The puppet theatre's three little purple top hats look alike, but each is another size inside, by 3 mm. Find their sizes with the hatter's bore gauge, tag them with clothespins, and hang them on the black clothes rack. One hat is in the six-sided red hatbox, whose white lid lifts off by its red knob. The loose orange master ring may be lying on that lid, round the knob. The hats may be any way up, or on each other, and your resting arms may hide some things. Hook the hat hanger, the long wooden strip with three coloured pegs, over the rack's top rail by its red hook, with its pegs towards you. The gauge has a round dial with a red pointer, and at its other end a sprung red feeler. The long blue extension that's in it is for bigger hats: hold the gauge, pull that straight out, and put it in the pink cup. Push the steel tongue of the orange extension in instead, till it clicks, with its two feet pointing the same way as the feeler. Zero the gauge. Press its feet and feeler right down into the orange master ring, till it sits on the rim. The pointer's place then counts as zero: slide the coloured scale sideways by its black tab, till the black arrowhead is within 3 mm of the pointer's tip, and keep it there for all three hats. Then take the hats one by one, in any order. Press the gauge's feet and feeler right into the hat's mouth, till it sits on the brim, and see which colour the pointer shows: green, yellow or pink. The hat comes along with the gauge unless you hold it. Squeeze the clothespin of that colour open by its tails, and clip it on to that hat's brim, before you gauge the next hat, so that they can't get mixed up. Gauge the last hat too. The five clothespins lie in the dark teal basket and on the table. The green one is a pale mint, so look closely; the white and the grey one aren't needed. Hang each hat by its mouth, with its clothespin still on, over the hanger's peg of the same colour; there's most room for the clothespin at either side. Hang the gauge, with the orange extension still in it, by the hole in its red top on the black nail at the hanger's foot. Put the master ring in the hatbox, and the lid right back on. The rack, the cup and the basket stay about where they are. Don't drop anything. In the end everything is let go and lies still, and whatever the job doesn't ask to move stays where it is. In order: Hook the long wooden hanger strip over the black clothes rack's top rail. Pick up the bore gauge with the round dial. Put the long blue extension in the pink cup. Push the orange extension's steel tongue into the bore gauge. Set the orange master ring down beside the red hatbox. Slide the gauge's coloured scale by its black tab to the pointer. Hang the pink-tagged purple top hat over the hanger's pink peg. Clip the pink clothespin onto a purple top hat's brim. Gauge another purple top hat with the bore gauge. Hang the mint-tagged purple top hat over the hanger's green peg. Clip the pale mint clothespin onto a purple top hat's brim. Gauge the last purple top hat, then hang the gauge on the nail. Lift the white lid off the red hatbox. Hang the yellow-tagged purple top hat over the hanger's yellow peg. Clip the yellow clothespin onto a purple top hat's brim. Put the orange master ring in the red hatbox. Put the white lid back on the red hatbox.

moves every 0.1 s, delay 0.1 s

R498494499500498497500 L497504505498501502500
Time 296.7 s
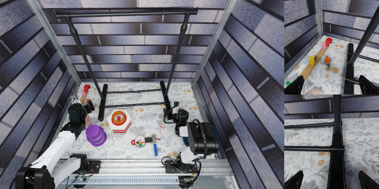C551 R550701379480539590598512516096 L392665371467534588593496537095

R495488498501495495500 L494509511495502504500
R488472495502489488500 L483515524489504506500
R480456492503484483500 L472514535486506506500
R471449486502479479500 L459504542485508503500
R464453478499475476500 L454499541484510499500
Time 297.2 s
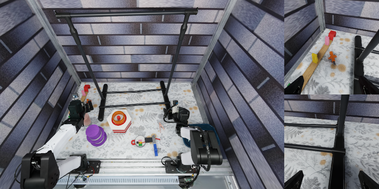C551 R549696377479540589598505521096 L387673376466544583593504536095

R459470467493474474500 L453506533482514495500
R457483459488473472500 L455517526479517492500
R456495451484473471500 L464538515478522491461
R459501447482473469500 L474551508478527491461
R464510445480474468460 L489557502482529493479
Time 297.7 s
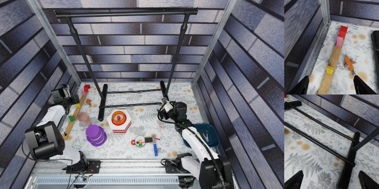C551 R533676368463548580583478551096 L362677391474563573596506528078

R468515444478475467460 L499554500486530495500
R474522445478476467475 L506537500493525498500
R478527447477476466495 L507521502497520499500
R484531448477477466500 L505505504501513500500
R487530449478477467500 L502498505502508500500
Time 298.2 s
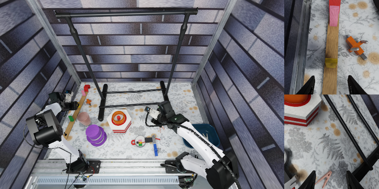C551 R514680347464580547544470585053 L360700390499579562600502499057

R490530450479478467500 L500496504502505500500
R492529451479478468500 L499496504502503500500
R495528452479479468500 L498496504
R499526454479481469500 L498496504
R503519462483485475500 L498497503
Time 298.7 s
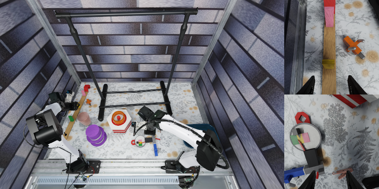C551 R506693329491598515506486599053 L360700391502578563600503494057

R507512470487489481500
R509502481492494488500
R508497489496496493500
R506495493498497496500
R505495495498497497500
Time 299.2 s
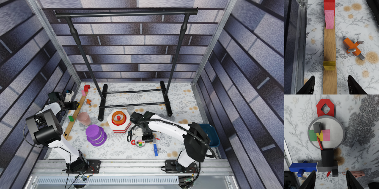C551 R506698322507600503495498600053 L360699392503577564600502493057

R504495495498498497500
R504495495498498497500
R503496496498498498500
R502498497
R502500498
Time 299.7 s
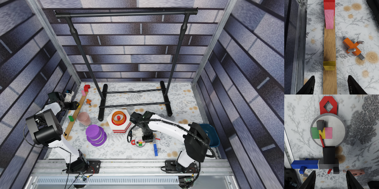C551 R507697321509600502493499600053 L360699392503577564600502493057

hold
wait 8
R499507500 L499505503
R499513499 L499511506
R501524499501500500500 L498521510
R504532497 L498525513502499500500
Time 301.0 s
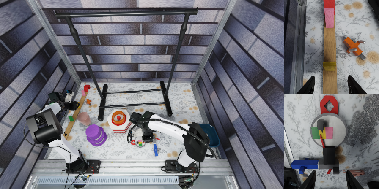C551 R507698321509600502492499600053 L360701392503578563600501493057

R504532497 L498523514
R501522500 L500513511503499501500
R499518501 L501512508
R500516501 L502512507
R502518500 L503516506
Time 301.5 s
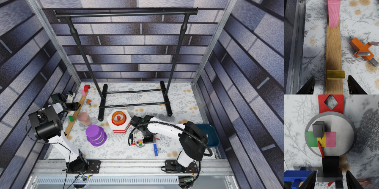C551 R507707320509600502492499600053 L358708396502577564600502494057

R504517499 L505517504
R503515499 L505515504
R504512499 L506512503
R504512499 L506513502
R505513499 L506513502
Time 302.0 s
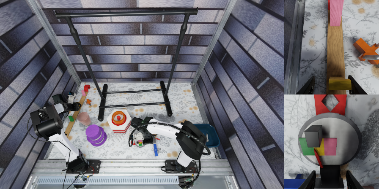C551 R507711321509600502492499600053 L357711397502576565600502495057

R505513498 L506514502
R505511498 L506512500
R505507499 L506510500
R505505499 L506507499
R505505498 L506507499
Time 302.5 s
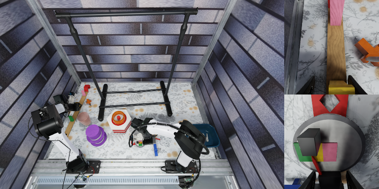C551 R507713321509600502492498600053 L357713398502576565600502495057

R506505498 L506507499
R505504498 L506508499
R504502500 L506507498
R502501501 L504506498
L501503498
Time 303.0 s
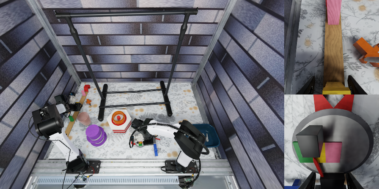C551 R508715320510600502492499600053 L359714398502576564600502494057

hold
hold
hold
hold
L500500500500500500462
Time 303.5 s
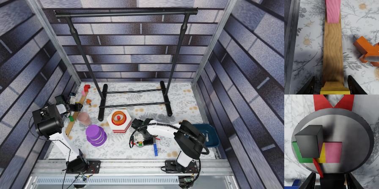C551 R508715320510600502492499600053 L359715398502577564600502495057

L500500500500500500462
L500500500500500500480
L500500500500500500484
L500500500500500500484
L500500500500500500484
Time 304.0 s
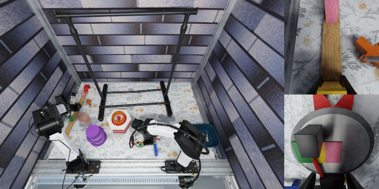C551 R508715320510599502492499600053 L359715398502576564600502495036

L500495500
L500490500
L500476500
L500463500
L499447498502500500490
L497433498505499501490
L493419499511499503490
L491410499517498505490
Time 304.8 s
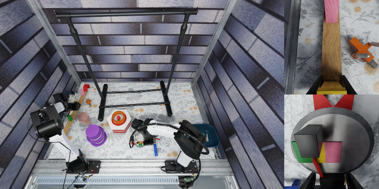C551 R508715320510599502492499600053 L360708396503578562600500495036

L489407495520498506490
L490407491522497506490
L495412486522498506490
L500417483521499506490
L504418481522500506490
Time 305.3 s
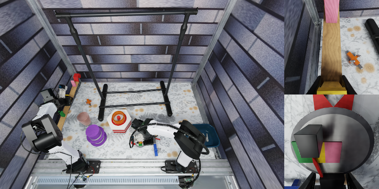C551 R508715320510599502492499600053 L356679392494565576600508501036

L506416480523500508490
L510415477523501509490
L513414476524501510490
L517416473524501511490
L521420471524501511490
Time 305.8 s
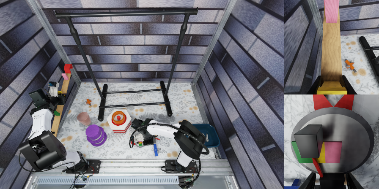C551 R508715320510599502492499600053 L359654383488547587599515505036

L525423468524502512490
L527425467524502512490
L531429466523502513490
L534431465523502513490
L539436464524503513490
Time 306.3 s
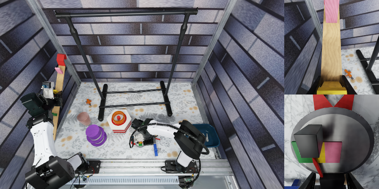C551 R508715320510599502492499600053 L369632370484525596596524510036

L542439464524503512490
L545444465524503512490
L546445465525503511490
L547447470525503508490
L547448474526503506490
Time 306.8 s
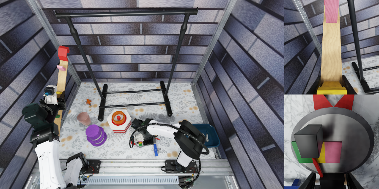C551 R508715320510599502492499600053 L388616357490500600594533509036

L547447488525503502490
L545448499523501499490
L545450512520499497490
L544449520519496495490
L543445522519494494490
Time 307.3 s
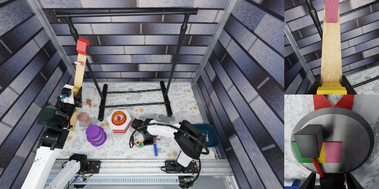C551 R508715320510599502492499600053 L416607358509483598594534497036

L543436519521493492490
R500500500500499500462 L544432514523493489490
R500500500500499500462 L545430510524494487490
R500500500500499500480 L547433508524494485490
R500500500500500500487 L548439508523495483490
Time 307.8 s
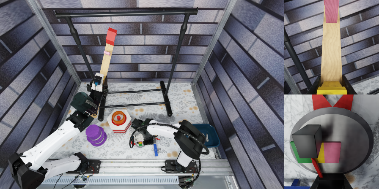C551 R508715320510599502491499600029 L446602374511476596594533498036

R500500500500500500487 L550447507524495481490
R500500500500500500487 L550453506525496479490
R500496500 L544461506527495477490
R500493500 L537467505529495475490
R500484499 L517469508527495477490
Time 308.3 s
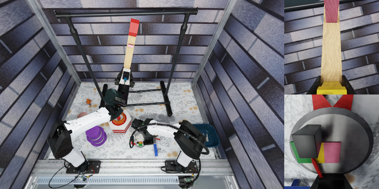C551 R508715320510599502491499600029 L477599384506457590598521503036

R499475500 L501470510524496480490
R499467500 L485466514518497484490
R497461502 L479462519514498488490
R498466501 L478465518511499492490
R500472500 L485473514508500495490
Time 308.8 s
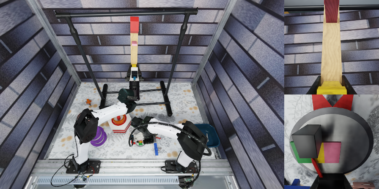C551 R508708320511599501491499600029 L481598394494443582599503510036

R501482500 L495481506506502498490
R500486501 L501485501504503500490
R498488502 L502485498504503501490
R496488503502500503490 L499484497504502500490
R496488503502500503490 L499483496505502500490
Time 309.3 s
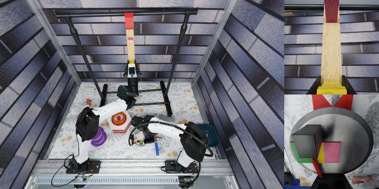C551 R510705319513599500491501600029 L479597397491441580599500511036

R495488503502500503490 L498483496505502500490
R496490503502500503490 L498485497504502500490
R498494502 L498489498
L498493499
L498495498
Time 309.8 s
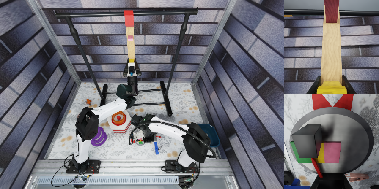C551 R508702320510599502491499600029 L479594396493438578600500509036

L498496498
L497497498
L497497498
L497497498
L497497498
L497497498
L497497498
L497497498
L498497498
L498498499
L498499499
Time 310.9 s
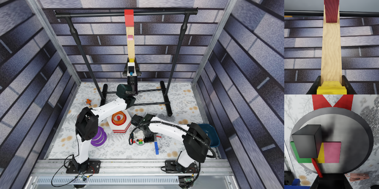C551 R509702320510599502491499600029 L479593396494438578600500509036

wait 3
L501502501
L500502501
L501502501
L501502501
L501502501
L500502501
L500502504
L499502507499499500490
L497501514500498500490
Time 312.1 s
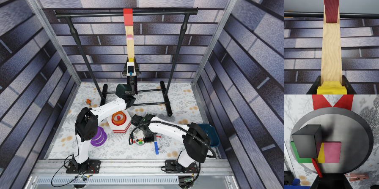C551 R508702320510600502491499600029 L479592396493438578600500509036

L496500520
L497500526500498499490
L503508531
L509515535497500503490
L513519535496501504490
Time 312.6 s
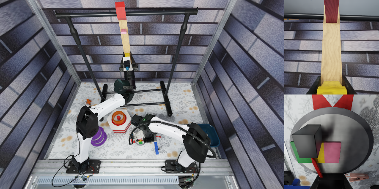C551 R508702320510600502491499600029 L473588401487436576599495513036

L513518528496502504490
L513515524497502504490
L513513520498502504490
L512512519499502503490
L512513517499502504490
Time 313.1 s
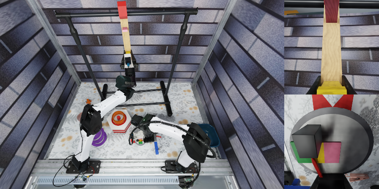C551 R508702320510600502491499600029 L474589409487438577599496514036

L511515517499502504490
L510515518498502504490
L510515520498501504490
L509515519498501504490
L509515518497501505490
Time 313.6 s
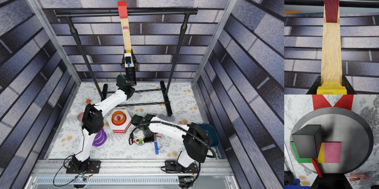C551 R508702320510600502491499600029 L474589411488436576599495512036

L508514517497501505490
L508514516497500504490
L508514515497500504490
L508514513497500504490
L508514512497500504490
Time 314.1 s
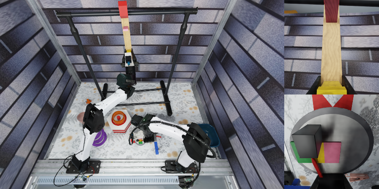C551 R508702320510600502491499600029 L474590413488436576599496511036

L508514512497500504490
L508514512497500504490
L507513511497500504490
L506511508498500503490
L505505502
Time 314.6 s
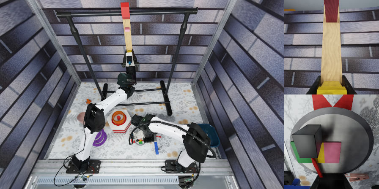C551 R508702320510600502491499600029 L475593416490439578599499512036

L503498497
L501496496
L501496496
L501497496
L500498497
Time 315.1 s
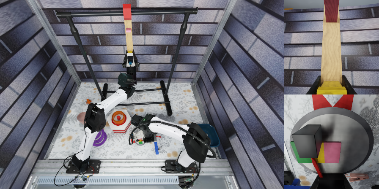C551 R508702320510600502491499600029 L476594417491439578599500512036

L499498498
L499499498
hold
hold
hold
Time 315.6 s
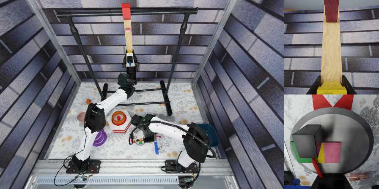C551 R508702320510600502491499600029 L475593416490438578599499512036

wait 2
L501502501
L500504501
L500507501
L501510501
L501510502
L501510502
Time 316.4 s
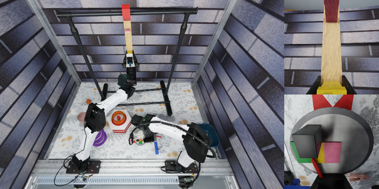C551 R508702320510600502491499600029 L475594416490438577599499512036

L501511501
L501512501
L502511502
L501509502
L501506501
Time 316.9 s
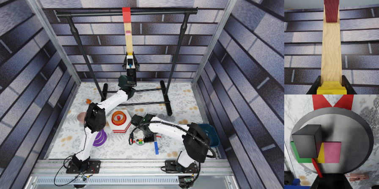C551 R508702320510600502491499600029 L475597416490438577599499512036

L501506501
L502507502
L501507502
L501506502
L501506502
L502506502
L502506502
L501506502
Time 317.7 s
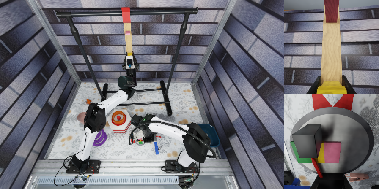C551 R508702320510600502491499600029 L475597416490437577599499512036

L501506502
L501506503
L501505503
L501506503
L501505503
R501495505501504502490 L501506503497500500534
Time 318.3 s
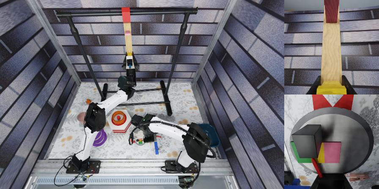C551 R508702320510600502491499600029 L475597416490436576599499512036

R502490510502508504490 L501505503497500500534
R506477523505517509490 L501503503498500500525
R509466532507524513490 L499495499
R511455539510530517490 L499493495
R512451540511533519490 L499492491
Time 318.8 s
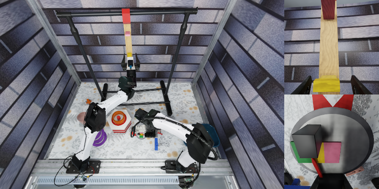C551 R511697328503600506509494599029 L476600417491439578599501512068

R512452539510534519490 L500493483
R512453539509534519490 L500492475
R510453540509535520490 L499486463
R509452542510535521490 L495474452505499497500
R509450543511535521490 L492472444505501495500
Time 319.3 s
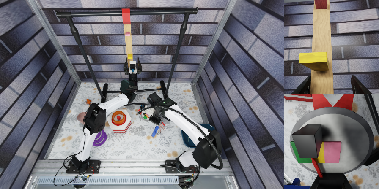C551 R517679346488597522553488584029 L479606413494443582599504510068

R509448544513536522490 L492476441504503494500
R508448545513535522490 L494491445498509491500
R507451545513534522490 L497503451494515489500
R503459538511528519490 L500516456489521486500
R500470532509522515490 L501522458486526484500
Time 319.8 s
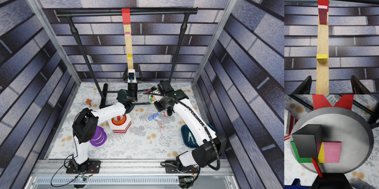C551 R523662361481589541585494552029 L481608394501448585600499499068

R497483521506514511490 L503528459483529483500
R496489516505508507490 L506531458482532483500
R496491512505505505490 L510533458482534482500
R495491512506503504490 L514535458481535483500
R495491511506502504490 L517537459480535483489
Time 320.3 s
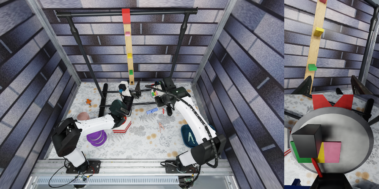C551 R524658365481587545592500540029 L482623379524468592592479469068

R496490512506502504490 L518537459480535483489
R497491510506502503490 L519537458479536483493
R497493508504501502490 L519536457479536482500
R498495505503500501490 L520534456479536482500
R500497502 L520532454479536482500
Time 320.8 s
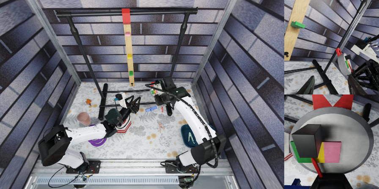C551 R523656367479585549592501538029 L487644366555488583569451447058

L519529453480535482500
L517523452482535481500
L512510460487528482500
L509501468492523484500
L506492480497515488500
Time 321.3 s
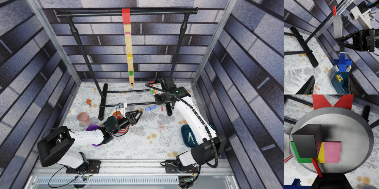C551 R522656368479584550592501538029 L493663352580499560540426445058

L503487488501509491500
L501484493503505493500
L500486495503503494500
L499488497503502495500
L498489498504501496500
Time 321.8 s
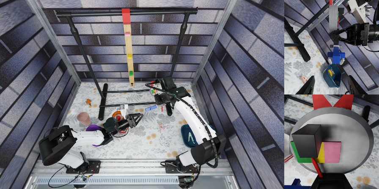C551 R522656368479584550592501538029 L495663349585496552530422445058

L498491498503501497500
L499494499502500498500
L499497500
L499498501
hold
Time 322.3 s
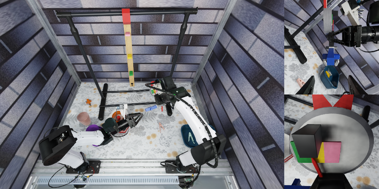C551 R522656368479584550592501538029 L495660348586492551526422443058

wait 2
R498502497
R496503495499501501490
R491505490
R486507485498501502490
R487505487499501503490
R487502490499502503490
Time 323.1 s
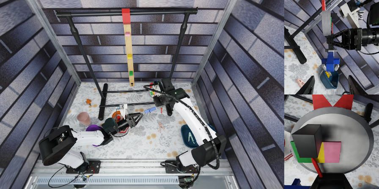C551 R520658365479585549592501539029 L495660348586492551526422443058

R488502492500502503490
R487502493
R488502493
R490500496501503502490
R490500497501503502490
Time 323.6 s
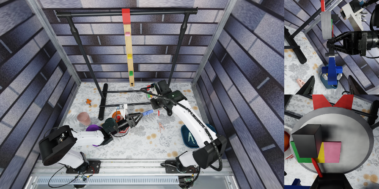C551 R516659361477585547592502540029 L495660348586492551526422443058

R491500497501502502490
R491500497
R492500497
R493499499
R496499500
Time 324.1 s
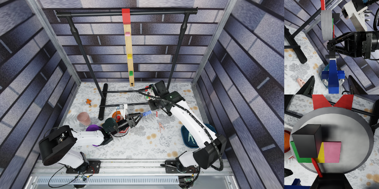C551 R513659360477585547592503539029 L495660348586492551527422443058

R497500501
R498499501
R497499501
R497499501
R498499501
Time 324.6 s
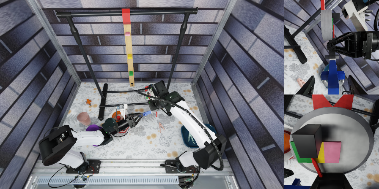C551 R513659360477585547592503539029 L495660348586492551527422443058

hold
hold
hold
hold
hold
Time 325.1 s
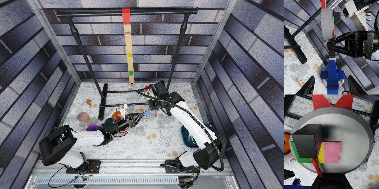C551 R512659360477584548593504538029 L495660348586492551527422443058

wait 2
L501499499
L501498499
L502498499500501499500
L502498499500501499460
L502498499500501499460
L501498499500500499460
L501498500500500499480
L501499500500500499484
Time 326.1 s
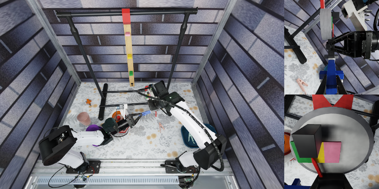C551 R512659360477584549593504538029 L495660348586492550526422443016

L501499500500500499485
L501499500500500499485
L501499499
L500498499
L498498498500499500490
L495497498499498501490
L493496497499497501490
L490495497499496501490
L490495496499495501490
R503501500 L489495496500495501490
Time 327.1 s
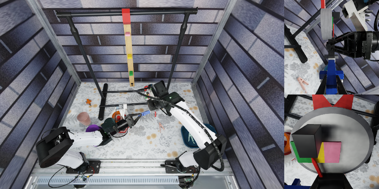C551 R511658359475584548592505539029 L494660347585494552528422444016

R504501501 L488495497500495501490
R505501502500502497490 L488494497501495501490
R507501503501502497490 L487494497501496501490
R508501503501503497490 L487494497501496500490
R503501501 L489495499502497500490
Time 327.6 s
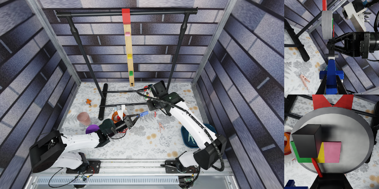C551 R511658359476584548592505539029 L491659346584497554531422446016

R497501498 L493496498
R494500498 L496501498
R494500499 L497502497
R494500499 L498502497
R495500499 L498501497
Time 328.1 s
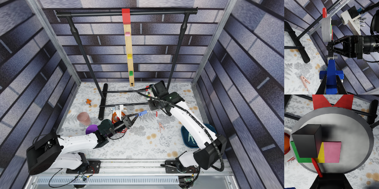C551 R513659360480585549593502536029 L489658345582495556532422447016

R495499499 L499500497
R496499500
R497499500
R497500500
R498499501
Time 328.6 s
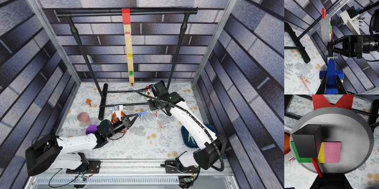C551 R513659360478585549593503537029 L489657345582495556533423446016

hold
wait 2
L497500499
L493500498
L484501497499499500490
L476501498498498501490
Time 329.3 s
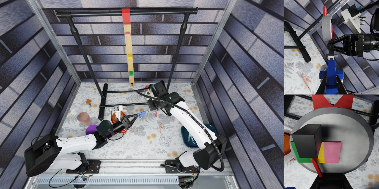C551 R512659360478584549593503537029 L488658344582496556533423446016

L464506507494494505490
L456511516490492509490
L450518523485489514490
L447527525481488518490
L448529524478488521490
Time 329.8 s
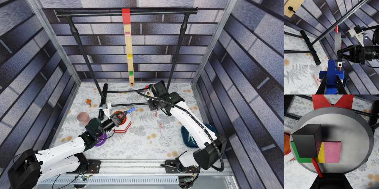C551 R512659360478584549593503537029 L471656349575500566542423453016

L448523522479488522490
L447516516479490523490
L444514512479491524490
L442510506477492525490
L442507501476493526490
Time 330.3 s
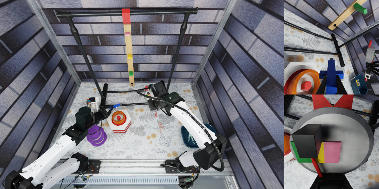C551 R512659360478584549593503537029 L444660360552535578570431484016

L441506496473495526490
L440507493471496526490
L437510490467497525490
L436512488464498524490
L435518488461499522490
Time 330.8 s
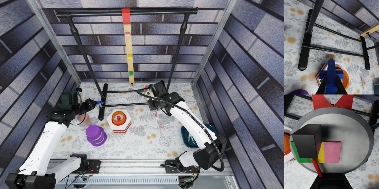C551 R512659360478584549593503537029 L417656364525568569589455512016

L435524487458499521490
L439533487458498519490
L443538486459496518490
L456534484466496515490
L467525485473497512490
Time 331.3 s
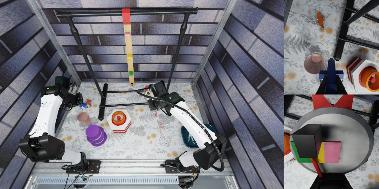C551 R512659360478584549593503537029 L392664367501594533594488531016

L481513486483498508490
L489504489490498504490
L493502490494498502490
L495501493495498501490
L496500494496499500490
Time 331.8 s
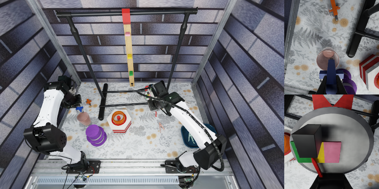C551 R512659360478584549593503537029 L386669365493598518595501532016

L497500494496499500490
L498501496496499500490
L499502497497499500490
L500503499
hold
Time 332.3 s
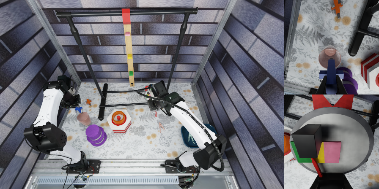C551 R512659360478584549593503537029 L385669363492599515594502533015

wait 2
L499505500
L498509499
L498520498
L497528497
L498532499
L498530502505500501490
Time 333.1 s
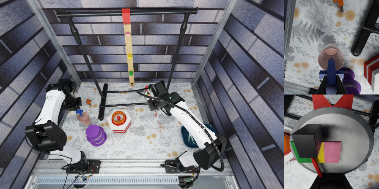C551 R512659360478584549593503537029 L385677361493599510594503534015

L498527505506501502490
L498523507507501502490
L498517508507501502490
L499513507506501502490
L499510506506501501490
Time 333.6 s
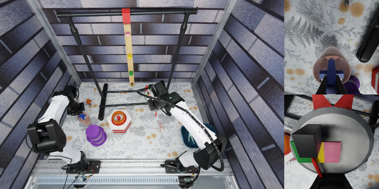C551 R512659360478584549593503537029 L385689361493599510594503534015

L500509504505501501490
L500508503504501501490
L500507502504501501490
L500504502504501501490
L501505500503501501490
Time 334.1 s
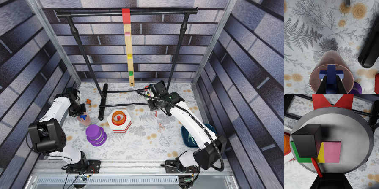C551 R512659360478584549593503537029 L384694362493599512594503534015

L501505500
L501505500
L501503500
hold
hold
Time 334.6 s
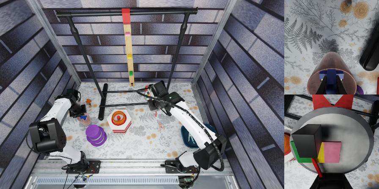C551 R512659360478584549593503537029 L384696362492599513594503534015

hold
L501500498
L501499498
L501497500
L501497501
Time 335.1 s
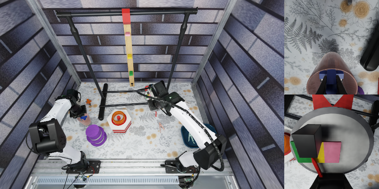C551 R512659360478584549593503537029 L384697362492599514594503534015

hold
hold
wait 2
L500500500500500499519
L500500500500500499519
L500500500500500500516
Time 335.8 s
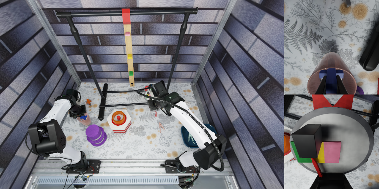C551 R512659360478584549593503537029 L384696362492599515594503533025

hold
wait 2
L500494500
L501487500
L500470501
L499454504
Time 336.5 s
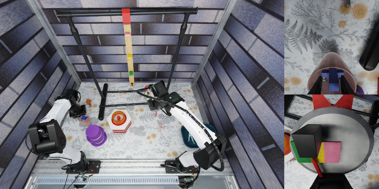C551 R512659360478584549593503537029 L384695362492599515594503533033

L496449516503498499500
L494454523502496497500
L490479537499493496500
L486503549497490494500
L485529556494488494500
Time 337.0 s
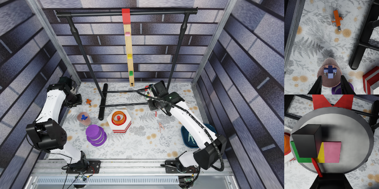C551 R512659360478584549593503537029 L381675374490597523594501535033

L485541558494487495500
L487546559495486497500
L488548558496486499500
L491543554497487500500
L493540548496488501500
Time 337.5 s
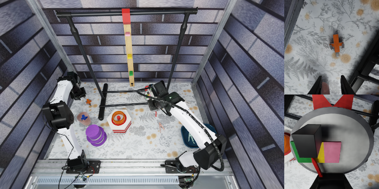C551 R512659360478584549593503537029 L375691398491598517588499548033

L498529533496491501494
L500522518496493501494
L501515502495494500500
L500511498495496500500
L500511498496497500500
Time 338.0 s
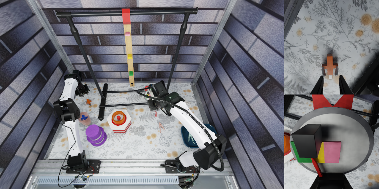C551 R512659360478584549593503537029 L373698410489598517584500555028

L501513498496498500500
L501515497495498500500
L501515497495498500500
L501513498496499500500
L501507499
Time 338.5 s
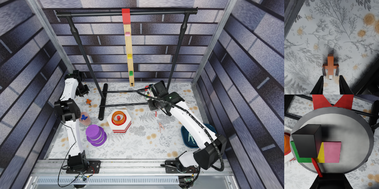C551 R512659360478584549593503537029 L373700410489598514583501556028

hold
L500497501
L500498501
L500498501
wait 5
L499505503
L497511504
L495521506
L494530506
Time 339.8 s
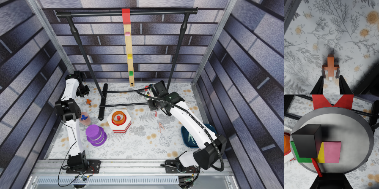C551 R512659360478584549593503537029 L373701410488598513582502557028

L493535506
L494529504
L495526503
L495522501
L495522501
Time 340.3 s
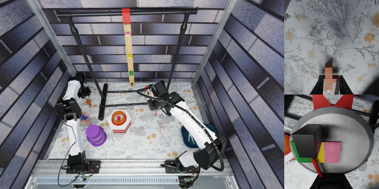C551 R512659360478584549593503537029 L373709412488598513582502557028

L496520501
L496520501
L496519499
L496520498
L496521497
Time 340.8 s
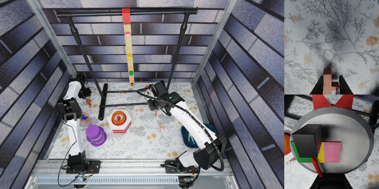C551 R512659360478584549593503537029 L372712414488598515582501557028

L496521497
L496518497
L496517497
L496517496497500500500
L496517495497500500500
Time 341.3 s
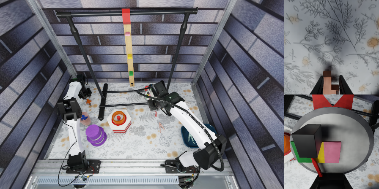C551 R512659360478584549593503537029 L372713414488598515582501557028

L496517495496500499500
L496517495496500499500
L497516495496501499500
L497516495496501499500
L497516495497500499500
L497516495497500499500
L497516495497500499500
L497516495497500499500
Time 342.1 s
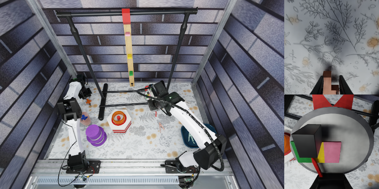C551 R512659360478584549593503537029 L372713414488598515583502556028

L497516495497499499500
L497516495497499499500
L497516495497499499500
L497516495496499499500
L497514496497499499518
L498512496497499499518
L498507497498500499510
L500501498
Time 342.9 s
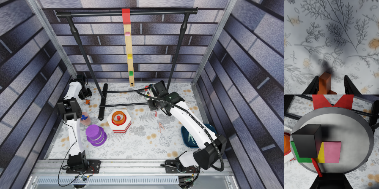C551 R512659360478584549593503537029 L371715414487598515583503556045

L500490499
L499479502
L497480501
L496484498500501498500
L496493496
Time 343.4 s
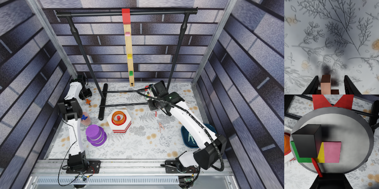C551 R512659360478584549593503537029 L371715414487598513583503556045

L496496498
L498496498
L500498499
L501501499
L500500500
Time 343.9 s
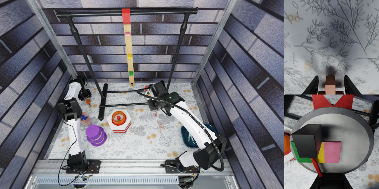C551 R512659360478584549593503537029 L370717413488599511583504555045

L500498502
L500499502
L501499502
L501498502
L501499502
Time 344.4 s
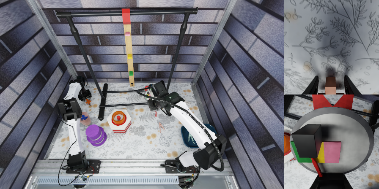C551 R512659360478584549593503537029 L370718413489599511583504555045

L501498502
L501498502
L501499502
L501498502
L500498502
L500499502
L500498502
L500498502
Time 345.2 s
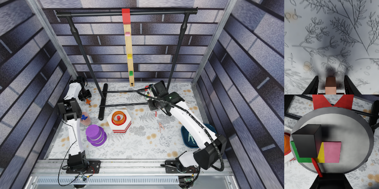C551 R512659360478584549593503537029 L370718413489599511583503555045

L500498502
L500498502
R504499505501503501490 L500498502500500500460
R508498510503507503490 L500498502500500500460
R517496521506514506490 L501498501500500499474
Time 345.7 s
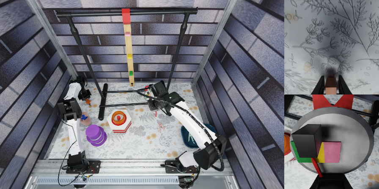C551 R513659360478584549593503536029 L370718413488599511583503555020

R524494531509520509490 L502498501500500499485
R524494530509520509490 L501498501500500499485
R520492525510518508490 L501498501500500499485
R510492516508511506490 L501493500
R504493508506506504490 L501489499501500500490
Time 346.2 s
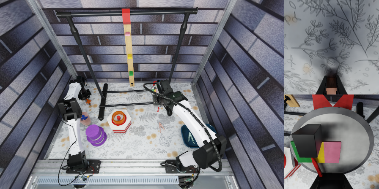C551 R520658370483579558598509517029 L370718414489599512583503555015

R503494504505504503490 L500475498502501501490
R502495502504503502490 L501463497503501501490
R503496501503502501490 L506447489506497497490
R503496500503502501490 L511433484509493494490
R503496500503501500490 L523422471511488488490
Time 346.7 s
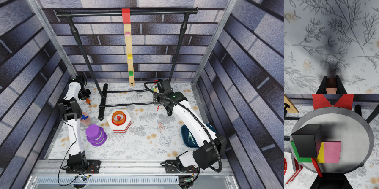C551 R520658371482578560598511514029 L371716413491599511584502555015

R502497500 L530416465514483484490
L540423458514482482490
L546432458513482481490
L552445458512485482490
L556453457510487483490
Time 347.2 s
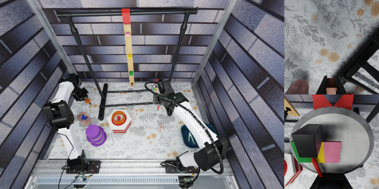C551 R521656371483576563598511513029 L383692394508598519570481569015

L563461455509491485490
L565463454509493486490
L563468453508494488490
L562473452507495489490
L561479451505498491490
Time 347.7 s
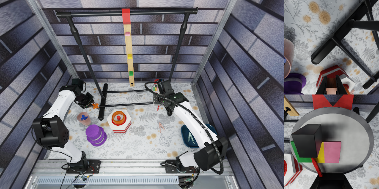C551 R521656371483576563598511513029 L407683374522594525560467573015

L561484450504499493490
L560487451503501495490
L559490451503502497490
L557492454502503501490
L556494457502503504490
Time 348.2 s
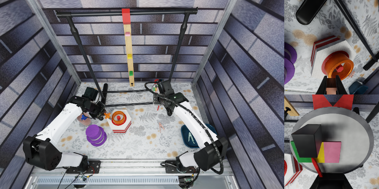C551 R521656371483576563598511513029 L435680353530593523564462567015

L558496463501503507490
L557498466501503509490
L558502474500501511490
L559505480501500513490
L557513482501499514490
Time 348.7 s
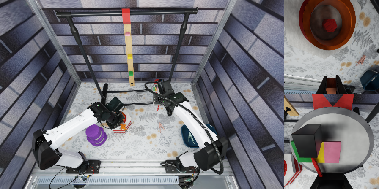C551 R521656371483576563598511513029 L460681338525595516577470557015

L555519482501498515490
L550528482501497516490
L546533483501496516490
L538539484501495516490
L532542484501494516490
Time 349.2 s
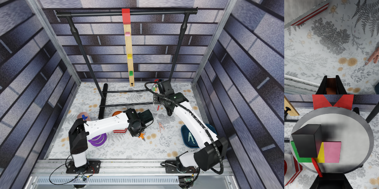C551 R521656371483576563598511514029 L490696329505599511584490553015

L519532488502494513490
L509522491502495510490
L498504496503496506490
L494493500504497504490
L493489501504498503490
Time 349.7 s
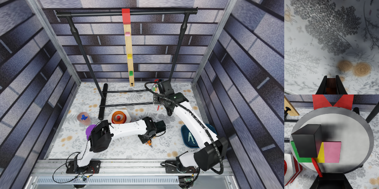C551 R521656371483576563598511514029 L499710325492599509583502556015

L493489500503499503490
L493490499503499502490
L493491499503499503490
L494492499502500502490
L496492499
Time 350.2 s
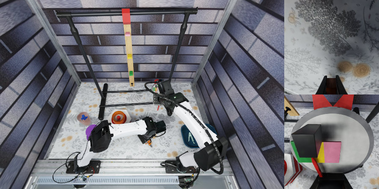C551 R521656371483576563598511514029 L498710325489599510582503557015

L498493500
L500493501
L502493501
L502494501
L502494501
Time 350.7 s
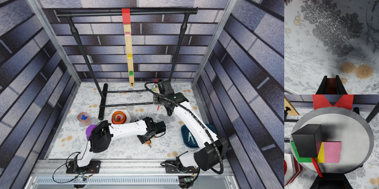C551 R521656371483576563598511514029 L497709324487599511582504557016

L502496500
L501498500
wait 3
L501505500
L501509500
L501516501
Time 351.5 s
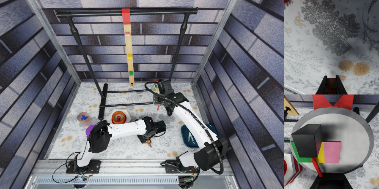C551 R521656371483576563598511514029 L497707325489599511582502557016

L500521500
L498524500
L498522500
L499521500
L499521500
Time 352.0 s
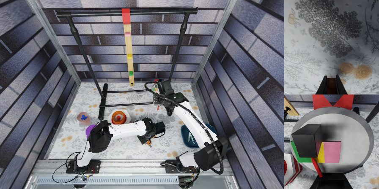C551 R521656371483576563598511514029 L498711325491599512582501557016

L498522500
L497523500
L496523499499500503490
L496522499499500503490
L495521499499500504490
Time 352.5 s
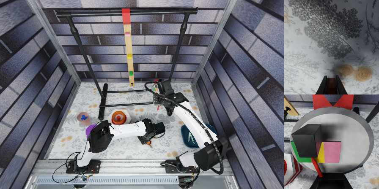C551 R521656371483576563598511514029 L499713325492599513582499557016

L495519499499500504490
L495519499499500504531
L495519499499500504531
L495518499499500504524
L494517499498500504500
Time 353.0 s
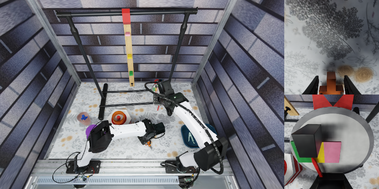C551 R521656371483576563598511514029 L499714325493599513582499557044

L495513499499500504500
L497507500
L499502500
L499502500
L499502500
L499502500
L499502500
L499502500
L499502500
L499502500
L499502500
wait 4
R503493502503500500490 L500495500
R507487504505500499490 L500488499
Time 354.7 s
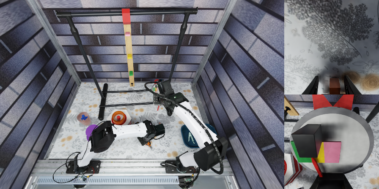C551 R521656371483576563598511514029 L498717325489599512582502557045

R516470509512500497490 L500472498
R524454514519499495490 L501456497499501499500
R529437517526499494490 L503446498498507497500
R530424518531499494490 L503442498496514495500
R524428516529499495490 L500448498493524493500
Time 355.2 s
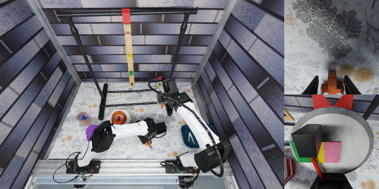C551 R528651374487570570599504515029 L499711325487599512584504555045

R518438513525499495490 L500450499490532490500
R509455509518499497490 L502449501490537487500
R505467505513499498490 L503447504490540484500
R503472503510500500490 L505449503492543482500
R503473502509500501490 L507450501493545480500
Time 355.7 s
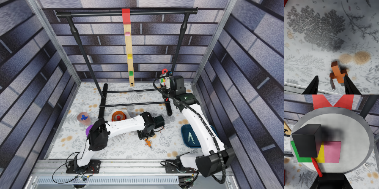C551 R534640378488558580599496517029 L498704327493600503598506520045

R502474501509500501490 L508452500494546479500
R502474501509500501490 L508455500495546478500
R501476500508500502490 L507459500497546477500
R501481500506501501490 L508460499498545476500
R501490500503501501490 L508461498500545475500
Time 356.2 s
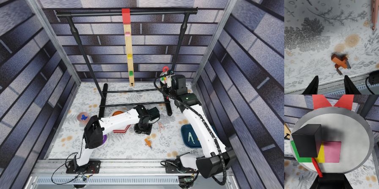C551 R534635378488553584598496517029 L499698330506600492595492470045

L509462498501545474500
R500505501 L509465497502545473500
R500505500 L509467498502545472500
R500505500 L509468497503545471500
R500505500 L510468496504545469500
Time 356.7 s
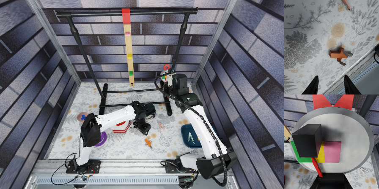C551 R534632379488551585599496516029 L501697330516597481566475429045

R500505500 L510470495504544468500
R500505500 L511470494504544467500
R500505500 L512471494505543466500
R500505500 L512473494505543465500
R500505500 L512477492505542465500
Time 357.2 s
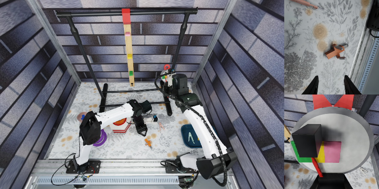C551 R534632379488551586599496516029 L502697328526591469517464408045

R500504500 L512480491505542465500
R499505500 L512485490504541464500
R500504500 L511489489503540464500
R500504500 L511492489503539463500
R500504500 L511492489503538462500
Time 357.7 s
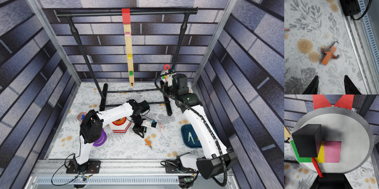C551 R534632379488551585599496516029 L504698324534583456462469413045

R499504501 L512490488503536461500
R500503501 L512489488503534461500
L511486490502527465500
L510483492501520470500
L509480494499512477500
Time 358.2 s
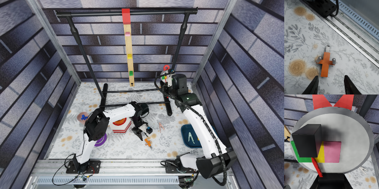C551 R534634379489552585599496516029 L505702319538573443424489436045

L508478496498507482500
L508478498498503486500
L507478498497501488500
L507478499497500489500
L506478499497499490500
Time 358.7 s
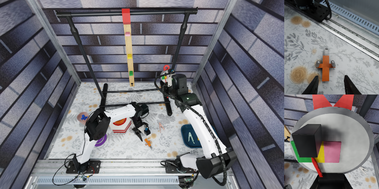C551 R534634379489552585599496516029 L505702318539570440418497443045

L506479499497499491500
L505481498498499493500
L504484498499500494500
L503487499501500496500
L502491500
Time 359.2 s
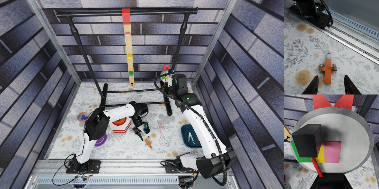C551 R534634379489552585599496516029 L506698318544565438418501442045

L500496501
hold
L500502500
L500502500
hold
L500502501
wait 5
L502508501
L503514501
L505525501
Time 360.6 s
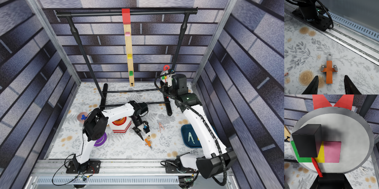C551 R534634379489552585599496516029 L507696318546564439418504442045

L504533500
L503538499498499503500
L501532499497499503500
L501528499498499502500
L501524499
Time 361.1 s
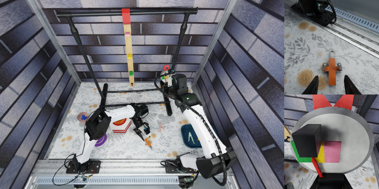C551 R534634379489552585599496516029 L508703319547565440419505442045

L500524498498500502500
L500524497497500503500
L499524497497500503500
L498521496497500503500
L498520496497500503500
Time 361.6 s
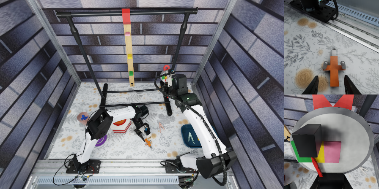C551 R534634379489552585599496516029 L509707320548565440419506442045

L498521496497500503500
L498521496497500503500
L497519495497500503500
L497516495497500503500
L497514495497500503500
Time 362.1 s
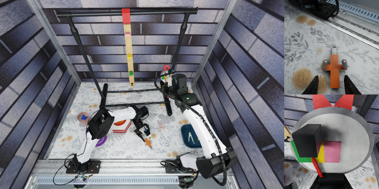C551 R534634379489552585599496516029 L509710320548565440419506442045

L497513495497500503500
L497513495497500503500
L497511495497500503500
L499507497
L500502498
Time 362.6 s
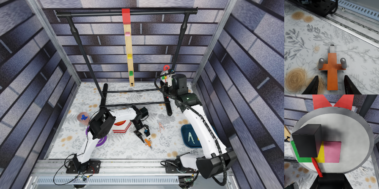C551 R534634379489552585599496516029 L508713319546565439419503442045

hold
L501498499
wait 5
R499507496496499499490 L500499500500500500460
R498516492493497499490 L501499500500500500460
R497537481482495498490 L500499500500500500474
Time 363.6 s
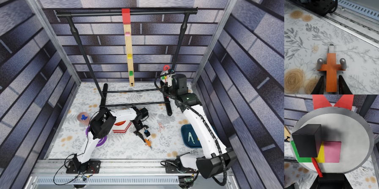C551 R534634379489552585599496516029 L508714319546564439419502442021

R496556471473492497490 L500499500500500500485
R494571462465490496490 L500499500500500500485
R494581457460488496490 L500499500500500500485
R493587453458487495490 L500494500
R494587450457487495490 L500489500
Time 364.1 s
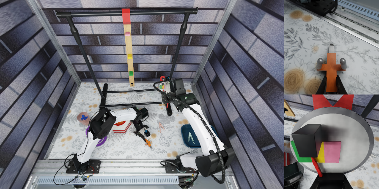C551 R533652370484575564597499525029 L508714319546564439419502442015

R493583447457487496490 L501477500
R493579447457487496490 L501465501501499499490
R494575447458487497490 L503459503506498497490
R495571446459487497490 L503456504511496495490
R496554453466490498490 L505460506521492493490
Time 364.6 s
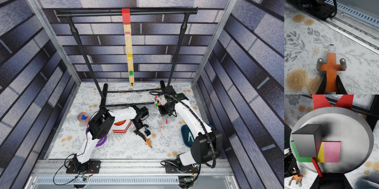C551 R531683355483597519593509536029 L508708319546565439419501441015

R497538460473492499490 L505471506528488492490
R497519470482494500490 L507481508534484492490
R497508476487495501490 L512484514538480491490
R498504478489496501490 L515485520541477491490
R499503479490497500490 L516483524542474490490
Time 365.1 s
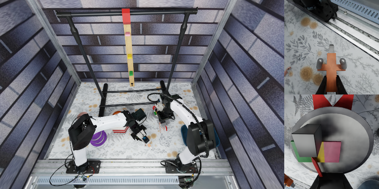C551 R530694349484599499591515539029 L506701314553577466427523436015

R499504480490497500490 L516481528542472489490
R499504480490497500490 L515478530543471487490
R500504482491498499490 L514473533543471486490
R501502485493499499490 L514468535544472484490
R501501490495499499490 L515462536545473482490
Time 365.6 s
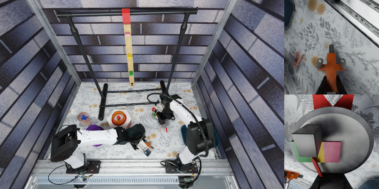C551 R530695346483598494590518540029 L507703313558580515441554440015

R501500494 L515457535546474481490
R501500498 L515452533546475480490
L515449531546475479490
L511453528544475480490
R500499502 L506457525543475481490
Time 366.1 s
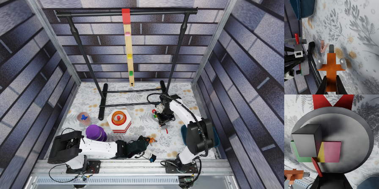C551 R530695343484598490590519540029 L512697317559554560457584467016

R500500502 L500459522538475482490
R500500502 L496459519534475482490
R500499502 L492461517526478482490
R500499502 L489464514519482483490
R500499502 L488467512512486485490
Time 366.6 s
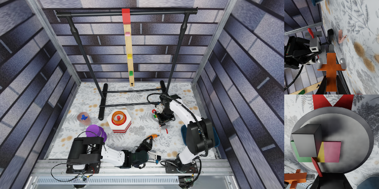C551 R530695343484598490590519540029 L515695321551522583466594495016

R500499502 L489472509507489487490
R500499502 L491477507504491489490
R500499502 L492483505503493491490
L492485504503494492490
L494487504502495493490
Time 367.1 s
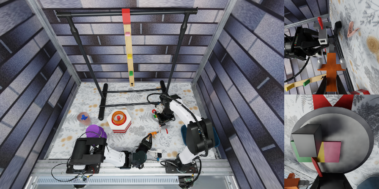C551 R530695343484598490590519540029 L514689323545511588473596502016

L496490502501497494490
L498494501500498496490
L500496501
L500498500
hold
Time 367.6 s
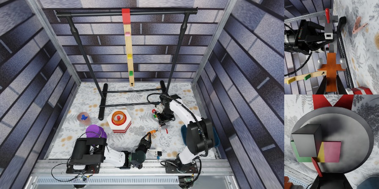C551 R530695344484598490590519540029 L512687324542507590478598503016

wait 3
R498501499
R496501499501500501490
R493502497
R491503495501500502490
R491503493
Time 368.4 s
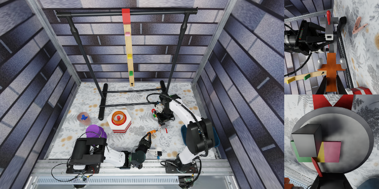C551 R529695345484598491589518541029 L512687324542507591479598502016

R492502492
R491501491
R493500491500501502490
R494500491 L500498500
R496499491
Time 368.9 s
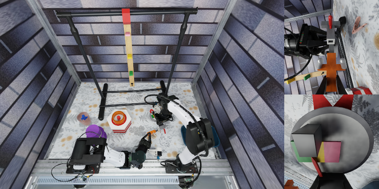C551 R526695344483598492589519542029 L512687324542507590478598502015

R496498492
R497498492
R498499493
R499499493
R499499493
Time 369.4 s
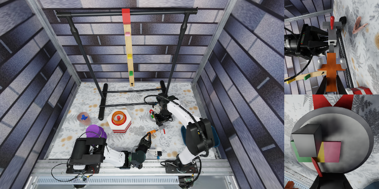C551 R526696343483598492589519542029 L512687324542507591478598502015

R499498494
R499499496
R499500498
hold
hold
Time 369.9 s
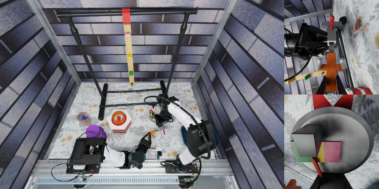C551 R525695342482598492589520541029 L512687324542507590478598502015

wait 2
R499500499
hold
R497499498499500499490
R495499497
R495499497
R497498498
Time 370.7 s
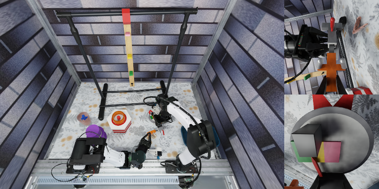C551 R524695341482598492589520542029 L512687324542507590478598502015

R499498499
hold
hold
hold
hold
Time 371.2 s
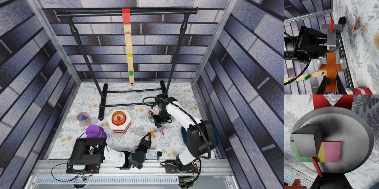C551 R523695341482598492589520541029 L512687324542508590478597502015

hold
R500499502
R500499502
R500499502
hold
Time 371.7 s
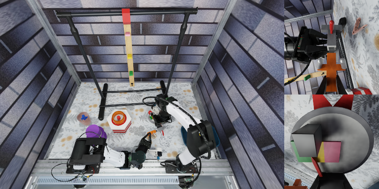C551 R523695340482598491589520541029 L513687324543507590479598502015

R500500502
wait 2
R499501501
R498500500
R496499498
R494499497
R492498496
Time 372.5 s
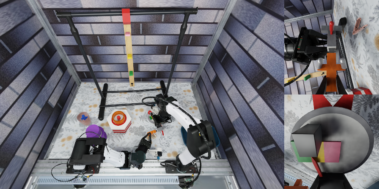C551 R523694340482598491589520541029 L513686324543507590479598502015

R491497496
R490497496499501502490
R488497495498500504490
R489497494497500504490
R487497493496500505490
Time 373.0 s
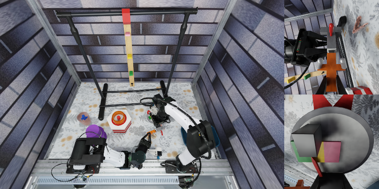C551 R521694340484599493589517542029 L512686324541507591479598502015

R485497492496500505490 L502500499
R485498492496500505490 L502501499
R486498492496500506490 L502501499
R489499494496501505490 L502501499
R489499494496501505490 L502501499
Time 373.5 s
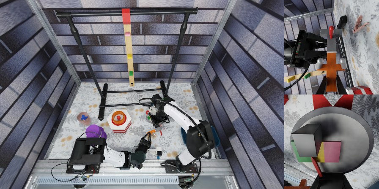C551 R520693340484599493589517543029 L512686324541507591479598502015

R489499494496501505490 L502501499
R489499494496501505490 L502501500
R489499494496500505490 L502502499
R489499494496500505490 L502501499
R489499494496500505490 L502501499
R490499494497500506490 L502501500
R490498494497500505490 L503501499
R491498494497500505490 L503501499
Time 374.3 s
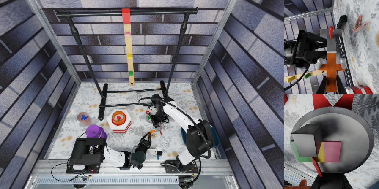C551 R519693340485599492589517542029 L512686324541507591479598502015

R491498494497500505490 L503501499
R491498494497500505490 L503501499
R491498494497500505490 L503501498
R491498494497500505490 L503501498
R491498494497500505490 L503501499
R491498494497500505490 L503501499
R492499494497500505490 L503501499
R494499495497501504490 L503501499
R498500496498501503490 L503501499
R502501496498502502490 L503501499
R503502497498502502490 L503501498500502500525
R505502497499502501490 L503501498500502500525
R505502497 L503501499500502500521
R509503499
R509503499 L497500496
R509503499 L494499491
R509503499 L485498483
R509503499 L477496473
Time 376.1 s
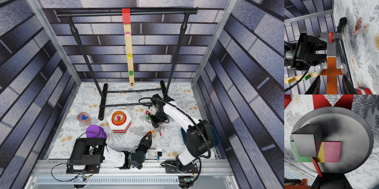C551 R518693339482598490589521541029 L512686323543507590479598502039

R511502502502501497490 L466489470
R511501504503500496490 L457484473500495500500
R510500505503500496490 L452481489497492498500
R509500504503500496490 L452482502494491497500
R507501503502499497490 L459490528486488495500
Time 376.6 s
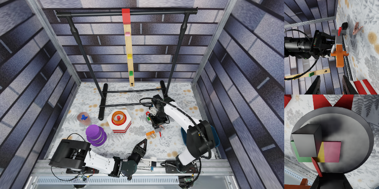C551 R519694338481598489589522539029 L504678310550507586483599501039

R504501502 L465500547479487494500
R502501501 L465507565473483494500
L465507570469482492500
L459506565466481491500
L452507559464480491500
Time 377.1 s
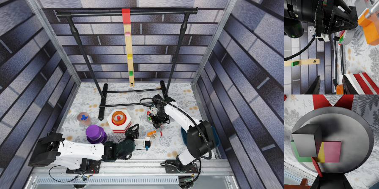C551 R520694339483598491589519540029 L492670333538525589501596472039

L444509549463478492500
L440511540463477493500
L437513528462477494490
L436513519462476494490
L439515509461477494494
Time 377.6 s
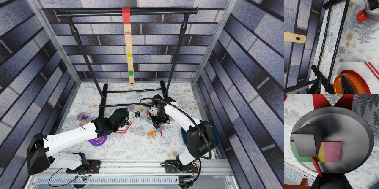C551 R520694339483598491589519541029 L472667358521557579530574439032

L443518503460477494500
L450525497458478494500
L455527491457480494500
L464528487458482493500
L471526484459484492500
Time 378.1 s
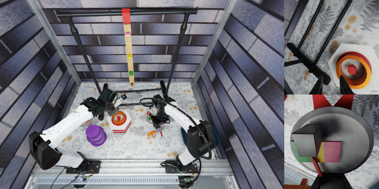C551 R520694339483598491589519541029 L453668366514584552558536427030

L480523483465488494500
L486519483471491496500
L491515484481495499500
L492510486488497502500
L491508490492497504500
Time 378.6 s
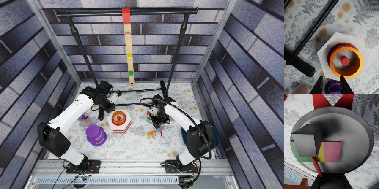C551 R520694339483598491589519541029 L448674365520595525569505427030

L490508494494497505500
L490507496496497505500
L490507497496497506500
L490507498497498505500
L492506500498498505500
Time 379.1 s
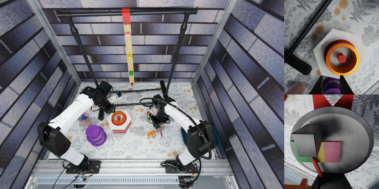C551 R520694339483598491589519541029 L448675362520596520569501428030

L494503500500499503500
L497501500
hold
hold
hold
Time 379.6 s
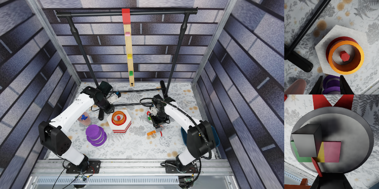C551 R520694338483598491589519541029 L446676362516597519570502429030

hold
L501506501
L503512504
L504521506
L506526509501500499500
L507527510
L507525510
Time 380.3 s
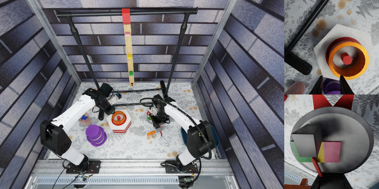C551 R520694338483598491589519541029 L446681363516597519570502429030

L507520509
L507517508
L507514506
L506514505
L505512504
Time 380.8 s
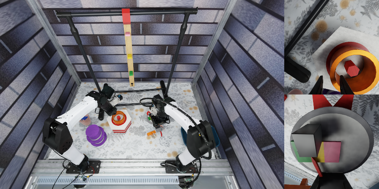C551 R520694338483598491589519541029 L447687365516597520571503429030

L504512503
L505513503
L504513501
L504510501
L503508501
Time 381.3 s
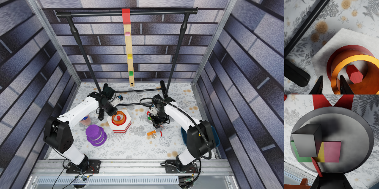C551 R520694338483598491589519541029 L448690366516597520571503430030

L503506501
L503506500
L502506500
L502505499
L502504499
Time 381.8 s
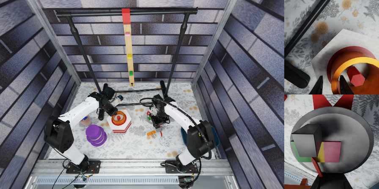C551 R520694338483598491589519541029 L448691367516597520571503430030

L502501499
hold
hold
hold
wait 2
R501499506504499502490 L500500500500500500470
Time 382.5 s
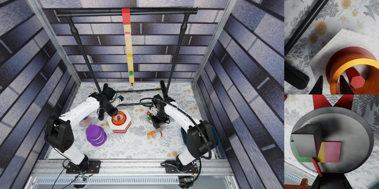C551 R520694338483598491589519541029 L448692366516597520571503429030

R501498511509499503490 L500500500501500500470
R502494525519497508490 L499500500501500500488
R503487537529495513490 L499500500501500500489
R503480549538493517490 L499495500501500500489
R500476556544491519490 L499490500501499500489
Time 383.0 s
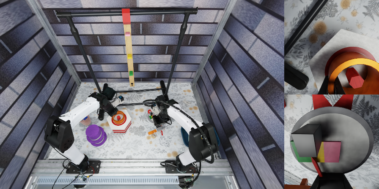C551 R523696343477597503588519543029 L449692366517597520571502429011

R496474560547489519490 L499478500
R494472563548489519490 L499465500
R493467565549489519490 L506451498503503499490
R493462566550489519490 L514443496505506497490
R493457563550489518490 L532448484507516495490
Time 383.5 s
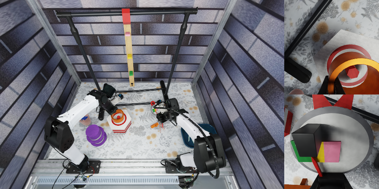C551 R526696359457581540582516555029 L449685366515597521571504429011

R493453560550489516490 L545454473508524494490
R492455554547490515490 L558467466507533494490
R493457548544490513490 L565474465506538492490
R493458537537492511490 L568489470503540492490
R494457529532493508490 L569505474500541494490
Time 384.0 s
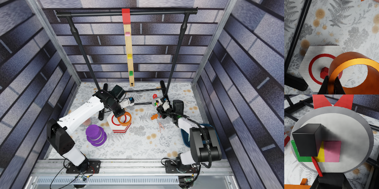C551 R527694376442551563576507564029 L469676355524595518543506410011

R494459519526495506490 L566527481498540497490
R495464513520496504490 L563538485498539498490
R497472509514498503490 L553542492499536498490
R498478507511499502490 L547541499501535498490
R499481506509499501490 L536528504502528496490
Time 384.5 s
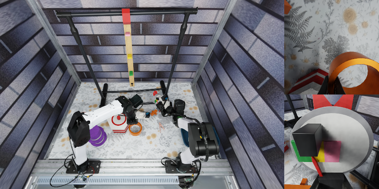C551 R525688381437536568573499568029 L491696346522598499497500400011

R499483506508499501490 L527517506502522496490
R500485505507500501490 L519500505502514494490
R500487504506500501490 L515489503502509493490
R500490503504500501490 L512485501501505493490
R500494502 L511485499500504494490
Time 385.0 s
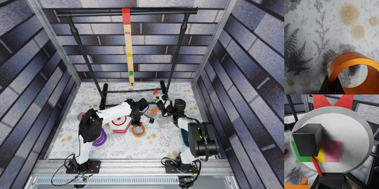C551 R525685382436531570572495569029 L497706347520598497477501403011

R500497501 L510485499499503495490
R500498501 L509485498499503495490
L508487498499502495490
L503493496498501497490
L501496496
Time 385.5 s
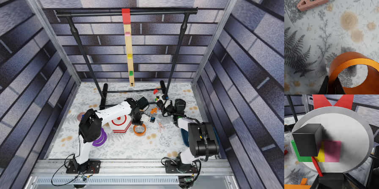C551 R525684382435530570572495569029 L499704347524597497475503403011

L500496498
L500496499
L500496500
L500496501
L500496501
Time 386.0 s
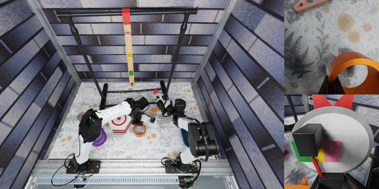C551 R525684382435530570572495569029 L499704346525597495474501403011

L500497501
L500497501
L500497501
L500497501
L500497501
L500498501
hold
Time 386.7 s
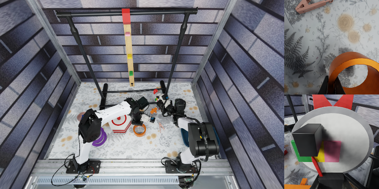C551 R525684382435530570572495569029 L499703346525597495474502403011

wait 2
L500505501
L500509500
L500516500
L499522499500500501490
L498524498
L499521499
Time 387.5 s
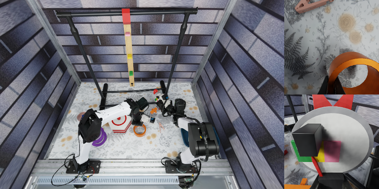C551 R525684382435530570572495569029 L499705346526596496474503403011

L499520500
L499520499
L498522498
L497523498499500503490
L498522498499500503490
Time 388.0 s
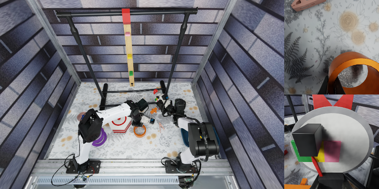C551 R525684382435530570572495569029 L500708347527596497474504403011

L497521498499500503490
L496521497498500503490
L496520497498500504490
L496519497498500504518
L496518498498500504518
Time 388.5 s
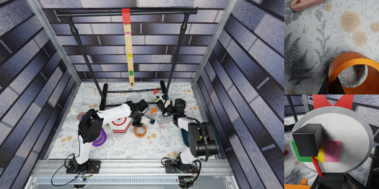C551 R525684382435530570572495569029 L500709347528596497474505403012

L496518498498500504515
L495518497498500504500
L495517497498500504500
L495515497498500504500
L497509499
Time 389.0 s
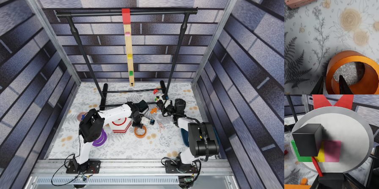C551 R525684382435530570572495569029 L500712346526596496474503403028

L498503500
hold
hold
hold
L500498501
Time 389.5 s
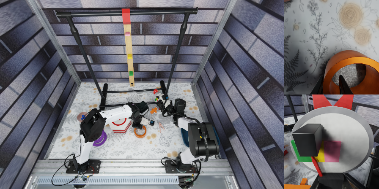C551 R525684382435530570572495569029 L499714346524597495474502403028

hold
L501498501
L501498501
L501498501
L501498501
L501498501
L501498501
L500492501
L499486501
L498470502
L496455502501499499500
L497446498502493496500
L497444493503486495500
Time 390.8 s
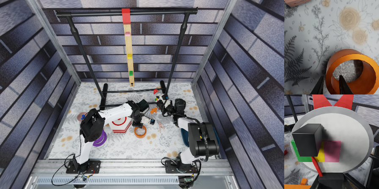C551 R525684382435530570572495569029 L499708347525597496475502403028

L500449485504476493500
L504457480505469491500
L506467476505464490500
L510470480506460488500
R494499494500496500490 L513469486508457487500
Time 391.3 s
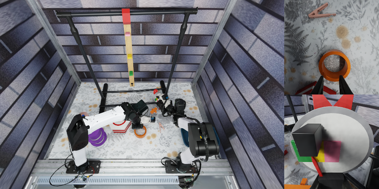C551 R525684382435530570572495569029 L500692339531595509501509400028

R488498487500492501490 L513467490508455486500
R473495471501483504490 L512465491508454485500
R459494456500474506490 L509465492508453484500
R446497442499466507490 L507465492508453484500
R441498433498461508490 L505465493508453484500
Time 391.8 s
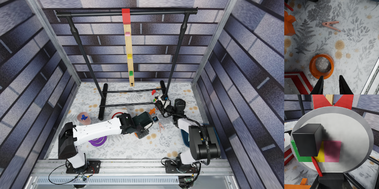C551 R519679377426525562563495577029 L505682330533589532547514413028

R442499430498460508490 L505462494509453484472
R443499429498459509490 L505459494509453484471
R448501432499461508490 L502466495509455486488
R453503435499464508490 L498476495508457490500
R467518450497472506490 L492486499507464494500
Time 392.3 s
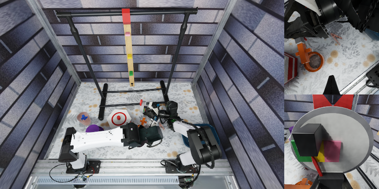C551 R497675354404515522521497598029 L509668322528580554584507446000

R479532463495480504490 L490489502507471496500
R491535478494488501490 L486493506506480498500
R496530485496493501490 L488495508505487500500
R498518488498495501490 L491496508505492501500
R499515489497496500490 L494496507504495501500
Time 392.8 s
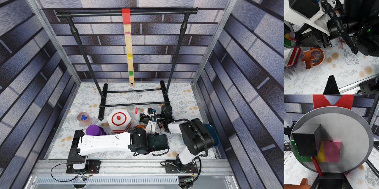C551 R489681346401511503503498600029 L508665321517576562595504470000

R499513489496496499490 L496497506504497501500
R499514489495497499490 L497497506504498501500
R499514489494497498490 L498497505504498501500
R500515489494497498490 L499498504
R500514491494497498490 L500499502
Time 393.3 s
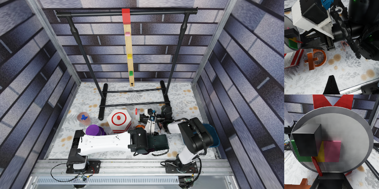C551 R489681345401510502502496600029 L506664322514574565596505473000

R500512494495498498490
R500508496497499499490
R500504498
hold
hold
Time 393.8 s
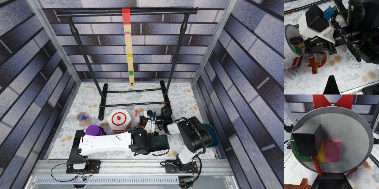C551 R489685343401512500500501600029 L506664322513574566596506474000

hold
hold
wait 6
R500500500
R500502500
R501506501
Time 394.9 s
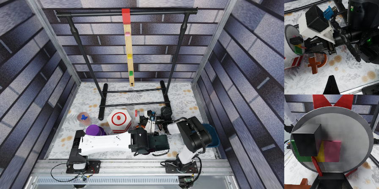C551 R489685343401511500500500600029 L506663322514574566596506474000

R501508501
R501507500
R502507500
R502507500
R502507500
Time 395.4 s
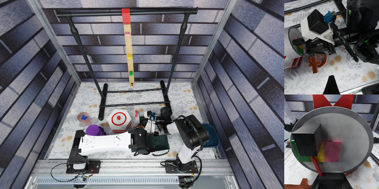C551 R489687343401511499500501600029 L506663322514574566596506474000

R503506500
R503504500501500500490
R503503500
R502503500
R502502500
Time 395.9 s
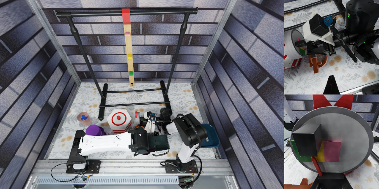C551 R489689343401511499499501600029 L506663322514574566596506474000

R502502500
R503501501
R503501501
R502501500
hold
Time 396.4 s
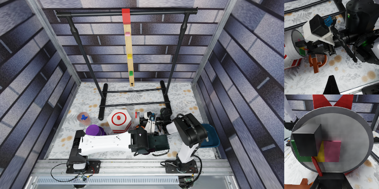C551 R489689343401511499499500600029 L506664322514574566596506474000

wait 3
R500501501
R501501501
R501502503
R501504504499499500490
R500508505
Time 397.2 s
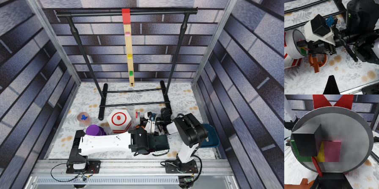C551 R490690343401511499499500600029 L506664322514574566596506474000

R500510506
R499509507
R498507507503499501490
R498503505503499501490
R499504504
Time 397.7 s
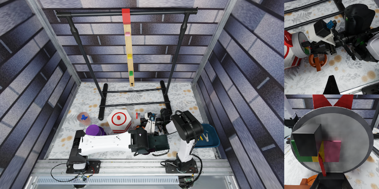C551 R490694344401512497498502600029 L506664322514574566596506474000

R499506504
R499508504
R499509504
R500508504501502499490
R499505503
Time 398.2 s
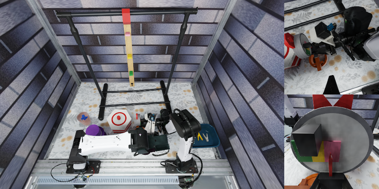C551 R490696344401511497497501600029 L506664322514574566596506474000

R499503501
R499504500
R500504499
R500505500
R500505500
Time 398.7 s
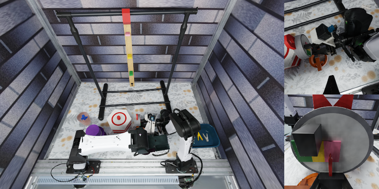C551 R490696344401511497497499600029 L506664322514574566596506474000

R500505501
R499505501
R499505501
R499505501
R499504501
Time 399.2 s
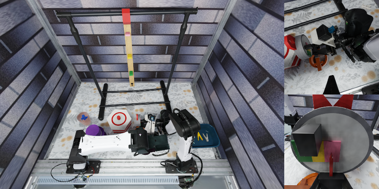C551 R490697344401511498498499600029 L506664322514574566596506474000

R499503501
R499502500
R499502500
R500502500
R499502499
R499502499
R500502499
R500502499
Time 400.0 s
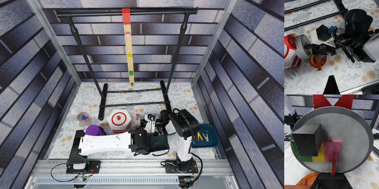C551 R490697344401511499499499600029 L506664322514574566596506474000

R500502499
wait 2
R500502499 L495503506499496499500
R500502498 L490505511499493499500
R500502498 L479511523498484498500
R500502497 L468517533497477497500
R500502497 L466522537497476498500
R500502497 L469523534497479498500
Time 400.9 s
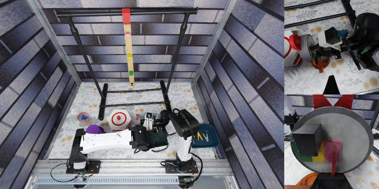C551 R490697344401511499499499600029 L502667328507575566599503487000

R500502497 L480520525498487498500
R500502497 L489518519499493498500
R500502497 L495515515500497498500
R500502498 L497512514500498497500
R500502498 L497508511
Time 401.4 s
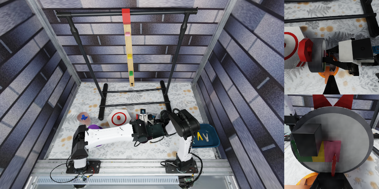C551 R490697344401511500500499600029 L496675336498576565600503501000

R500502498 L497505510
R500502498 L496501507
R500502498 L496500505
R500502498 L494501504
R500502498 L493501503
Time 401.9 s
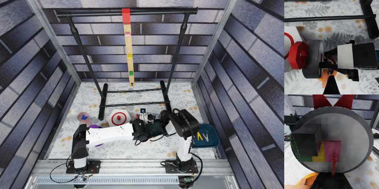C551 R490697344401511500500499600029 L497676338499576565600500501000

R500502498 L493501503
R500502498 L492500503
R500502498 L494499503
R500502498 L496496502
R500502498 L498495500
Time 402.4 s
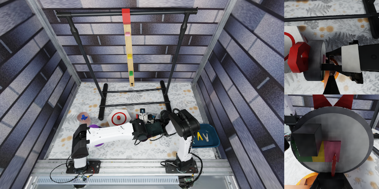C551 R490697344401511500500499600029 L495678339497576565600502502000

R500502498 L499495500
R500502498 L499497500
R500502498
R500502498
R500502498
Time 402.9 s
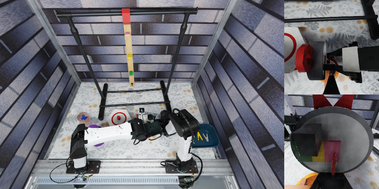C551 R490697344401511500500499600029 L495676339499576565600501502000

R500502498
R500502498 L500501501
R500502498 L500501502
R500502498 L500501504
R500502498 L500501506
R500502498 L500502508
R500502498 L500502508
R500502498 L501502509500501501500
R500502498 L501501509
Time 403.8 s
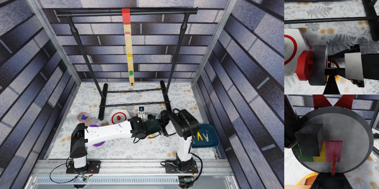C551 R490697344401511500500499600029 L494676341498576565600501502000

R500502498 L500501511
R500502498 L500501511
R500502498 L501501510
R500502498 L501501508
R500502498 L501501506
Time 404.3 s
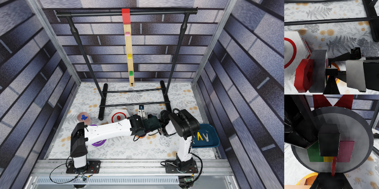C551 R490697344401511500500499600029 L494677344498577564600501501000

R500502498 L501501505
R500502498 L501501504
R500502498 L501501504
R500502498 L501501504
R500502498 L501501504
R500502498 L501501504
R500502498 L501501503
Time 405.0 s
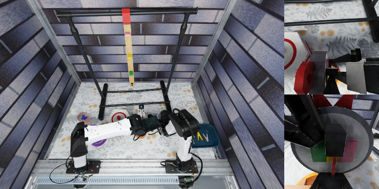C551 R490697344401511500500499600029 L494677345499577564600501501000

R500502498 L501501502
R500502498 L501501501
R500502498
R500502498
R500502498 L501498500
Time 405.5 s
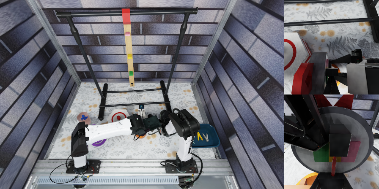C551 R490697344401511500500499600029 L494677345498576564600502501000

R500502498 L501498500
R500502498 L501498500
R500502498
R500502498
R500502498
R500502498
R500502498 L500500498
R500502498 L500500497
R500502498 L500497491
R500502498 L500493486
R500502498 L499485478
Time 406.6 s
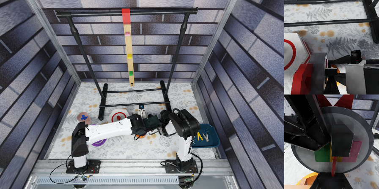C551 R490697344401511500500499600029 L494676345498576565600502501000

R500502498 L500479470
R500502498 L498484473
R500502498 L495487474497499499500
R500501498 L492491477497499499500
R500501498 L492490476497499498500
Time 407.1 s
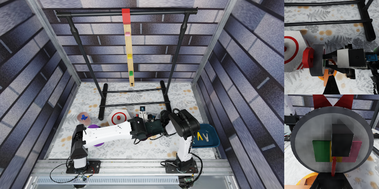C551 R490697344401511500500499600029 L496670338499575566600500501000

R500501498 L494487477497499497500
R500501498 L494486480497499496500
R500500498 L494485483498499496500
R500500498 L493488484498499496500
R500500497 L494488484497500495500
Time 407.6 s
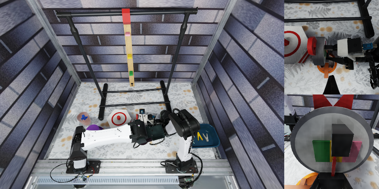C551 R490697344401511500500499600029 L496669333499576565600499502000

R500499497 L494487485497500495500
R500499497 L494488486497500495500
R500498497 L494490488497500496500
R500497497 L495492489497500497500
R500497497 L495493490497500498500
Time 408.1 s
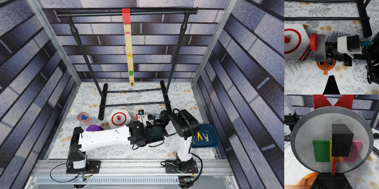C551 R490697344401511500500499600029 L495667330501576565600497503000

R500497498 L495493491497501498500
R501497498 L496494491498501498500
R501497498 L496495491498501498500
R501497498 L496496492498501498500
R501498498 L496498494
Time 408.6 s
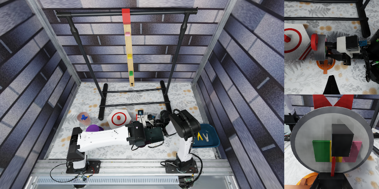C551 R490697343401512500500499600029 L495666329502576565600495503000

R501498499 L497502497
R500498499 L498506498
R500498499 L499506499
R500498499 L500504500
R500498499
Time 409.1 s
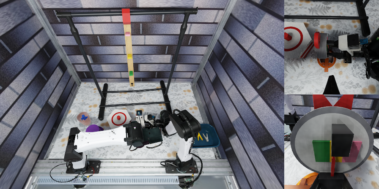C551 R490697343401512500500499600029 L494665328503577564600494503000

R500498499
R500498500
R500498501
R500498501
R500498501
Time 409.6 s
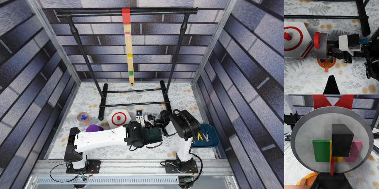C551 R490697342401512499499500600029 L494665328503577564600494503000

R500498501 L501501506499500501500
R500498501 L501502511
R500498501 L502503524496501502500
R500498501 L502503536494501502500
R500498501 L503504546492501503500
R500498501 L506505547492503503500
R500498501 L507505531493504503500
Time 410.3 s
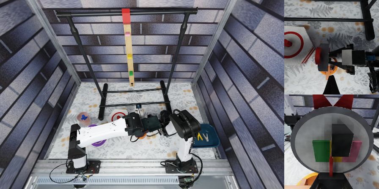C551 R490697342401512499499501600029 L493665339500581559600496505000

R500498501 L507507529493505503500
R500498501 L506506528493505503500
R500498501 L505506526494504503500
R500498501 L502511525495503503500
R500498501 L501514519496503503500
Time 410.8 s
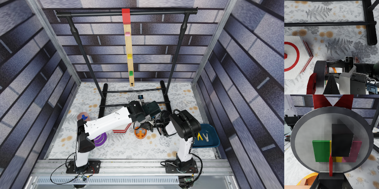C551 R490697342401512499499501600029 L494667350500584554600497503000

L503513514497503503500
R500498501 L503514512498502502500
L504514509
L504514508
L503514507
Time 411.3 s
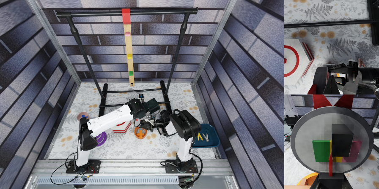C551 R490697342401512499499501600029 L494671354498586551600501501000

L502512507
L502511507
L502511506
L501509506
L502506506
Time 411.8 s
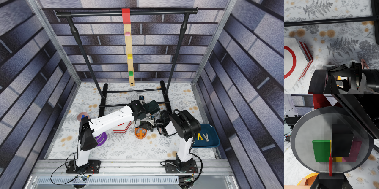C551 R490697342401512499499501600029 L494675355498587550600502501000

L501504506
L500502505
L500501505
L500501505
L500501505
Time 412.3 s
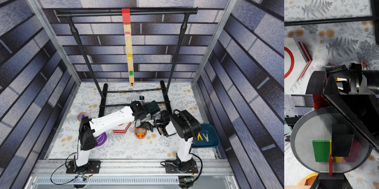C551 R490697342401512499499501600029 L494676355498586550600502501000

L500501504
L500501503
L500501501
hold
hold
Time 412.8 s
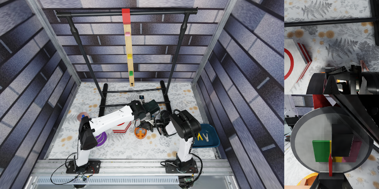C551 R490697342401512499499501600029 L494676356499586550600501501000

hold
L500501499
L500501497
L501501495499500501500
L501501494
L502501492499501502500
L502501492
L501500493
L501501494
L501501494
L501501494
L501501494
L500501494
L500501496
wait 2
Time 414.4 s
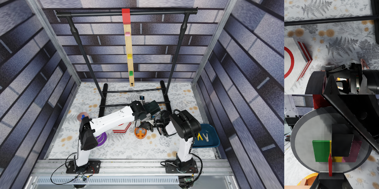C551 R490697342401512498498499600029 L495676355498587550600502500000

hold
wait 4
L500500498
L500500497
L500500497
L500501497
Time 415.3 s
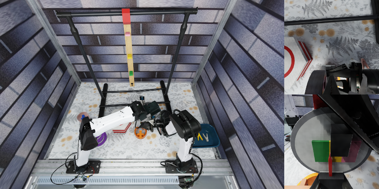C551 R490697342401512498498499600029 L495676354497587550600503501000

L500501497
L500501498
L500501498
L500501498
L500501498
L500501498
L500501498
L500501498
L500500498
L501500498
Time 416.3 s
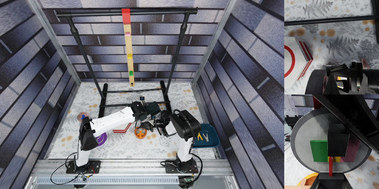C551 R490697342401512499499500600029 L494676354497586551600503501000

L501500498
L500500498
L500500498
L500500498
L500500498
L500500498
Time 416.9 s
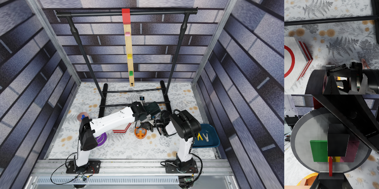C551 R490697342401512499499500600029 L494676354497586551600503501000

L500500497
L500500497
L500500497
L500500497
L500500497
L500500497
hold
L500499502
L500499503
L500499503
L500498503
L500499503
L500499503
L500499502
L500499502
L500499502
L500497503
R500500500 L500495503
R500501500 L501490504
R500502500 L501484504
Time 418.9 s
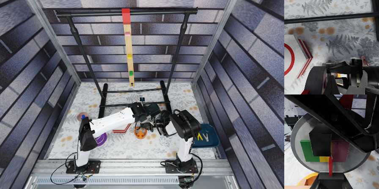C551 R490697343401512499499500600029 L495677352497587549600503500000

R500503499 L501479501502500500500
R501505498 L500479498503499501500
R501506497 L498486487506499502500
R501506497 L497490478509498503500
R501506497 L497495468513499502500
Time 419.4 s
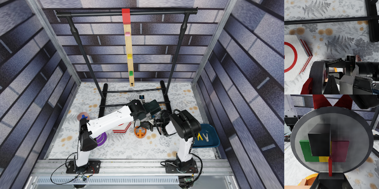C551 R490696343401511499499498600029 L495670351500587549600500501000

R501507497 L496490467516498500500
R501506497 L495486480514497497500
R501506497 L498491491514496496500
R501506497 L498497497513496496500
R501506497 L497498500511496497500
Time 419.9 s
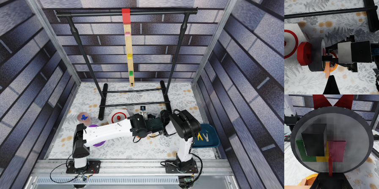C551 R490696343401511499499497600029 L495672336499583556600503498000

R501505497 L500498504510497497500
R501505497 L502496508509498496500
R501504496 L501497510508498497500
R500504496 L501495511507499497500
R500504497 L501493513507499497500
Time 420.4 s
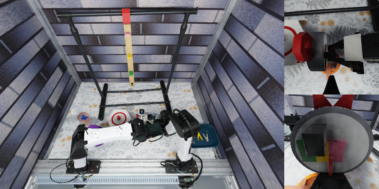C551 R490696343401511499499498600029 L494677335497580559600503500000

R501503497 L500493513507499498500
R501503498 L499492514507499498500
R501503498 L498491516507499499500
R500502498 L497490516506499499500
R500502498 L497489515506500500500
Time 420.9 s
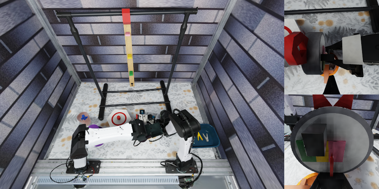C551 R490697343401511499499498600029 L495679336499580560600501501000

R500502498 L497489513506500500500
L497489510506500500500
L497489510506500500500
L497489509506500500500
L497489509506500500500
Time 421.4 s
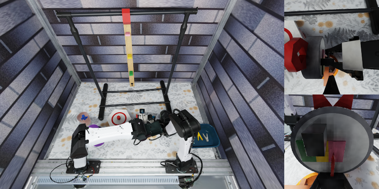C551 R490697343401512499499499600029 L495679337499580560600500501000

L497490508505499500500
L497492506504499500500
L498496504
L500498502
hold
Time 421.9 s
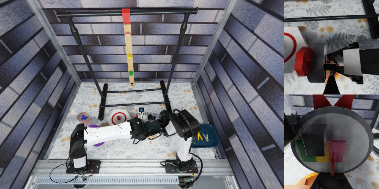C551 R490697343401512499499499600029 L494676339499577564600501501000

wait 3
L501500501
L500500503
L500500506
L501501507
L501501507
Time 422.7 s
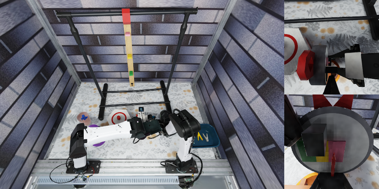C551 R490697343401512499499499600029 L494676341498576565600501502000

L502501506
L502501506
L502501506500501499500
L502502505
L502502503
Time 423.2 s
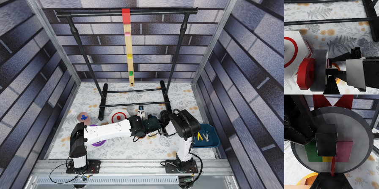C551 R490697343401512499499499600029 L494676343498576565600501501000

L502502502
L502502501
L502502501
L502502501
L501502500
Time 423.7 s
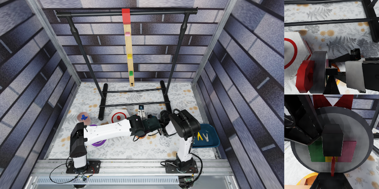C551 R490697343401512499499499600029 L494676344499576565600501501000

L501502500
L501502499
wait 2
L500500497
L499500496
L499495493
L499491490
L500481490
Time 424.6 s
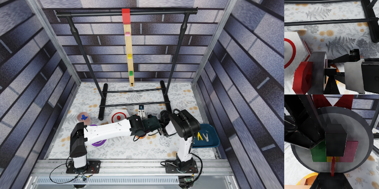C551 R490697343401512499499499600029 L494676344499576565600501501000

L500470491
L501466498499500499500
L500471503496500501500
L498485516492500503500
L498498528488501505500
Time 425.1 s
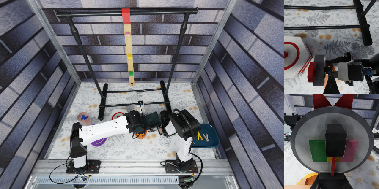C551 R490697343401512499499499600029 L495664344503576565600495501000

L496515534486502507500
L498523531485503508500
L502529518487505507500
L505531509490505505500
L505526500493505504500
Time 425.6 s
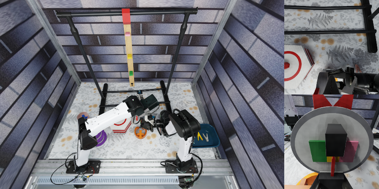C551 R490697343401512499499499600029 L493665359499583555600498504000

L506527498496504503500
L506527498497502502500
L505523499
L506516499
L506512499
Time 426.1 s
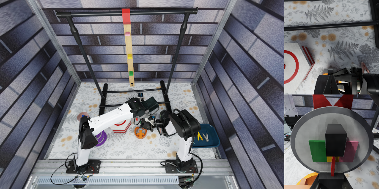C551 R490697343401512499499499600029 L493673359498586551600502501000

L504510498
L504507496
L504503494
L503502492
L502502490
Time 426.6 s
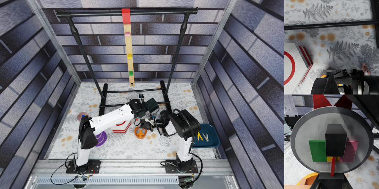C551 R490697343401512499499499600029 L493676359498586551600502501000

L501502490
L501502489
L501502488
L501502488
L502502488
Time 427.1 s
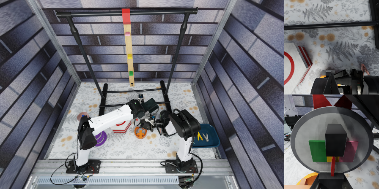C551 R490697343401512499499499600029 L493676359499585552600500502000

L502502489
L502502489
L502502489
L502502489
L501503490
L499503493
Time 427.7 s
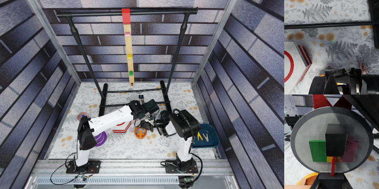C551 R490697342401512499499499600029 L494676358499585553600500502000

L497502498
L497500502
L497500502
L497500501
L498500501
hold
L499500500
L499500499
L500500498499501500500
L501501498
L501501497498501499500
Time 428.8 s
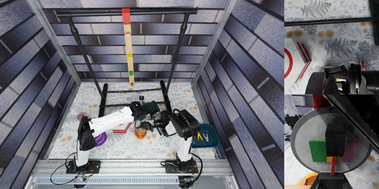C551 R490697342401512499498499600029 L495677355499586551600500501000

L502501497
L502501497
L502501498
L502501499
hold
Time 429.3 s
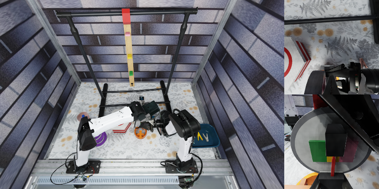C551 R490697342401512499498499600029 L495677354500587549600500500000

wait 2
L501500500499500499500
hold
L502501499
L502501497498501499500
L503501497
L502501496
L503501496
L502501497498501499500
L502501498
L502501498
L502501498
L502501498
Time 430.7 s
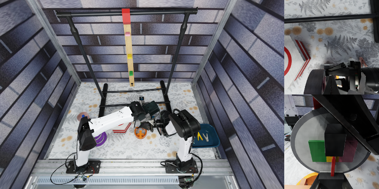C551 R490697342401512499498499600029 L495677354501588548600499500000

L502501499
L502501499
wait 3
L501500501
L500499503
L498497505502499501500
L497494507503499502500
L497489507504499502500
R500499500 L497484509504499502500
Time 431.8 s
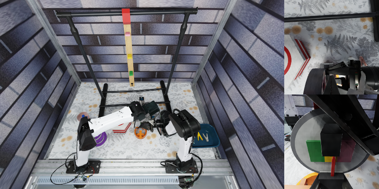C551 R490697342401512499499499600029 L495677353501588547600499500000

L497474510505499502500
R500498500 L498468510505499502500
R500497500 L497464508504499503500
R500497500 L495466505503499506500
R500497500 L486474500502498507500
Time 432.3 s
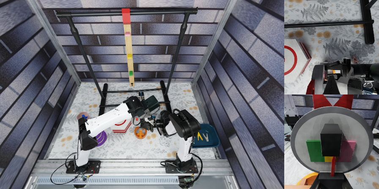C551 R490697342401512499499499600029 L496664354504587549600495499000

R500497500 L478483496501498508500
R500497500 L463497492501497509540
R500497500 L455498489502497506540
R500498501 L445498484504496502540
L443493485506495498540
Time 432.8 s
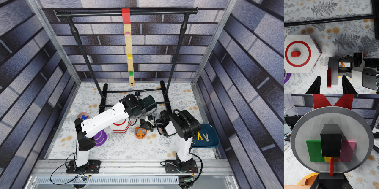C551 R490697343401512499499500600029 L485663348496589545600505499041

L441496485507494496540
L439501485507493496531
L437504484507493497515
L435503484506493497506
L434500485506493498500
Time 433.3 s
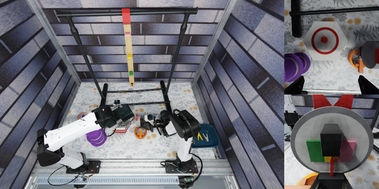C551 R490697343401512499499500600029 L457665336494589545600504503094

L432500485505493499500
L431502483504494500500
L429505481503496502500
L437512480502497503500
L447518481501499504500
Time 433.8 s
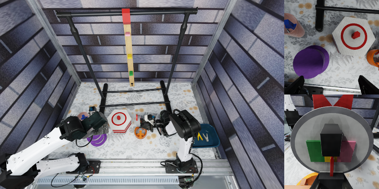C551 R490697343401512499499500600029 L428666327495587548599498514094

L468525489500501505500
L483527496500502505500
L496522502500502504500
L501514507
L503503509504500500500
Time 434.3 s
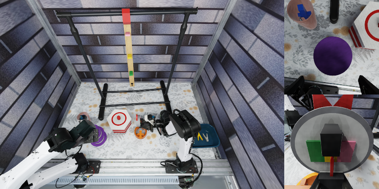C551 R490697343401512499499500600029 L416676320492588546599502514094

L503499509504500499500
L502496509504500500500
L501496508504499500500
L500497507503499501500
L500497507503499501500
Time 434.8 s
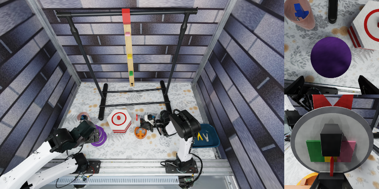C551 R490697343401512499499500600029 L416677321493588547599501513094

L500497506503499501500
L499498505
L498498504
L499499503
hold
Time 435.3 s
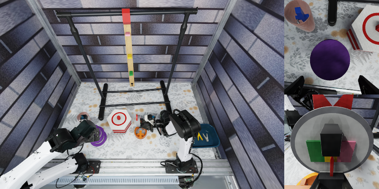C551 R490697343401512499499500600029 L417677322493587549599501514094

hold
hold
hold
hold
R500496500 L499503501
R500493500 L499506504
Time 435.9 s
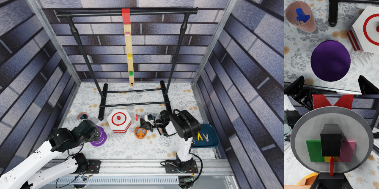C551 R490697343401512499499500600029 L416677323492587549599502514094

R500486500 L499510507
R500480500 L500513508
R500473500 L501516510500502499500
R500471501 L502519512
R499469501 L503518513500503498500
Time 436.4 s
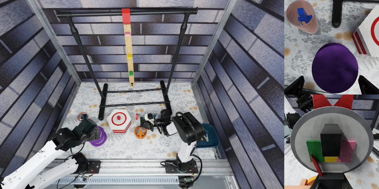C551 R490692342401512499499500600029 L414681326488587549599504516094

R499471500 L504516511500503498500
R500479499 L507510508500504497500
R500482500 L507508507500504497500
R500485500 L506506505500503497500
R500484500 L505506504500502498500
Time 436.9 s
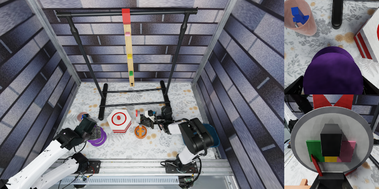C551 R490683343401512499499500600029 L413686329488586549599505515094

R500483500 L505506503
R500484500 L505506502
R500487500 L504505501
R499486500 L504505502
R499485500 L504505502
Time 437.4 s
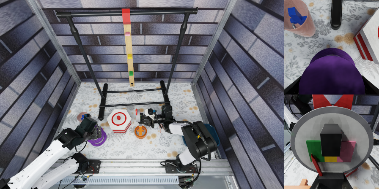C551 R490680342401513499499502600029 L414688330489586550599505514094

R500484500 L504506502
R500486500 L504505501499501497500
R500489500 L504504500499501497500
R499491500 L504503500499501497500
R499491501 L504502499499501498500
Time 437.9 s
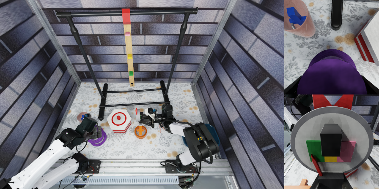C551 R490678342401513499499503600029 L414689331489586550599505515094

R499490501503499501490 L504502499
R500490501503500501490 L504502499
R500491501503500501490 L503502499
R500495499 L503502499
L502501500
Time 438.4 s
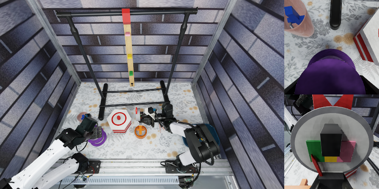C551 R490676342401512499499501600029 L414689331490587549599504514094

hold
hold
hold
hold
R505501504497502499490 L500500500500500500478
R510501508493505499490 L500500500500500500478
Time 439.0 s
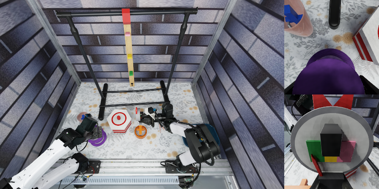C551 R490676342401512499499501600029 L415689331491587549599503514089

R523502515485511497490 L500500500500500500488
R535504520477516496490 L500500500500500500490
R544506521469520497490 L500495500500500500490
R546509519464522497490 L500490500500500500490
R547512512460522499490 L500478500
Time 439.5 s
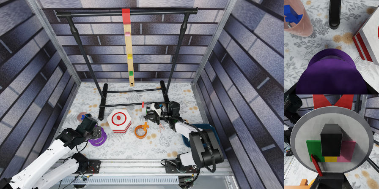C551 R502675350402516515517518597029 L415689331490587549599503514083

R547513508459523501490 L501465500
R546513502459523503490 L512460500503500495490
R545513498459523505490 L522463497504499492490
R543512493459523507490 L541474493506498486490
R542511490459524509490 L554480492508495481490
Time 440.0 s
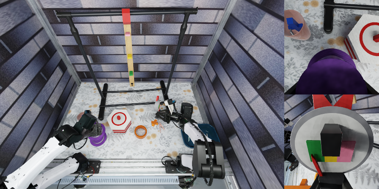C551 R522677354410525537544555571029 L421678331497586551599497511083

R538510485460524511490 L564483494510491476490
R536510481460524512490 L568481498512487471490
R532509477461523515490 L573477502514485467490
R529509474462523516490 L576474504515485465490
R524508471462523519490 L578473505515485464490
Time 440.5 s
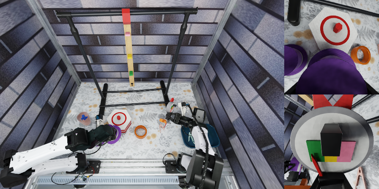C551 R539677350422533553552581525029 L448677325518580557596473508083

R521506469463524520490 L579472505515486463490
R516504467464524522490 L580469505515487462490
R513503466466524523490 L580467504516488461490
R507503465467523525490 L581465503516489461490
R503502466469523526490 L581462502515489461490
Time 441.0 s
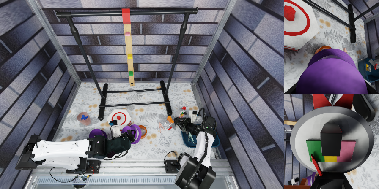C551 R550677340435540564535591478029 L478675323538561569580440509083

R498501472474518523490 L580460502515490461490
R494501477479513520490 L580456502514490461490
R493501485485507515490 L574455501514491462490
R493501490490504511490 L568456500513492464490
R494500494494502508490 L550460500511494470490
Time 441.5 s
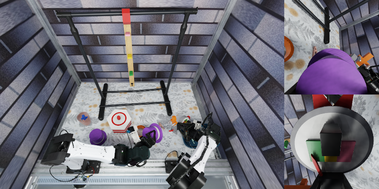C551 R552677333441544568511587453029 L509673321550534579554416502083

R495500496495501506490 L535464500508495475490
R496500497496500506490 L518467500506495482490
R496500497496500505490 L509472500504496487490
R497500498497500505490 L505478500503497492490
R497500499499500503490 L503484500502498495490
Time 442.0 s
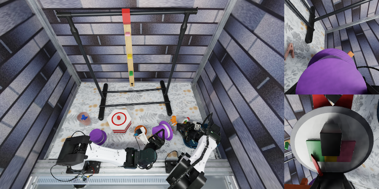C551 R551677332440544566507586449029 L520667321553517583535406497083

R498499499 L503487500502499497490
R499499500 L503489499501499497490
L503491499
L502495499
hold
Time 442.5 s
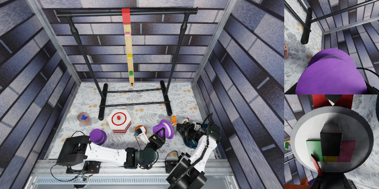C551 R551677332439544566506585448029 L521664321552514584531405496083

L501502500
L501502500
hold
hold
hold
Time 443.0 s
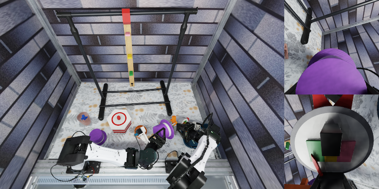C551 R551677332439544566505585448029 L521664321552514584531405496083

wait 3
R499500499
R498500498
R495499496
R493498495
R493498495
R493499495499501500490
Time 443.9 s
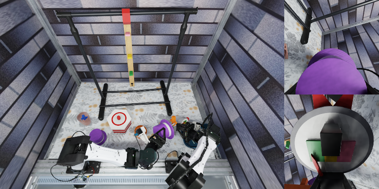C551 R550676331440543567506586450029 L521664321552514584531405496083

R492500494
R492501494
R493502495497501502490
R494504495496501502490
R495505496496501502490
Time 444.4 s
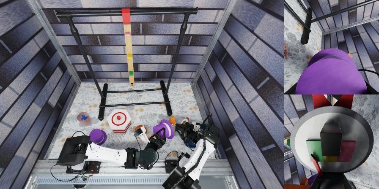C551 R548674330441543568507587451029 L521664321552514584532405496083

R496506497497501502490
R497506497497501502490
R498506498497500501490
R498505498
R499505499
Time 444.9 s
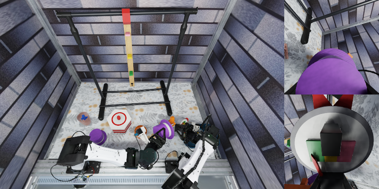C551 R547674329441543568505587450029 L521664321552514584532405496083

R500504499
R501503499
R501502500
R501502500
R501502500
hold
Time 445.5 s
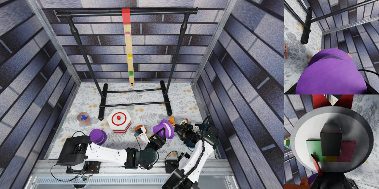C551 R547675329440543567505586449029 L521664321552514584532405496083

hold
hold
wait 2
R499500500
R498501499
R494500497
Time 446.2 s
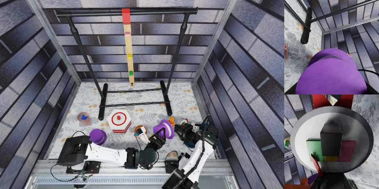C551 R547675329440544567505586449029 L521664321552514584532405496083

R491499496
R488497495500499501490
R488496495
R490495496500500503490
R488494496500499505490
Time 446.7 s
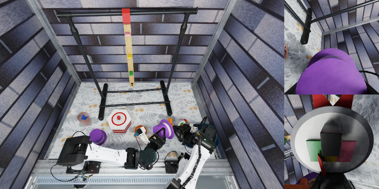C551 R544676327442545567509586450029 L521664321551513585531405496083

R487493496501498505490
R486491495501497505490
R486490495502497505490
R486490495502496506490 L502501499
R485489494502496507490 L502502498
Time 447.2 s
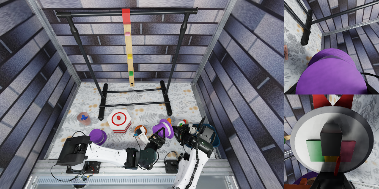C551 R543676327443546568509586449029 L520663321550513586531405496083

R485489494502495507490 L502502498
R486489495503495506490 L503502498
R487489496503495506490 L503502498500503501490
R490490497503496506490 L502501498
R492490498503497505490 L501502499
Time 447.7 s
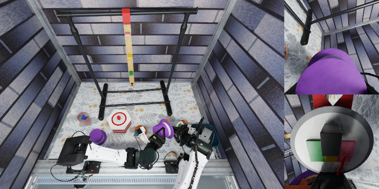C551 R541675326441546567508585448029 L520663322550513585531405496083

R492490498504497505490 L501502499
R493490499504497505490 L501502499
R493490499504497505490 L501502498
R493491499503497504490 L501502498
R493492499503497504490 L501503498
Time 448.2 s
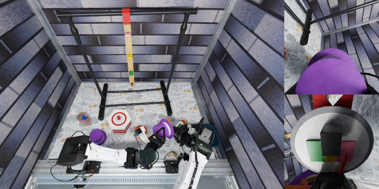C551 R540675326441545567508585449029 L520663322551513585531405496083

R494492499503497504490 L501503499
R494493499502497503490 L501504499
R495494499502497503490 L501505499
R495495499502497503490 L502506499
R495495499502498503490 L502506499
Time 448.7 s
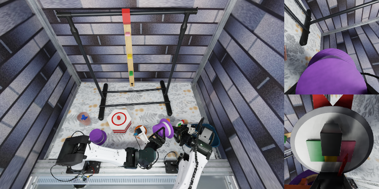C551 R540674326440544567507586450029 L520662322551512585531405496083

R496495498502498502490 L502506499
R496495498502498502490 L502506499
R496496498501498503490 L502507498
R495496498501498502490 L502507499
R495496498501498502490 L502507499
R495496498501498502490 L502507499
R496496498501498502490 L502507499
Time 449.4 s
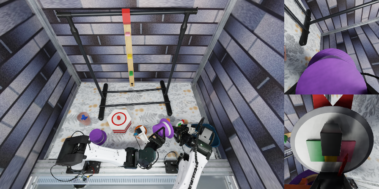C551 R540674326440543567507587450029 L520662322551512585531405495083

R496496498501498502490 L502507499
R495496498501497502490 L502507499
R495497498501497502490 L502507499
R497495499500498501490 L502507499
R498494499499499501490 L502507499
R499493499498499500490 L502507499
R500492500498500498490 L502507499
R500492500 L502507499
R500493499 L502509498
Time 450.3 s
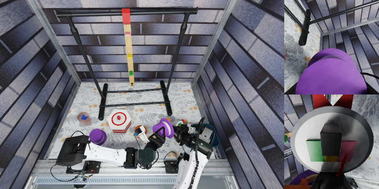C551 R540673326440544567507586450029 L520661322551512585530405495083

R500495499 L502510498499501502514
R500495499 L502510498499501502512
R500495499 L501510499499500502509
R507500502498504496490 L495508503500495502500
R508501503499504495490 L493508504501494503500
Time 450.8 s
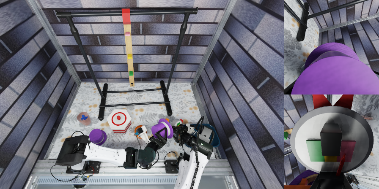C551 R538671325437542565506586450029 L523662320556512582528404495094

R508502503499504496490 L493508504501494504500
R507502503499503497490 L494508504501495504500
R505501503499502498490 L495506503501496503500
R504500503 L495504503500497503500
R503499503 L495503502500497503500
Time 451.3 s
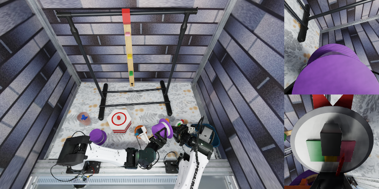C551 R539672325439545565508585449029 L522663321554512583528404496094

R502499503 L496503502500498502500
R502499502 L496502502
R501498502 L497502501
R501498502 L497502501
R501498501 L498502501
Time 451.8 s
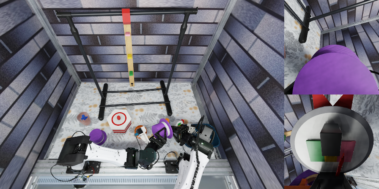C551 R539672325439546565509585448029 L522663321553513584530405496094

R501498501 L498501501
R500498501 L498501501
R499498501
R499498500
R499498500
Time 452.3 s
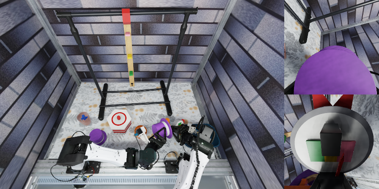C551 R540672326440546566508585448029 L521663321552513584530405496094

R498499500
R498499500
L500501500500501501478
L500502500500501501478
R499498500 L501504500500501502486
L501504500500501502486
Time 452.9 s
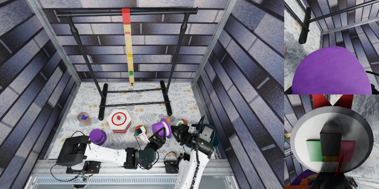C551 R540672326440546566508585448029 L521662321552512584529404496087

L501504499500501502486
R502500501 L501504499
R505501504 L501504500
R514503509 L501504500
R523505514 L501504500
R530506517502499497490 L501503499
R527509514504496495490 L504497497
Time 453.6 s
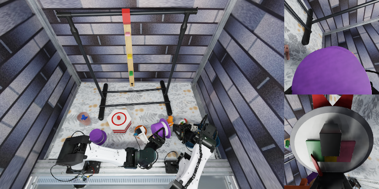C551 R546672330440544567502584446029 L519667322550516585536407496087

R515521505503489488490 L508478498500501490490
R506529500502484484490 L509469498500501486490
R492532492503475478490 L504463502501500484490
R482535487504468474490 L499458505501499483490
R477538482504464470490 L486448515502496481490
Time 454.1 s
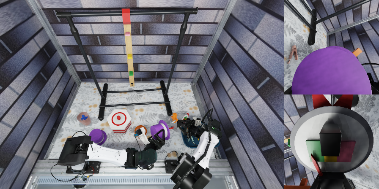C551 R550674336435542563513588454029 L520669321550518585539408496087

R478541478505463468490 L474435524502493479490
R482540476505463467490 L464424531503491476490
R486540475506463466490 L457423536503489476490
R490539474506462466490 L455428537503488477490
R493538473506462466490 L455433535503489478490
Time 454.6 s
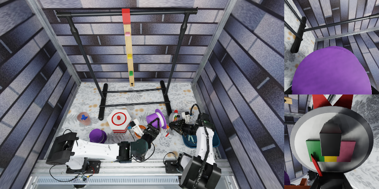C551 R541680333426553542549585478029 L513650328548507588521402496087

R496537473506461467490 L456435534503489479490
R499536472507461467490 L457433532503490479490
R502534472507460468490 L465440525503492481490
R505533471507460468490 L472450518503494484490
R507532472507459468490 L483469509502497489490
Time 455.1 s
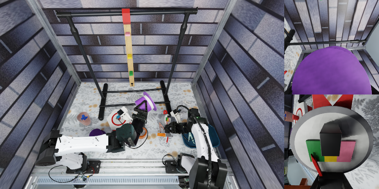C551 R534686329432570520573564523029 L497628341534495594500400495087

R510531471507459468490 L489481505501498492490
R512530472507458468490 L492485503501499493490
R515529473507458467490 L492485503501499493490
R517528474506458467490 L492484503501499493490
R520527475507458467490 L492484503501499493490
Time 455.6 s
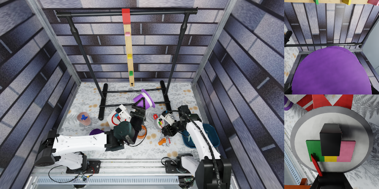C551 R531689326445584507566537565029 L496625342533494594498400494087

R522526477507457468490 L492485503501499493490
R524526478507457467490 L493487502501499494490
R524525480507456467490 L496492501501500495490
R526525482507456467490 L499496500
R527524484507456467490
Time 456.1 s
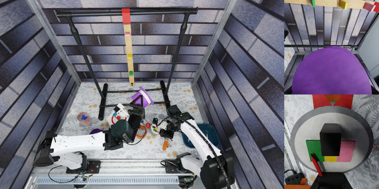C551 R529693323464593501534512593029 L494622343531491595492401493087

R528524486508455467490
R527524488508454467490 L501502500
R528525489508454467490 L501502500
R530529489507456467490 L501502500
R532533489506459468490 L501503500
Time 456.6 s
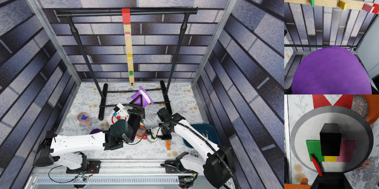C551 R526697322483598503486495599029 L494621343531491595491401493087

R534540489504467470490 L501502500
R535545491502475473490 L501503500
R535543493502482477490 L501502500
R534538494501487479490 L501502500
R533529494501489481490 L501502500
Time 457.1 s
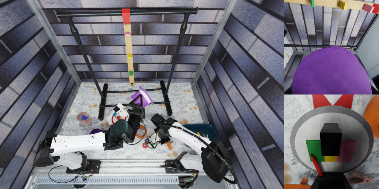C551 R527708321494600505460493591029 L494621343531491595491401493087

R532523494501491482490 L501502500
R533518491500491481490 L501502500
R534515489499491481490 L501502500
R536514488498492480536 L501502500
R537514487498492480536 L501502500
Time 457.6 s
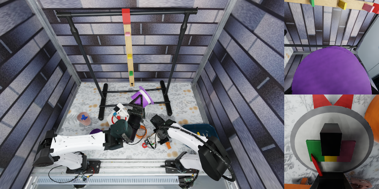C551 R526711322493599508459490591034 L494621343531490594491401493087

R537514487498492480523 L501502500
R534512488498493481500 L501502500
R528508492499494484500 L501502500
R520503496500496488500 L501502500
R516502498500498491500 L501502500
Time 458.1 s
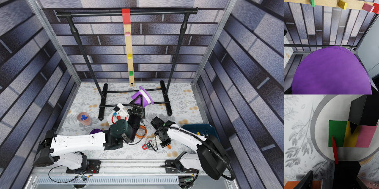C551 R531714320503600506453496588063 L494621343531490594491401493087

R512501499500499494500 L500502500
R507501500501500497500 L501502500
R503500500
hold
R499499502
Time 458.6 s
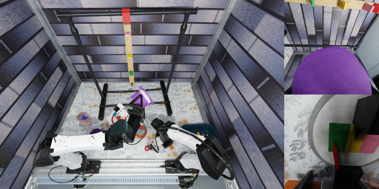C551 R535715319510599506450500587063 L494621343531491594491401493087

R498499502
R498499501
R498499501
R498499501
R498499502
R498499502
R498499502
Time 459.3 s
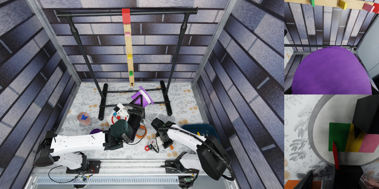C551 R535715319510599506450499587063 L494621343531491594491401493087

R498493501
R497487501
R497471501
R496457501500501501500
R498453501502507504500
R502456498503513506500
R506468496504521510500
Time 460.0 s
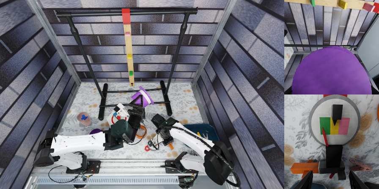C551 R533702321506599511454493588063 L494621343531491594491401493087

R506475499505528513500
R503482504505533515500
R499487508504535516500
R497492512503537516500
R496495515502538516500
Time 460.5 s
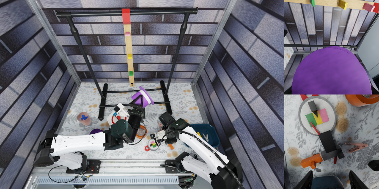C551 R537694321497598518490482598063 L494621343531491594491401493087

R494498519502539516500
R493501521502539515500
R493504522501540514500
R493506524500541514500
R494508525499542513500
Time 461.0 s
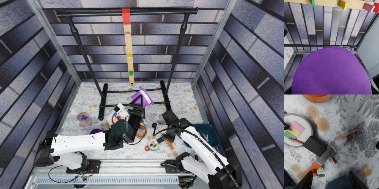C551 R538694325493597521539483590063 L494621343531491594491401493087

R494508526499542513500
R494507525499542513500
R494506525500542512500
R494504523501541512500
R494502523501540511500
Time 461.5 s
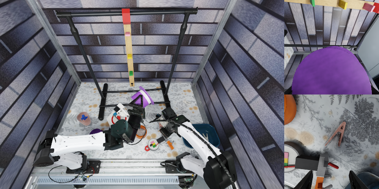C551 R537698331494598520580493559063 L494621343531491594491401493087

R495499521502533509487
R496497519503526507487
R495494517504517505493
R495493516505510504500
R495493516505505503500
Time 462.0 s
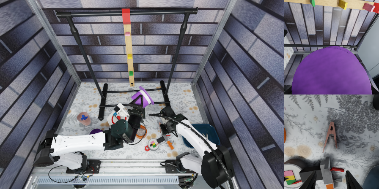C551 R537700333494598519596500529051 L494621343531491594491401493087

R495493515505503502500
R495493515505502502500
R495493514505501502500
R496494513505500502500
R498496508503500501500
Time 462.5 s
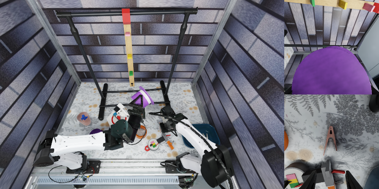C551 R536699335493597521597501526051 L494621343531491594491401493087

R499498504
hold
hold
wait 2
R500507501497500499500
R499513503493499498500
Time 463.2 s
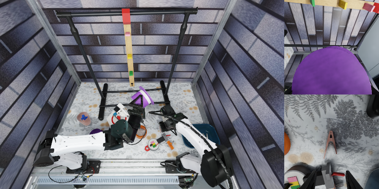C551 R535699337492597523597501526051 L494621343531491594491401493087

R498524505489499497500
R497528506489499497500
R497527506490499498500
R497516504494499499500
R497512504497499500500
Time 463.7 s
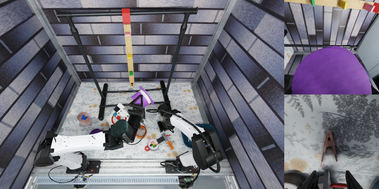C551 R535708339498600510597499525051 L494621343531491594491401493087

R497511502
R497514500
R498515498
R500516495497498500500
R501515492496498500500
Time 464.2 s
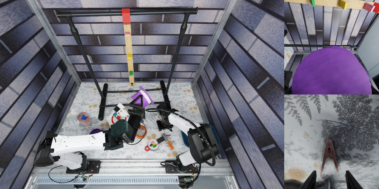C551 R534712342498599511597499525051 L494621343531491594491401493087

R501515491496498500500
R501515491496498500500
R501515491496499500500
R501513491496499500500
R501510490496499500500
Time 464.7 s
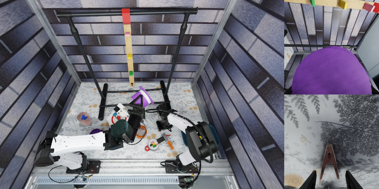C551 R534715343498599510597499525051 L494621343531491594491401493087

R502508490496499500500
R502508489496499500500
R502508488496499500500
R502508488496499500500
R502506490496499500500
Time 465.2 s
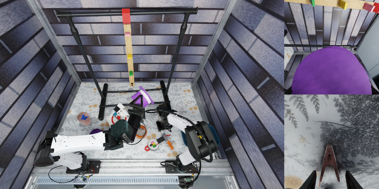C551 R534716342498600510597499525051 L494621343531491594491401493087

R500503494
R500501497
R501501497
R501501497
R501501498
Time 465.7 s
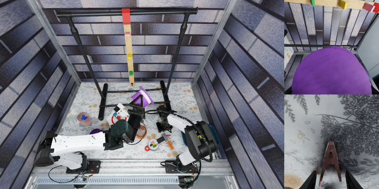C551 R534717341498600508597500526051 L494621343531491594491401493087

hold
hold
hold
R501500500500500500460
R500500500500500500460
R501500500500500500478
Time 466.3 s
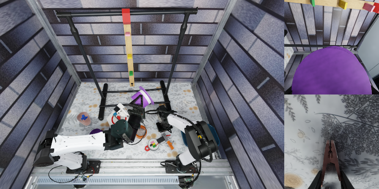C551 R534717340497600507597501526023 L494621343531491594491401493087

hold
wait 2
R501495500
R501490500
R500477500
R500465501
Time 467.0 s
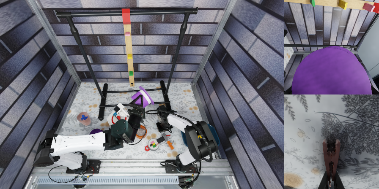C551 R534717340498600505597501526012 L494621343531491594491401493087

R498452505503500501500
R498446506505500501500
R500446503509499502500 L505502505499501501490
R502448500513499503500 L510505510498503502490
R503449501522499506500 L523511522495508504490
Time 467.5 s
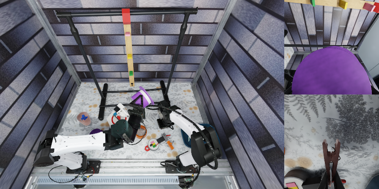C551 R534702340496600509596501526012 L494622344532492594493400494087

R503449505531498508500 L533512533493513505490
R503451508537498510500 L542514539491517505490
R503454510540498510500 L548519540489520506490
R501452515542498511500 L550522537488521506490
R501449518544498511500 L549523535487521506490
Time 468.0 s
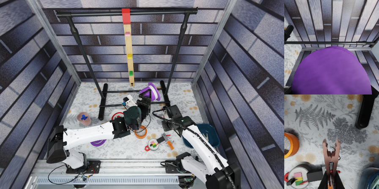C551 R537686338485589543596501529012 L506630359543504590502400503087

R500445520545498512500 L539517525489518504490
R499441520545498512500 L529511517492515502490
R496441522540498511500 L517502506495510500490
R493440523535498509500 L509495501497506498490
R488443525526498507500 L504490500499503496490
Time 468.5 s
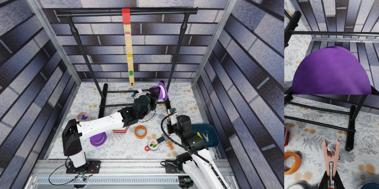C551 R539673341476558578595499530011 L519639369557518580512402514087

R485448525519498505500 L502487501500501496490
R487454522514499505500 L500486502500500495490
R488454519513499505500 L500486503501500495490
R493457513513500505500 L499488503501499496490
R495462509512500505500 L499492502501499497490
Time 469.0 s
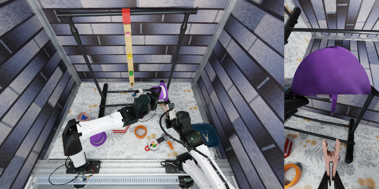C551 R535667348474552582595497532011 L520638368559519579511402515087

R496465506512500505500 L500494501
R496467506512500505500 L500496501
R496467506512500505500 L500497501
R496468506511500505500 L500497501
R497471505510500504500
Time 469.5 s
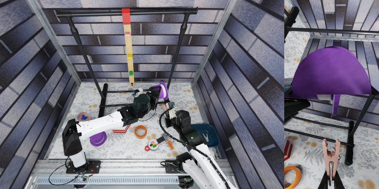C551 R535665348474550582595497532011 L520637368559517579509402515087

R498478503508500503500
R499490501504500502500
R499498500 L500502500
hold
R500503500
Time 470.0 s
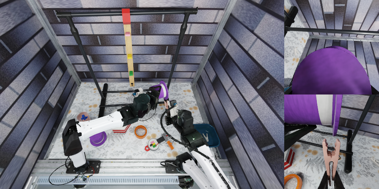C551 R534657350472541587595498532011 L520636369559516579508401514087

R500503500
R501503500
R501502500
R501502500
R500502500
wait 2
R501501500
R501502501499502500500
R501501503499504500500
R501499505499505501500
R500496506499504501500
R500492507500504501500
R499491505
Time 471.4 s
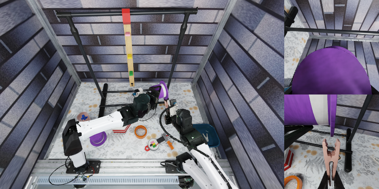C551 R534658351475542587596499528011 L520636369559516579508401514087

R499492503
R499495501
R500496500
R499497500
hold
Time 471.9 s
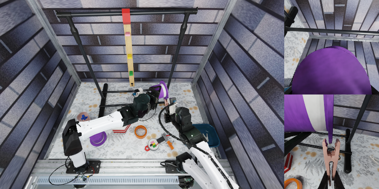C551 R534656352476542587596500527011 L520636369559516579508401514087

hold
hold
hold
hold
hold
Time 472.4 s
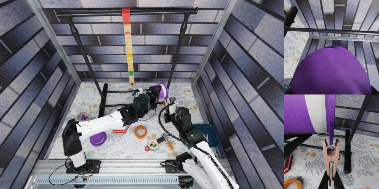C551 R534656352476542588596499526011 L520636369559516579508401514087

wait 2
R500500500
R500499501
R500499501500499500540
R500500501500499500540
R500500500500499500522
hold
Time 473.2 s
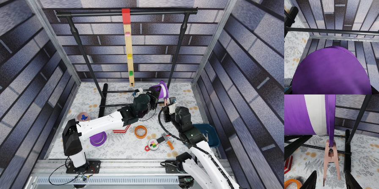C551 R534655353476542588596499526050 L520636369559517579509401514087

hold
hold
R501502495
R502504491
R506508479
R509515470
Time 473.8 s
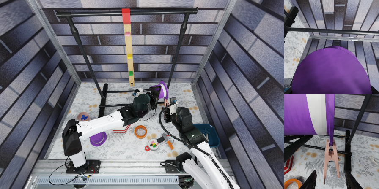C551 R534654351476540588596500527051 L520636369559517579509401514087

R510526465496498496500
R508533466493496493500
R505538473490490485500 L495493502502498503490
R500544479487484478500 L490487503503496506490
R495545483485476473500 L478470505509491514490
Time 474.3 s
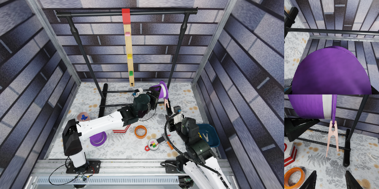C551 R537657339472541587595496532051 L519637369558517580510401514087

R491543483485471471500 L467452506514487519490
R487539482485466471500 L458437505519485524490
R485534480487464472500 L452431503522484527490
R485531479488463473500 L450431500524485531490
R487532479488463473500 L451430498525485532490
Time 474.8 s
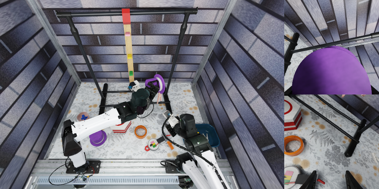C551 R536670335466565568574474562051 L510623372542515589535406499086

R489531479487464473500 L454432497525486533490
R490531479487464473500 L457435498525486533490
R491531478487464473500 L460438498524486533490
R494531478487465472500 L461437499525486533490
R498530479488467471500 L461436501525485532490
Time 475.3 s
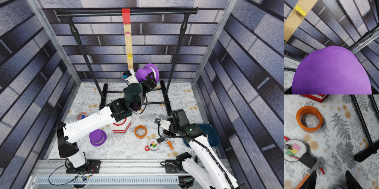C551 R532679331467584544537469588051 L499606373527503596568429483086

R500529480488468471500 L461435501525485531490
R503527480489468471500 L462436502525485530490
R504527481489468470500 L464437502524484530490
R505527481489469470500 L466441505524483530490
R505526481488470471500 L469444507524482530490
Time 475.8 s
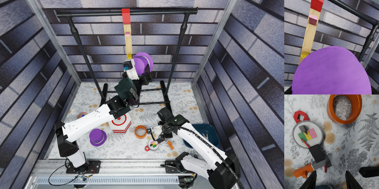C551 R527691326487598517483480597051 L490588376512483598595474484086

R507521483490476476500 L473452512523482531490
R509516486492482481500 L479461517522482532490
R511508488495489487500 L484469522521483532490
R511504490496493491500 L486471524521483532490
R511502491496496493500 L490473518518487526490
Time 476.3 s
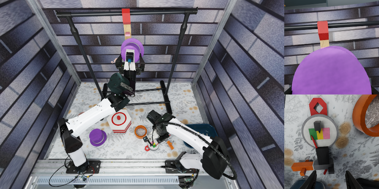C551 R526697323504599510457493590051 L481576384499462592599513507086

R511502490496497494500 L492474511515491519490
R510503490496498494500 L497477500511497512490
R510503490496498494500 L499479494508501506490
R509503491496498495500 L500482493506502503490
R507503493497499496500 L500485494505503501490
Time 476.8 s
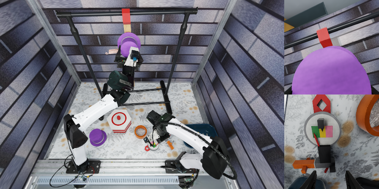C551 R527697323507599509455495589051 L479573389497451587593531520086

R504502495498499497500 L500486495504503500490
R502502497 L500487495503503500490
R501502498 L499488496503502500490
L499493498
L499497500
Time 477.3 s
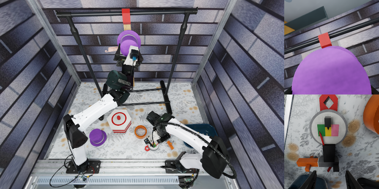C551 R528697321510599507454498589051 L479570388499448585593531520086

hold
hold
hold
hold
hold
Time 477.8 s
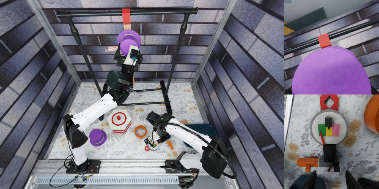C551 R529697321510599507454499589051 L479570388500448585593532519086

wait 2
R499503501 L498498500
R499506501 L497496501500499499490
R499509500500500501500 L495495507
R499510501 L495496512500498499490
R498513501500499502500 L497502520
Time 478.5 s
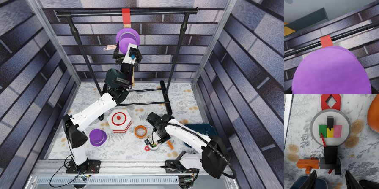C551 R529699320511599506454500589051 L477567388498447585593530521086

R497517502 L504512527
R498520502500499503500 L510518532497501502490
R497520502500499503500 L511520533496502503490
R496518503500499504500 L511518531497502502490
R495516504500499504500 L508516527497502502490
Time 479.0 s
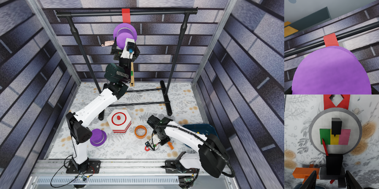C551 R530707319511599505453501588051 L474566396495446584593529524086

R495511505500499504500 L508513520498502501490
R495510504500499504500 L508515517498502501490
R495509504500500503500 L509516516498502501490
R496510502 L508516517
R497508502 L507516517
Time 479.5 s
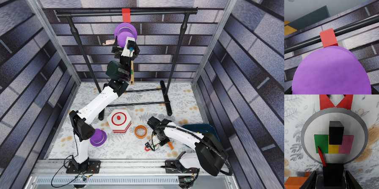C551 R530711320510599506452500588051 L474567401496447585593530523086

R497506502 L507516517
R497504502 L506516516
R497504502 L506514514
R498505501 L506514513
R498504501 L506512511
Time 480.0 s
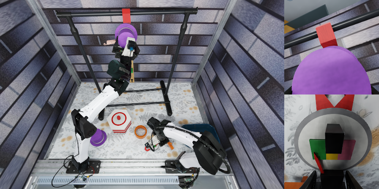C551 R530714320510599506452499588051 L474569404496447585593530523086

R498503501 L506511509
R498501501 L506511509
L506510508
L506510508
L506511508
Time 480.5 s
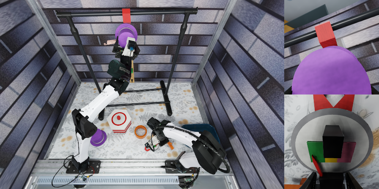C551 R529714321510599506452499588051 L475570405497447585593530522086

L505510507
L504507505
L502504502
hold
hold
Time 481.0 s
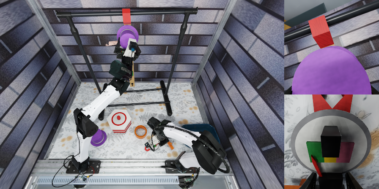C551 R529714321508600505453499588051 L476572407498448586593531521086

hold
hold
hold
hold
hold
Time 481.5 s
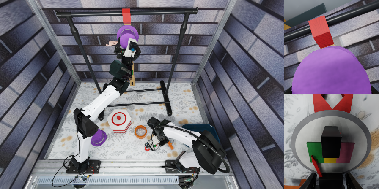C551 R529714321508600505453499588051 L476572407498448586593531521086

hold
hold
hold
hold
L499498498
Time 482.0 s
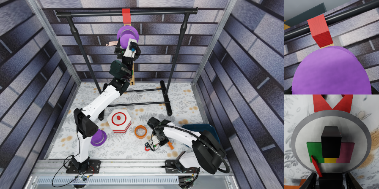C551 R529714321508600505453499588051 L476573407498449586593531521086

L499498498
R501500500500500500464 L499499498
R500500500500500500464 L499499498
R500500500500500500480 L499499498
R500500500501499500487 L498499497
R500500500501499500487 L498499497
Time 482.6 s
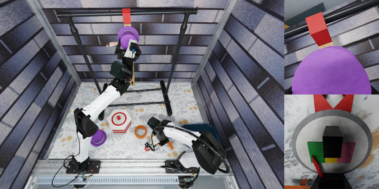C551 R529715321508600505453499588029 L477574408498449586593531521086

R500500500501499500487 L498499497
R500497501 L498499498500500500514
R501493501 L498499498499500500509
R501484501 L498499499499500501508
R500475500 L497497498
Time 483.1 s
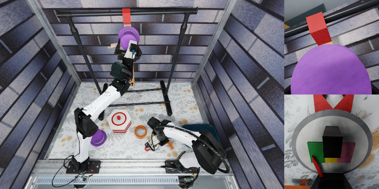C551 R529714320508600505453500588029 L477575408498448585593531521094

R499467501 L497496497
R498463503 L497496498
R500469501 L499498497
R502475499 L500502497
R503483498 L501506492
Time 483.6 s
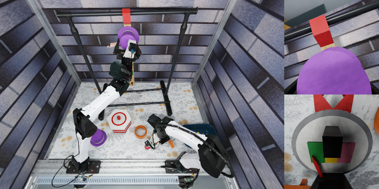C551 R529706321507600506452499588029 L476573407498448585593531521094

R502487500 L501506487
R500489502 L501504481
R499489503 L500501477502499498500
R498490504 L502502471502499497500
R498490504 L502504468503499497500
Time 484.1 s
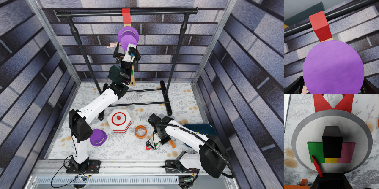C551 R530704320509600504452501588029 L476577403499450587592533520094

R498491504 L500508464502498497500
R499495502 L498511461501498498500
R500498501 L492520461493498497500
L486527463487498496500
L476539465478497495500
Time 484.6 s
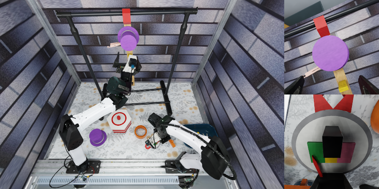C551 R529702320508600506452499588029 L476584389501454589592534517094

L471552468471497495500
L470565471467498497500
L472573473466499498500
L475579474466501500500
L477583474466502502500
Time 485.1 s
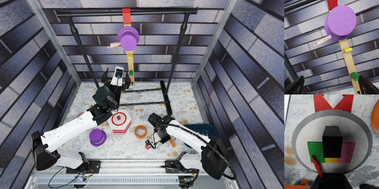C551 R529702321508599506452499588029 L462599374498483599594533507094

L476584473465503502500
L475584471465503502500
L473584469463503502500
L471585468462502502500
L469586465460501502500
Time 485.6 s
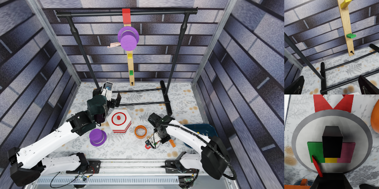C551 R529702321508599506452499588029 L450624363503522597594532490094

L465586464459499502500
L464584460458498503500
L463580457458497503500
L464578455457497503500
L464576453457497503500
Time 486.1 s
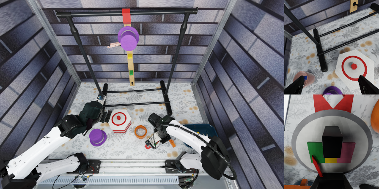C551 R529702321508599506452499588029 L435652350501564577594525478094

L467575453457499502500
L469573452457500500500
L474569456461504498500
L478565460465508497500
L488550470474510496500
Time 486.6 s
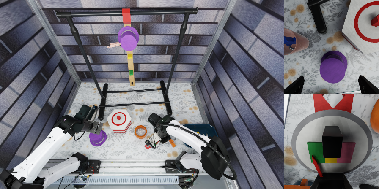C551 R529702321508599506452499588029 L418681334497593536596513477094

L494536480482511495500
L501519490490510496500
L503511496494508498500
L504505500497506500500
L502505501497504500500
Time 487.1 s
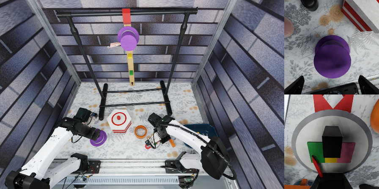C551 R529702321508599506452499588029 L415692328503598519595503469094

L501505500497503501500
L501505500497502501500
L500504500
hold
hold
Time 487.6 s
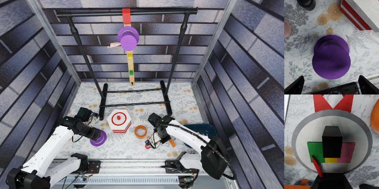C551 R529702321508599506452499588029 L416693328503599517594502467094

hold
hold
L500506501
L500512503
L501520505500501500500
L501523507
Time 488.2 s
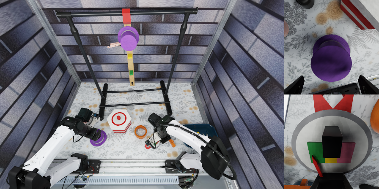C551 R529702321508599506452499588029 L416696328503599515594502466094

L502522509
L503517510503500499500
L503513510504500499500
L503510509504500499500
L502509508503500499500
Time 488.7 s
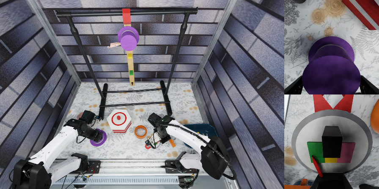C551 R529702321508599506452499588029 L416704329503599515594502465094

L502508507
L501505505
L501505504
L501506504
L501506503
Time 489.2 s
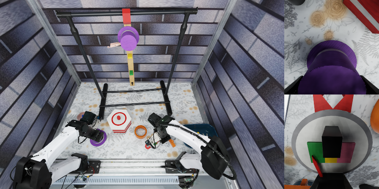C551 R529702321508599506452499588029 L416707330503599516594503465094

L501504502
L501501502
L501499502
hold
hold
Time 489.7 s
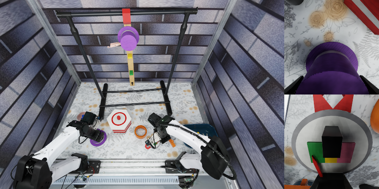C551 R529702321508599506452499588029 L417709330503599517594503465094

hold
R501499499499504503490
R501498499499508505490
R502497497497518510490 L501500501500500499478
R502495496496526515490 L501500501500500500478
R502493494495533518490 L501499501500500500488
R502495491492536520490 L500500501500500500490
R501497490490537520490 L499494501500499500490
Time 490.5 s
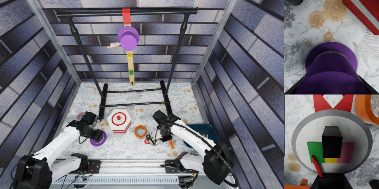C551 R531700321496600504477495597029 L417709331504599517594502465083

R500497489488538520490 L500489501500499500490
R498496490487538520490 L501476500
R497495490486538521490 L501464499501499499490
R496495491485538521490 L507458487504498494490
R496494492485538521490 L513459473505497488490
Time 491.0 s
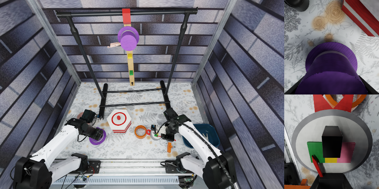C551 R533697321475597501525505597029 L417702332505598518594502465083

R495493493485538521490 L525468455507498479490
R495492495485538522490 L537475445508500472490
R495491497484538523490 L550482451509506468490
R496490499484537523490 L558487459507510466490
R496489501485537524490 L566482479506511469490
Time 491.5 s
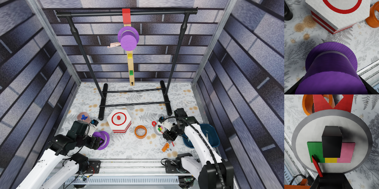C551 R534694321456590505565528571029 L430689317534587535589482457083

R496488502485537524490 L573474495507510470490
R497487504486537525490 L579462509509506471490
R498486506486536525490 L581456518511502472490
R500486508487536526490 L583454520511498473490
R501485509487536526490 L585450519512496472490
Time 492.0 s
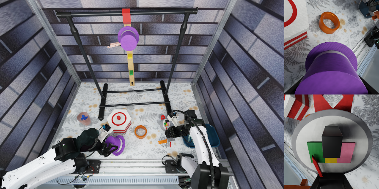C551 R537691325442580516580553528029 L458683310564572527569462438083

R503484510488536527490 L587446517511494470490
R505483511490536527490 L588441516511492468490
R508483513491536528490 L589436517510489465490
R510482514493535528490 L590434516509487462490
R512481515494535529490 L587436520507484459490
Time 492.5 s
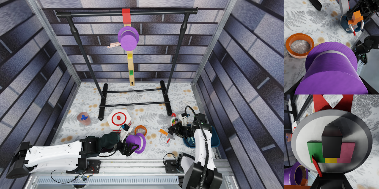C551 R542686329436568536566573481029 L489679311576557531561455435083

R514480515495535529490 L585440523506481458490
R516480514497534529490 L574447531504479458490
R518479514499532528490 L565451535503478457490
R514482511501525524490 L545453534503480461490
R510485509502518520490 L530455529502483466490
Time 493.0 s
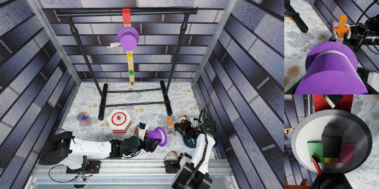C551 R551681334441554560527583451029 L519676319582531548556440443083

R503489506504510514490 L514455519502488473490
R499492504504505509490 L506458512502492479490
R497493503505501506490 L502466508501495485490
R497494503506500504490 L501474505501496489490
R498494503506500504490 L501479504501497491490
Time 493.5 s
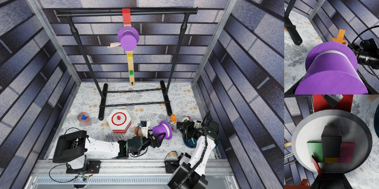C551 R553679335444549567511584447029 L523670324581514557549431447083

R498495503506500503490 L502480503501497492490
R498495502505499502490 L501483503500498493490
R499496501504499501490 L501489502500499496490
R499498501 L500497500
hold
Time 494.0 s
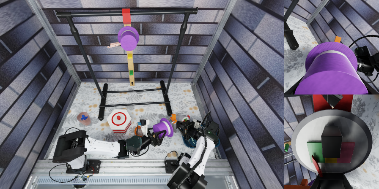C551 R552677336442544569508587451029 L524665325580508559545428448083

hold
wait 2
R498500498
R497500497
R495500496
R493501495
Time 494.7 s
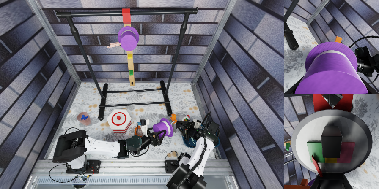C551 R552677336443543570509588453029 L524664325580508559545428448083

R491501494
R492502495498501501490
R494502495497502501490
R495503496497502501490
R498503498497502501490
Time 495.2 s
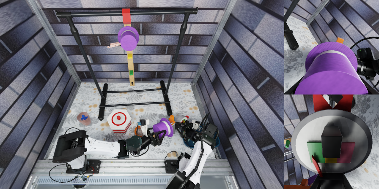C551 R549676334443542570510589455029 L524664325580508559545428448083

R499504499496501501490
R501504500496501500490
R501503500497501500490
R501503500
R501503500497501499490
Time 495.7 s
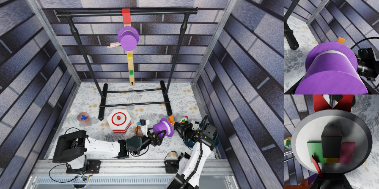C551 R548676333443542570509589455029 L524665325580508559546428448083

R501503500
R502502500
R502501501
hold
hold
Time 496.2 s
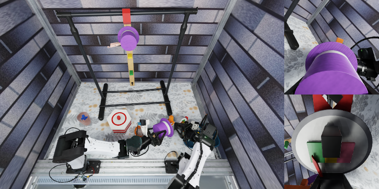C551 R548677333443544570509587452029 L524665325580508559546428448083

hold
R501498501
R501498501
R499498500
R498499500
R494498498501499501490
R491499496
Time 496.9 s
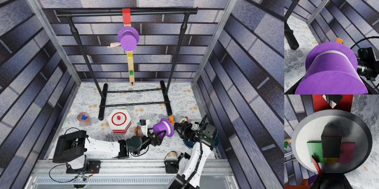C551 R548677333443544569509587452029 L524665325580508559546428448083

R488498494
R487499493500499502490
R489500494499499503490
R490500495499499504490 L500502500
R489500495499499504490 L500504500
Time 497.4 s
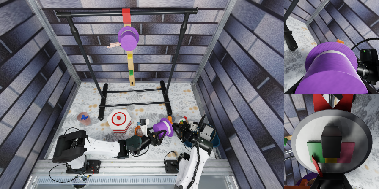C551 R545675331444544570511588453029 L524663325580506559544427448083

R488499494500498504490 L500505500
R489498495501498504490 L501505500
R488497494501497505490 L501504499
R486497493501496505490 L501505500
R486497494501495505490 L501505499
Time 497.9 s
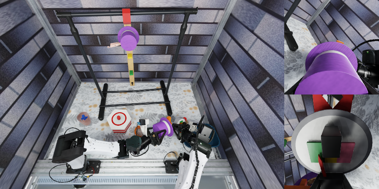C551 R544675331446545571511587452029 L523663325580506560545427448083

R487497495501495506490 L501505499
R491498497501496506490 L501504500
R492497497501496505490 L501504500
R492497497501496505490 L501504500
R492497497501496505490 L501503500
R492496497502496505490 L501503500
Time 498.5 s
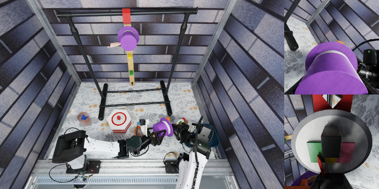C551 R542675330444546570511587452029 L523664325580507560545427448083

R493496498502497505490 L501503500
R493496498502497504490 L501503500
R495495499502497503490 L501502500
R495494499502498502490 L501502500
R495494499502498502490 L501502500
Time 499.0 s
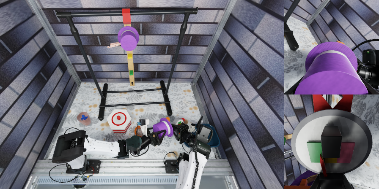C551 R542676330443545569510587452029 L523664325580507559545428448083

R496494499502498502490 L501502500
R496495499502498502490 L501502500
R496495499502498502490 L501502500
R496495499502498502490 L501503499
R496496499501498502490 L501503499
R496497499501498502490 L501503499
R496497498501498502490 L501503500
R496497498 L501503500
R496498498 L501503500
R496498498 L501504499
R496498498 L501504499
R496498498500498502490 L501504499
R496498498500498502490 L501504500
R496498498 L501504500
R500499500 L501504499
R503499502 L501504499
R512501507 L501504499
R521503512500500499490 L501504500
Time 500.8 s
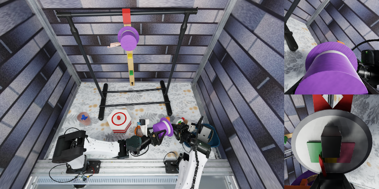C551 R542675330440542568509588453029 L523663325580506559545428447083

R530504516500502496490 L500504500
R539505520501504492490 L499505500
R539508520500502484490 L498507500
R533513516498497479490 L498506499
R521522507495490469490 L492495501500499497490
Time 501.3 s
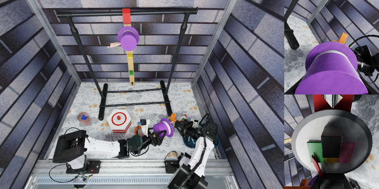C551 R548674335436536568502589454029 L524665325580509559546428448083

R514529500492485461490 L487476502502498491490
R509539494487481456490 L473461505503497488490
R511545490485480453490 L460448508503496484490
R514550486483479451490 L451438510504496482490
R518551484483479450490 L448438513505495482490
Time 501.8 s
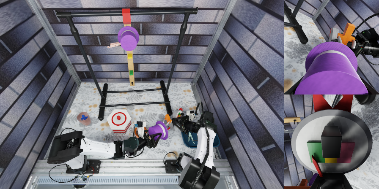C551 R544675338431552550540585466029 L516670324580515558551431449083

R521551483483478450490 L458449512504495484490
R524551483484477449490 L469460508504496487490
R526550484485477449490 L483470505503498490490
R529549485486476449490 L490475504503499492490
R530547488487476448490 L493474504503499492490
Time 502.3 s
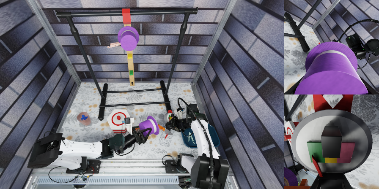C551 R537686334443580519578560483029 L503661327579508561547428449083

R531546490488476448490 L494473504503498491490
R530547493489477449490 L494472504503498491490
R532547497491479450490 L494472504503498490490
R535547502495486456490 L494474504503498491490
R538545507499491462490 L496479503502498493490
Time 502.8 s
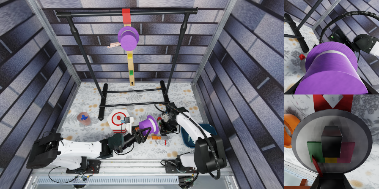C551 R531701328472595489595529510029 L502659327579505562545427449083

R541539510503497469490 L498488502502499496490
R542537507503499473490 L500494501
R542529505503500475490 L500497501
R541521505504500476490
R540515505503500477490
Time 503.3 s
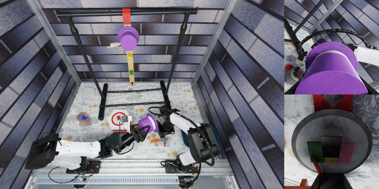C551 R531712329482597487597520515029 L502655327578500562541425448083

R540513502502501477490
R540512501501501477536
R541512499501501477536
R541512499501500476524
R540511499501500477500
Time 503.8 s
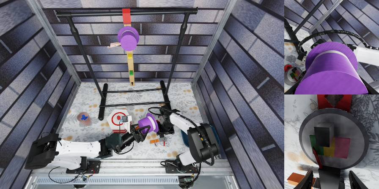C551 R531713330483598489597519516063 L502655327578500562541426448083

R536508502502500479500
R531505503502500481500
R527503504503499484500
R523502504503499486500
R520501505503499488500
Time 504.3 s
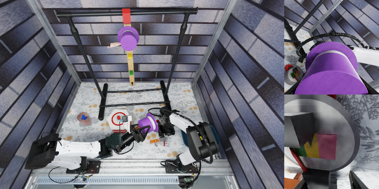C551 R536715329491599487598511515063 L502655327578500562541426448083

R517501504503499489500
R514500504503499491500
R511500503502499493500
R507500503502500496500
R504500502
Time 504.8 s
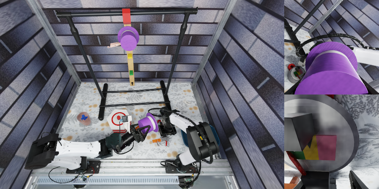C551 R540715330500599489599502516063 L502655327578500562541426448083

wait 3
R498500501
R498500501
R498499501
R498499501
R498499501
R498499501
R498499501
R498499501
hold
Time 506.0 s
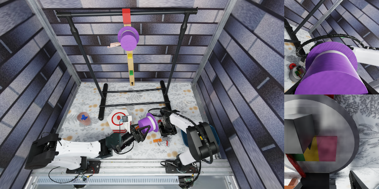C551 R541716330502599490599500516063 L502655327578500562542426448083

R499493501
R499486501
R500470501
R501456503500499499500
R514447500500498496500
R528446493499496493500
R549452482497497490500
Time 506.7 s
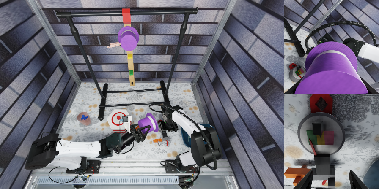C551 R541703333501600494599500515063 L502655327578500562542426448083

R562456477496497489500
R568466475498502492500
R567475476501506497500
R561491480506510502500
R555503485511513506500
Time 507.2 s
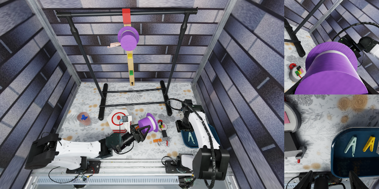C551 R567689326507600497600493501063 L502655327578500562542426448083

R542520485513508507487
R532529487515502506487
R516526492512493503493
R507519498509488501500
R502509506507487500500
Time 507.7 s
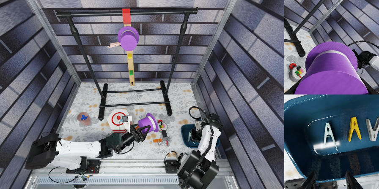C551 R582697315502600507598499483051 L502655327578500562542426448083

R501504507505491500500
R501500507504494500500
R500500506503496500500
R499500505502497501500
R498500504
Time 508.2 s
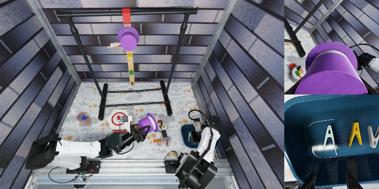C551 R583698316502599511600499491051 L502655327578500562542426448083

R498500503
R499501502
hold
hold
hold
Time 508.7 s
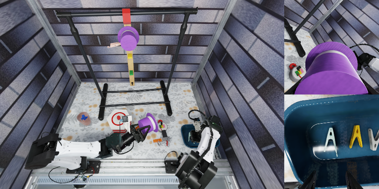C551 R583698317501599513600500493051 L502655327578500562542426448083

hold
hold
hold
R500506502
R500512503
R500523505
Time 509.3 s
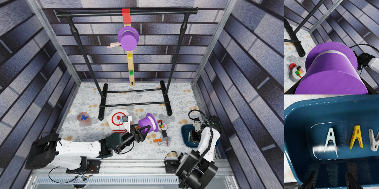C551 R583699317501599512600500493051 L502655327578500562542426448083

R500527507
R501526509
R503515509502502498500
R505511509503502498500
R504510508503502498500
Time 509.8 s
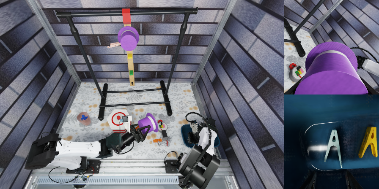C551 R582709318499599511600502494051 L502655327578500562542426448083

R502513505
R501512504
R501509505
R501507505
R501507505
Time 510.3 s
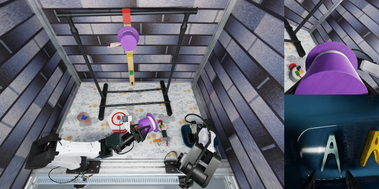C551 R583713319500599512600501493051 L502655328578500562542426448083

R501508504
R500507503
R500505502
R500502502
R499501502
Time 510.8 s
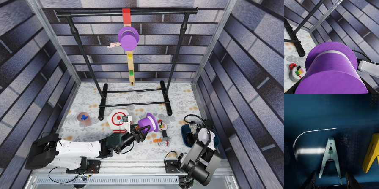C551 R583716320500599512600500493051 L502655328578500562542426448083

hold
hold
hold
hold
hold
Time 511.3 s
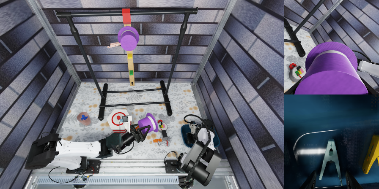C551 R583716320501599513600500492051 L502655328578500562542426448083

hold
L504500505503501501490
R501501500 L507501509507502502490
L515501521516504505490
R501502500 L522499527525508507490
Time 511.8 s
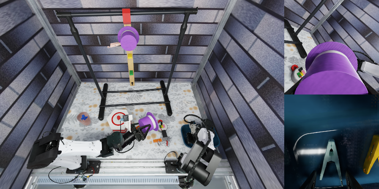C551 R583716320500599513600501492051 L502656331578501563544428446083

R501501500500500499460 L528495531532512509490
R500501500500500499460 L531490529537515509490
R500501499500500499478 L532487526540517509490
R502501498 L533487524542518509490
R502501498 L532490524542518510490
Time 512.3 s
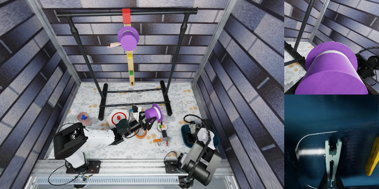C551 R582716321500599513600501492012 L513659348583493555547457423083

R502501498 L532493523542517511490
R502501498 L531495522541517512490
R501501499 L529499520540516512490
R501496499 L523502512532514511490
R502491499 L517507506524511510490
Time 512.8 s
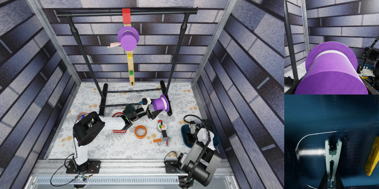C551 R582716321500599514600501492012 L525655363592482535536503407083

R501477499 L511510497514509508490
R501464499 L507510494508506505490
R500450502 L504510494504504504490
R499445502 L502510496501503503490
R486444501503496503500 L502509497500502503490
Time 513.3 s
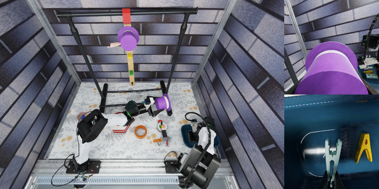C551 R584707321503599514600498492012 L528654364595482525529520406083

R474444501505493504500 L502509497
R455442505512488505500 L501508499
R441439510517484506500 L501506499
R433438511520483508500 L500504499
R432437512521483509500 L500502499
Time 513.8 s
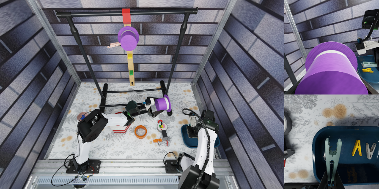C551 R573686324502596528600496507012 L529656363596485524527521406083

R437446512518487509500
R442455512515491509500
R454472513510497508500
R465482516507503506500
R478487517506506504500
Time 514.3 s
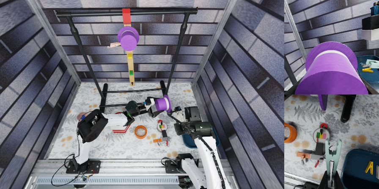C551 R549672328487589543596499530012 L529656363596485524527521406083

R485488517506507504500
R492487514505506503500
R496487511505505503500
R497486508506503503500
R497485507506501503500
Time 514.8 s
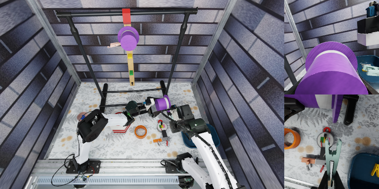C551 R545673331488590543597501525012 L529657363596485524527521406083

R497486506506500503500
R496486505505500502500
R497486505505500502500
R497489504504500502500
R499494502
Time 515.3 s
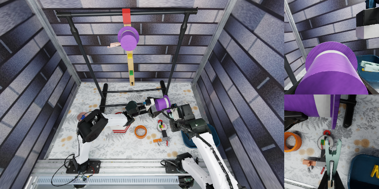C551 R544670332488588546597501524012 L529657363596485524527521406083

hold
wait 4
R500501500498500499500
R500501500496499499500
R500501500492499498500
R501502498488499496500
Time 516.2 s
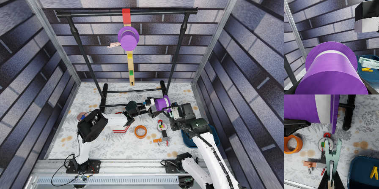C551 R544668334487587547597501524012 L529657363596485524527521406083

R500503498487498496500
R500504498488498496500
R501505499491498497500
R500504500493498498500
R500504499495499499500
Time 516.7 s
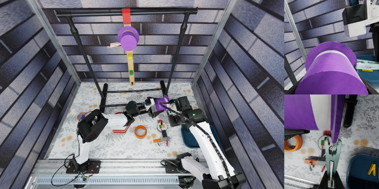C551 R543668336490592538597501524012 L529657363596485524527521406083

R500503498496499499500
R500504498497498499500
R500504497497498499500
R500504497497498499500
R500504497497499499500
R500504497497499499500
R500504497497499499500
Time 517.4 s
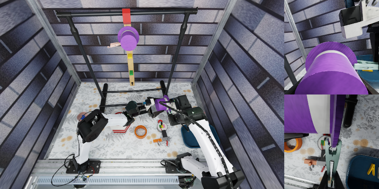C551 R543668337490593537597501524012 L529657363596485524527521406083

R501503497
R501502497
R500501498
hold
hold
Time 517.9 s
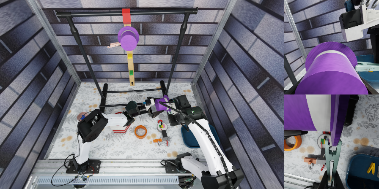C551 R543668336491593534597500525012 L529657363596485524527521406083

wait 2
R500499501
R500499501
R499499502
R499500501500500500540
R500500501500500500540
R500500500500500501522
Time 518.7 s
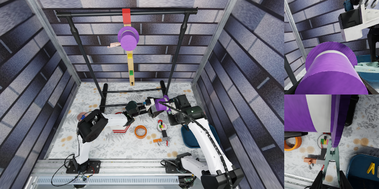C551 R543668337491594534597500525040 L529657363596485524527521406083

hold
hold
hold
R501498497
R502497493
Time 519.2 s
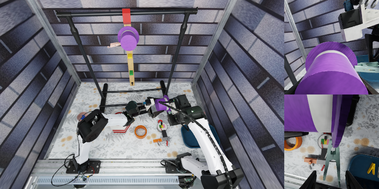C551 R543668337490594534597501525051 L529657363596485524527521406083

R504493484
R506489476
R507485469
R508485466
R508487465 L493497503499496499490
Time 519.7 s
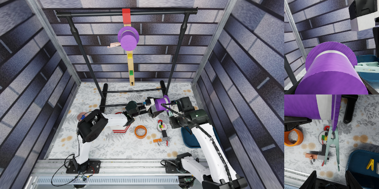C551 R545664331490593536597501525051 L529657363596485524527521406083

R509490465 L487493506498492498490
R507494471 L470483511496481497490
R506496476 L456467516495472494490
R502507488495500498500 L444452518495464491490
R499515497493501498500 L440446520495459490490
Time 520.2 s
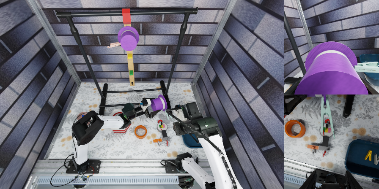C551 R547660320489593536597501525051 L520656365591487540542517411083

R496534507487503497500 L439452521493456491490
R493551513482504495500 L442461519492455493490
R490565520478505494500 L445470521490455496490
R489567524478506494500 L446477525489454498490
R489564525481507495500 L449485531488453499490
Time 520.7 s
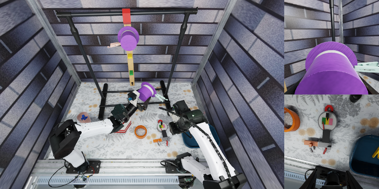C551 R544675323494599513597502524051 L498634370557479580582506443083

R489560523483507495500 L453485535490453499490
R491548518487505496500 L457492537490454499490
R493537512490504497500 L461505539490456500490
R496521504495503498500 L471519534489465503490
R498511498498502499500 L478524527490473504490
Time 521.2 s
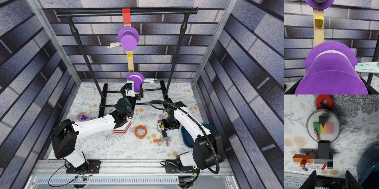C551 R541695332501600492598501518051 L482627382507485599600497493083

R499506494 L485517516493483504490
R501506492497501499500 L489508510496489502490
R501505491497501499500 L494503506498494502490
R501505491497501499500 L498502505498496502490
R501504492497501499500 L500502505499498502490
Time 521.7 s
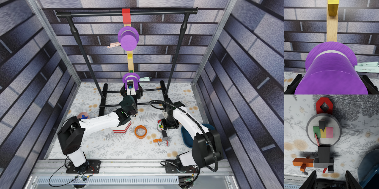C551 R541696333501600493598501517051 L477631385489491599599499511083

R500502494 L501502506
R501501496 L501503505
R501500497 L501503504
R501500498 L501502502
hold
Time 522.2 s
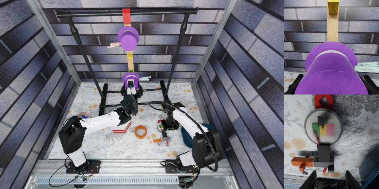C551 R541697331501600491599500517051 L477632387488492599599500512083

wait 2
R499502500 L500500502
R497505501 L500500505
R495508501 L500501511
R494510503501500499500 L500502515
R492515505 L501503519
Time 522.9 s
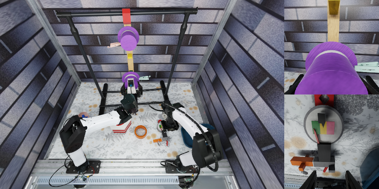C551 R540698330502599490599500517051 L477632389486492599599501514083

R492520506 L502503520
R492524506501501499500 L503503521500503501490
R492525507 L504503520500503500490
R493523508503502499500 L504504519501503500490
R495521508503501499500 L504505518501503499490
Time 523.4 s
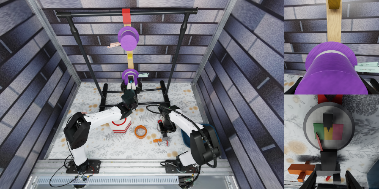C551 R538705330502599489599499517051 L475633397485492599599503515083

R497515508503501499500 L504504511501503499490
R498514508 L504503509501503499490
R498514507 L503501507501503498490
R499514505 L503501508501503498490
R499512504 L502502508501503498490
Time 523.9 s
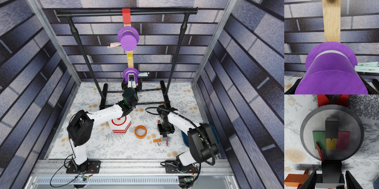C551 R536710330502599490599499516051 L476636402486492599599504514083

R500510505 L503503508501502498490
R500508505 L503503507501502497490
R500509504 L503502506501502497490
R500510503 L502501505501502497490
R500509503 L502499503501502497490
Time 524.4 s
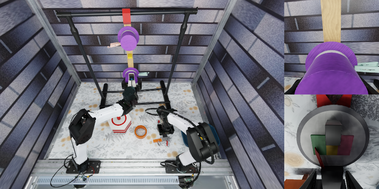C551 R536713330502600491599500515051 L475637405486492599599505514083

R500507503 L503499502501502497490
R500505504 L503499501501502498490
R501504504 L503500500501502498490
R501504503 L503500500501502498490
R501503502 L503500500501502498490
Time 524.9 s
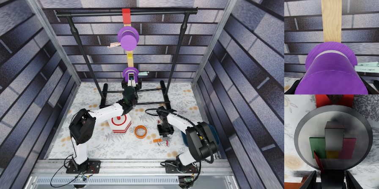C551 R536714331502600491599500515051 L475637406487492599599504514083

R501502502 L503500500
hold
hold
hold
hold
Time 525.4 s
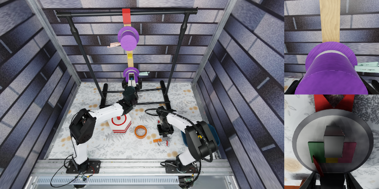C551 R536715331502600491599499515051 L476637406488492599599503512083

hold
hold
hold
hold
hold
R500500499500500500464 L500502500
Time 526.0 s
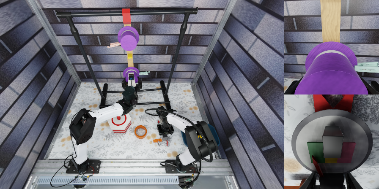C551 R536715331503600492599499515051 L476637406488491599599502512083

R500500499500500500464 L500502500
R500500500500500500480 L500504500
R500500500500500500487 L500505500
R500500500500500500487 L500506500
R500500500500500500487 L500506500
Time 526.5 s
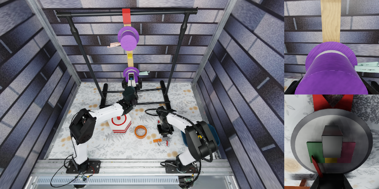C551 R536715331503600491599498515029 L476637406488491599599502512083

R500496500 L499506500499500501514
R500493500 L499506499499500501512
R500484500 L500506499499500501510
R500475500 L500506500
R499466500 L500504500
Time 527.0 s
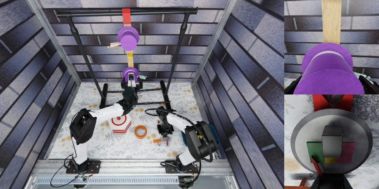C551 R537714331503599490599498516029 L476637406488491599599501512094

R498462503 L500504500
R499466502 L500504498
R500473499 L500502496
R501482498 L501501490
R500486499 L502498485
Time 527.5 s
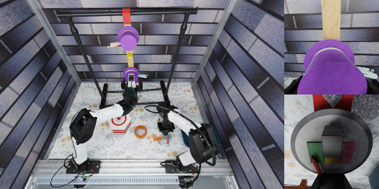C551 R536705331504599490599498516029 L476640406488492599599503512094

R499488502 L501495480
R499488504503500502490 L501488475
R498488505503500502490 L500482468503499497500
R498488505504500502490 L498477464504499496500
R498490505503500502490 L497476459504498496500
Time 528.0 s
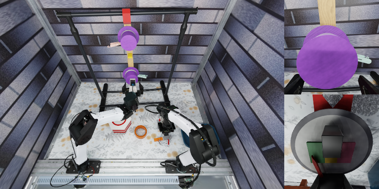C551 R537704330504599489599498516029 L478645399490495599599506511094

R499495502 L497479456503498496500
L496484460499499498500
L494487465496500499500
L489492474490502500500
L486500480485503502500
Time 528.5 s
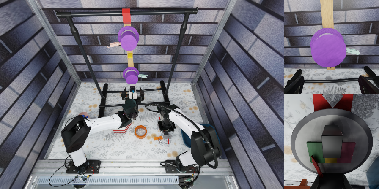C551 R536702331503600491599498516029 L479643385492496600600505508094

L484509482480505504500
L484518481477507506500
L483525480473509507500
L481527478471509507500
L476527477468509507500
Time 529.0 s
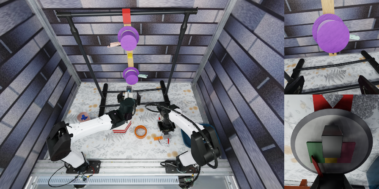C551 R536702331503600491599499516029 L474648379500520598599511498094

L473526475466509507500
L472526471463511508500
L473527467461512508500
L474528465460513508460
L475528462459514508460
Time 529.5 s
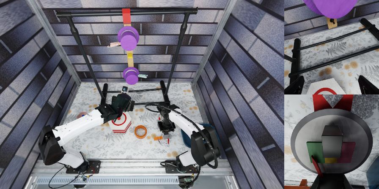C551 R536702331503600491599499516029 L466660374507559580597516480085

L476529461459515509469
L477531461458516509490
L477533460459516510495
L475532459460516510500
L479522463467514508500
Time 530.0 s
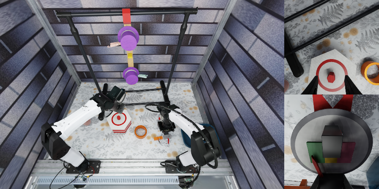C551 R536702331503600492599499516029 L458673365509590542592509461046

L483513468475512506500
L489503477484508504500
L493497484491506502500
L496494491496503501500
L496494494498502501500
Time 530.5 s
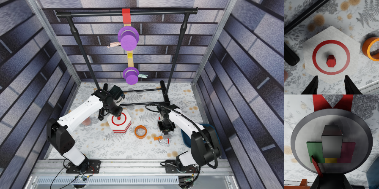C551 R536702331503600492599499516029 L454680358507598517587502451046

L496494496
L496494497
L496494498
L497496499
L498498499
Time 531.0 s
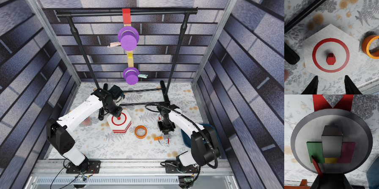C551 R536702331503600492599499516029 L454679357507599516586502449046

hold
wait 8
L501505501
L501511502
L501523503
L501531503
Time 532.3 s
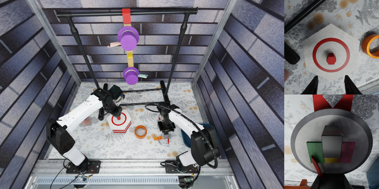C551 R536702331503600492599499516029 L453679357507599515586502449046

L501532504
L502521505
L502519506
L502520504
L501523502
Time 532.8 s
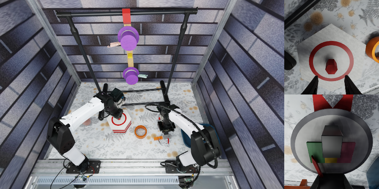C551 R536702331503600492599499516029 L454686358507598516586502449046

L500523501
L500521502
L500520501
L500520501
L499522500497500501500
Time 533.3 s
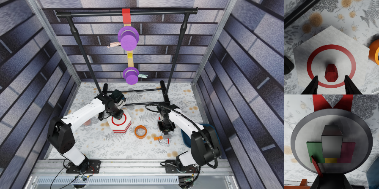C551 R536702331503600492599499516029 L455690359508598518586502449046

L499522499497500502500
L498519499497500502500
L499516499497500502500
L499514498497500502500
L498514497497500502500
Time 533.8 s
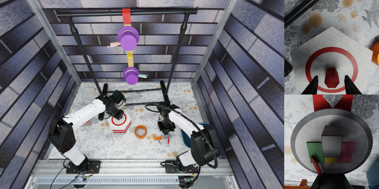C551 R536702331503600491599499516029 L455692360508598518586502450046

L498514497497500502500
L498514497497500502500
L498512497497500502500
L499508498
L500503500
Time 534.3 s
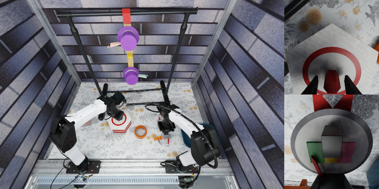C551 R536702331503600491599499516029 L454695359506599515586502450046

hold
hold
L500500500500500500466
L500500499500500500466
L500500499500500500482
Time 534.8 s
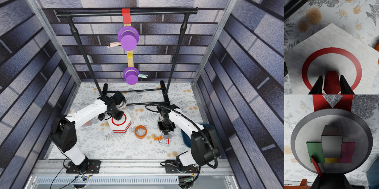C551 R536702331503600491599499516029 L454695359506599515586502450027

L500500499500500500489
L500500500500500500489
L500500500500500500489
L500495500
L500490500
L498478498
L498466497502500499490
L491455489507499499490
L483448480511499499490
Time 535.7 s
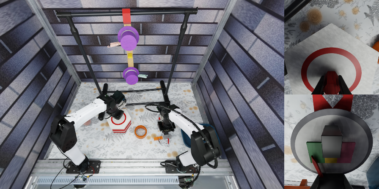C551 R536702331503600491599499516029 L454692359506599515586502450024

L471445466516497499490
L461449456519495499490
L454465448518493500490
L451475448518492501490
L449494451515489502490
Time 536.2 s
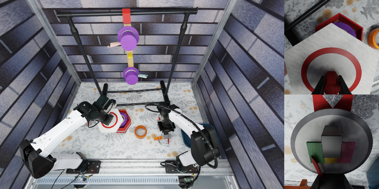C551 R536702331503600491599499516029 L443675346508594533588509453024

L449507454512487502490
L452526460504484503490
L457537465499482504490
L467545475490479504490
L474549482483477503490
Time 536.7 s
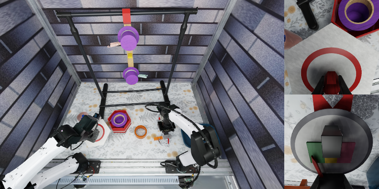C551 R536702331503600491599499516029 L422682325499590543594516468024

L485543497481475497490
L494537508482475491490
L503524516489481487490
L508514520496487485490
L509504515501494488490
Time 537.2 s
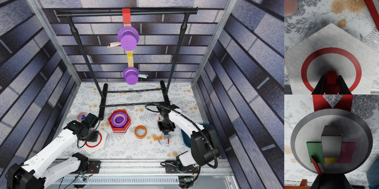C551 R536702331503600491599499516029 L414700324490598515599511496024

L508499510503498492490
L507498504502501496490
L504498502
L503498501
L502498501
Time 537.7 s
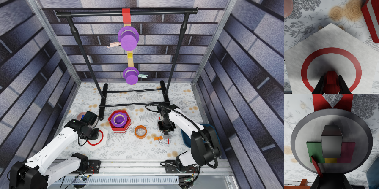C551 R536702331503600491599499516029 L415701326496599516600504500024

L502498500
L501498501
L501498501
hold
L501498501
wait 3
L500503501
L500507501
L500514501
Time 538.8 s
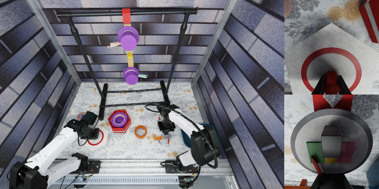C551 R536702331503600491599499516029 L416701327497599516600503500024

L500520499
L500521498
L500517500
L500514501
L500513501
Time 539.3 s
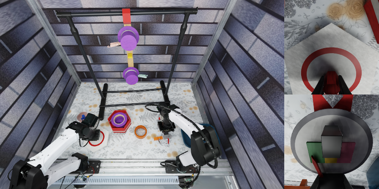C551 R536702331503600491599499516029 L416706327498599517600503500024

L500514499
L499514498
L499513498
L499511499
L500509499
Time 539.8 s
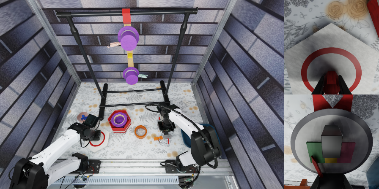C551 R536702331503600491599499516029 L416709327498598517600502500024

L499507498
L499506497498500501522
L499506496498500501522
L499506496498500501516
L498505496
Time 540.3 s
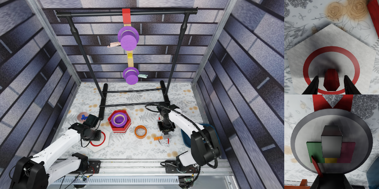C551 R536702331503600491599499516029 L416710327498598518600502500044

L499503497
L500502499
hold
hold
hold
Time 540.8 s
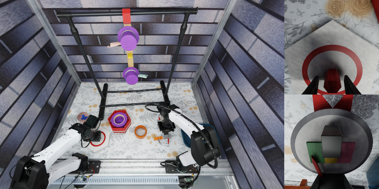C551 R536702331503600491599499516029 L416712327497599516600503500045

hold
R494497504504501502490 L500493499
R487494508508501504490 L500486499
R470485517517500509490 L502469498501499499500
R453475524526499514490 L504452499502499497500
R440465529533498519490 L513449501505496489500
R435461532536499522490 L520456498505493482500
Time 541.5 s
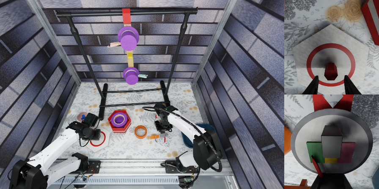C551 R528699334496600505598503519029 L417703328499598519600501500045

R433458534537498523490 L529469497505490473500
R432455536538498523490 L538473501507488466500
R430450537540498524490 L543474507510487462500
R429445538542498525490 L545475510511486460500
R428440538544498525490 L538480510508489466500
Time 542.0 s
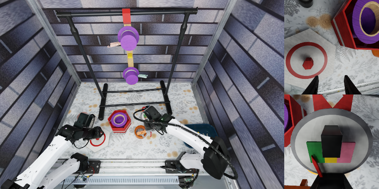C551 R506690340475589537594514531029 L426693327525592529596472508045

R428435539545498525490 L531481511507491472500
R429434539545499523490 L522483510505495481500
R431438537544500521490 L514487508504497488500
R436442534543501519490 L508489506503499493500
R440443532543501518490 L506491505503500496500
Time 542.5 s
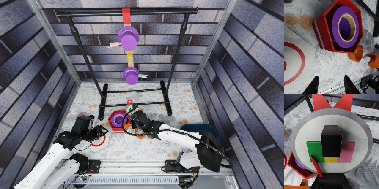C551 R478679349454557568587513548029 L435689329546579540581444517045

R448449530540502517490 L505493504503500497500
R454453528538503516490 L504493504503500497500
R466464521531503515490 L503494503503500498500
R476471516526503515490 L502496502
R485474509519502515490 L501497501
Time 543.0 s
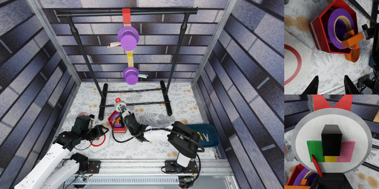C551 R461680359451529582585498552029 L436688330548577541580442516045

R492480505513501513490
R496480501509501511490
R497477500508501510490
R497475501507501510490
R497477500506501509490
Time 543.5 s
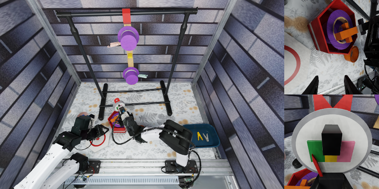C551 R459680360450519584586497551029 L437687330549577542579441515045

R497479500506501509490
R497479500506501508490
R497481500505501508490
R498484500504500507490
R498488500503500505490
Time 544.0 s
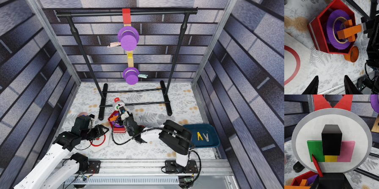C551 R458677360450515585586499551029 L437687330549577542579441515045

R499492500502500503490
R499496500
hold
hold
hold
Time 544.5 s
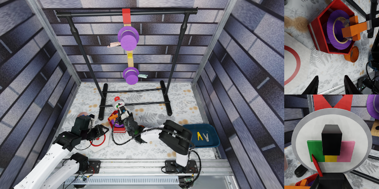C551 R458674361450510586586501550029 L436687330549577542579441515045

R500502500
R500503500
R500507500
R500510500
R500510500
R501510500500499500490
R502509500
R502508500
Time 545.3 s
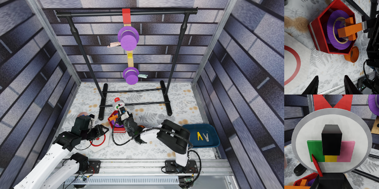C551 R458677361450511586586501550029 L436687330549577542579441515045

R501508501
R501506501
R501504501
R502503501
R502503501
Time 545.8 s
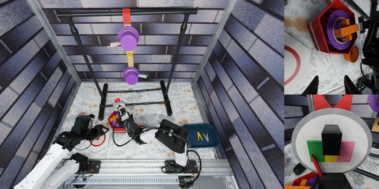C551 R458679361450510586586501550029 L436687330549577542579441515045

R502503501
R502503501
R501502501
hold
hold
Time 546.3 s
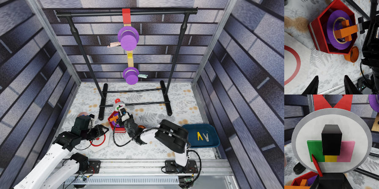C551 R458679360449510586586501551029 L436687330549577542579441515045

hold
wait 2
R501501501
hold
R502502502500500501490
R503503503
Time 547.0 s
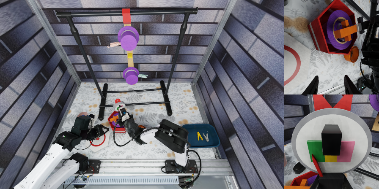C551 R458680361449510585586501551029 L436687330549577542579441515045

R504506503
R504508503
R502510501
R501511501
R501510501
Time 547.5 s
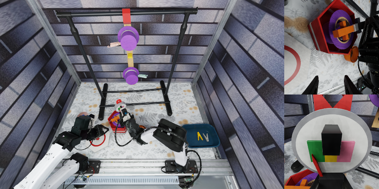C551 R459683361449510585586501551029 L436687330549577542579441515045

R502510501
R502511501500501499490
R502512501
R501512500499501497490
R501512500499501496490
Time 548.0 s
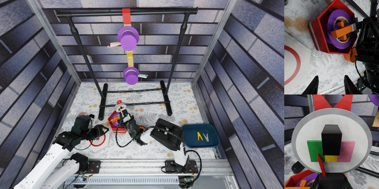C551 R459684361448507585585503552029 L436687330549577542579441515045

R500512499499501496490
R499513498499501496490
R498513498498501495490
R499514499498501495490
R499514499498501495490
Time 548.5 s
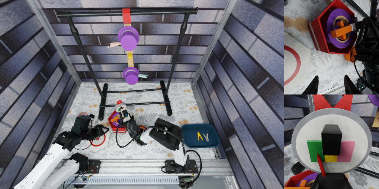C551 R459684362448505585585503552029 L436687330549577542579441515045

R499514499498501495490
R499514499497501494490
R499513499497501494490
R499513498497501494490
R499513499497500494490
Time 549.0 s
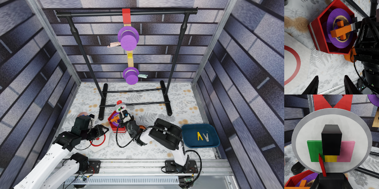C551 R459684362448505585586503552029 L436687330549577542579441515045

R499512498498500495490
R499512498498500495490
R498511498498499495490
R498509498498499496490
R498501499
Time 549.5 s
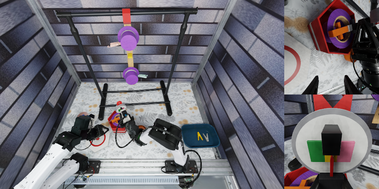C551 R459687362450509586587500550029 L436687330549577542579441515045

R498501499
R498501499
R499501499
R499501499
R499501499
R499501499
R499501499
hold
R499501499
R499502499
R499502499
R499503499
R499503499
R499503499
R499503499
R499503499
R499503499
R499503499
R499503499
R499503499
R499503499
R499503499
R499503499
R500503499
R500503499
R500503500
R500503500
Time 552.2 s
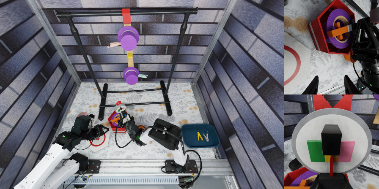C551 R459687362450509586586500550029 L436687330549577542579441515045

R500502500
R501502500
R501502500
R501499500
R501496500
R501486500
R501476500
R501467500
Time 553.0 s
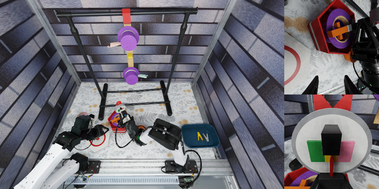C551 R459687361449510586586500551029 L436687330549577542579441515045

R502458501
R503449502503502504490
R503440503505503506490
R504432505506505509490
R504424507508506511490
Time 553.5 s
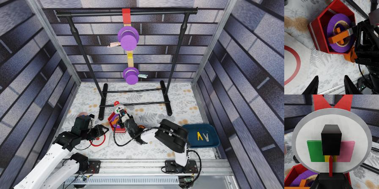C551 R458687359447522582583495555029 L436687330549577542579441515045

R505425509510506513490
R505426509511506516490
R505427510512506518490
R504427511513507519490
R504426511513507519490
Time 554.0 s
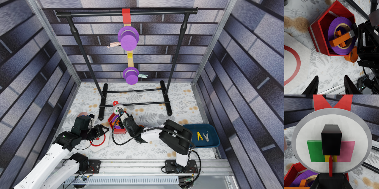C551 R458686358448528580582492556029 L436687330549577542579441515045

R504426511513507519490
R504426510512506519490
R505434509511506517490
R505453507508505513490
R505471506506504509490
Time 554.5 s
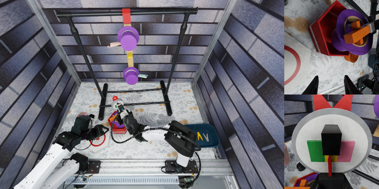C551 R458672360447518583584496554029 L436687330549577542579441515045

R504479505505504508490
R504479505505503508490
R504480505505503508490
R504480504505503508490
R503480504505503508490
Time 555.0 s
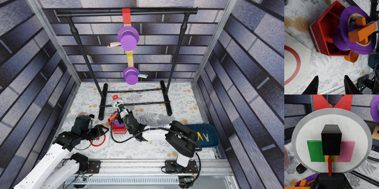C551 R458671360448516584585497553029 L436687330549577542579441515045

R503483503504502507490
R502486502503501505490
R501491501502501503490
R501495501
R501498500
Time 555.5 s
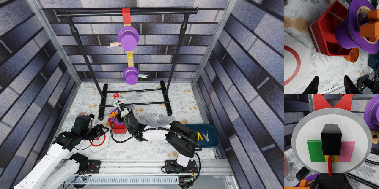C551 R458666361449510585586500551029 L436687330549577542579441515045

R500499500
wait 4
R500502500
hold
hold
hold
R499504500
R499507501
R498513501
R498520501
R497527502499499500490
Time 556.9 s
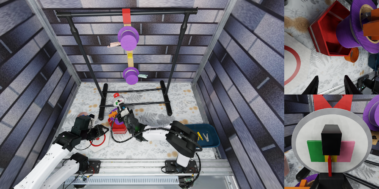C551 R459665361449509586586500551029 L436687330549577542579441515045

R496536502
R497542501
R498543501
R499540501
R499537501
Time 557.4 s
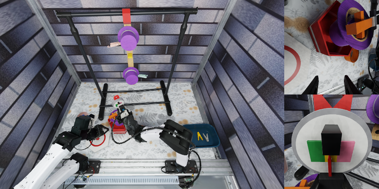C551 R457673362449509586586500551029 L436687330549577542579441515045

R499533499
R500531498
R502527497
R503526497
R505525495
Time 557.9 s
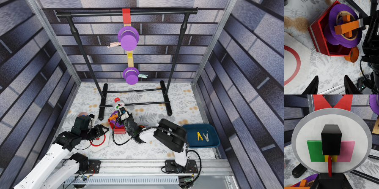C551 R457679362449508586586501551029 L436687330549577542579441515045

R506525494
R506525494
R507525494
R506524494
R507525494
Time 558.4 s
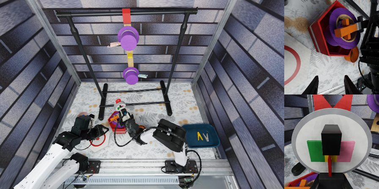C551 R459681361449507586586501551029 L436687330549577542579441515045

R505525495
R504525495
R502525496
R502525496499499497490
R501524496499499497490
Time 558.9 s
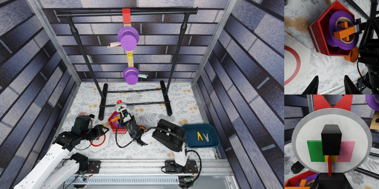C551 R460682361449507586586501551029 L436687330549577542579441515045

R501523496498499497490
R502521496498499497490
R502520496498499497490
R502520496498499497490
R502521496498499497490
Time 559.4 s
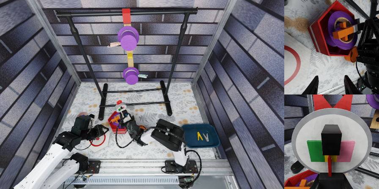C551 R460683361449507586586501551029 L436687330549577542579441515045

R501519496498499497490
R500516497498499497490
R500516497497499496490
R500516497497499495490
R500515498497500495490
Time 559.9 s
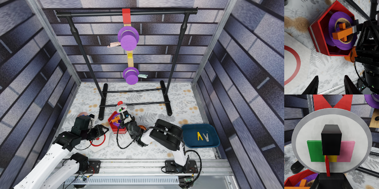C551 R461684360449504586586502551029 L436687330549577542579441515045

R500515498497500495490
R500514499497500495490
R500514499497499495490
R500514499497499495490
R500514499497499495490
R500513499498499495490
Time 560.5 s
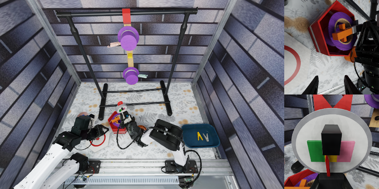C551 R461684360449504586586503551029 L436687330549577542579441515045

R500512499498499495490
R500510499498499496490
hold
hold
hold
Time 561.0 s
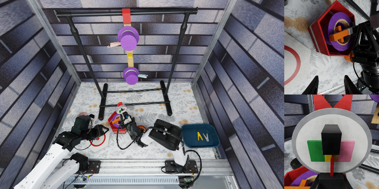C551 R460687360449508586586501551029 L436687330549577542579441515045

R501499500
R501498501
R501497501
R500495501
R500493501
R500489501501501501490
R499484500
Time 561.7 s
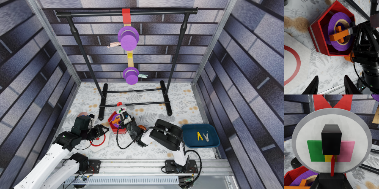C551 R460687360448509585586500552029 L436687330549577542579441515045

R499480500
R498476500501501503490
R498475500502501504490
R498474500503501504490
R498474501504501505490
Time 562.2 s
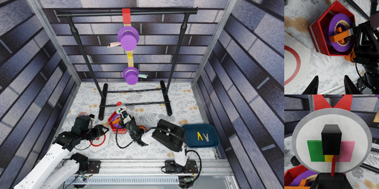C551 R460687359449514585585499552029 L436687330549577542579441515045

R498474501504501506490
R497474501505501506490
R497475501505501506490
R497475501505501506490
R497474501505501506490
R498475501505501506490
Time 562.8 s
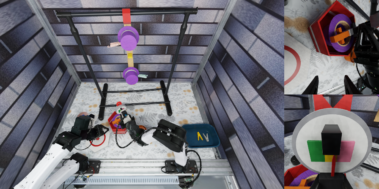C551 R460687359449515585585498552029 L436687330549577542579441515045

R498475501505501506490
R498476501505501507490
R498477502505501508490
R498478503504501508490
R499479503504501508490
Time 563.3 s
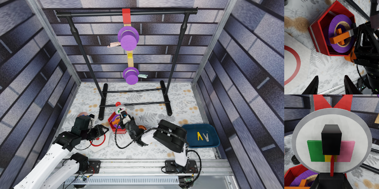C551 R460687359449515584585496553029 L436687330549577542579441515045

R499479503503501508490
R500481503503501508490
R500484503502501507490
R500490502502501505490
R501496502
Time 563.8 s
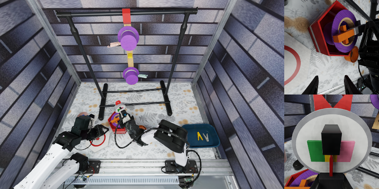C551 R459682359448510585585499552029 L436687330549577542579441515045

hold
R501503501
R501504501
R501504501
R500504500
R500504500
R500504500
R500504500
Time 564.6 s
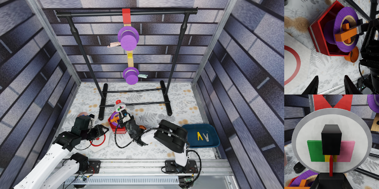C551 R459680359448508585586500552029 L436687330549577542579441515045

R500504500
R500500500
R500496500
R500487500
R500477500
R500466500
R500462500
R501466500498500500490
R502472500496500499490
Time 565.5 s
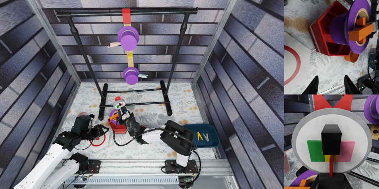C551 R459670359448506585586502552029 L436687330549577542579441515045

R506478501489502504490
R509481502482503509490
R516486504475505514490
R522492507470506518490
R527501508466506520490
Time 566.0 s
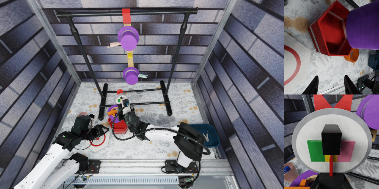C551 R461659360450511586586516549029 L436687330549577542579441515045

R528510507463505520490
R527518505461504520490
R526523503460503520490
R526527500459502520490
R525529498459501520490
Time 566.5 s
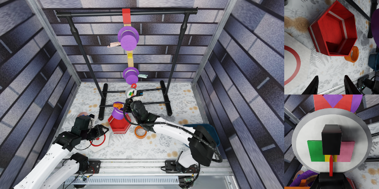C551 R474658367453533582578558521029 L436687330549577542579441515045

R524529495459501520490
R521528492459500520490
R519526489459500521490 L505496504503503501540
R518525486459499521490 L510492508507505502540
R516523484459499522490 L523481517516511504532
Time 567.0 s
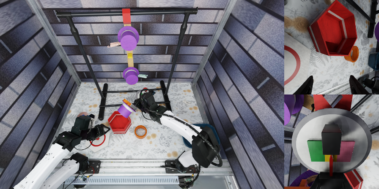C551 R487668371448556565561577483029 L437687330549577541580441514073

R514522483459499522490 L533469527524515506511
R512521482459498522490 L542458536532518507506
R510523482458498522490 L545452541536519507500
R510523482458498523490 L546450543539519507500
R510520480458498524490 L546449543540520507500
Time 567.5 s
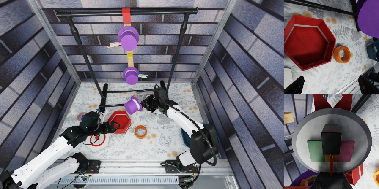C551 R497673371435563543537575445029 L453677337555569547583449478094

R509515481459498525490 L547449543540521507500
R508509482461498525490 L547446542541522507500
R503505483467497522490 L547446539541522507500
R500503482473496518490 L547448536540522507500
R495500482481495513490 L538456528533518505500
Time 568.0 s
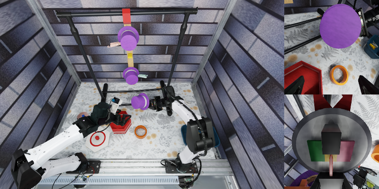C551 R505678372422558524515554417029 L472661352563554556575475439094

R492499482486494509490 L530464521527514503500
R492500484490494507490 L518475511518509501500
R494501486491495506490 L511483505511506500500
R495503487491496505490 L507488503507503499500
R495504487492496504490 L506490502505502498500
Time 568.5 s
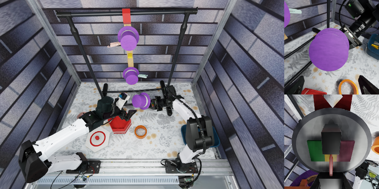C551 R505677370418554518513549414029 L480653358568543559567496425094

R496504489493496503490 L505491502503502498500
R497502492495497502490 L505492502503501498500
R498500495497498502490 L504493502
R499499497 L503495501
L501497501
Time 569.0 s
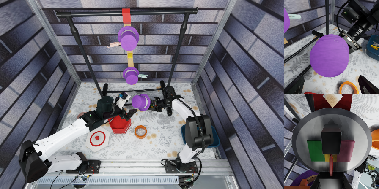C551 R504678368416552512514543411029 L482651358570541559565497424094

hold
hold
hold
hold
R498500499
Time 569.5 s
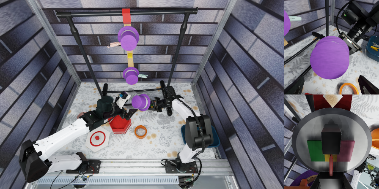C551 R503678367415552512514543411029 L482650358570540559565498424094

R495499497501499501490
R489498493502498502490
R482497489502497504490
R479495485501497504490
R479491484501498504490
R482485486502499504490
R485485488502500503490
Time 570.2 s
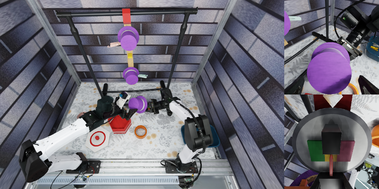C551 R497678363414550508517543412029 L482650358570540559565498424094

R489488491
R492491492
R493494493
R493494493
R493494493
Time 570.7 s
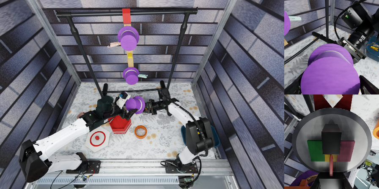C551 R493675360412548507517544412029 L482650358570540559565498424094

R494494494502502499490
R496495496502503499490
R498497498502503499490
R500499500502503499490
R500499500502503499490
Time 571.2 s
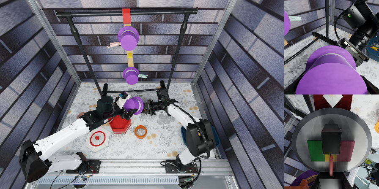C551 R491673358412547506518544412029 L482650358570540559565498424094

R500499500502503499490
R500499500502503498490 L500501500499500500478
R500498500502502499490 L500501500499500500478
R500498502 L500501500500500500488
R500499501 L500501499500500500490
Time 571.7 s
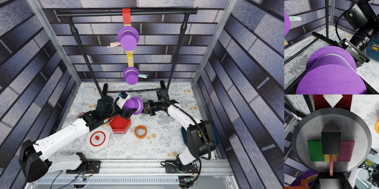C551 R491673358413548508516544412029 L482650358570540559565498424083

L500502499500500500490
L500502500499500500490
R502503503
R504506505
R509513510
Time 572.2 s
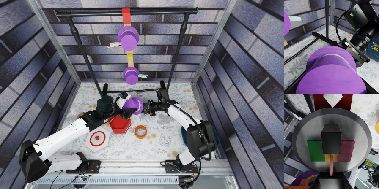C551 R491673358413548509516545412029 L482650358570540559565498424083

R513520514500499500490
R517528518499498500490
R521534522497498500490
R520529522502498497490
R512518516507495495490 L500498500
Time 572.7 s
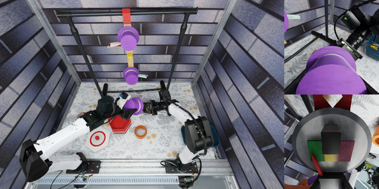C551 R496681363413549510516545412029 L482651358570541558565497424083

R503503511517493489490 L492500501502498502490
R500497511524493483490 L485503502504496505490
R501499511528494477490 L467509504507491512490
R504496511531495474490 L451516506510487519490
R508494516533496473490 L436521509513483524490
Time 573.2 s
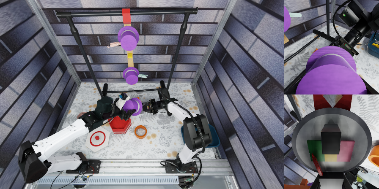C551 R497683367421558517529561426029 L479652357567543561567502426083

R510495520534497472490 L429525512514481528490
R511498524535497471490 L428527511513481530490
R512499527536497470490 L430525511513482530490
R513499530537498470490 L443519509511485525490
R514501531537499470490 L455514507509488520490
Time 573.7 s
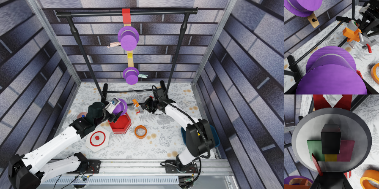C551 R497681372439569539554572457029 L455660360539549578575533443083

R514502532536499470490 L473507505506493514490
R514500534537500470490 L483503504504495509490
R513496537538500471490 L489500503503497505490
R512494539539501471490 L491500502502497504490
R511492540539502471490 L492500502502497503490
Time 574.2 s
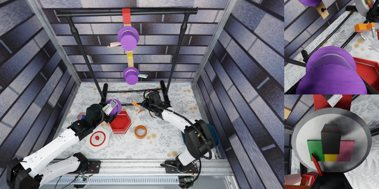C551 R499684379457565562576564485029 L448663361528549583574544449083

R510493540539503470490 L493500501502498503490
R509493539538503469490 L494500501502498502490
R509489538538504469490 L496500501
R509482537538505470490 L498500501
R509477536538506470490
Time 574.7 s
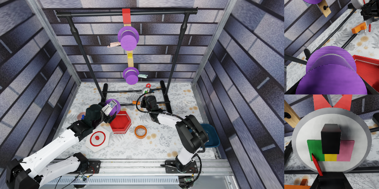C551 R501683392475541588594532512029 L446663361525549584573547451083

R508479533535507473490
R506482529531507476490 L501498501
R503493525523506482490 L501498501
R499500524517505488490
R495505523512504494490
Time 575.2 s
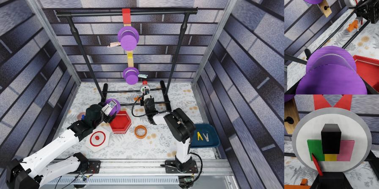C551 R501682402485515598599499515029 L446663362524548584573548452083

R494509523509504498490
R496509518506504499490
R498509514504503499490
R500504510503503500490
R501502508503503500490
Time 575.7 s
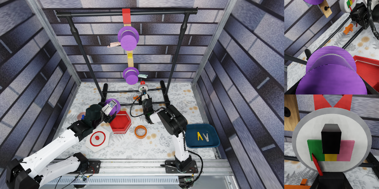C551 R499686407487509599599495514029 L446663362524548584573548452083

R502502507502503500490
R502503506501503499490
R502505506
R502505506
R502505505
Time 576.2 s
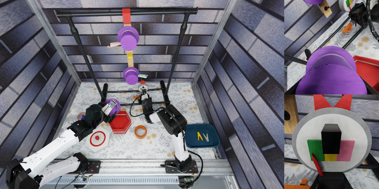C551 R499686408488507599599495513029 L446663362524548584573548452083

R502504503
R502501502
R501499501
R501498501
hold
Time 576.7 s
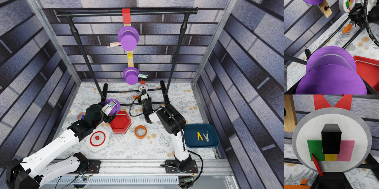C551 R499687409489508599599494511029 L446663362524548584573548452083

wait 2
R497501499
R494502498
R488503495
R480505491
R473506488499500500490
R471506487
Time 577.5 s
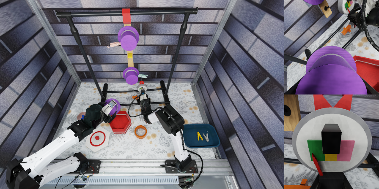C551 R496687408490507599599494511029 L446663362524548584573548452083

R474506490
R478506492498501500490
R481507495498502500490
R483507496497502499490
R486508497497501499490
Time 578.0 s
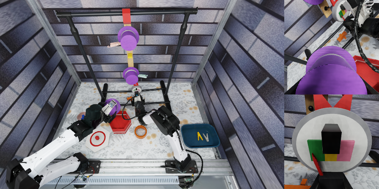C551 R485687405490506599599494511029 L446663362524548584573548452083

R488510497496501499490
R490511498496500499490
R489511499496500499490
R491510498497500499490
R493511500497500499490
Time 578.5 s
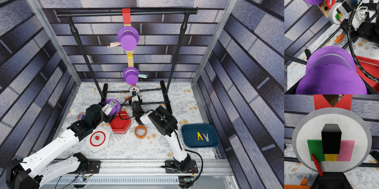C551 R481687405491506599599494510029 L446663362524548584573548452083

R494511502497500499490
R495510503497500499490
R496509503497499499490
R498508501497499499490
R499508500497499499490
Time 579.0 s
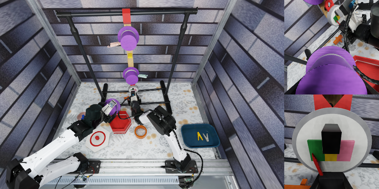C551 R480688407491506599599494510029 L446663362524548584573548452083

R499508500497499499490
R499508500497499499490
R499508499497499499490
R499508499497499499490
R499507500
R500506500
R499504500
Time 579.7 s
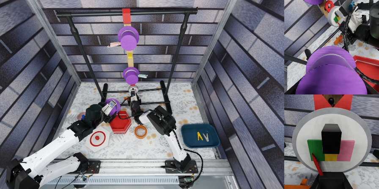C551 R480690407491508599599493510029 L446663362524548584573548452083

R499502499
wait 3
R500500501
R500500502
R500500505
R499500508
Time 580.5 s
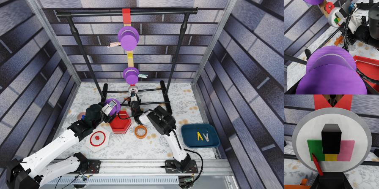C551 R480690407490509599599493510029 L446663362524548584573548452083

R498499510501501500490
R499498512
R499499511502501500490
R499499511
R499499508
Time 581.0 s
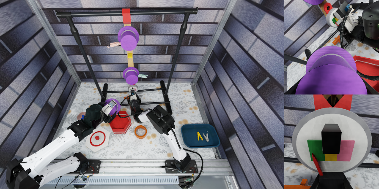C551 R479691410491508599599494510029 L446663362524548584573548452083

R499498508
R498497508
R498497507
R499498506
R500499505
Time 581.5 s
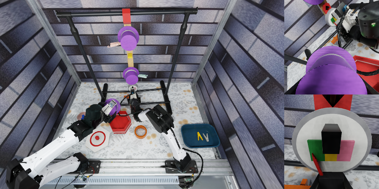C551 R479691413491507599599495509029 L446663362524548584573548452083

R499499504
R499499503
hold
hold
hold
hold
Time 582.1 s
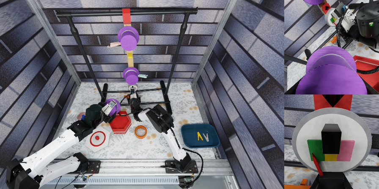C551 R478691414491507599599495509029 L446663362524548584573548452083

hold
hold
hold
hold
hold
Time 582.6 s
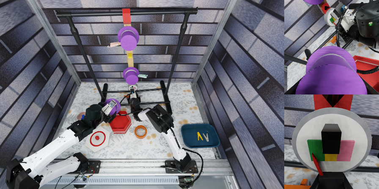C551 R478691414491507599599494509029 L446663362524548584573548452083

hold
R501501500
hold
R501504499
R501505499499500499490
R501505498
R502504498
R502503498499500500532
R501503498499500500532
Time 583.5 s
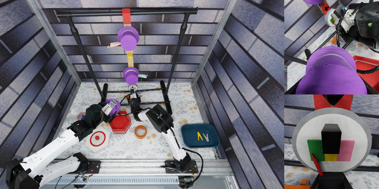C551 R478692414491508599599493509033 L446663362524548584573548452083

R501504498499500500522
R501504498
R501504498
R501504498
R502503496
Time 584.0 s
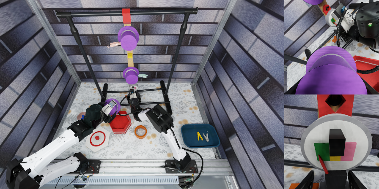C551 R478692414491508599599493509059 L446663362524548584573548452083

R502502493
R502499486
R503493481501500501500
R503484477502500502500
R501472474505500503500
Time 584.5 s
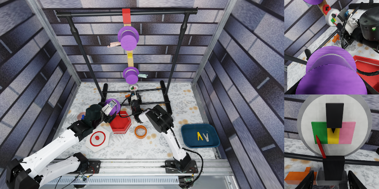C551 R480697411491511599599490510059 L446663362524548584573548452083

R506462477506501504500
R513461480506501504500
R522463483504502504500
R527465484503502503500
R534470479499502504500
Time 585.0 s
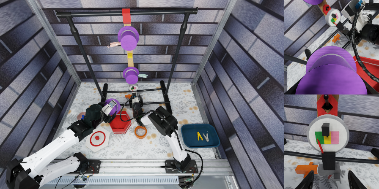C551 R483690402489509599599492511059 L446663362524548584573548452083

R539474474496501505500
R549483465491501506500
R554491459486500507500
R559500456482499506500
R561507456480498505500
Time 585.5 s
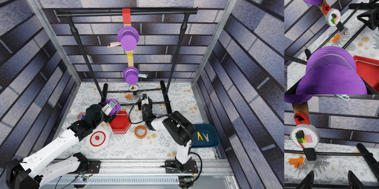C551 R502681390491515598600498509059 L446663362524548584573548452083

R562515457478497502500
R562523456475496500500
R561528454473495498484
R559532451472494497484
R556536446471494496491
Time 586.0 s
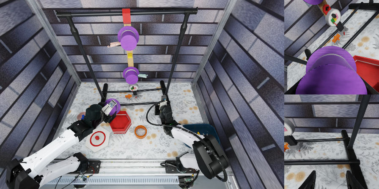C551 R528679377492532594600504507053 L446663362524548584573548452083

R553539442469493495500
R550539437469493495500
R549537434468493495500
R546533432468493495500
R543527433468493496500
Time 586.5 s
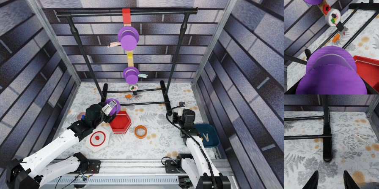C551 R560685357499559581600502500044 L446663362524548584573548452083

R540519436470494497500
R539516438470494498500
R539520440469494500500
R539522443468493501500
R536524446470492504500
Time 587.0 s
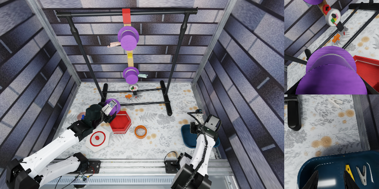C551 R586690336509583555599496491044 L446663362524548584573548452083

R534525449471491505500
R523519458477490504500
R514515467482490504500
R501507478488491503500
R495502486493493503500
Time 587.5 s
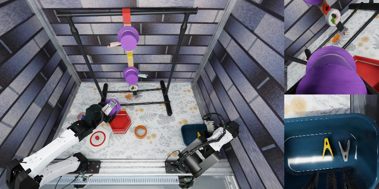C551 R602699321504596529600498494044 L446663362524548584573548452083

R491499491496495502500
R491499492496497503500
R491499493497498503500
R491499494497498503500
R492499495498499503500
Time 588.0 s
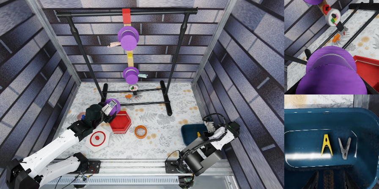C551 R602699319502597526600498499044 L446663362524548584573548452083

R494498496
R497498498
R499498499
hold
hold
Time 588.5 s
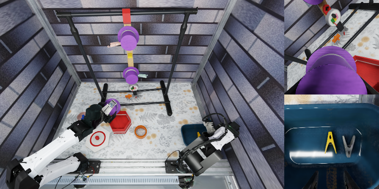C551 R600699318500597524600500499044 L446663362524548584573548452083

hold
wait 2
R500506503500499500500
R500512505
R499523508500497500500
R498532509499497501500
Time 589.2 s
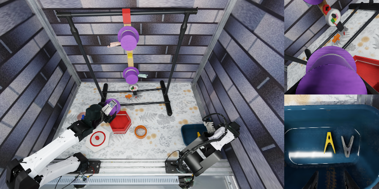C551 R601699319501597525600499500044 L446663362524548584573548452083

R496536509499497502500
R499526507
R500521507
R500519506
R497522505
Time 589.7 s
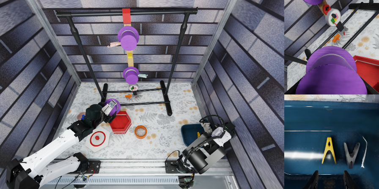C551 R601707321501597525600499503044 L446663362524548584573548452083

R496521503
R496519503
R496516502
R496517502
R495518501
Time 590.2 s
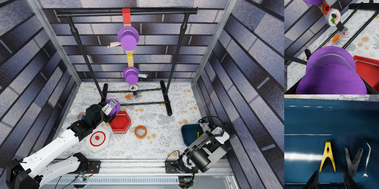C551 R602711323501597526600498504044 L446663362524548584573548452083

R494518501498500502500
R494515500498500502500
R495512499498500502500
R495510498498501503500
R494511497498501503500
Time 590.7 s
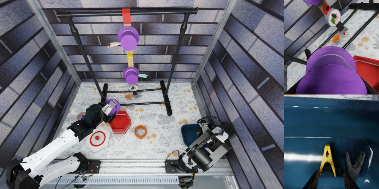C551 R602713324501597526600498504044 L446663362524548584573548452083

R494510498498501503500
R494510498498501503500
R494508498498501502500
R496505498
R498502499
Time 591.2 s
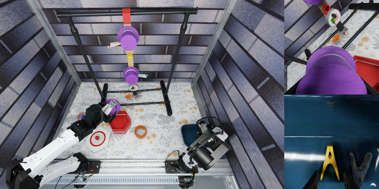C551 R600715323499597525600500504044 L446663362524548584573548452083

hold
hold
hold
R500500500500500500467 L510500498500503500490
R500500500500500500467 L519500497500506500490
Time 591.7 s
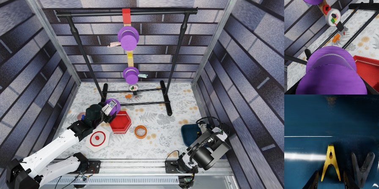C551 R600716323499597524600500503037 L446663362524548584573548452083

R500500500500500500482 L543500493502513500490
L563498489503519499490
L579493487506523498490
L584488487507525496490
R500494500 L587485488508526495490
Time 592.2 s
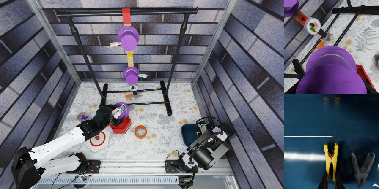C551 R600716323499597524600500503012 L465668357539551577561549437083

R500489500 L589484487508526494490
R500476500 L591484485508527494490
R502463501 L591484483508528494490
R502452502 L589484482508528494490
R499449500501499500500 L586485482508527494490
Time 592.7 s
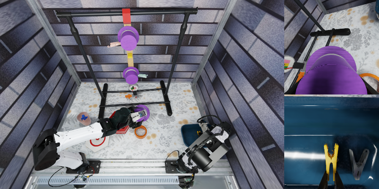C551 R600712323499597524600501503012 L496669352561548564540551424083

R481455495499496507500 L569486483507523495490
R465461491498492512500 L552488485505518495490
R441469485499487521500 L530489488504512496490
R422472482500482528500 L518489491503508496490
R411474481504479533500 L512491493502505497490
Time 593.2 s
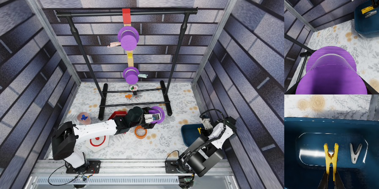C551 R596696323494597524600504507012 L519667348576543549522554419083

R406474483507478536500 L510492494501504497490
R403476487513480538500 L509493494501503497490
R399478490516482540500 L509494494501503497490
R400480494519485541500 L508495495501503498490
R403480499521488541500 L505496497
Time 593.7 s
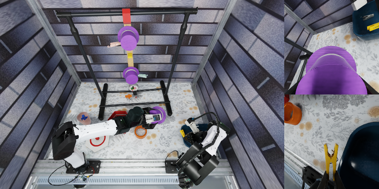C551 R561691316448582523583543535012 L521666346578541547520554419083

R420482505518492537500 L502497500
R436484511515496533500
R463487525511501523500
R481491533508504516500
R494491535506506511500
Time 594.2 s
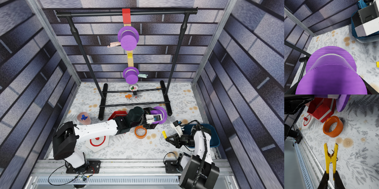C551 R534690316420555522557561554012 L522665345579540546520555419083

R498493529504506508500
R498493519503504507500
R498492512503503506500
R498492507502502505500
R497492504501501505500
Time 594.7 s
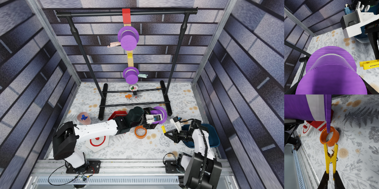C551 R533690323419551527557562554012 L522665345579540546520555419083

R497492503501501505500
R497492502501501505500
R497493502501501504500
R498495501
R499497501
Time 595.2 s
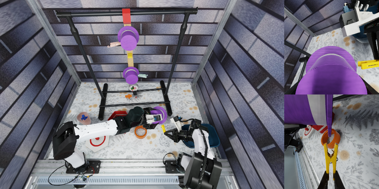C551 R533689324417548528555564554012 L522665345579540546520555419083

hold
hold
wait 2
R500499501
R500499502500500498500
R498497504499501497500
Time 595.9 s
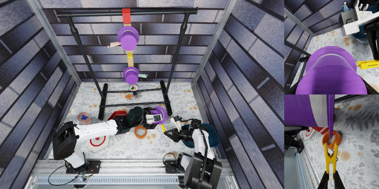C551 R532689324417547529555565553012 L522665345579540546520555419083

R498496507499502496500
R499496510498503495500
R501497512497504494500
R502499511497504494500
R503499511499504494500
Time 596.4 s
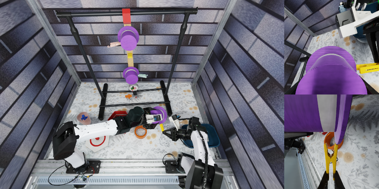C551 R530687325417549527556566551012 L522665346579540546520555419083

R505499510501504495500
R505500510502503495500 L501501498
R506500510502502496500 L501501498
R506500510503502495500 L501501498
R506500509504501495500 L501500498
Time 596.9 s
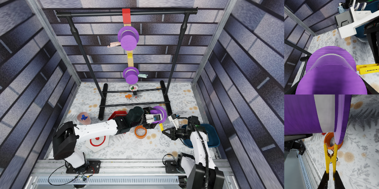C551 R529686325418551527557567547012 L522665346579540547520555419083

R506501509504501495500 L501501498
R506500509504501496500 L501501498
R504500507503501497500 L501501497
R503500506503501498500 L501501497
R502500504 L501502496
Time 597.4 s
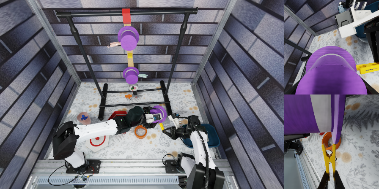C551 R530686326420553528560564548012 L522665347579539548521556420083

R501499503 L501502496
R499500498
R498502494497500501500 L498500504
R498502494497500502500 L498500504
R498502494497500501500 L498500503
R498502494497500501500 L498500503
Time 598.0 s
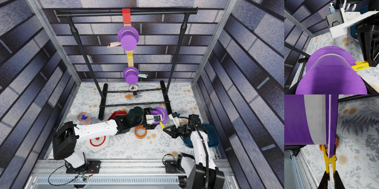C551 R531686329421553531561561550012 L523665345580540544518554418083

R498502495497499501500 L499500503
R499502496 L499499503
R499502497 L499499502
R499501499
hold
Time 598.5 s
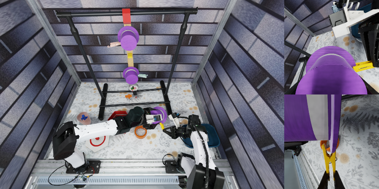C551 R531686327421554530561563549012 L522665345579540546519554418083

hold
hold
hold
hold
R500500500501500500540
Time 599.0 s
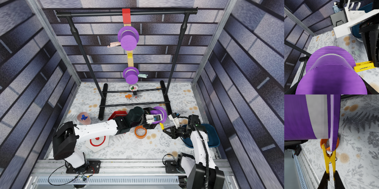C551 R531686327421554529561563549012 L522665346579540546520555419083

R500500500500500500540
R500500500500500501521
hold
hold
hold
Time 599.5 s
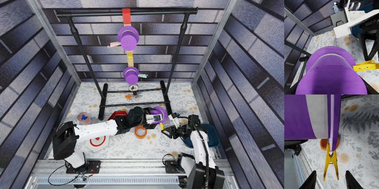C551 R531686327421554529560563549051 L522665346579540546520555419083

R502500497
R505500494
R511500488500500500500
R514500482
R516498477500498499500
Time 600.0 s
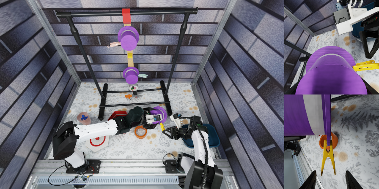C551 R534687326421553531561563548051 L522665346579540546520555419083

R516496474501497499500
R515494473501495499500
R514495471500494498500
R508495473500492498500 L496492504502496497490
R504495475500491498500 L492485509503493495490
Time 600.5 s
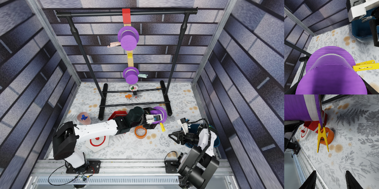C551 R542687320422552536563563545051 L522665346579540546520555419083

R499495481499492498500 L480468519507484488490
R497496486498493499500 L469452527510477482490
R494498491498491497500 L459437534512471477490
R492500494499489495500 L455426539514467473490
R485502498502482491500 L451424542515464472490
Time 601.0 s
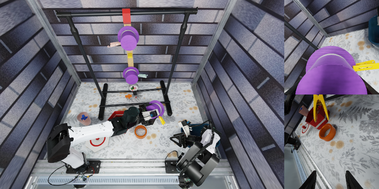C551 R542687316421553532561561551051 L516653352574524563542557430083

R480505502505477486500 L447428544514463472490
R477505506508473484500 L445430544514462472490
R477505510510473483500 L443428543514462471490
R478506514511474483500 L443423542515462470490
R478506516512474482500 L444423541515463470490
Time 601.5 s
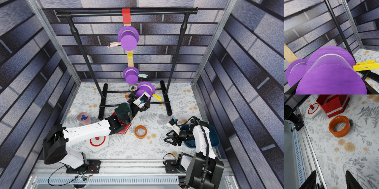C551 R533688316421560510546547575051 L500630365547493588579549462083

R478507518513474482500 L450438539512467475490
R478508520514475481500 L455451537509471480490
R479509521515475480500 L467468535505479488490
R479509522516475480500 L477480534502486494490
R479510523517474479478 L488492528500492499490
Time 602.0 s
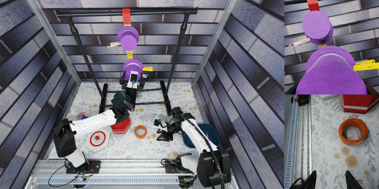C551 R520690319435575488511525596051 L482602380502467595598518504083

R479512523518474479478 L495500523498496502490
R479512522519472480488 L501507516497498504490
R480511523520472480500 L503510511497499505490
R480509522520471481500 L504511509497500505490
R481507521519471482500 L504510508497500505490
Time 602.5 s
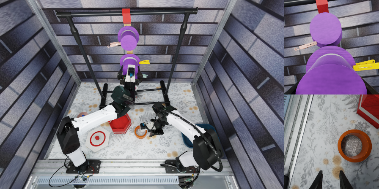C551 R508694325459589481476509597030 L479598385496466594598515509083

R487505517516477485500 L504510508497500505490
R493504514512483487500 L504510508497500505490
R501502509508490490500 L504509507497500504490
R504501507505495493500 L503506505498500503490
R505500505504498494500 L502502502
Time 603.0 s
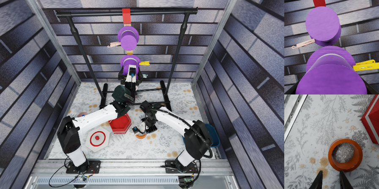C551 R502696329474596486452500588030 L479601387497468595598519510083

R504499504503499495500
R504499504503499496500 L499497499
R503499504503499496500 L499497499
R502500503502500497500 L499498499
R501500502 L499498499
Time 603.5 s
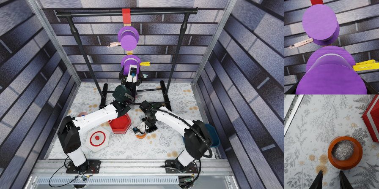C551 R503696330477597488451500587030 L480601387498469595598520509083

hold
hold
hold
hold
hold
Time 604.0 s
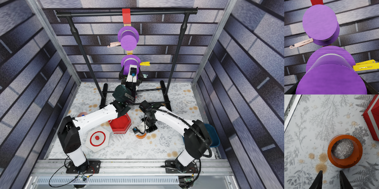C551 R503696330479597489450500587030 L480601387498469595598520509083

R498503499 L498498501500500501490
R498506498 L497497503
R497509498 L495497509500500503490
R497511497 L495496514500501504490
R497518496 L497498519499501504490
R496523495499501501500 L500502522499501504490
R496526495 L504507525498502503490
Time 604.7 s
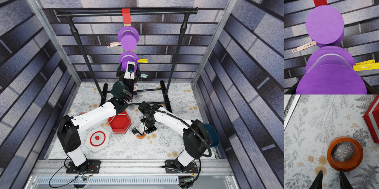C551 R502698329479597489450499587030 L476598392497467594597521511083

R495526495 L506511526498502503490
R493523496 L506511525498502502490
R493520498 L505510523498502502490
R494515499 L504508515
R496514499 L503508513
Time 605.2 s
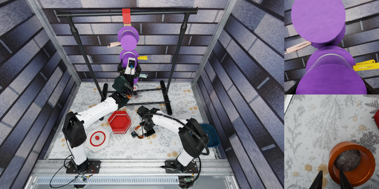C551 R500706328479597488450500587030 L477599401498468595597523510083

R497514497 L503509511
R498515496 L504509511
R498513496 L503510512
R499511497 L503510511
R499509498 L502509511
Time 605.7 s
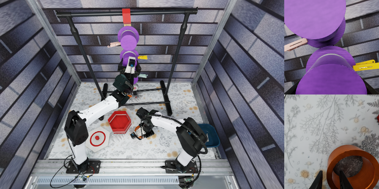C551 R499709327478597489450499587030 L477601404499468595597524510083

R500509497 L502508509
R500511496 L502507508
R501510496 L502507506
R501508496 L502506505
R501506497 L502505504
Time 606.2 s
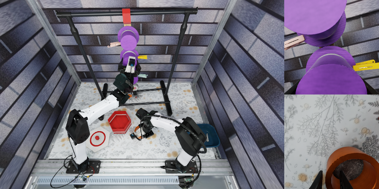C551 R498711327478597489451499587030 L476602407499468595597524509083

R502505497 L502505503
R502505497 L502505503
R502505496 L502506503
R501504497 L502505503
R500503498 L502504502
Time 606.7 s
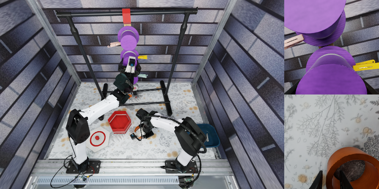C551 R499712327478597489451499587030 L477602407499469595597524509083

L501502501
hold
hold
hold
R500500499499500501470
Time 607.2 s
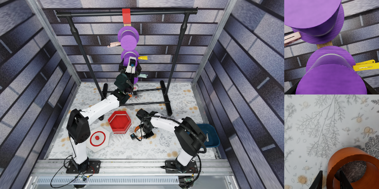C551 R499713327478597489451499587030 L477603408499469595597524509083

R500500499499500501470 L500500499
R500500500499500501488 L500502499
R501500499499500500489 L500503500
R500495499499500500489 L500504500
R500490500 L500504500
R500480500 L500504500500500499514
R500469500 L499504500500500499512
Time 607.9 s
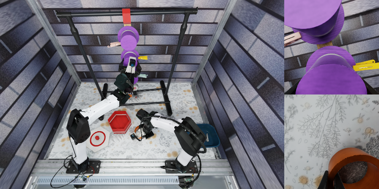C551 R499712326479597487451500587012 L477603408499469595597524509084

R498465503 L500505500500500500510
R496465505503500503490 L500506500
R496471505503500504490 L501507501
R496477505504500504490 L501507501
R496480505504500504490 L501505498
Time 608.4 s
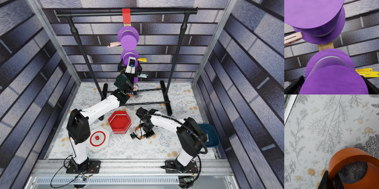C551 R500707325481597484451505587012 L477603407499468595597523509094

R495481507504500504490 L500504496
R494481507505500505490 L500504490
R493481508505500505490 L500500483
R494484508505500505490 L498495476
R496490506503500503490 L496487470503499497500
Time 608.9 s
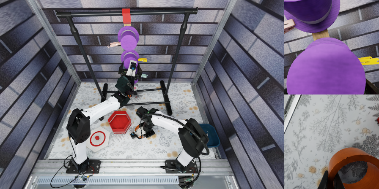C551 R499704325479597486451502587012 L478611408500472596596526508094

R498497502 L495481461504499496500
L494480456505499496500
L492483451504498496500
L491484447503498495500
L484476441500498489500
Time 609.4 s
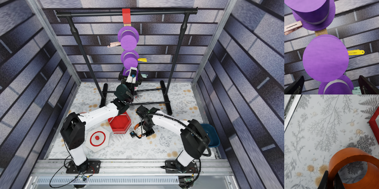C551 R499702326478597488451500587012 L479613395502472596596526506094

L477468436498498483500
L466459431495500475500
L459458429492502469500
R499493501502503501490 L457467432488507467500
R499485502504506502490 L459478435486511467500
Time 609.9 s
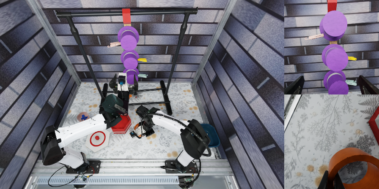C551 R499702326478597488451500587012 L470600369499474597600501501094

R491467505507512503490 L464496444482516471500
R482450507510517504490 L470508449480519475500
R464447511507517502490 L476525457477522480460
R452454513503516499490 L480535460475524483460
R447473517497516495490 L484549463471524487469
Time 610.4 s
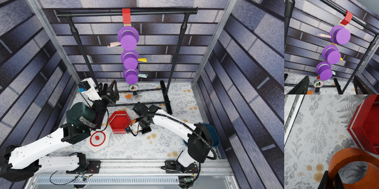C551 R490686328470595498461490592012 L454593348514488598590459483066

R446493518493515491490 L485559463468525491490
R452505518492516489490 L485572463464522496495
R455505520493517490490 L482580462461519500500
R461502521495518492490 L478587463459514506500
R466501523497520494490 L473591465459510510500
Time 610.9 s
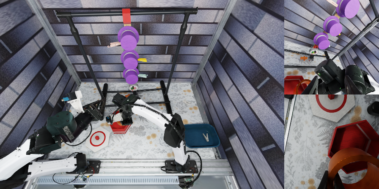C551 R464680337473596496475497597012 L446613335540519589577440478046

R475505522498521495490 L470594467460506516500
R482510521498521495490 L467594466462504519500
R491521515498517495490 L464591467465502523500
R496529511499514495490 L462588469468502525500
R501531507500510495490 L460584472471503528500
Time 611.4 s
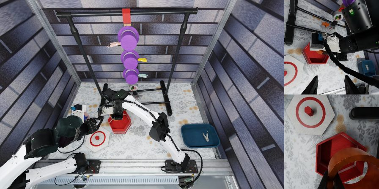C551 R453681345473596497495501600012 L436647327536564568587451501046

R499529507502507496490 L458580475474505530500
R498517508504505499490 L459574478477510531500
R496508509505503500490 L459569481479514532500
R497502508505503501490 L467552484484515526500
R498499507505502501490 L475537488488515521500
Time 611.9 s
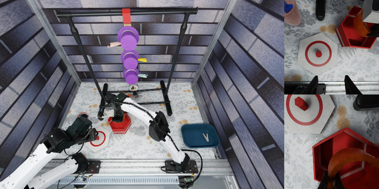C551 R453689345477597496500505600012 L421678320508591541598486511046

R498499506505502500490 L485518492494512513500
R500499506504502500490 L490507494497508508500
R500498504503502500490 L494502495499506505500
R500498502 L494501496499503504500
R500497501 L494501496499502504500
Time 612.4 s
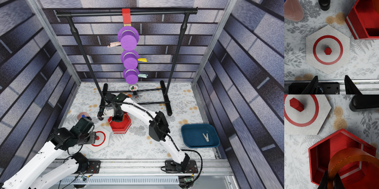C551 R453690346477597498502502600012 L418685319501594534600498501046

R500496500 L494501496499502503500
R500496499 L494500496499501503500
R500496499 L495500497
R500496499 L496500498
R499497499 L497499499
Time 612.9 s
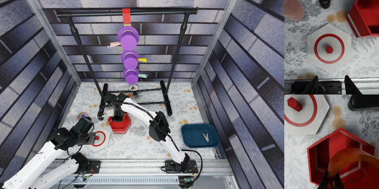C551 R453690347477597500503501600012 L417685318500594533600500499046

hold
hold
hold
hold
hold
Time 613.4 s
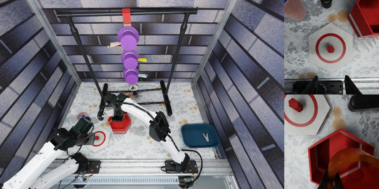C551 R453689347476597500503501600012 L416685318499594533600501499046

R499504500
R499508500
R498520500
R498531500
R496537501
R493536503
R491526504
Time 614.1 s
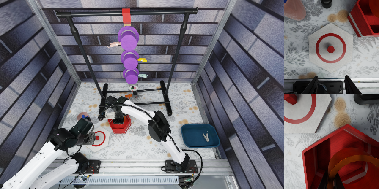C551 R454698346479598498503502600012 L416685318499594533600501499046

R492523504
R493522503
R495523501
R496521500
R497518500
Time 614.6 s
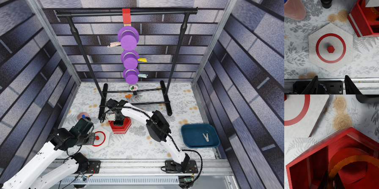C551 R453704347477597500502501600012 L416685318499594533600501499046

R498517500
R499518500
R499520499
R500521499
R500520499
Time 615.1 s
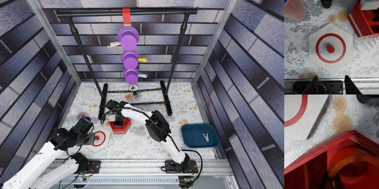C551 R452707347475597501502500600012 L416685318499594533600501499046

R500520499
R501519498498500497517
R501518498498500497517
R502518498498500497514
R503518498498500497500
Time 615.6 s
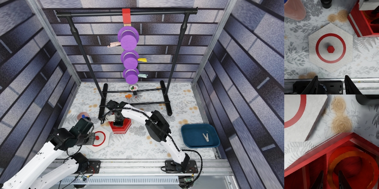C551 R451708347474597502502499600027 L416685318499594533600501499046

R504518497498500496500
R504518497497500496500
R505518496497500496500
R505517497497500496500
R504513497498500497500
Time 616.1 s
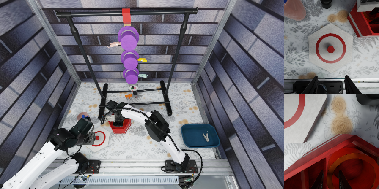C551 R451710347475597501502499600027 L416685318499594533600501499046

R503507498
R502502499
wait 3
R500494500
R500488500
R500475500
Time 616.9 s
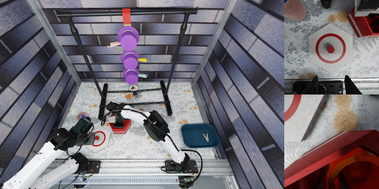C551 R452712347477597500502501600027 L416685318499594533600501499046

R499461501
R498448502
R501444500
R517447499 L500506503
R530452500499500497500 L500512506
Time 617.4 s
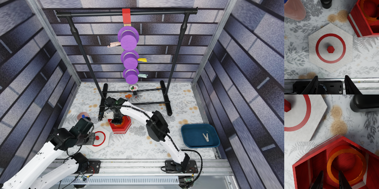C551 R450699348475597501502499600027 L416685318499594533600501500046

R553456501499500497500 L500529512
R567448505 L499545515
R578446503 L500553518499503501500
R578449499503498503500 L502551521500504501500
R575462489502497503500 L505544522502505500500
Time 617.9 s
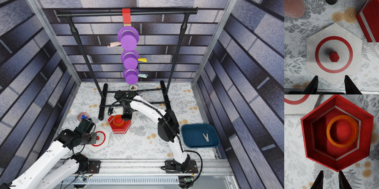C551 R472686349480598500506501600027 L414697322496595532600503504046

R574473482501496502500 L505538521503504499500
R573482473500495502500 L505527517503504498500
R571485470501495503500 L505520513503504498500
R566490466501495504500 L505512508502504499500
R561495463501495504500 L503509502501503499500
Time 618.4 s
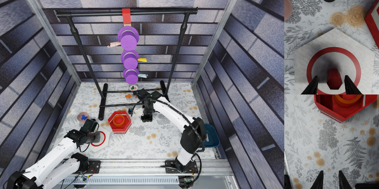C551 R503680342481598500506501600027 L415709328497594534600502503046

R545498468501495504500 L502507499
R530499474501495504500 L501508496498503500500
R514497485501496504500 L500509494497503501500
R505497491501496503500 L500509494497502501500
R500495496501497503500 L499508494497502501500
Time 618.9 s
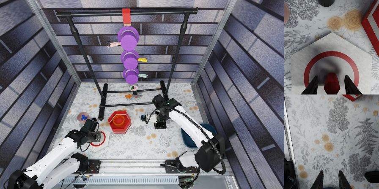C551 R519681332479598500504501600027 L416709329498594535600501502046

R499494497501498503500 L500505496
R500494497501499503500 L501502498
R500494497501499503500
R500494497
R500496498
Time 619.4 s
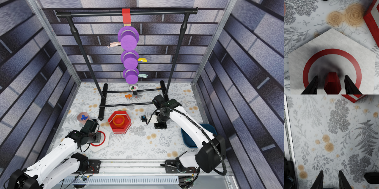C551 R519680332478598500502500600027 L416711328498594534600502500046

R500499498
hold
hold
hold
L499500500500499500466
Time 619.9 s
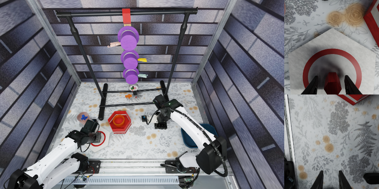C551 R518680331476597501502500600027 L416711328498594534600502500046

L499500500500500500466
L500500500500500500482
L500500500500500500489
L500500500500500500489
L500500500500500500489
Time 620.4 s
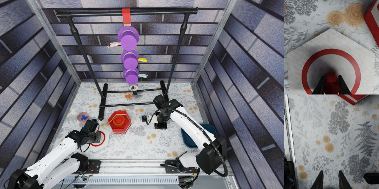C551 R518680331476597501502500600027 L416711328498594534600502500024

L500495500
L500489500
L498476495500497499490
L496464490499494498490
L497448484500487494490
L498441476499482490490
L507438483498483486490
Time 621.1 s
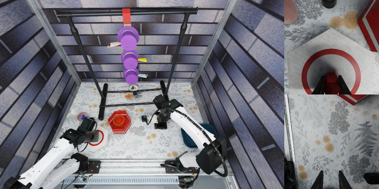C551 R518680331476597501502500600027 L415700327499594535600498506024

L517440492497487484490
L530448513498498486490
L540456529500507489490
L548467543504517495490
L553471551509524498490
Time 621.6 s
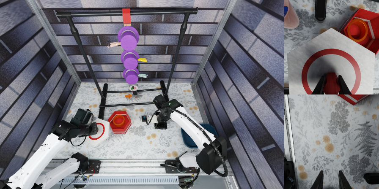C551 R518680331476597501502500600027 L423679331511593536598483512024

L556476553514531503490
L555480552518535506490
L551486544520535509490
L545492539520534511490
L533503530517526510490
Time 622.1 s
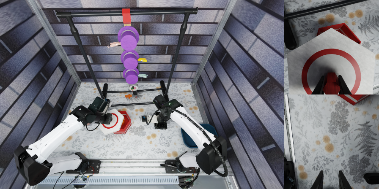C551 R518680331476597501502500600027 L445677347519591537596491472024

L523510524515519508490
L513510518512511504490
L507512511508506502490
L505505509506503500490
L505499509505502499490
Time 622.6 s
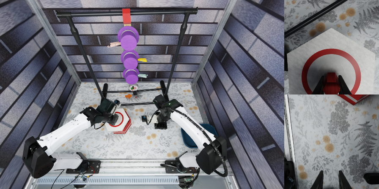C551 R518680331476597501502500600027 L452683352520589542588503453024

L505496508504501499490
L504496506503501499490
L503497505
L502497505
L502497504
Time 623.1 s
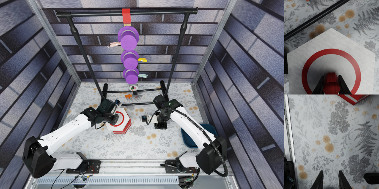C551 R518680331476597501502500600027 L452683353521588544588503452024

L501497503
L501497502
L500498502
L500498502
L500498501
L501498501
L501498501
L500498501
L500498501
L500498501
L501498500
L501498500
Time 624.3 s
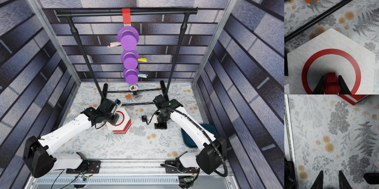C551 R518680331476597501502500600027 L453683354521587545587503452024

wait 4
L500502500
L500504500
L501508501
L501513501500499501490
L501518501
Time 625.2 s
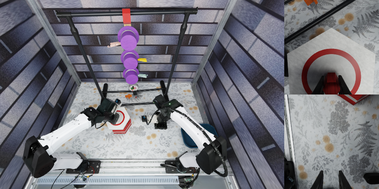C551 R519680331476597501502500600027 L453682355522586546587503452024

L501522500
L501521498
L501517498
L501512497
L500510497
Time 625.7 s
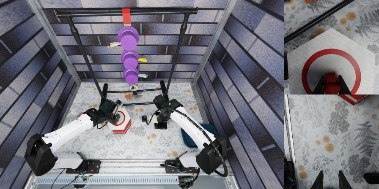C551 R519680331476597501502500600027 L454686356521586546588505452024

L500510497
L501511497
L501511499
L502509502
L503508504497499501490
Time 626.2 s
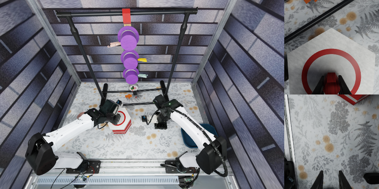C551 R519680331476597501502500600027 L454687357521586546588505452024

L504507505497499501490
L504506506495499502490
L503505505494499503490
L503503505494499502490
L503504503495500502490
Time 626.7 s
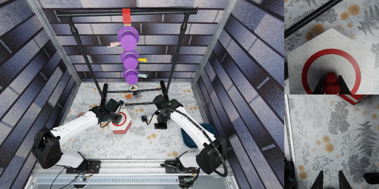C551 R519680331476597501502500600027 L455692358516590540587505452024

L502504503494500502490
L503505502494500501490
L502504502494500501490
L501504501495500501490
L501504501496500500490
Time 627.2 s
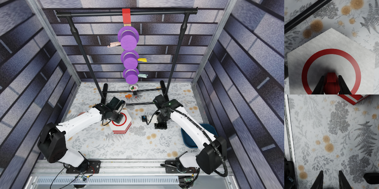C551 R519680331476597501502500600027 L455694358513593534587506451024

L501503501
L501503501
L501502501
L501502501
L501502501
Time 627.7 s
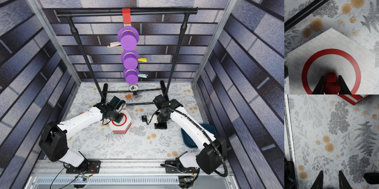C551 R519680331476597501502500600027 L456694358512594532587505451024

L501502501
hold
hold
hold
hold
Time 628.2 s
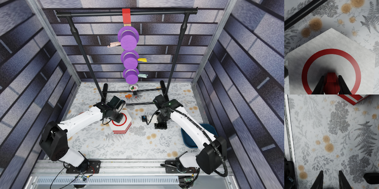C551 R519680331476597501502500600027 L456694358513594531587504452024

hold
L501501500501500500536
L501501500501500500536
L500500499500500501524
L497499496
L496499495
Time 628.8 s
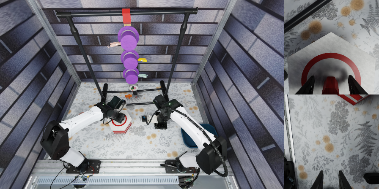C551 R519680331476597501502500600027 L457695360514594532587504452059

L496499495
L496494495
L496489495
L496476494
L497463495
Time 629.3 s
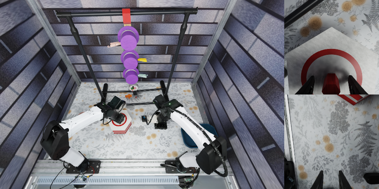C551 R519680331476597501502500600027 L455695358512595529587504452059

L491453489503500498500
L485451481
L477457471
L474461467
L477471471
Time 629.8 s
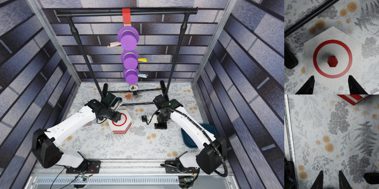C551 R519680331476597501502500600027 L452679353514593533587504452059

L482479476
L489488486
L493493493
L497495497
L498494499
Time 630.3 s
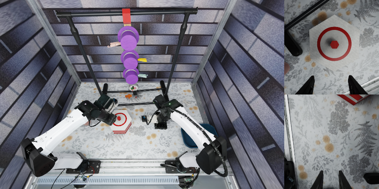C551 R519680331476597501502500600027 L447674346513594531587504452059

L499493501
L499493501
L499494501
L499496501
L499497500
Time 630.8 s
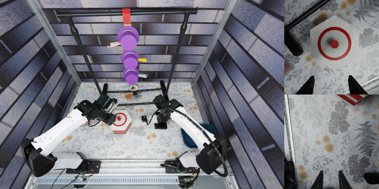C551 R519680331476597501502500600027 L446673346513594531587504451059

hold
hold
hold
hold
hold
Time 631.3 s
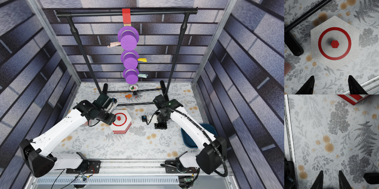C551 R519680331476597501502500600027 L446673346513594532587504451059

hold
hold
hold
hold
hold
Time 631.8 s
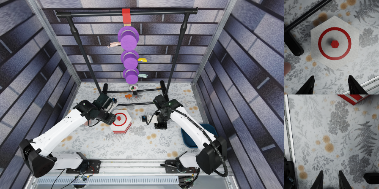C551 R519680331476597501502500600027 L446672346513594532587504451059

hold
hold
hold
hold
hold
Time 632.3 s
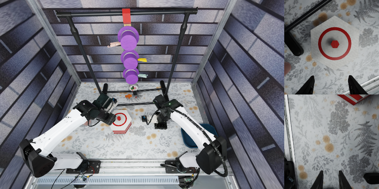C551 R519680331476597501502500600027 L446672346513594532587504451059

done
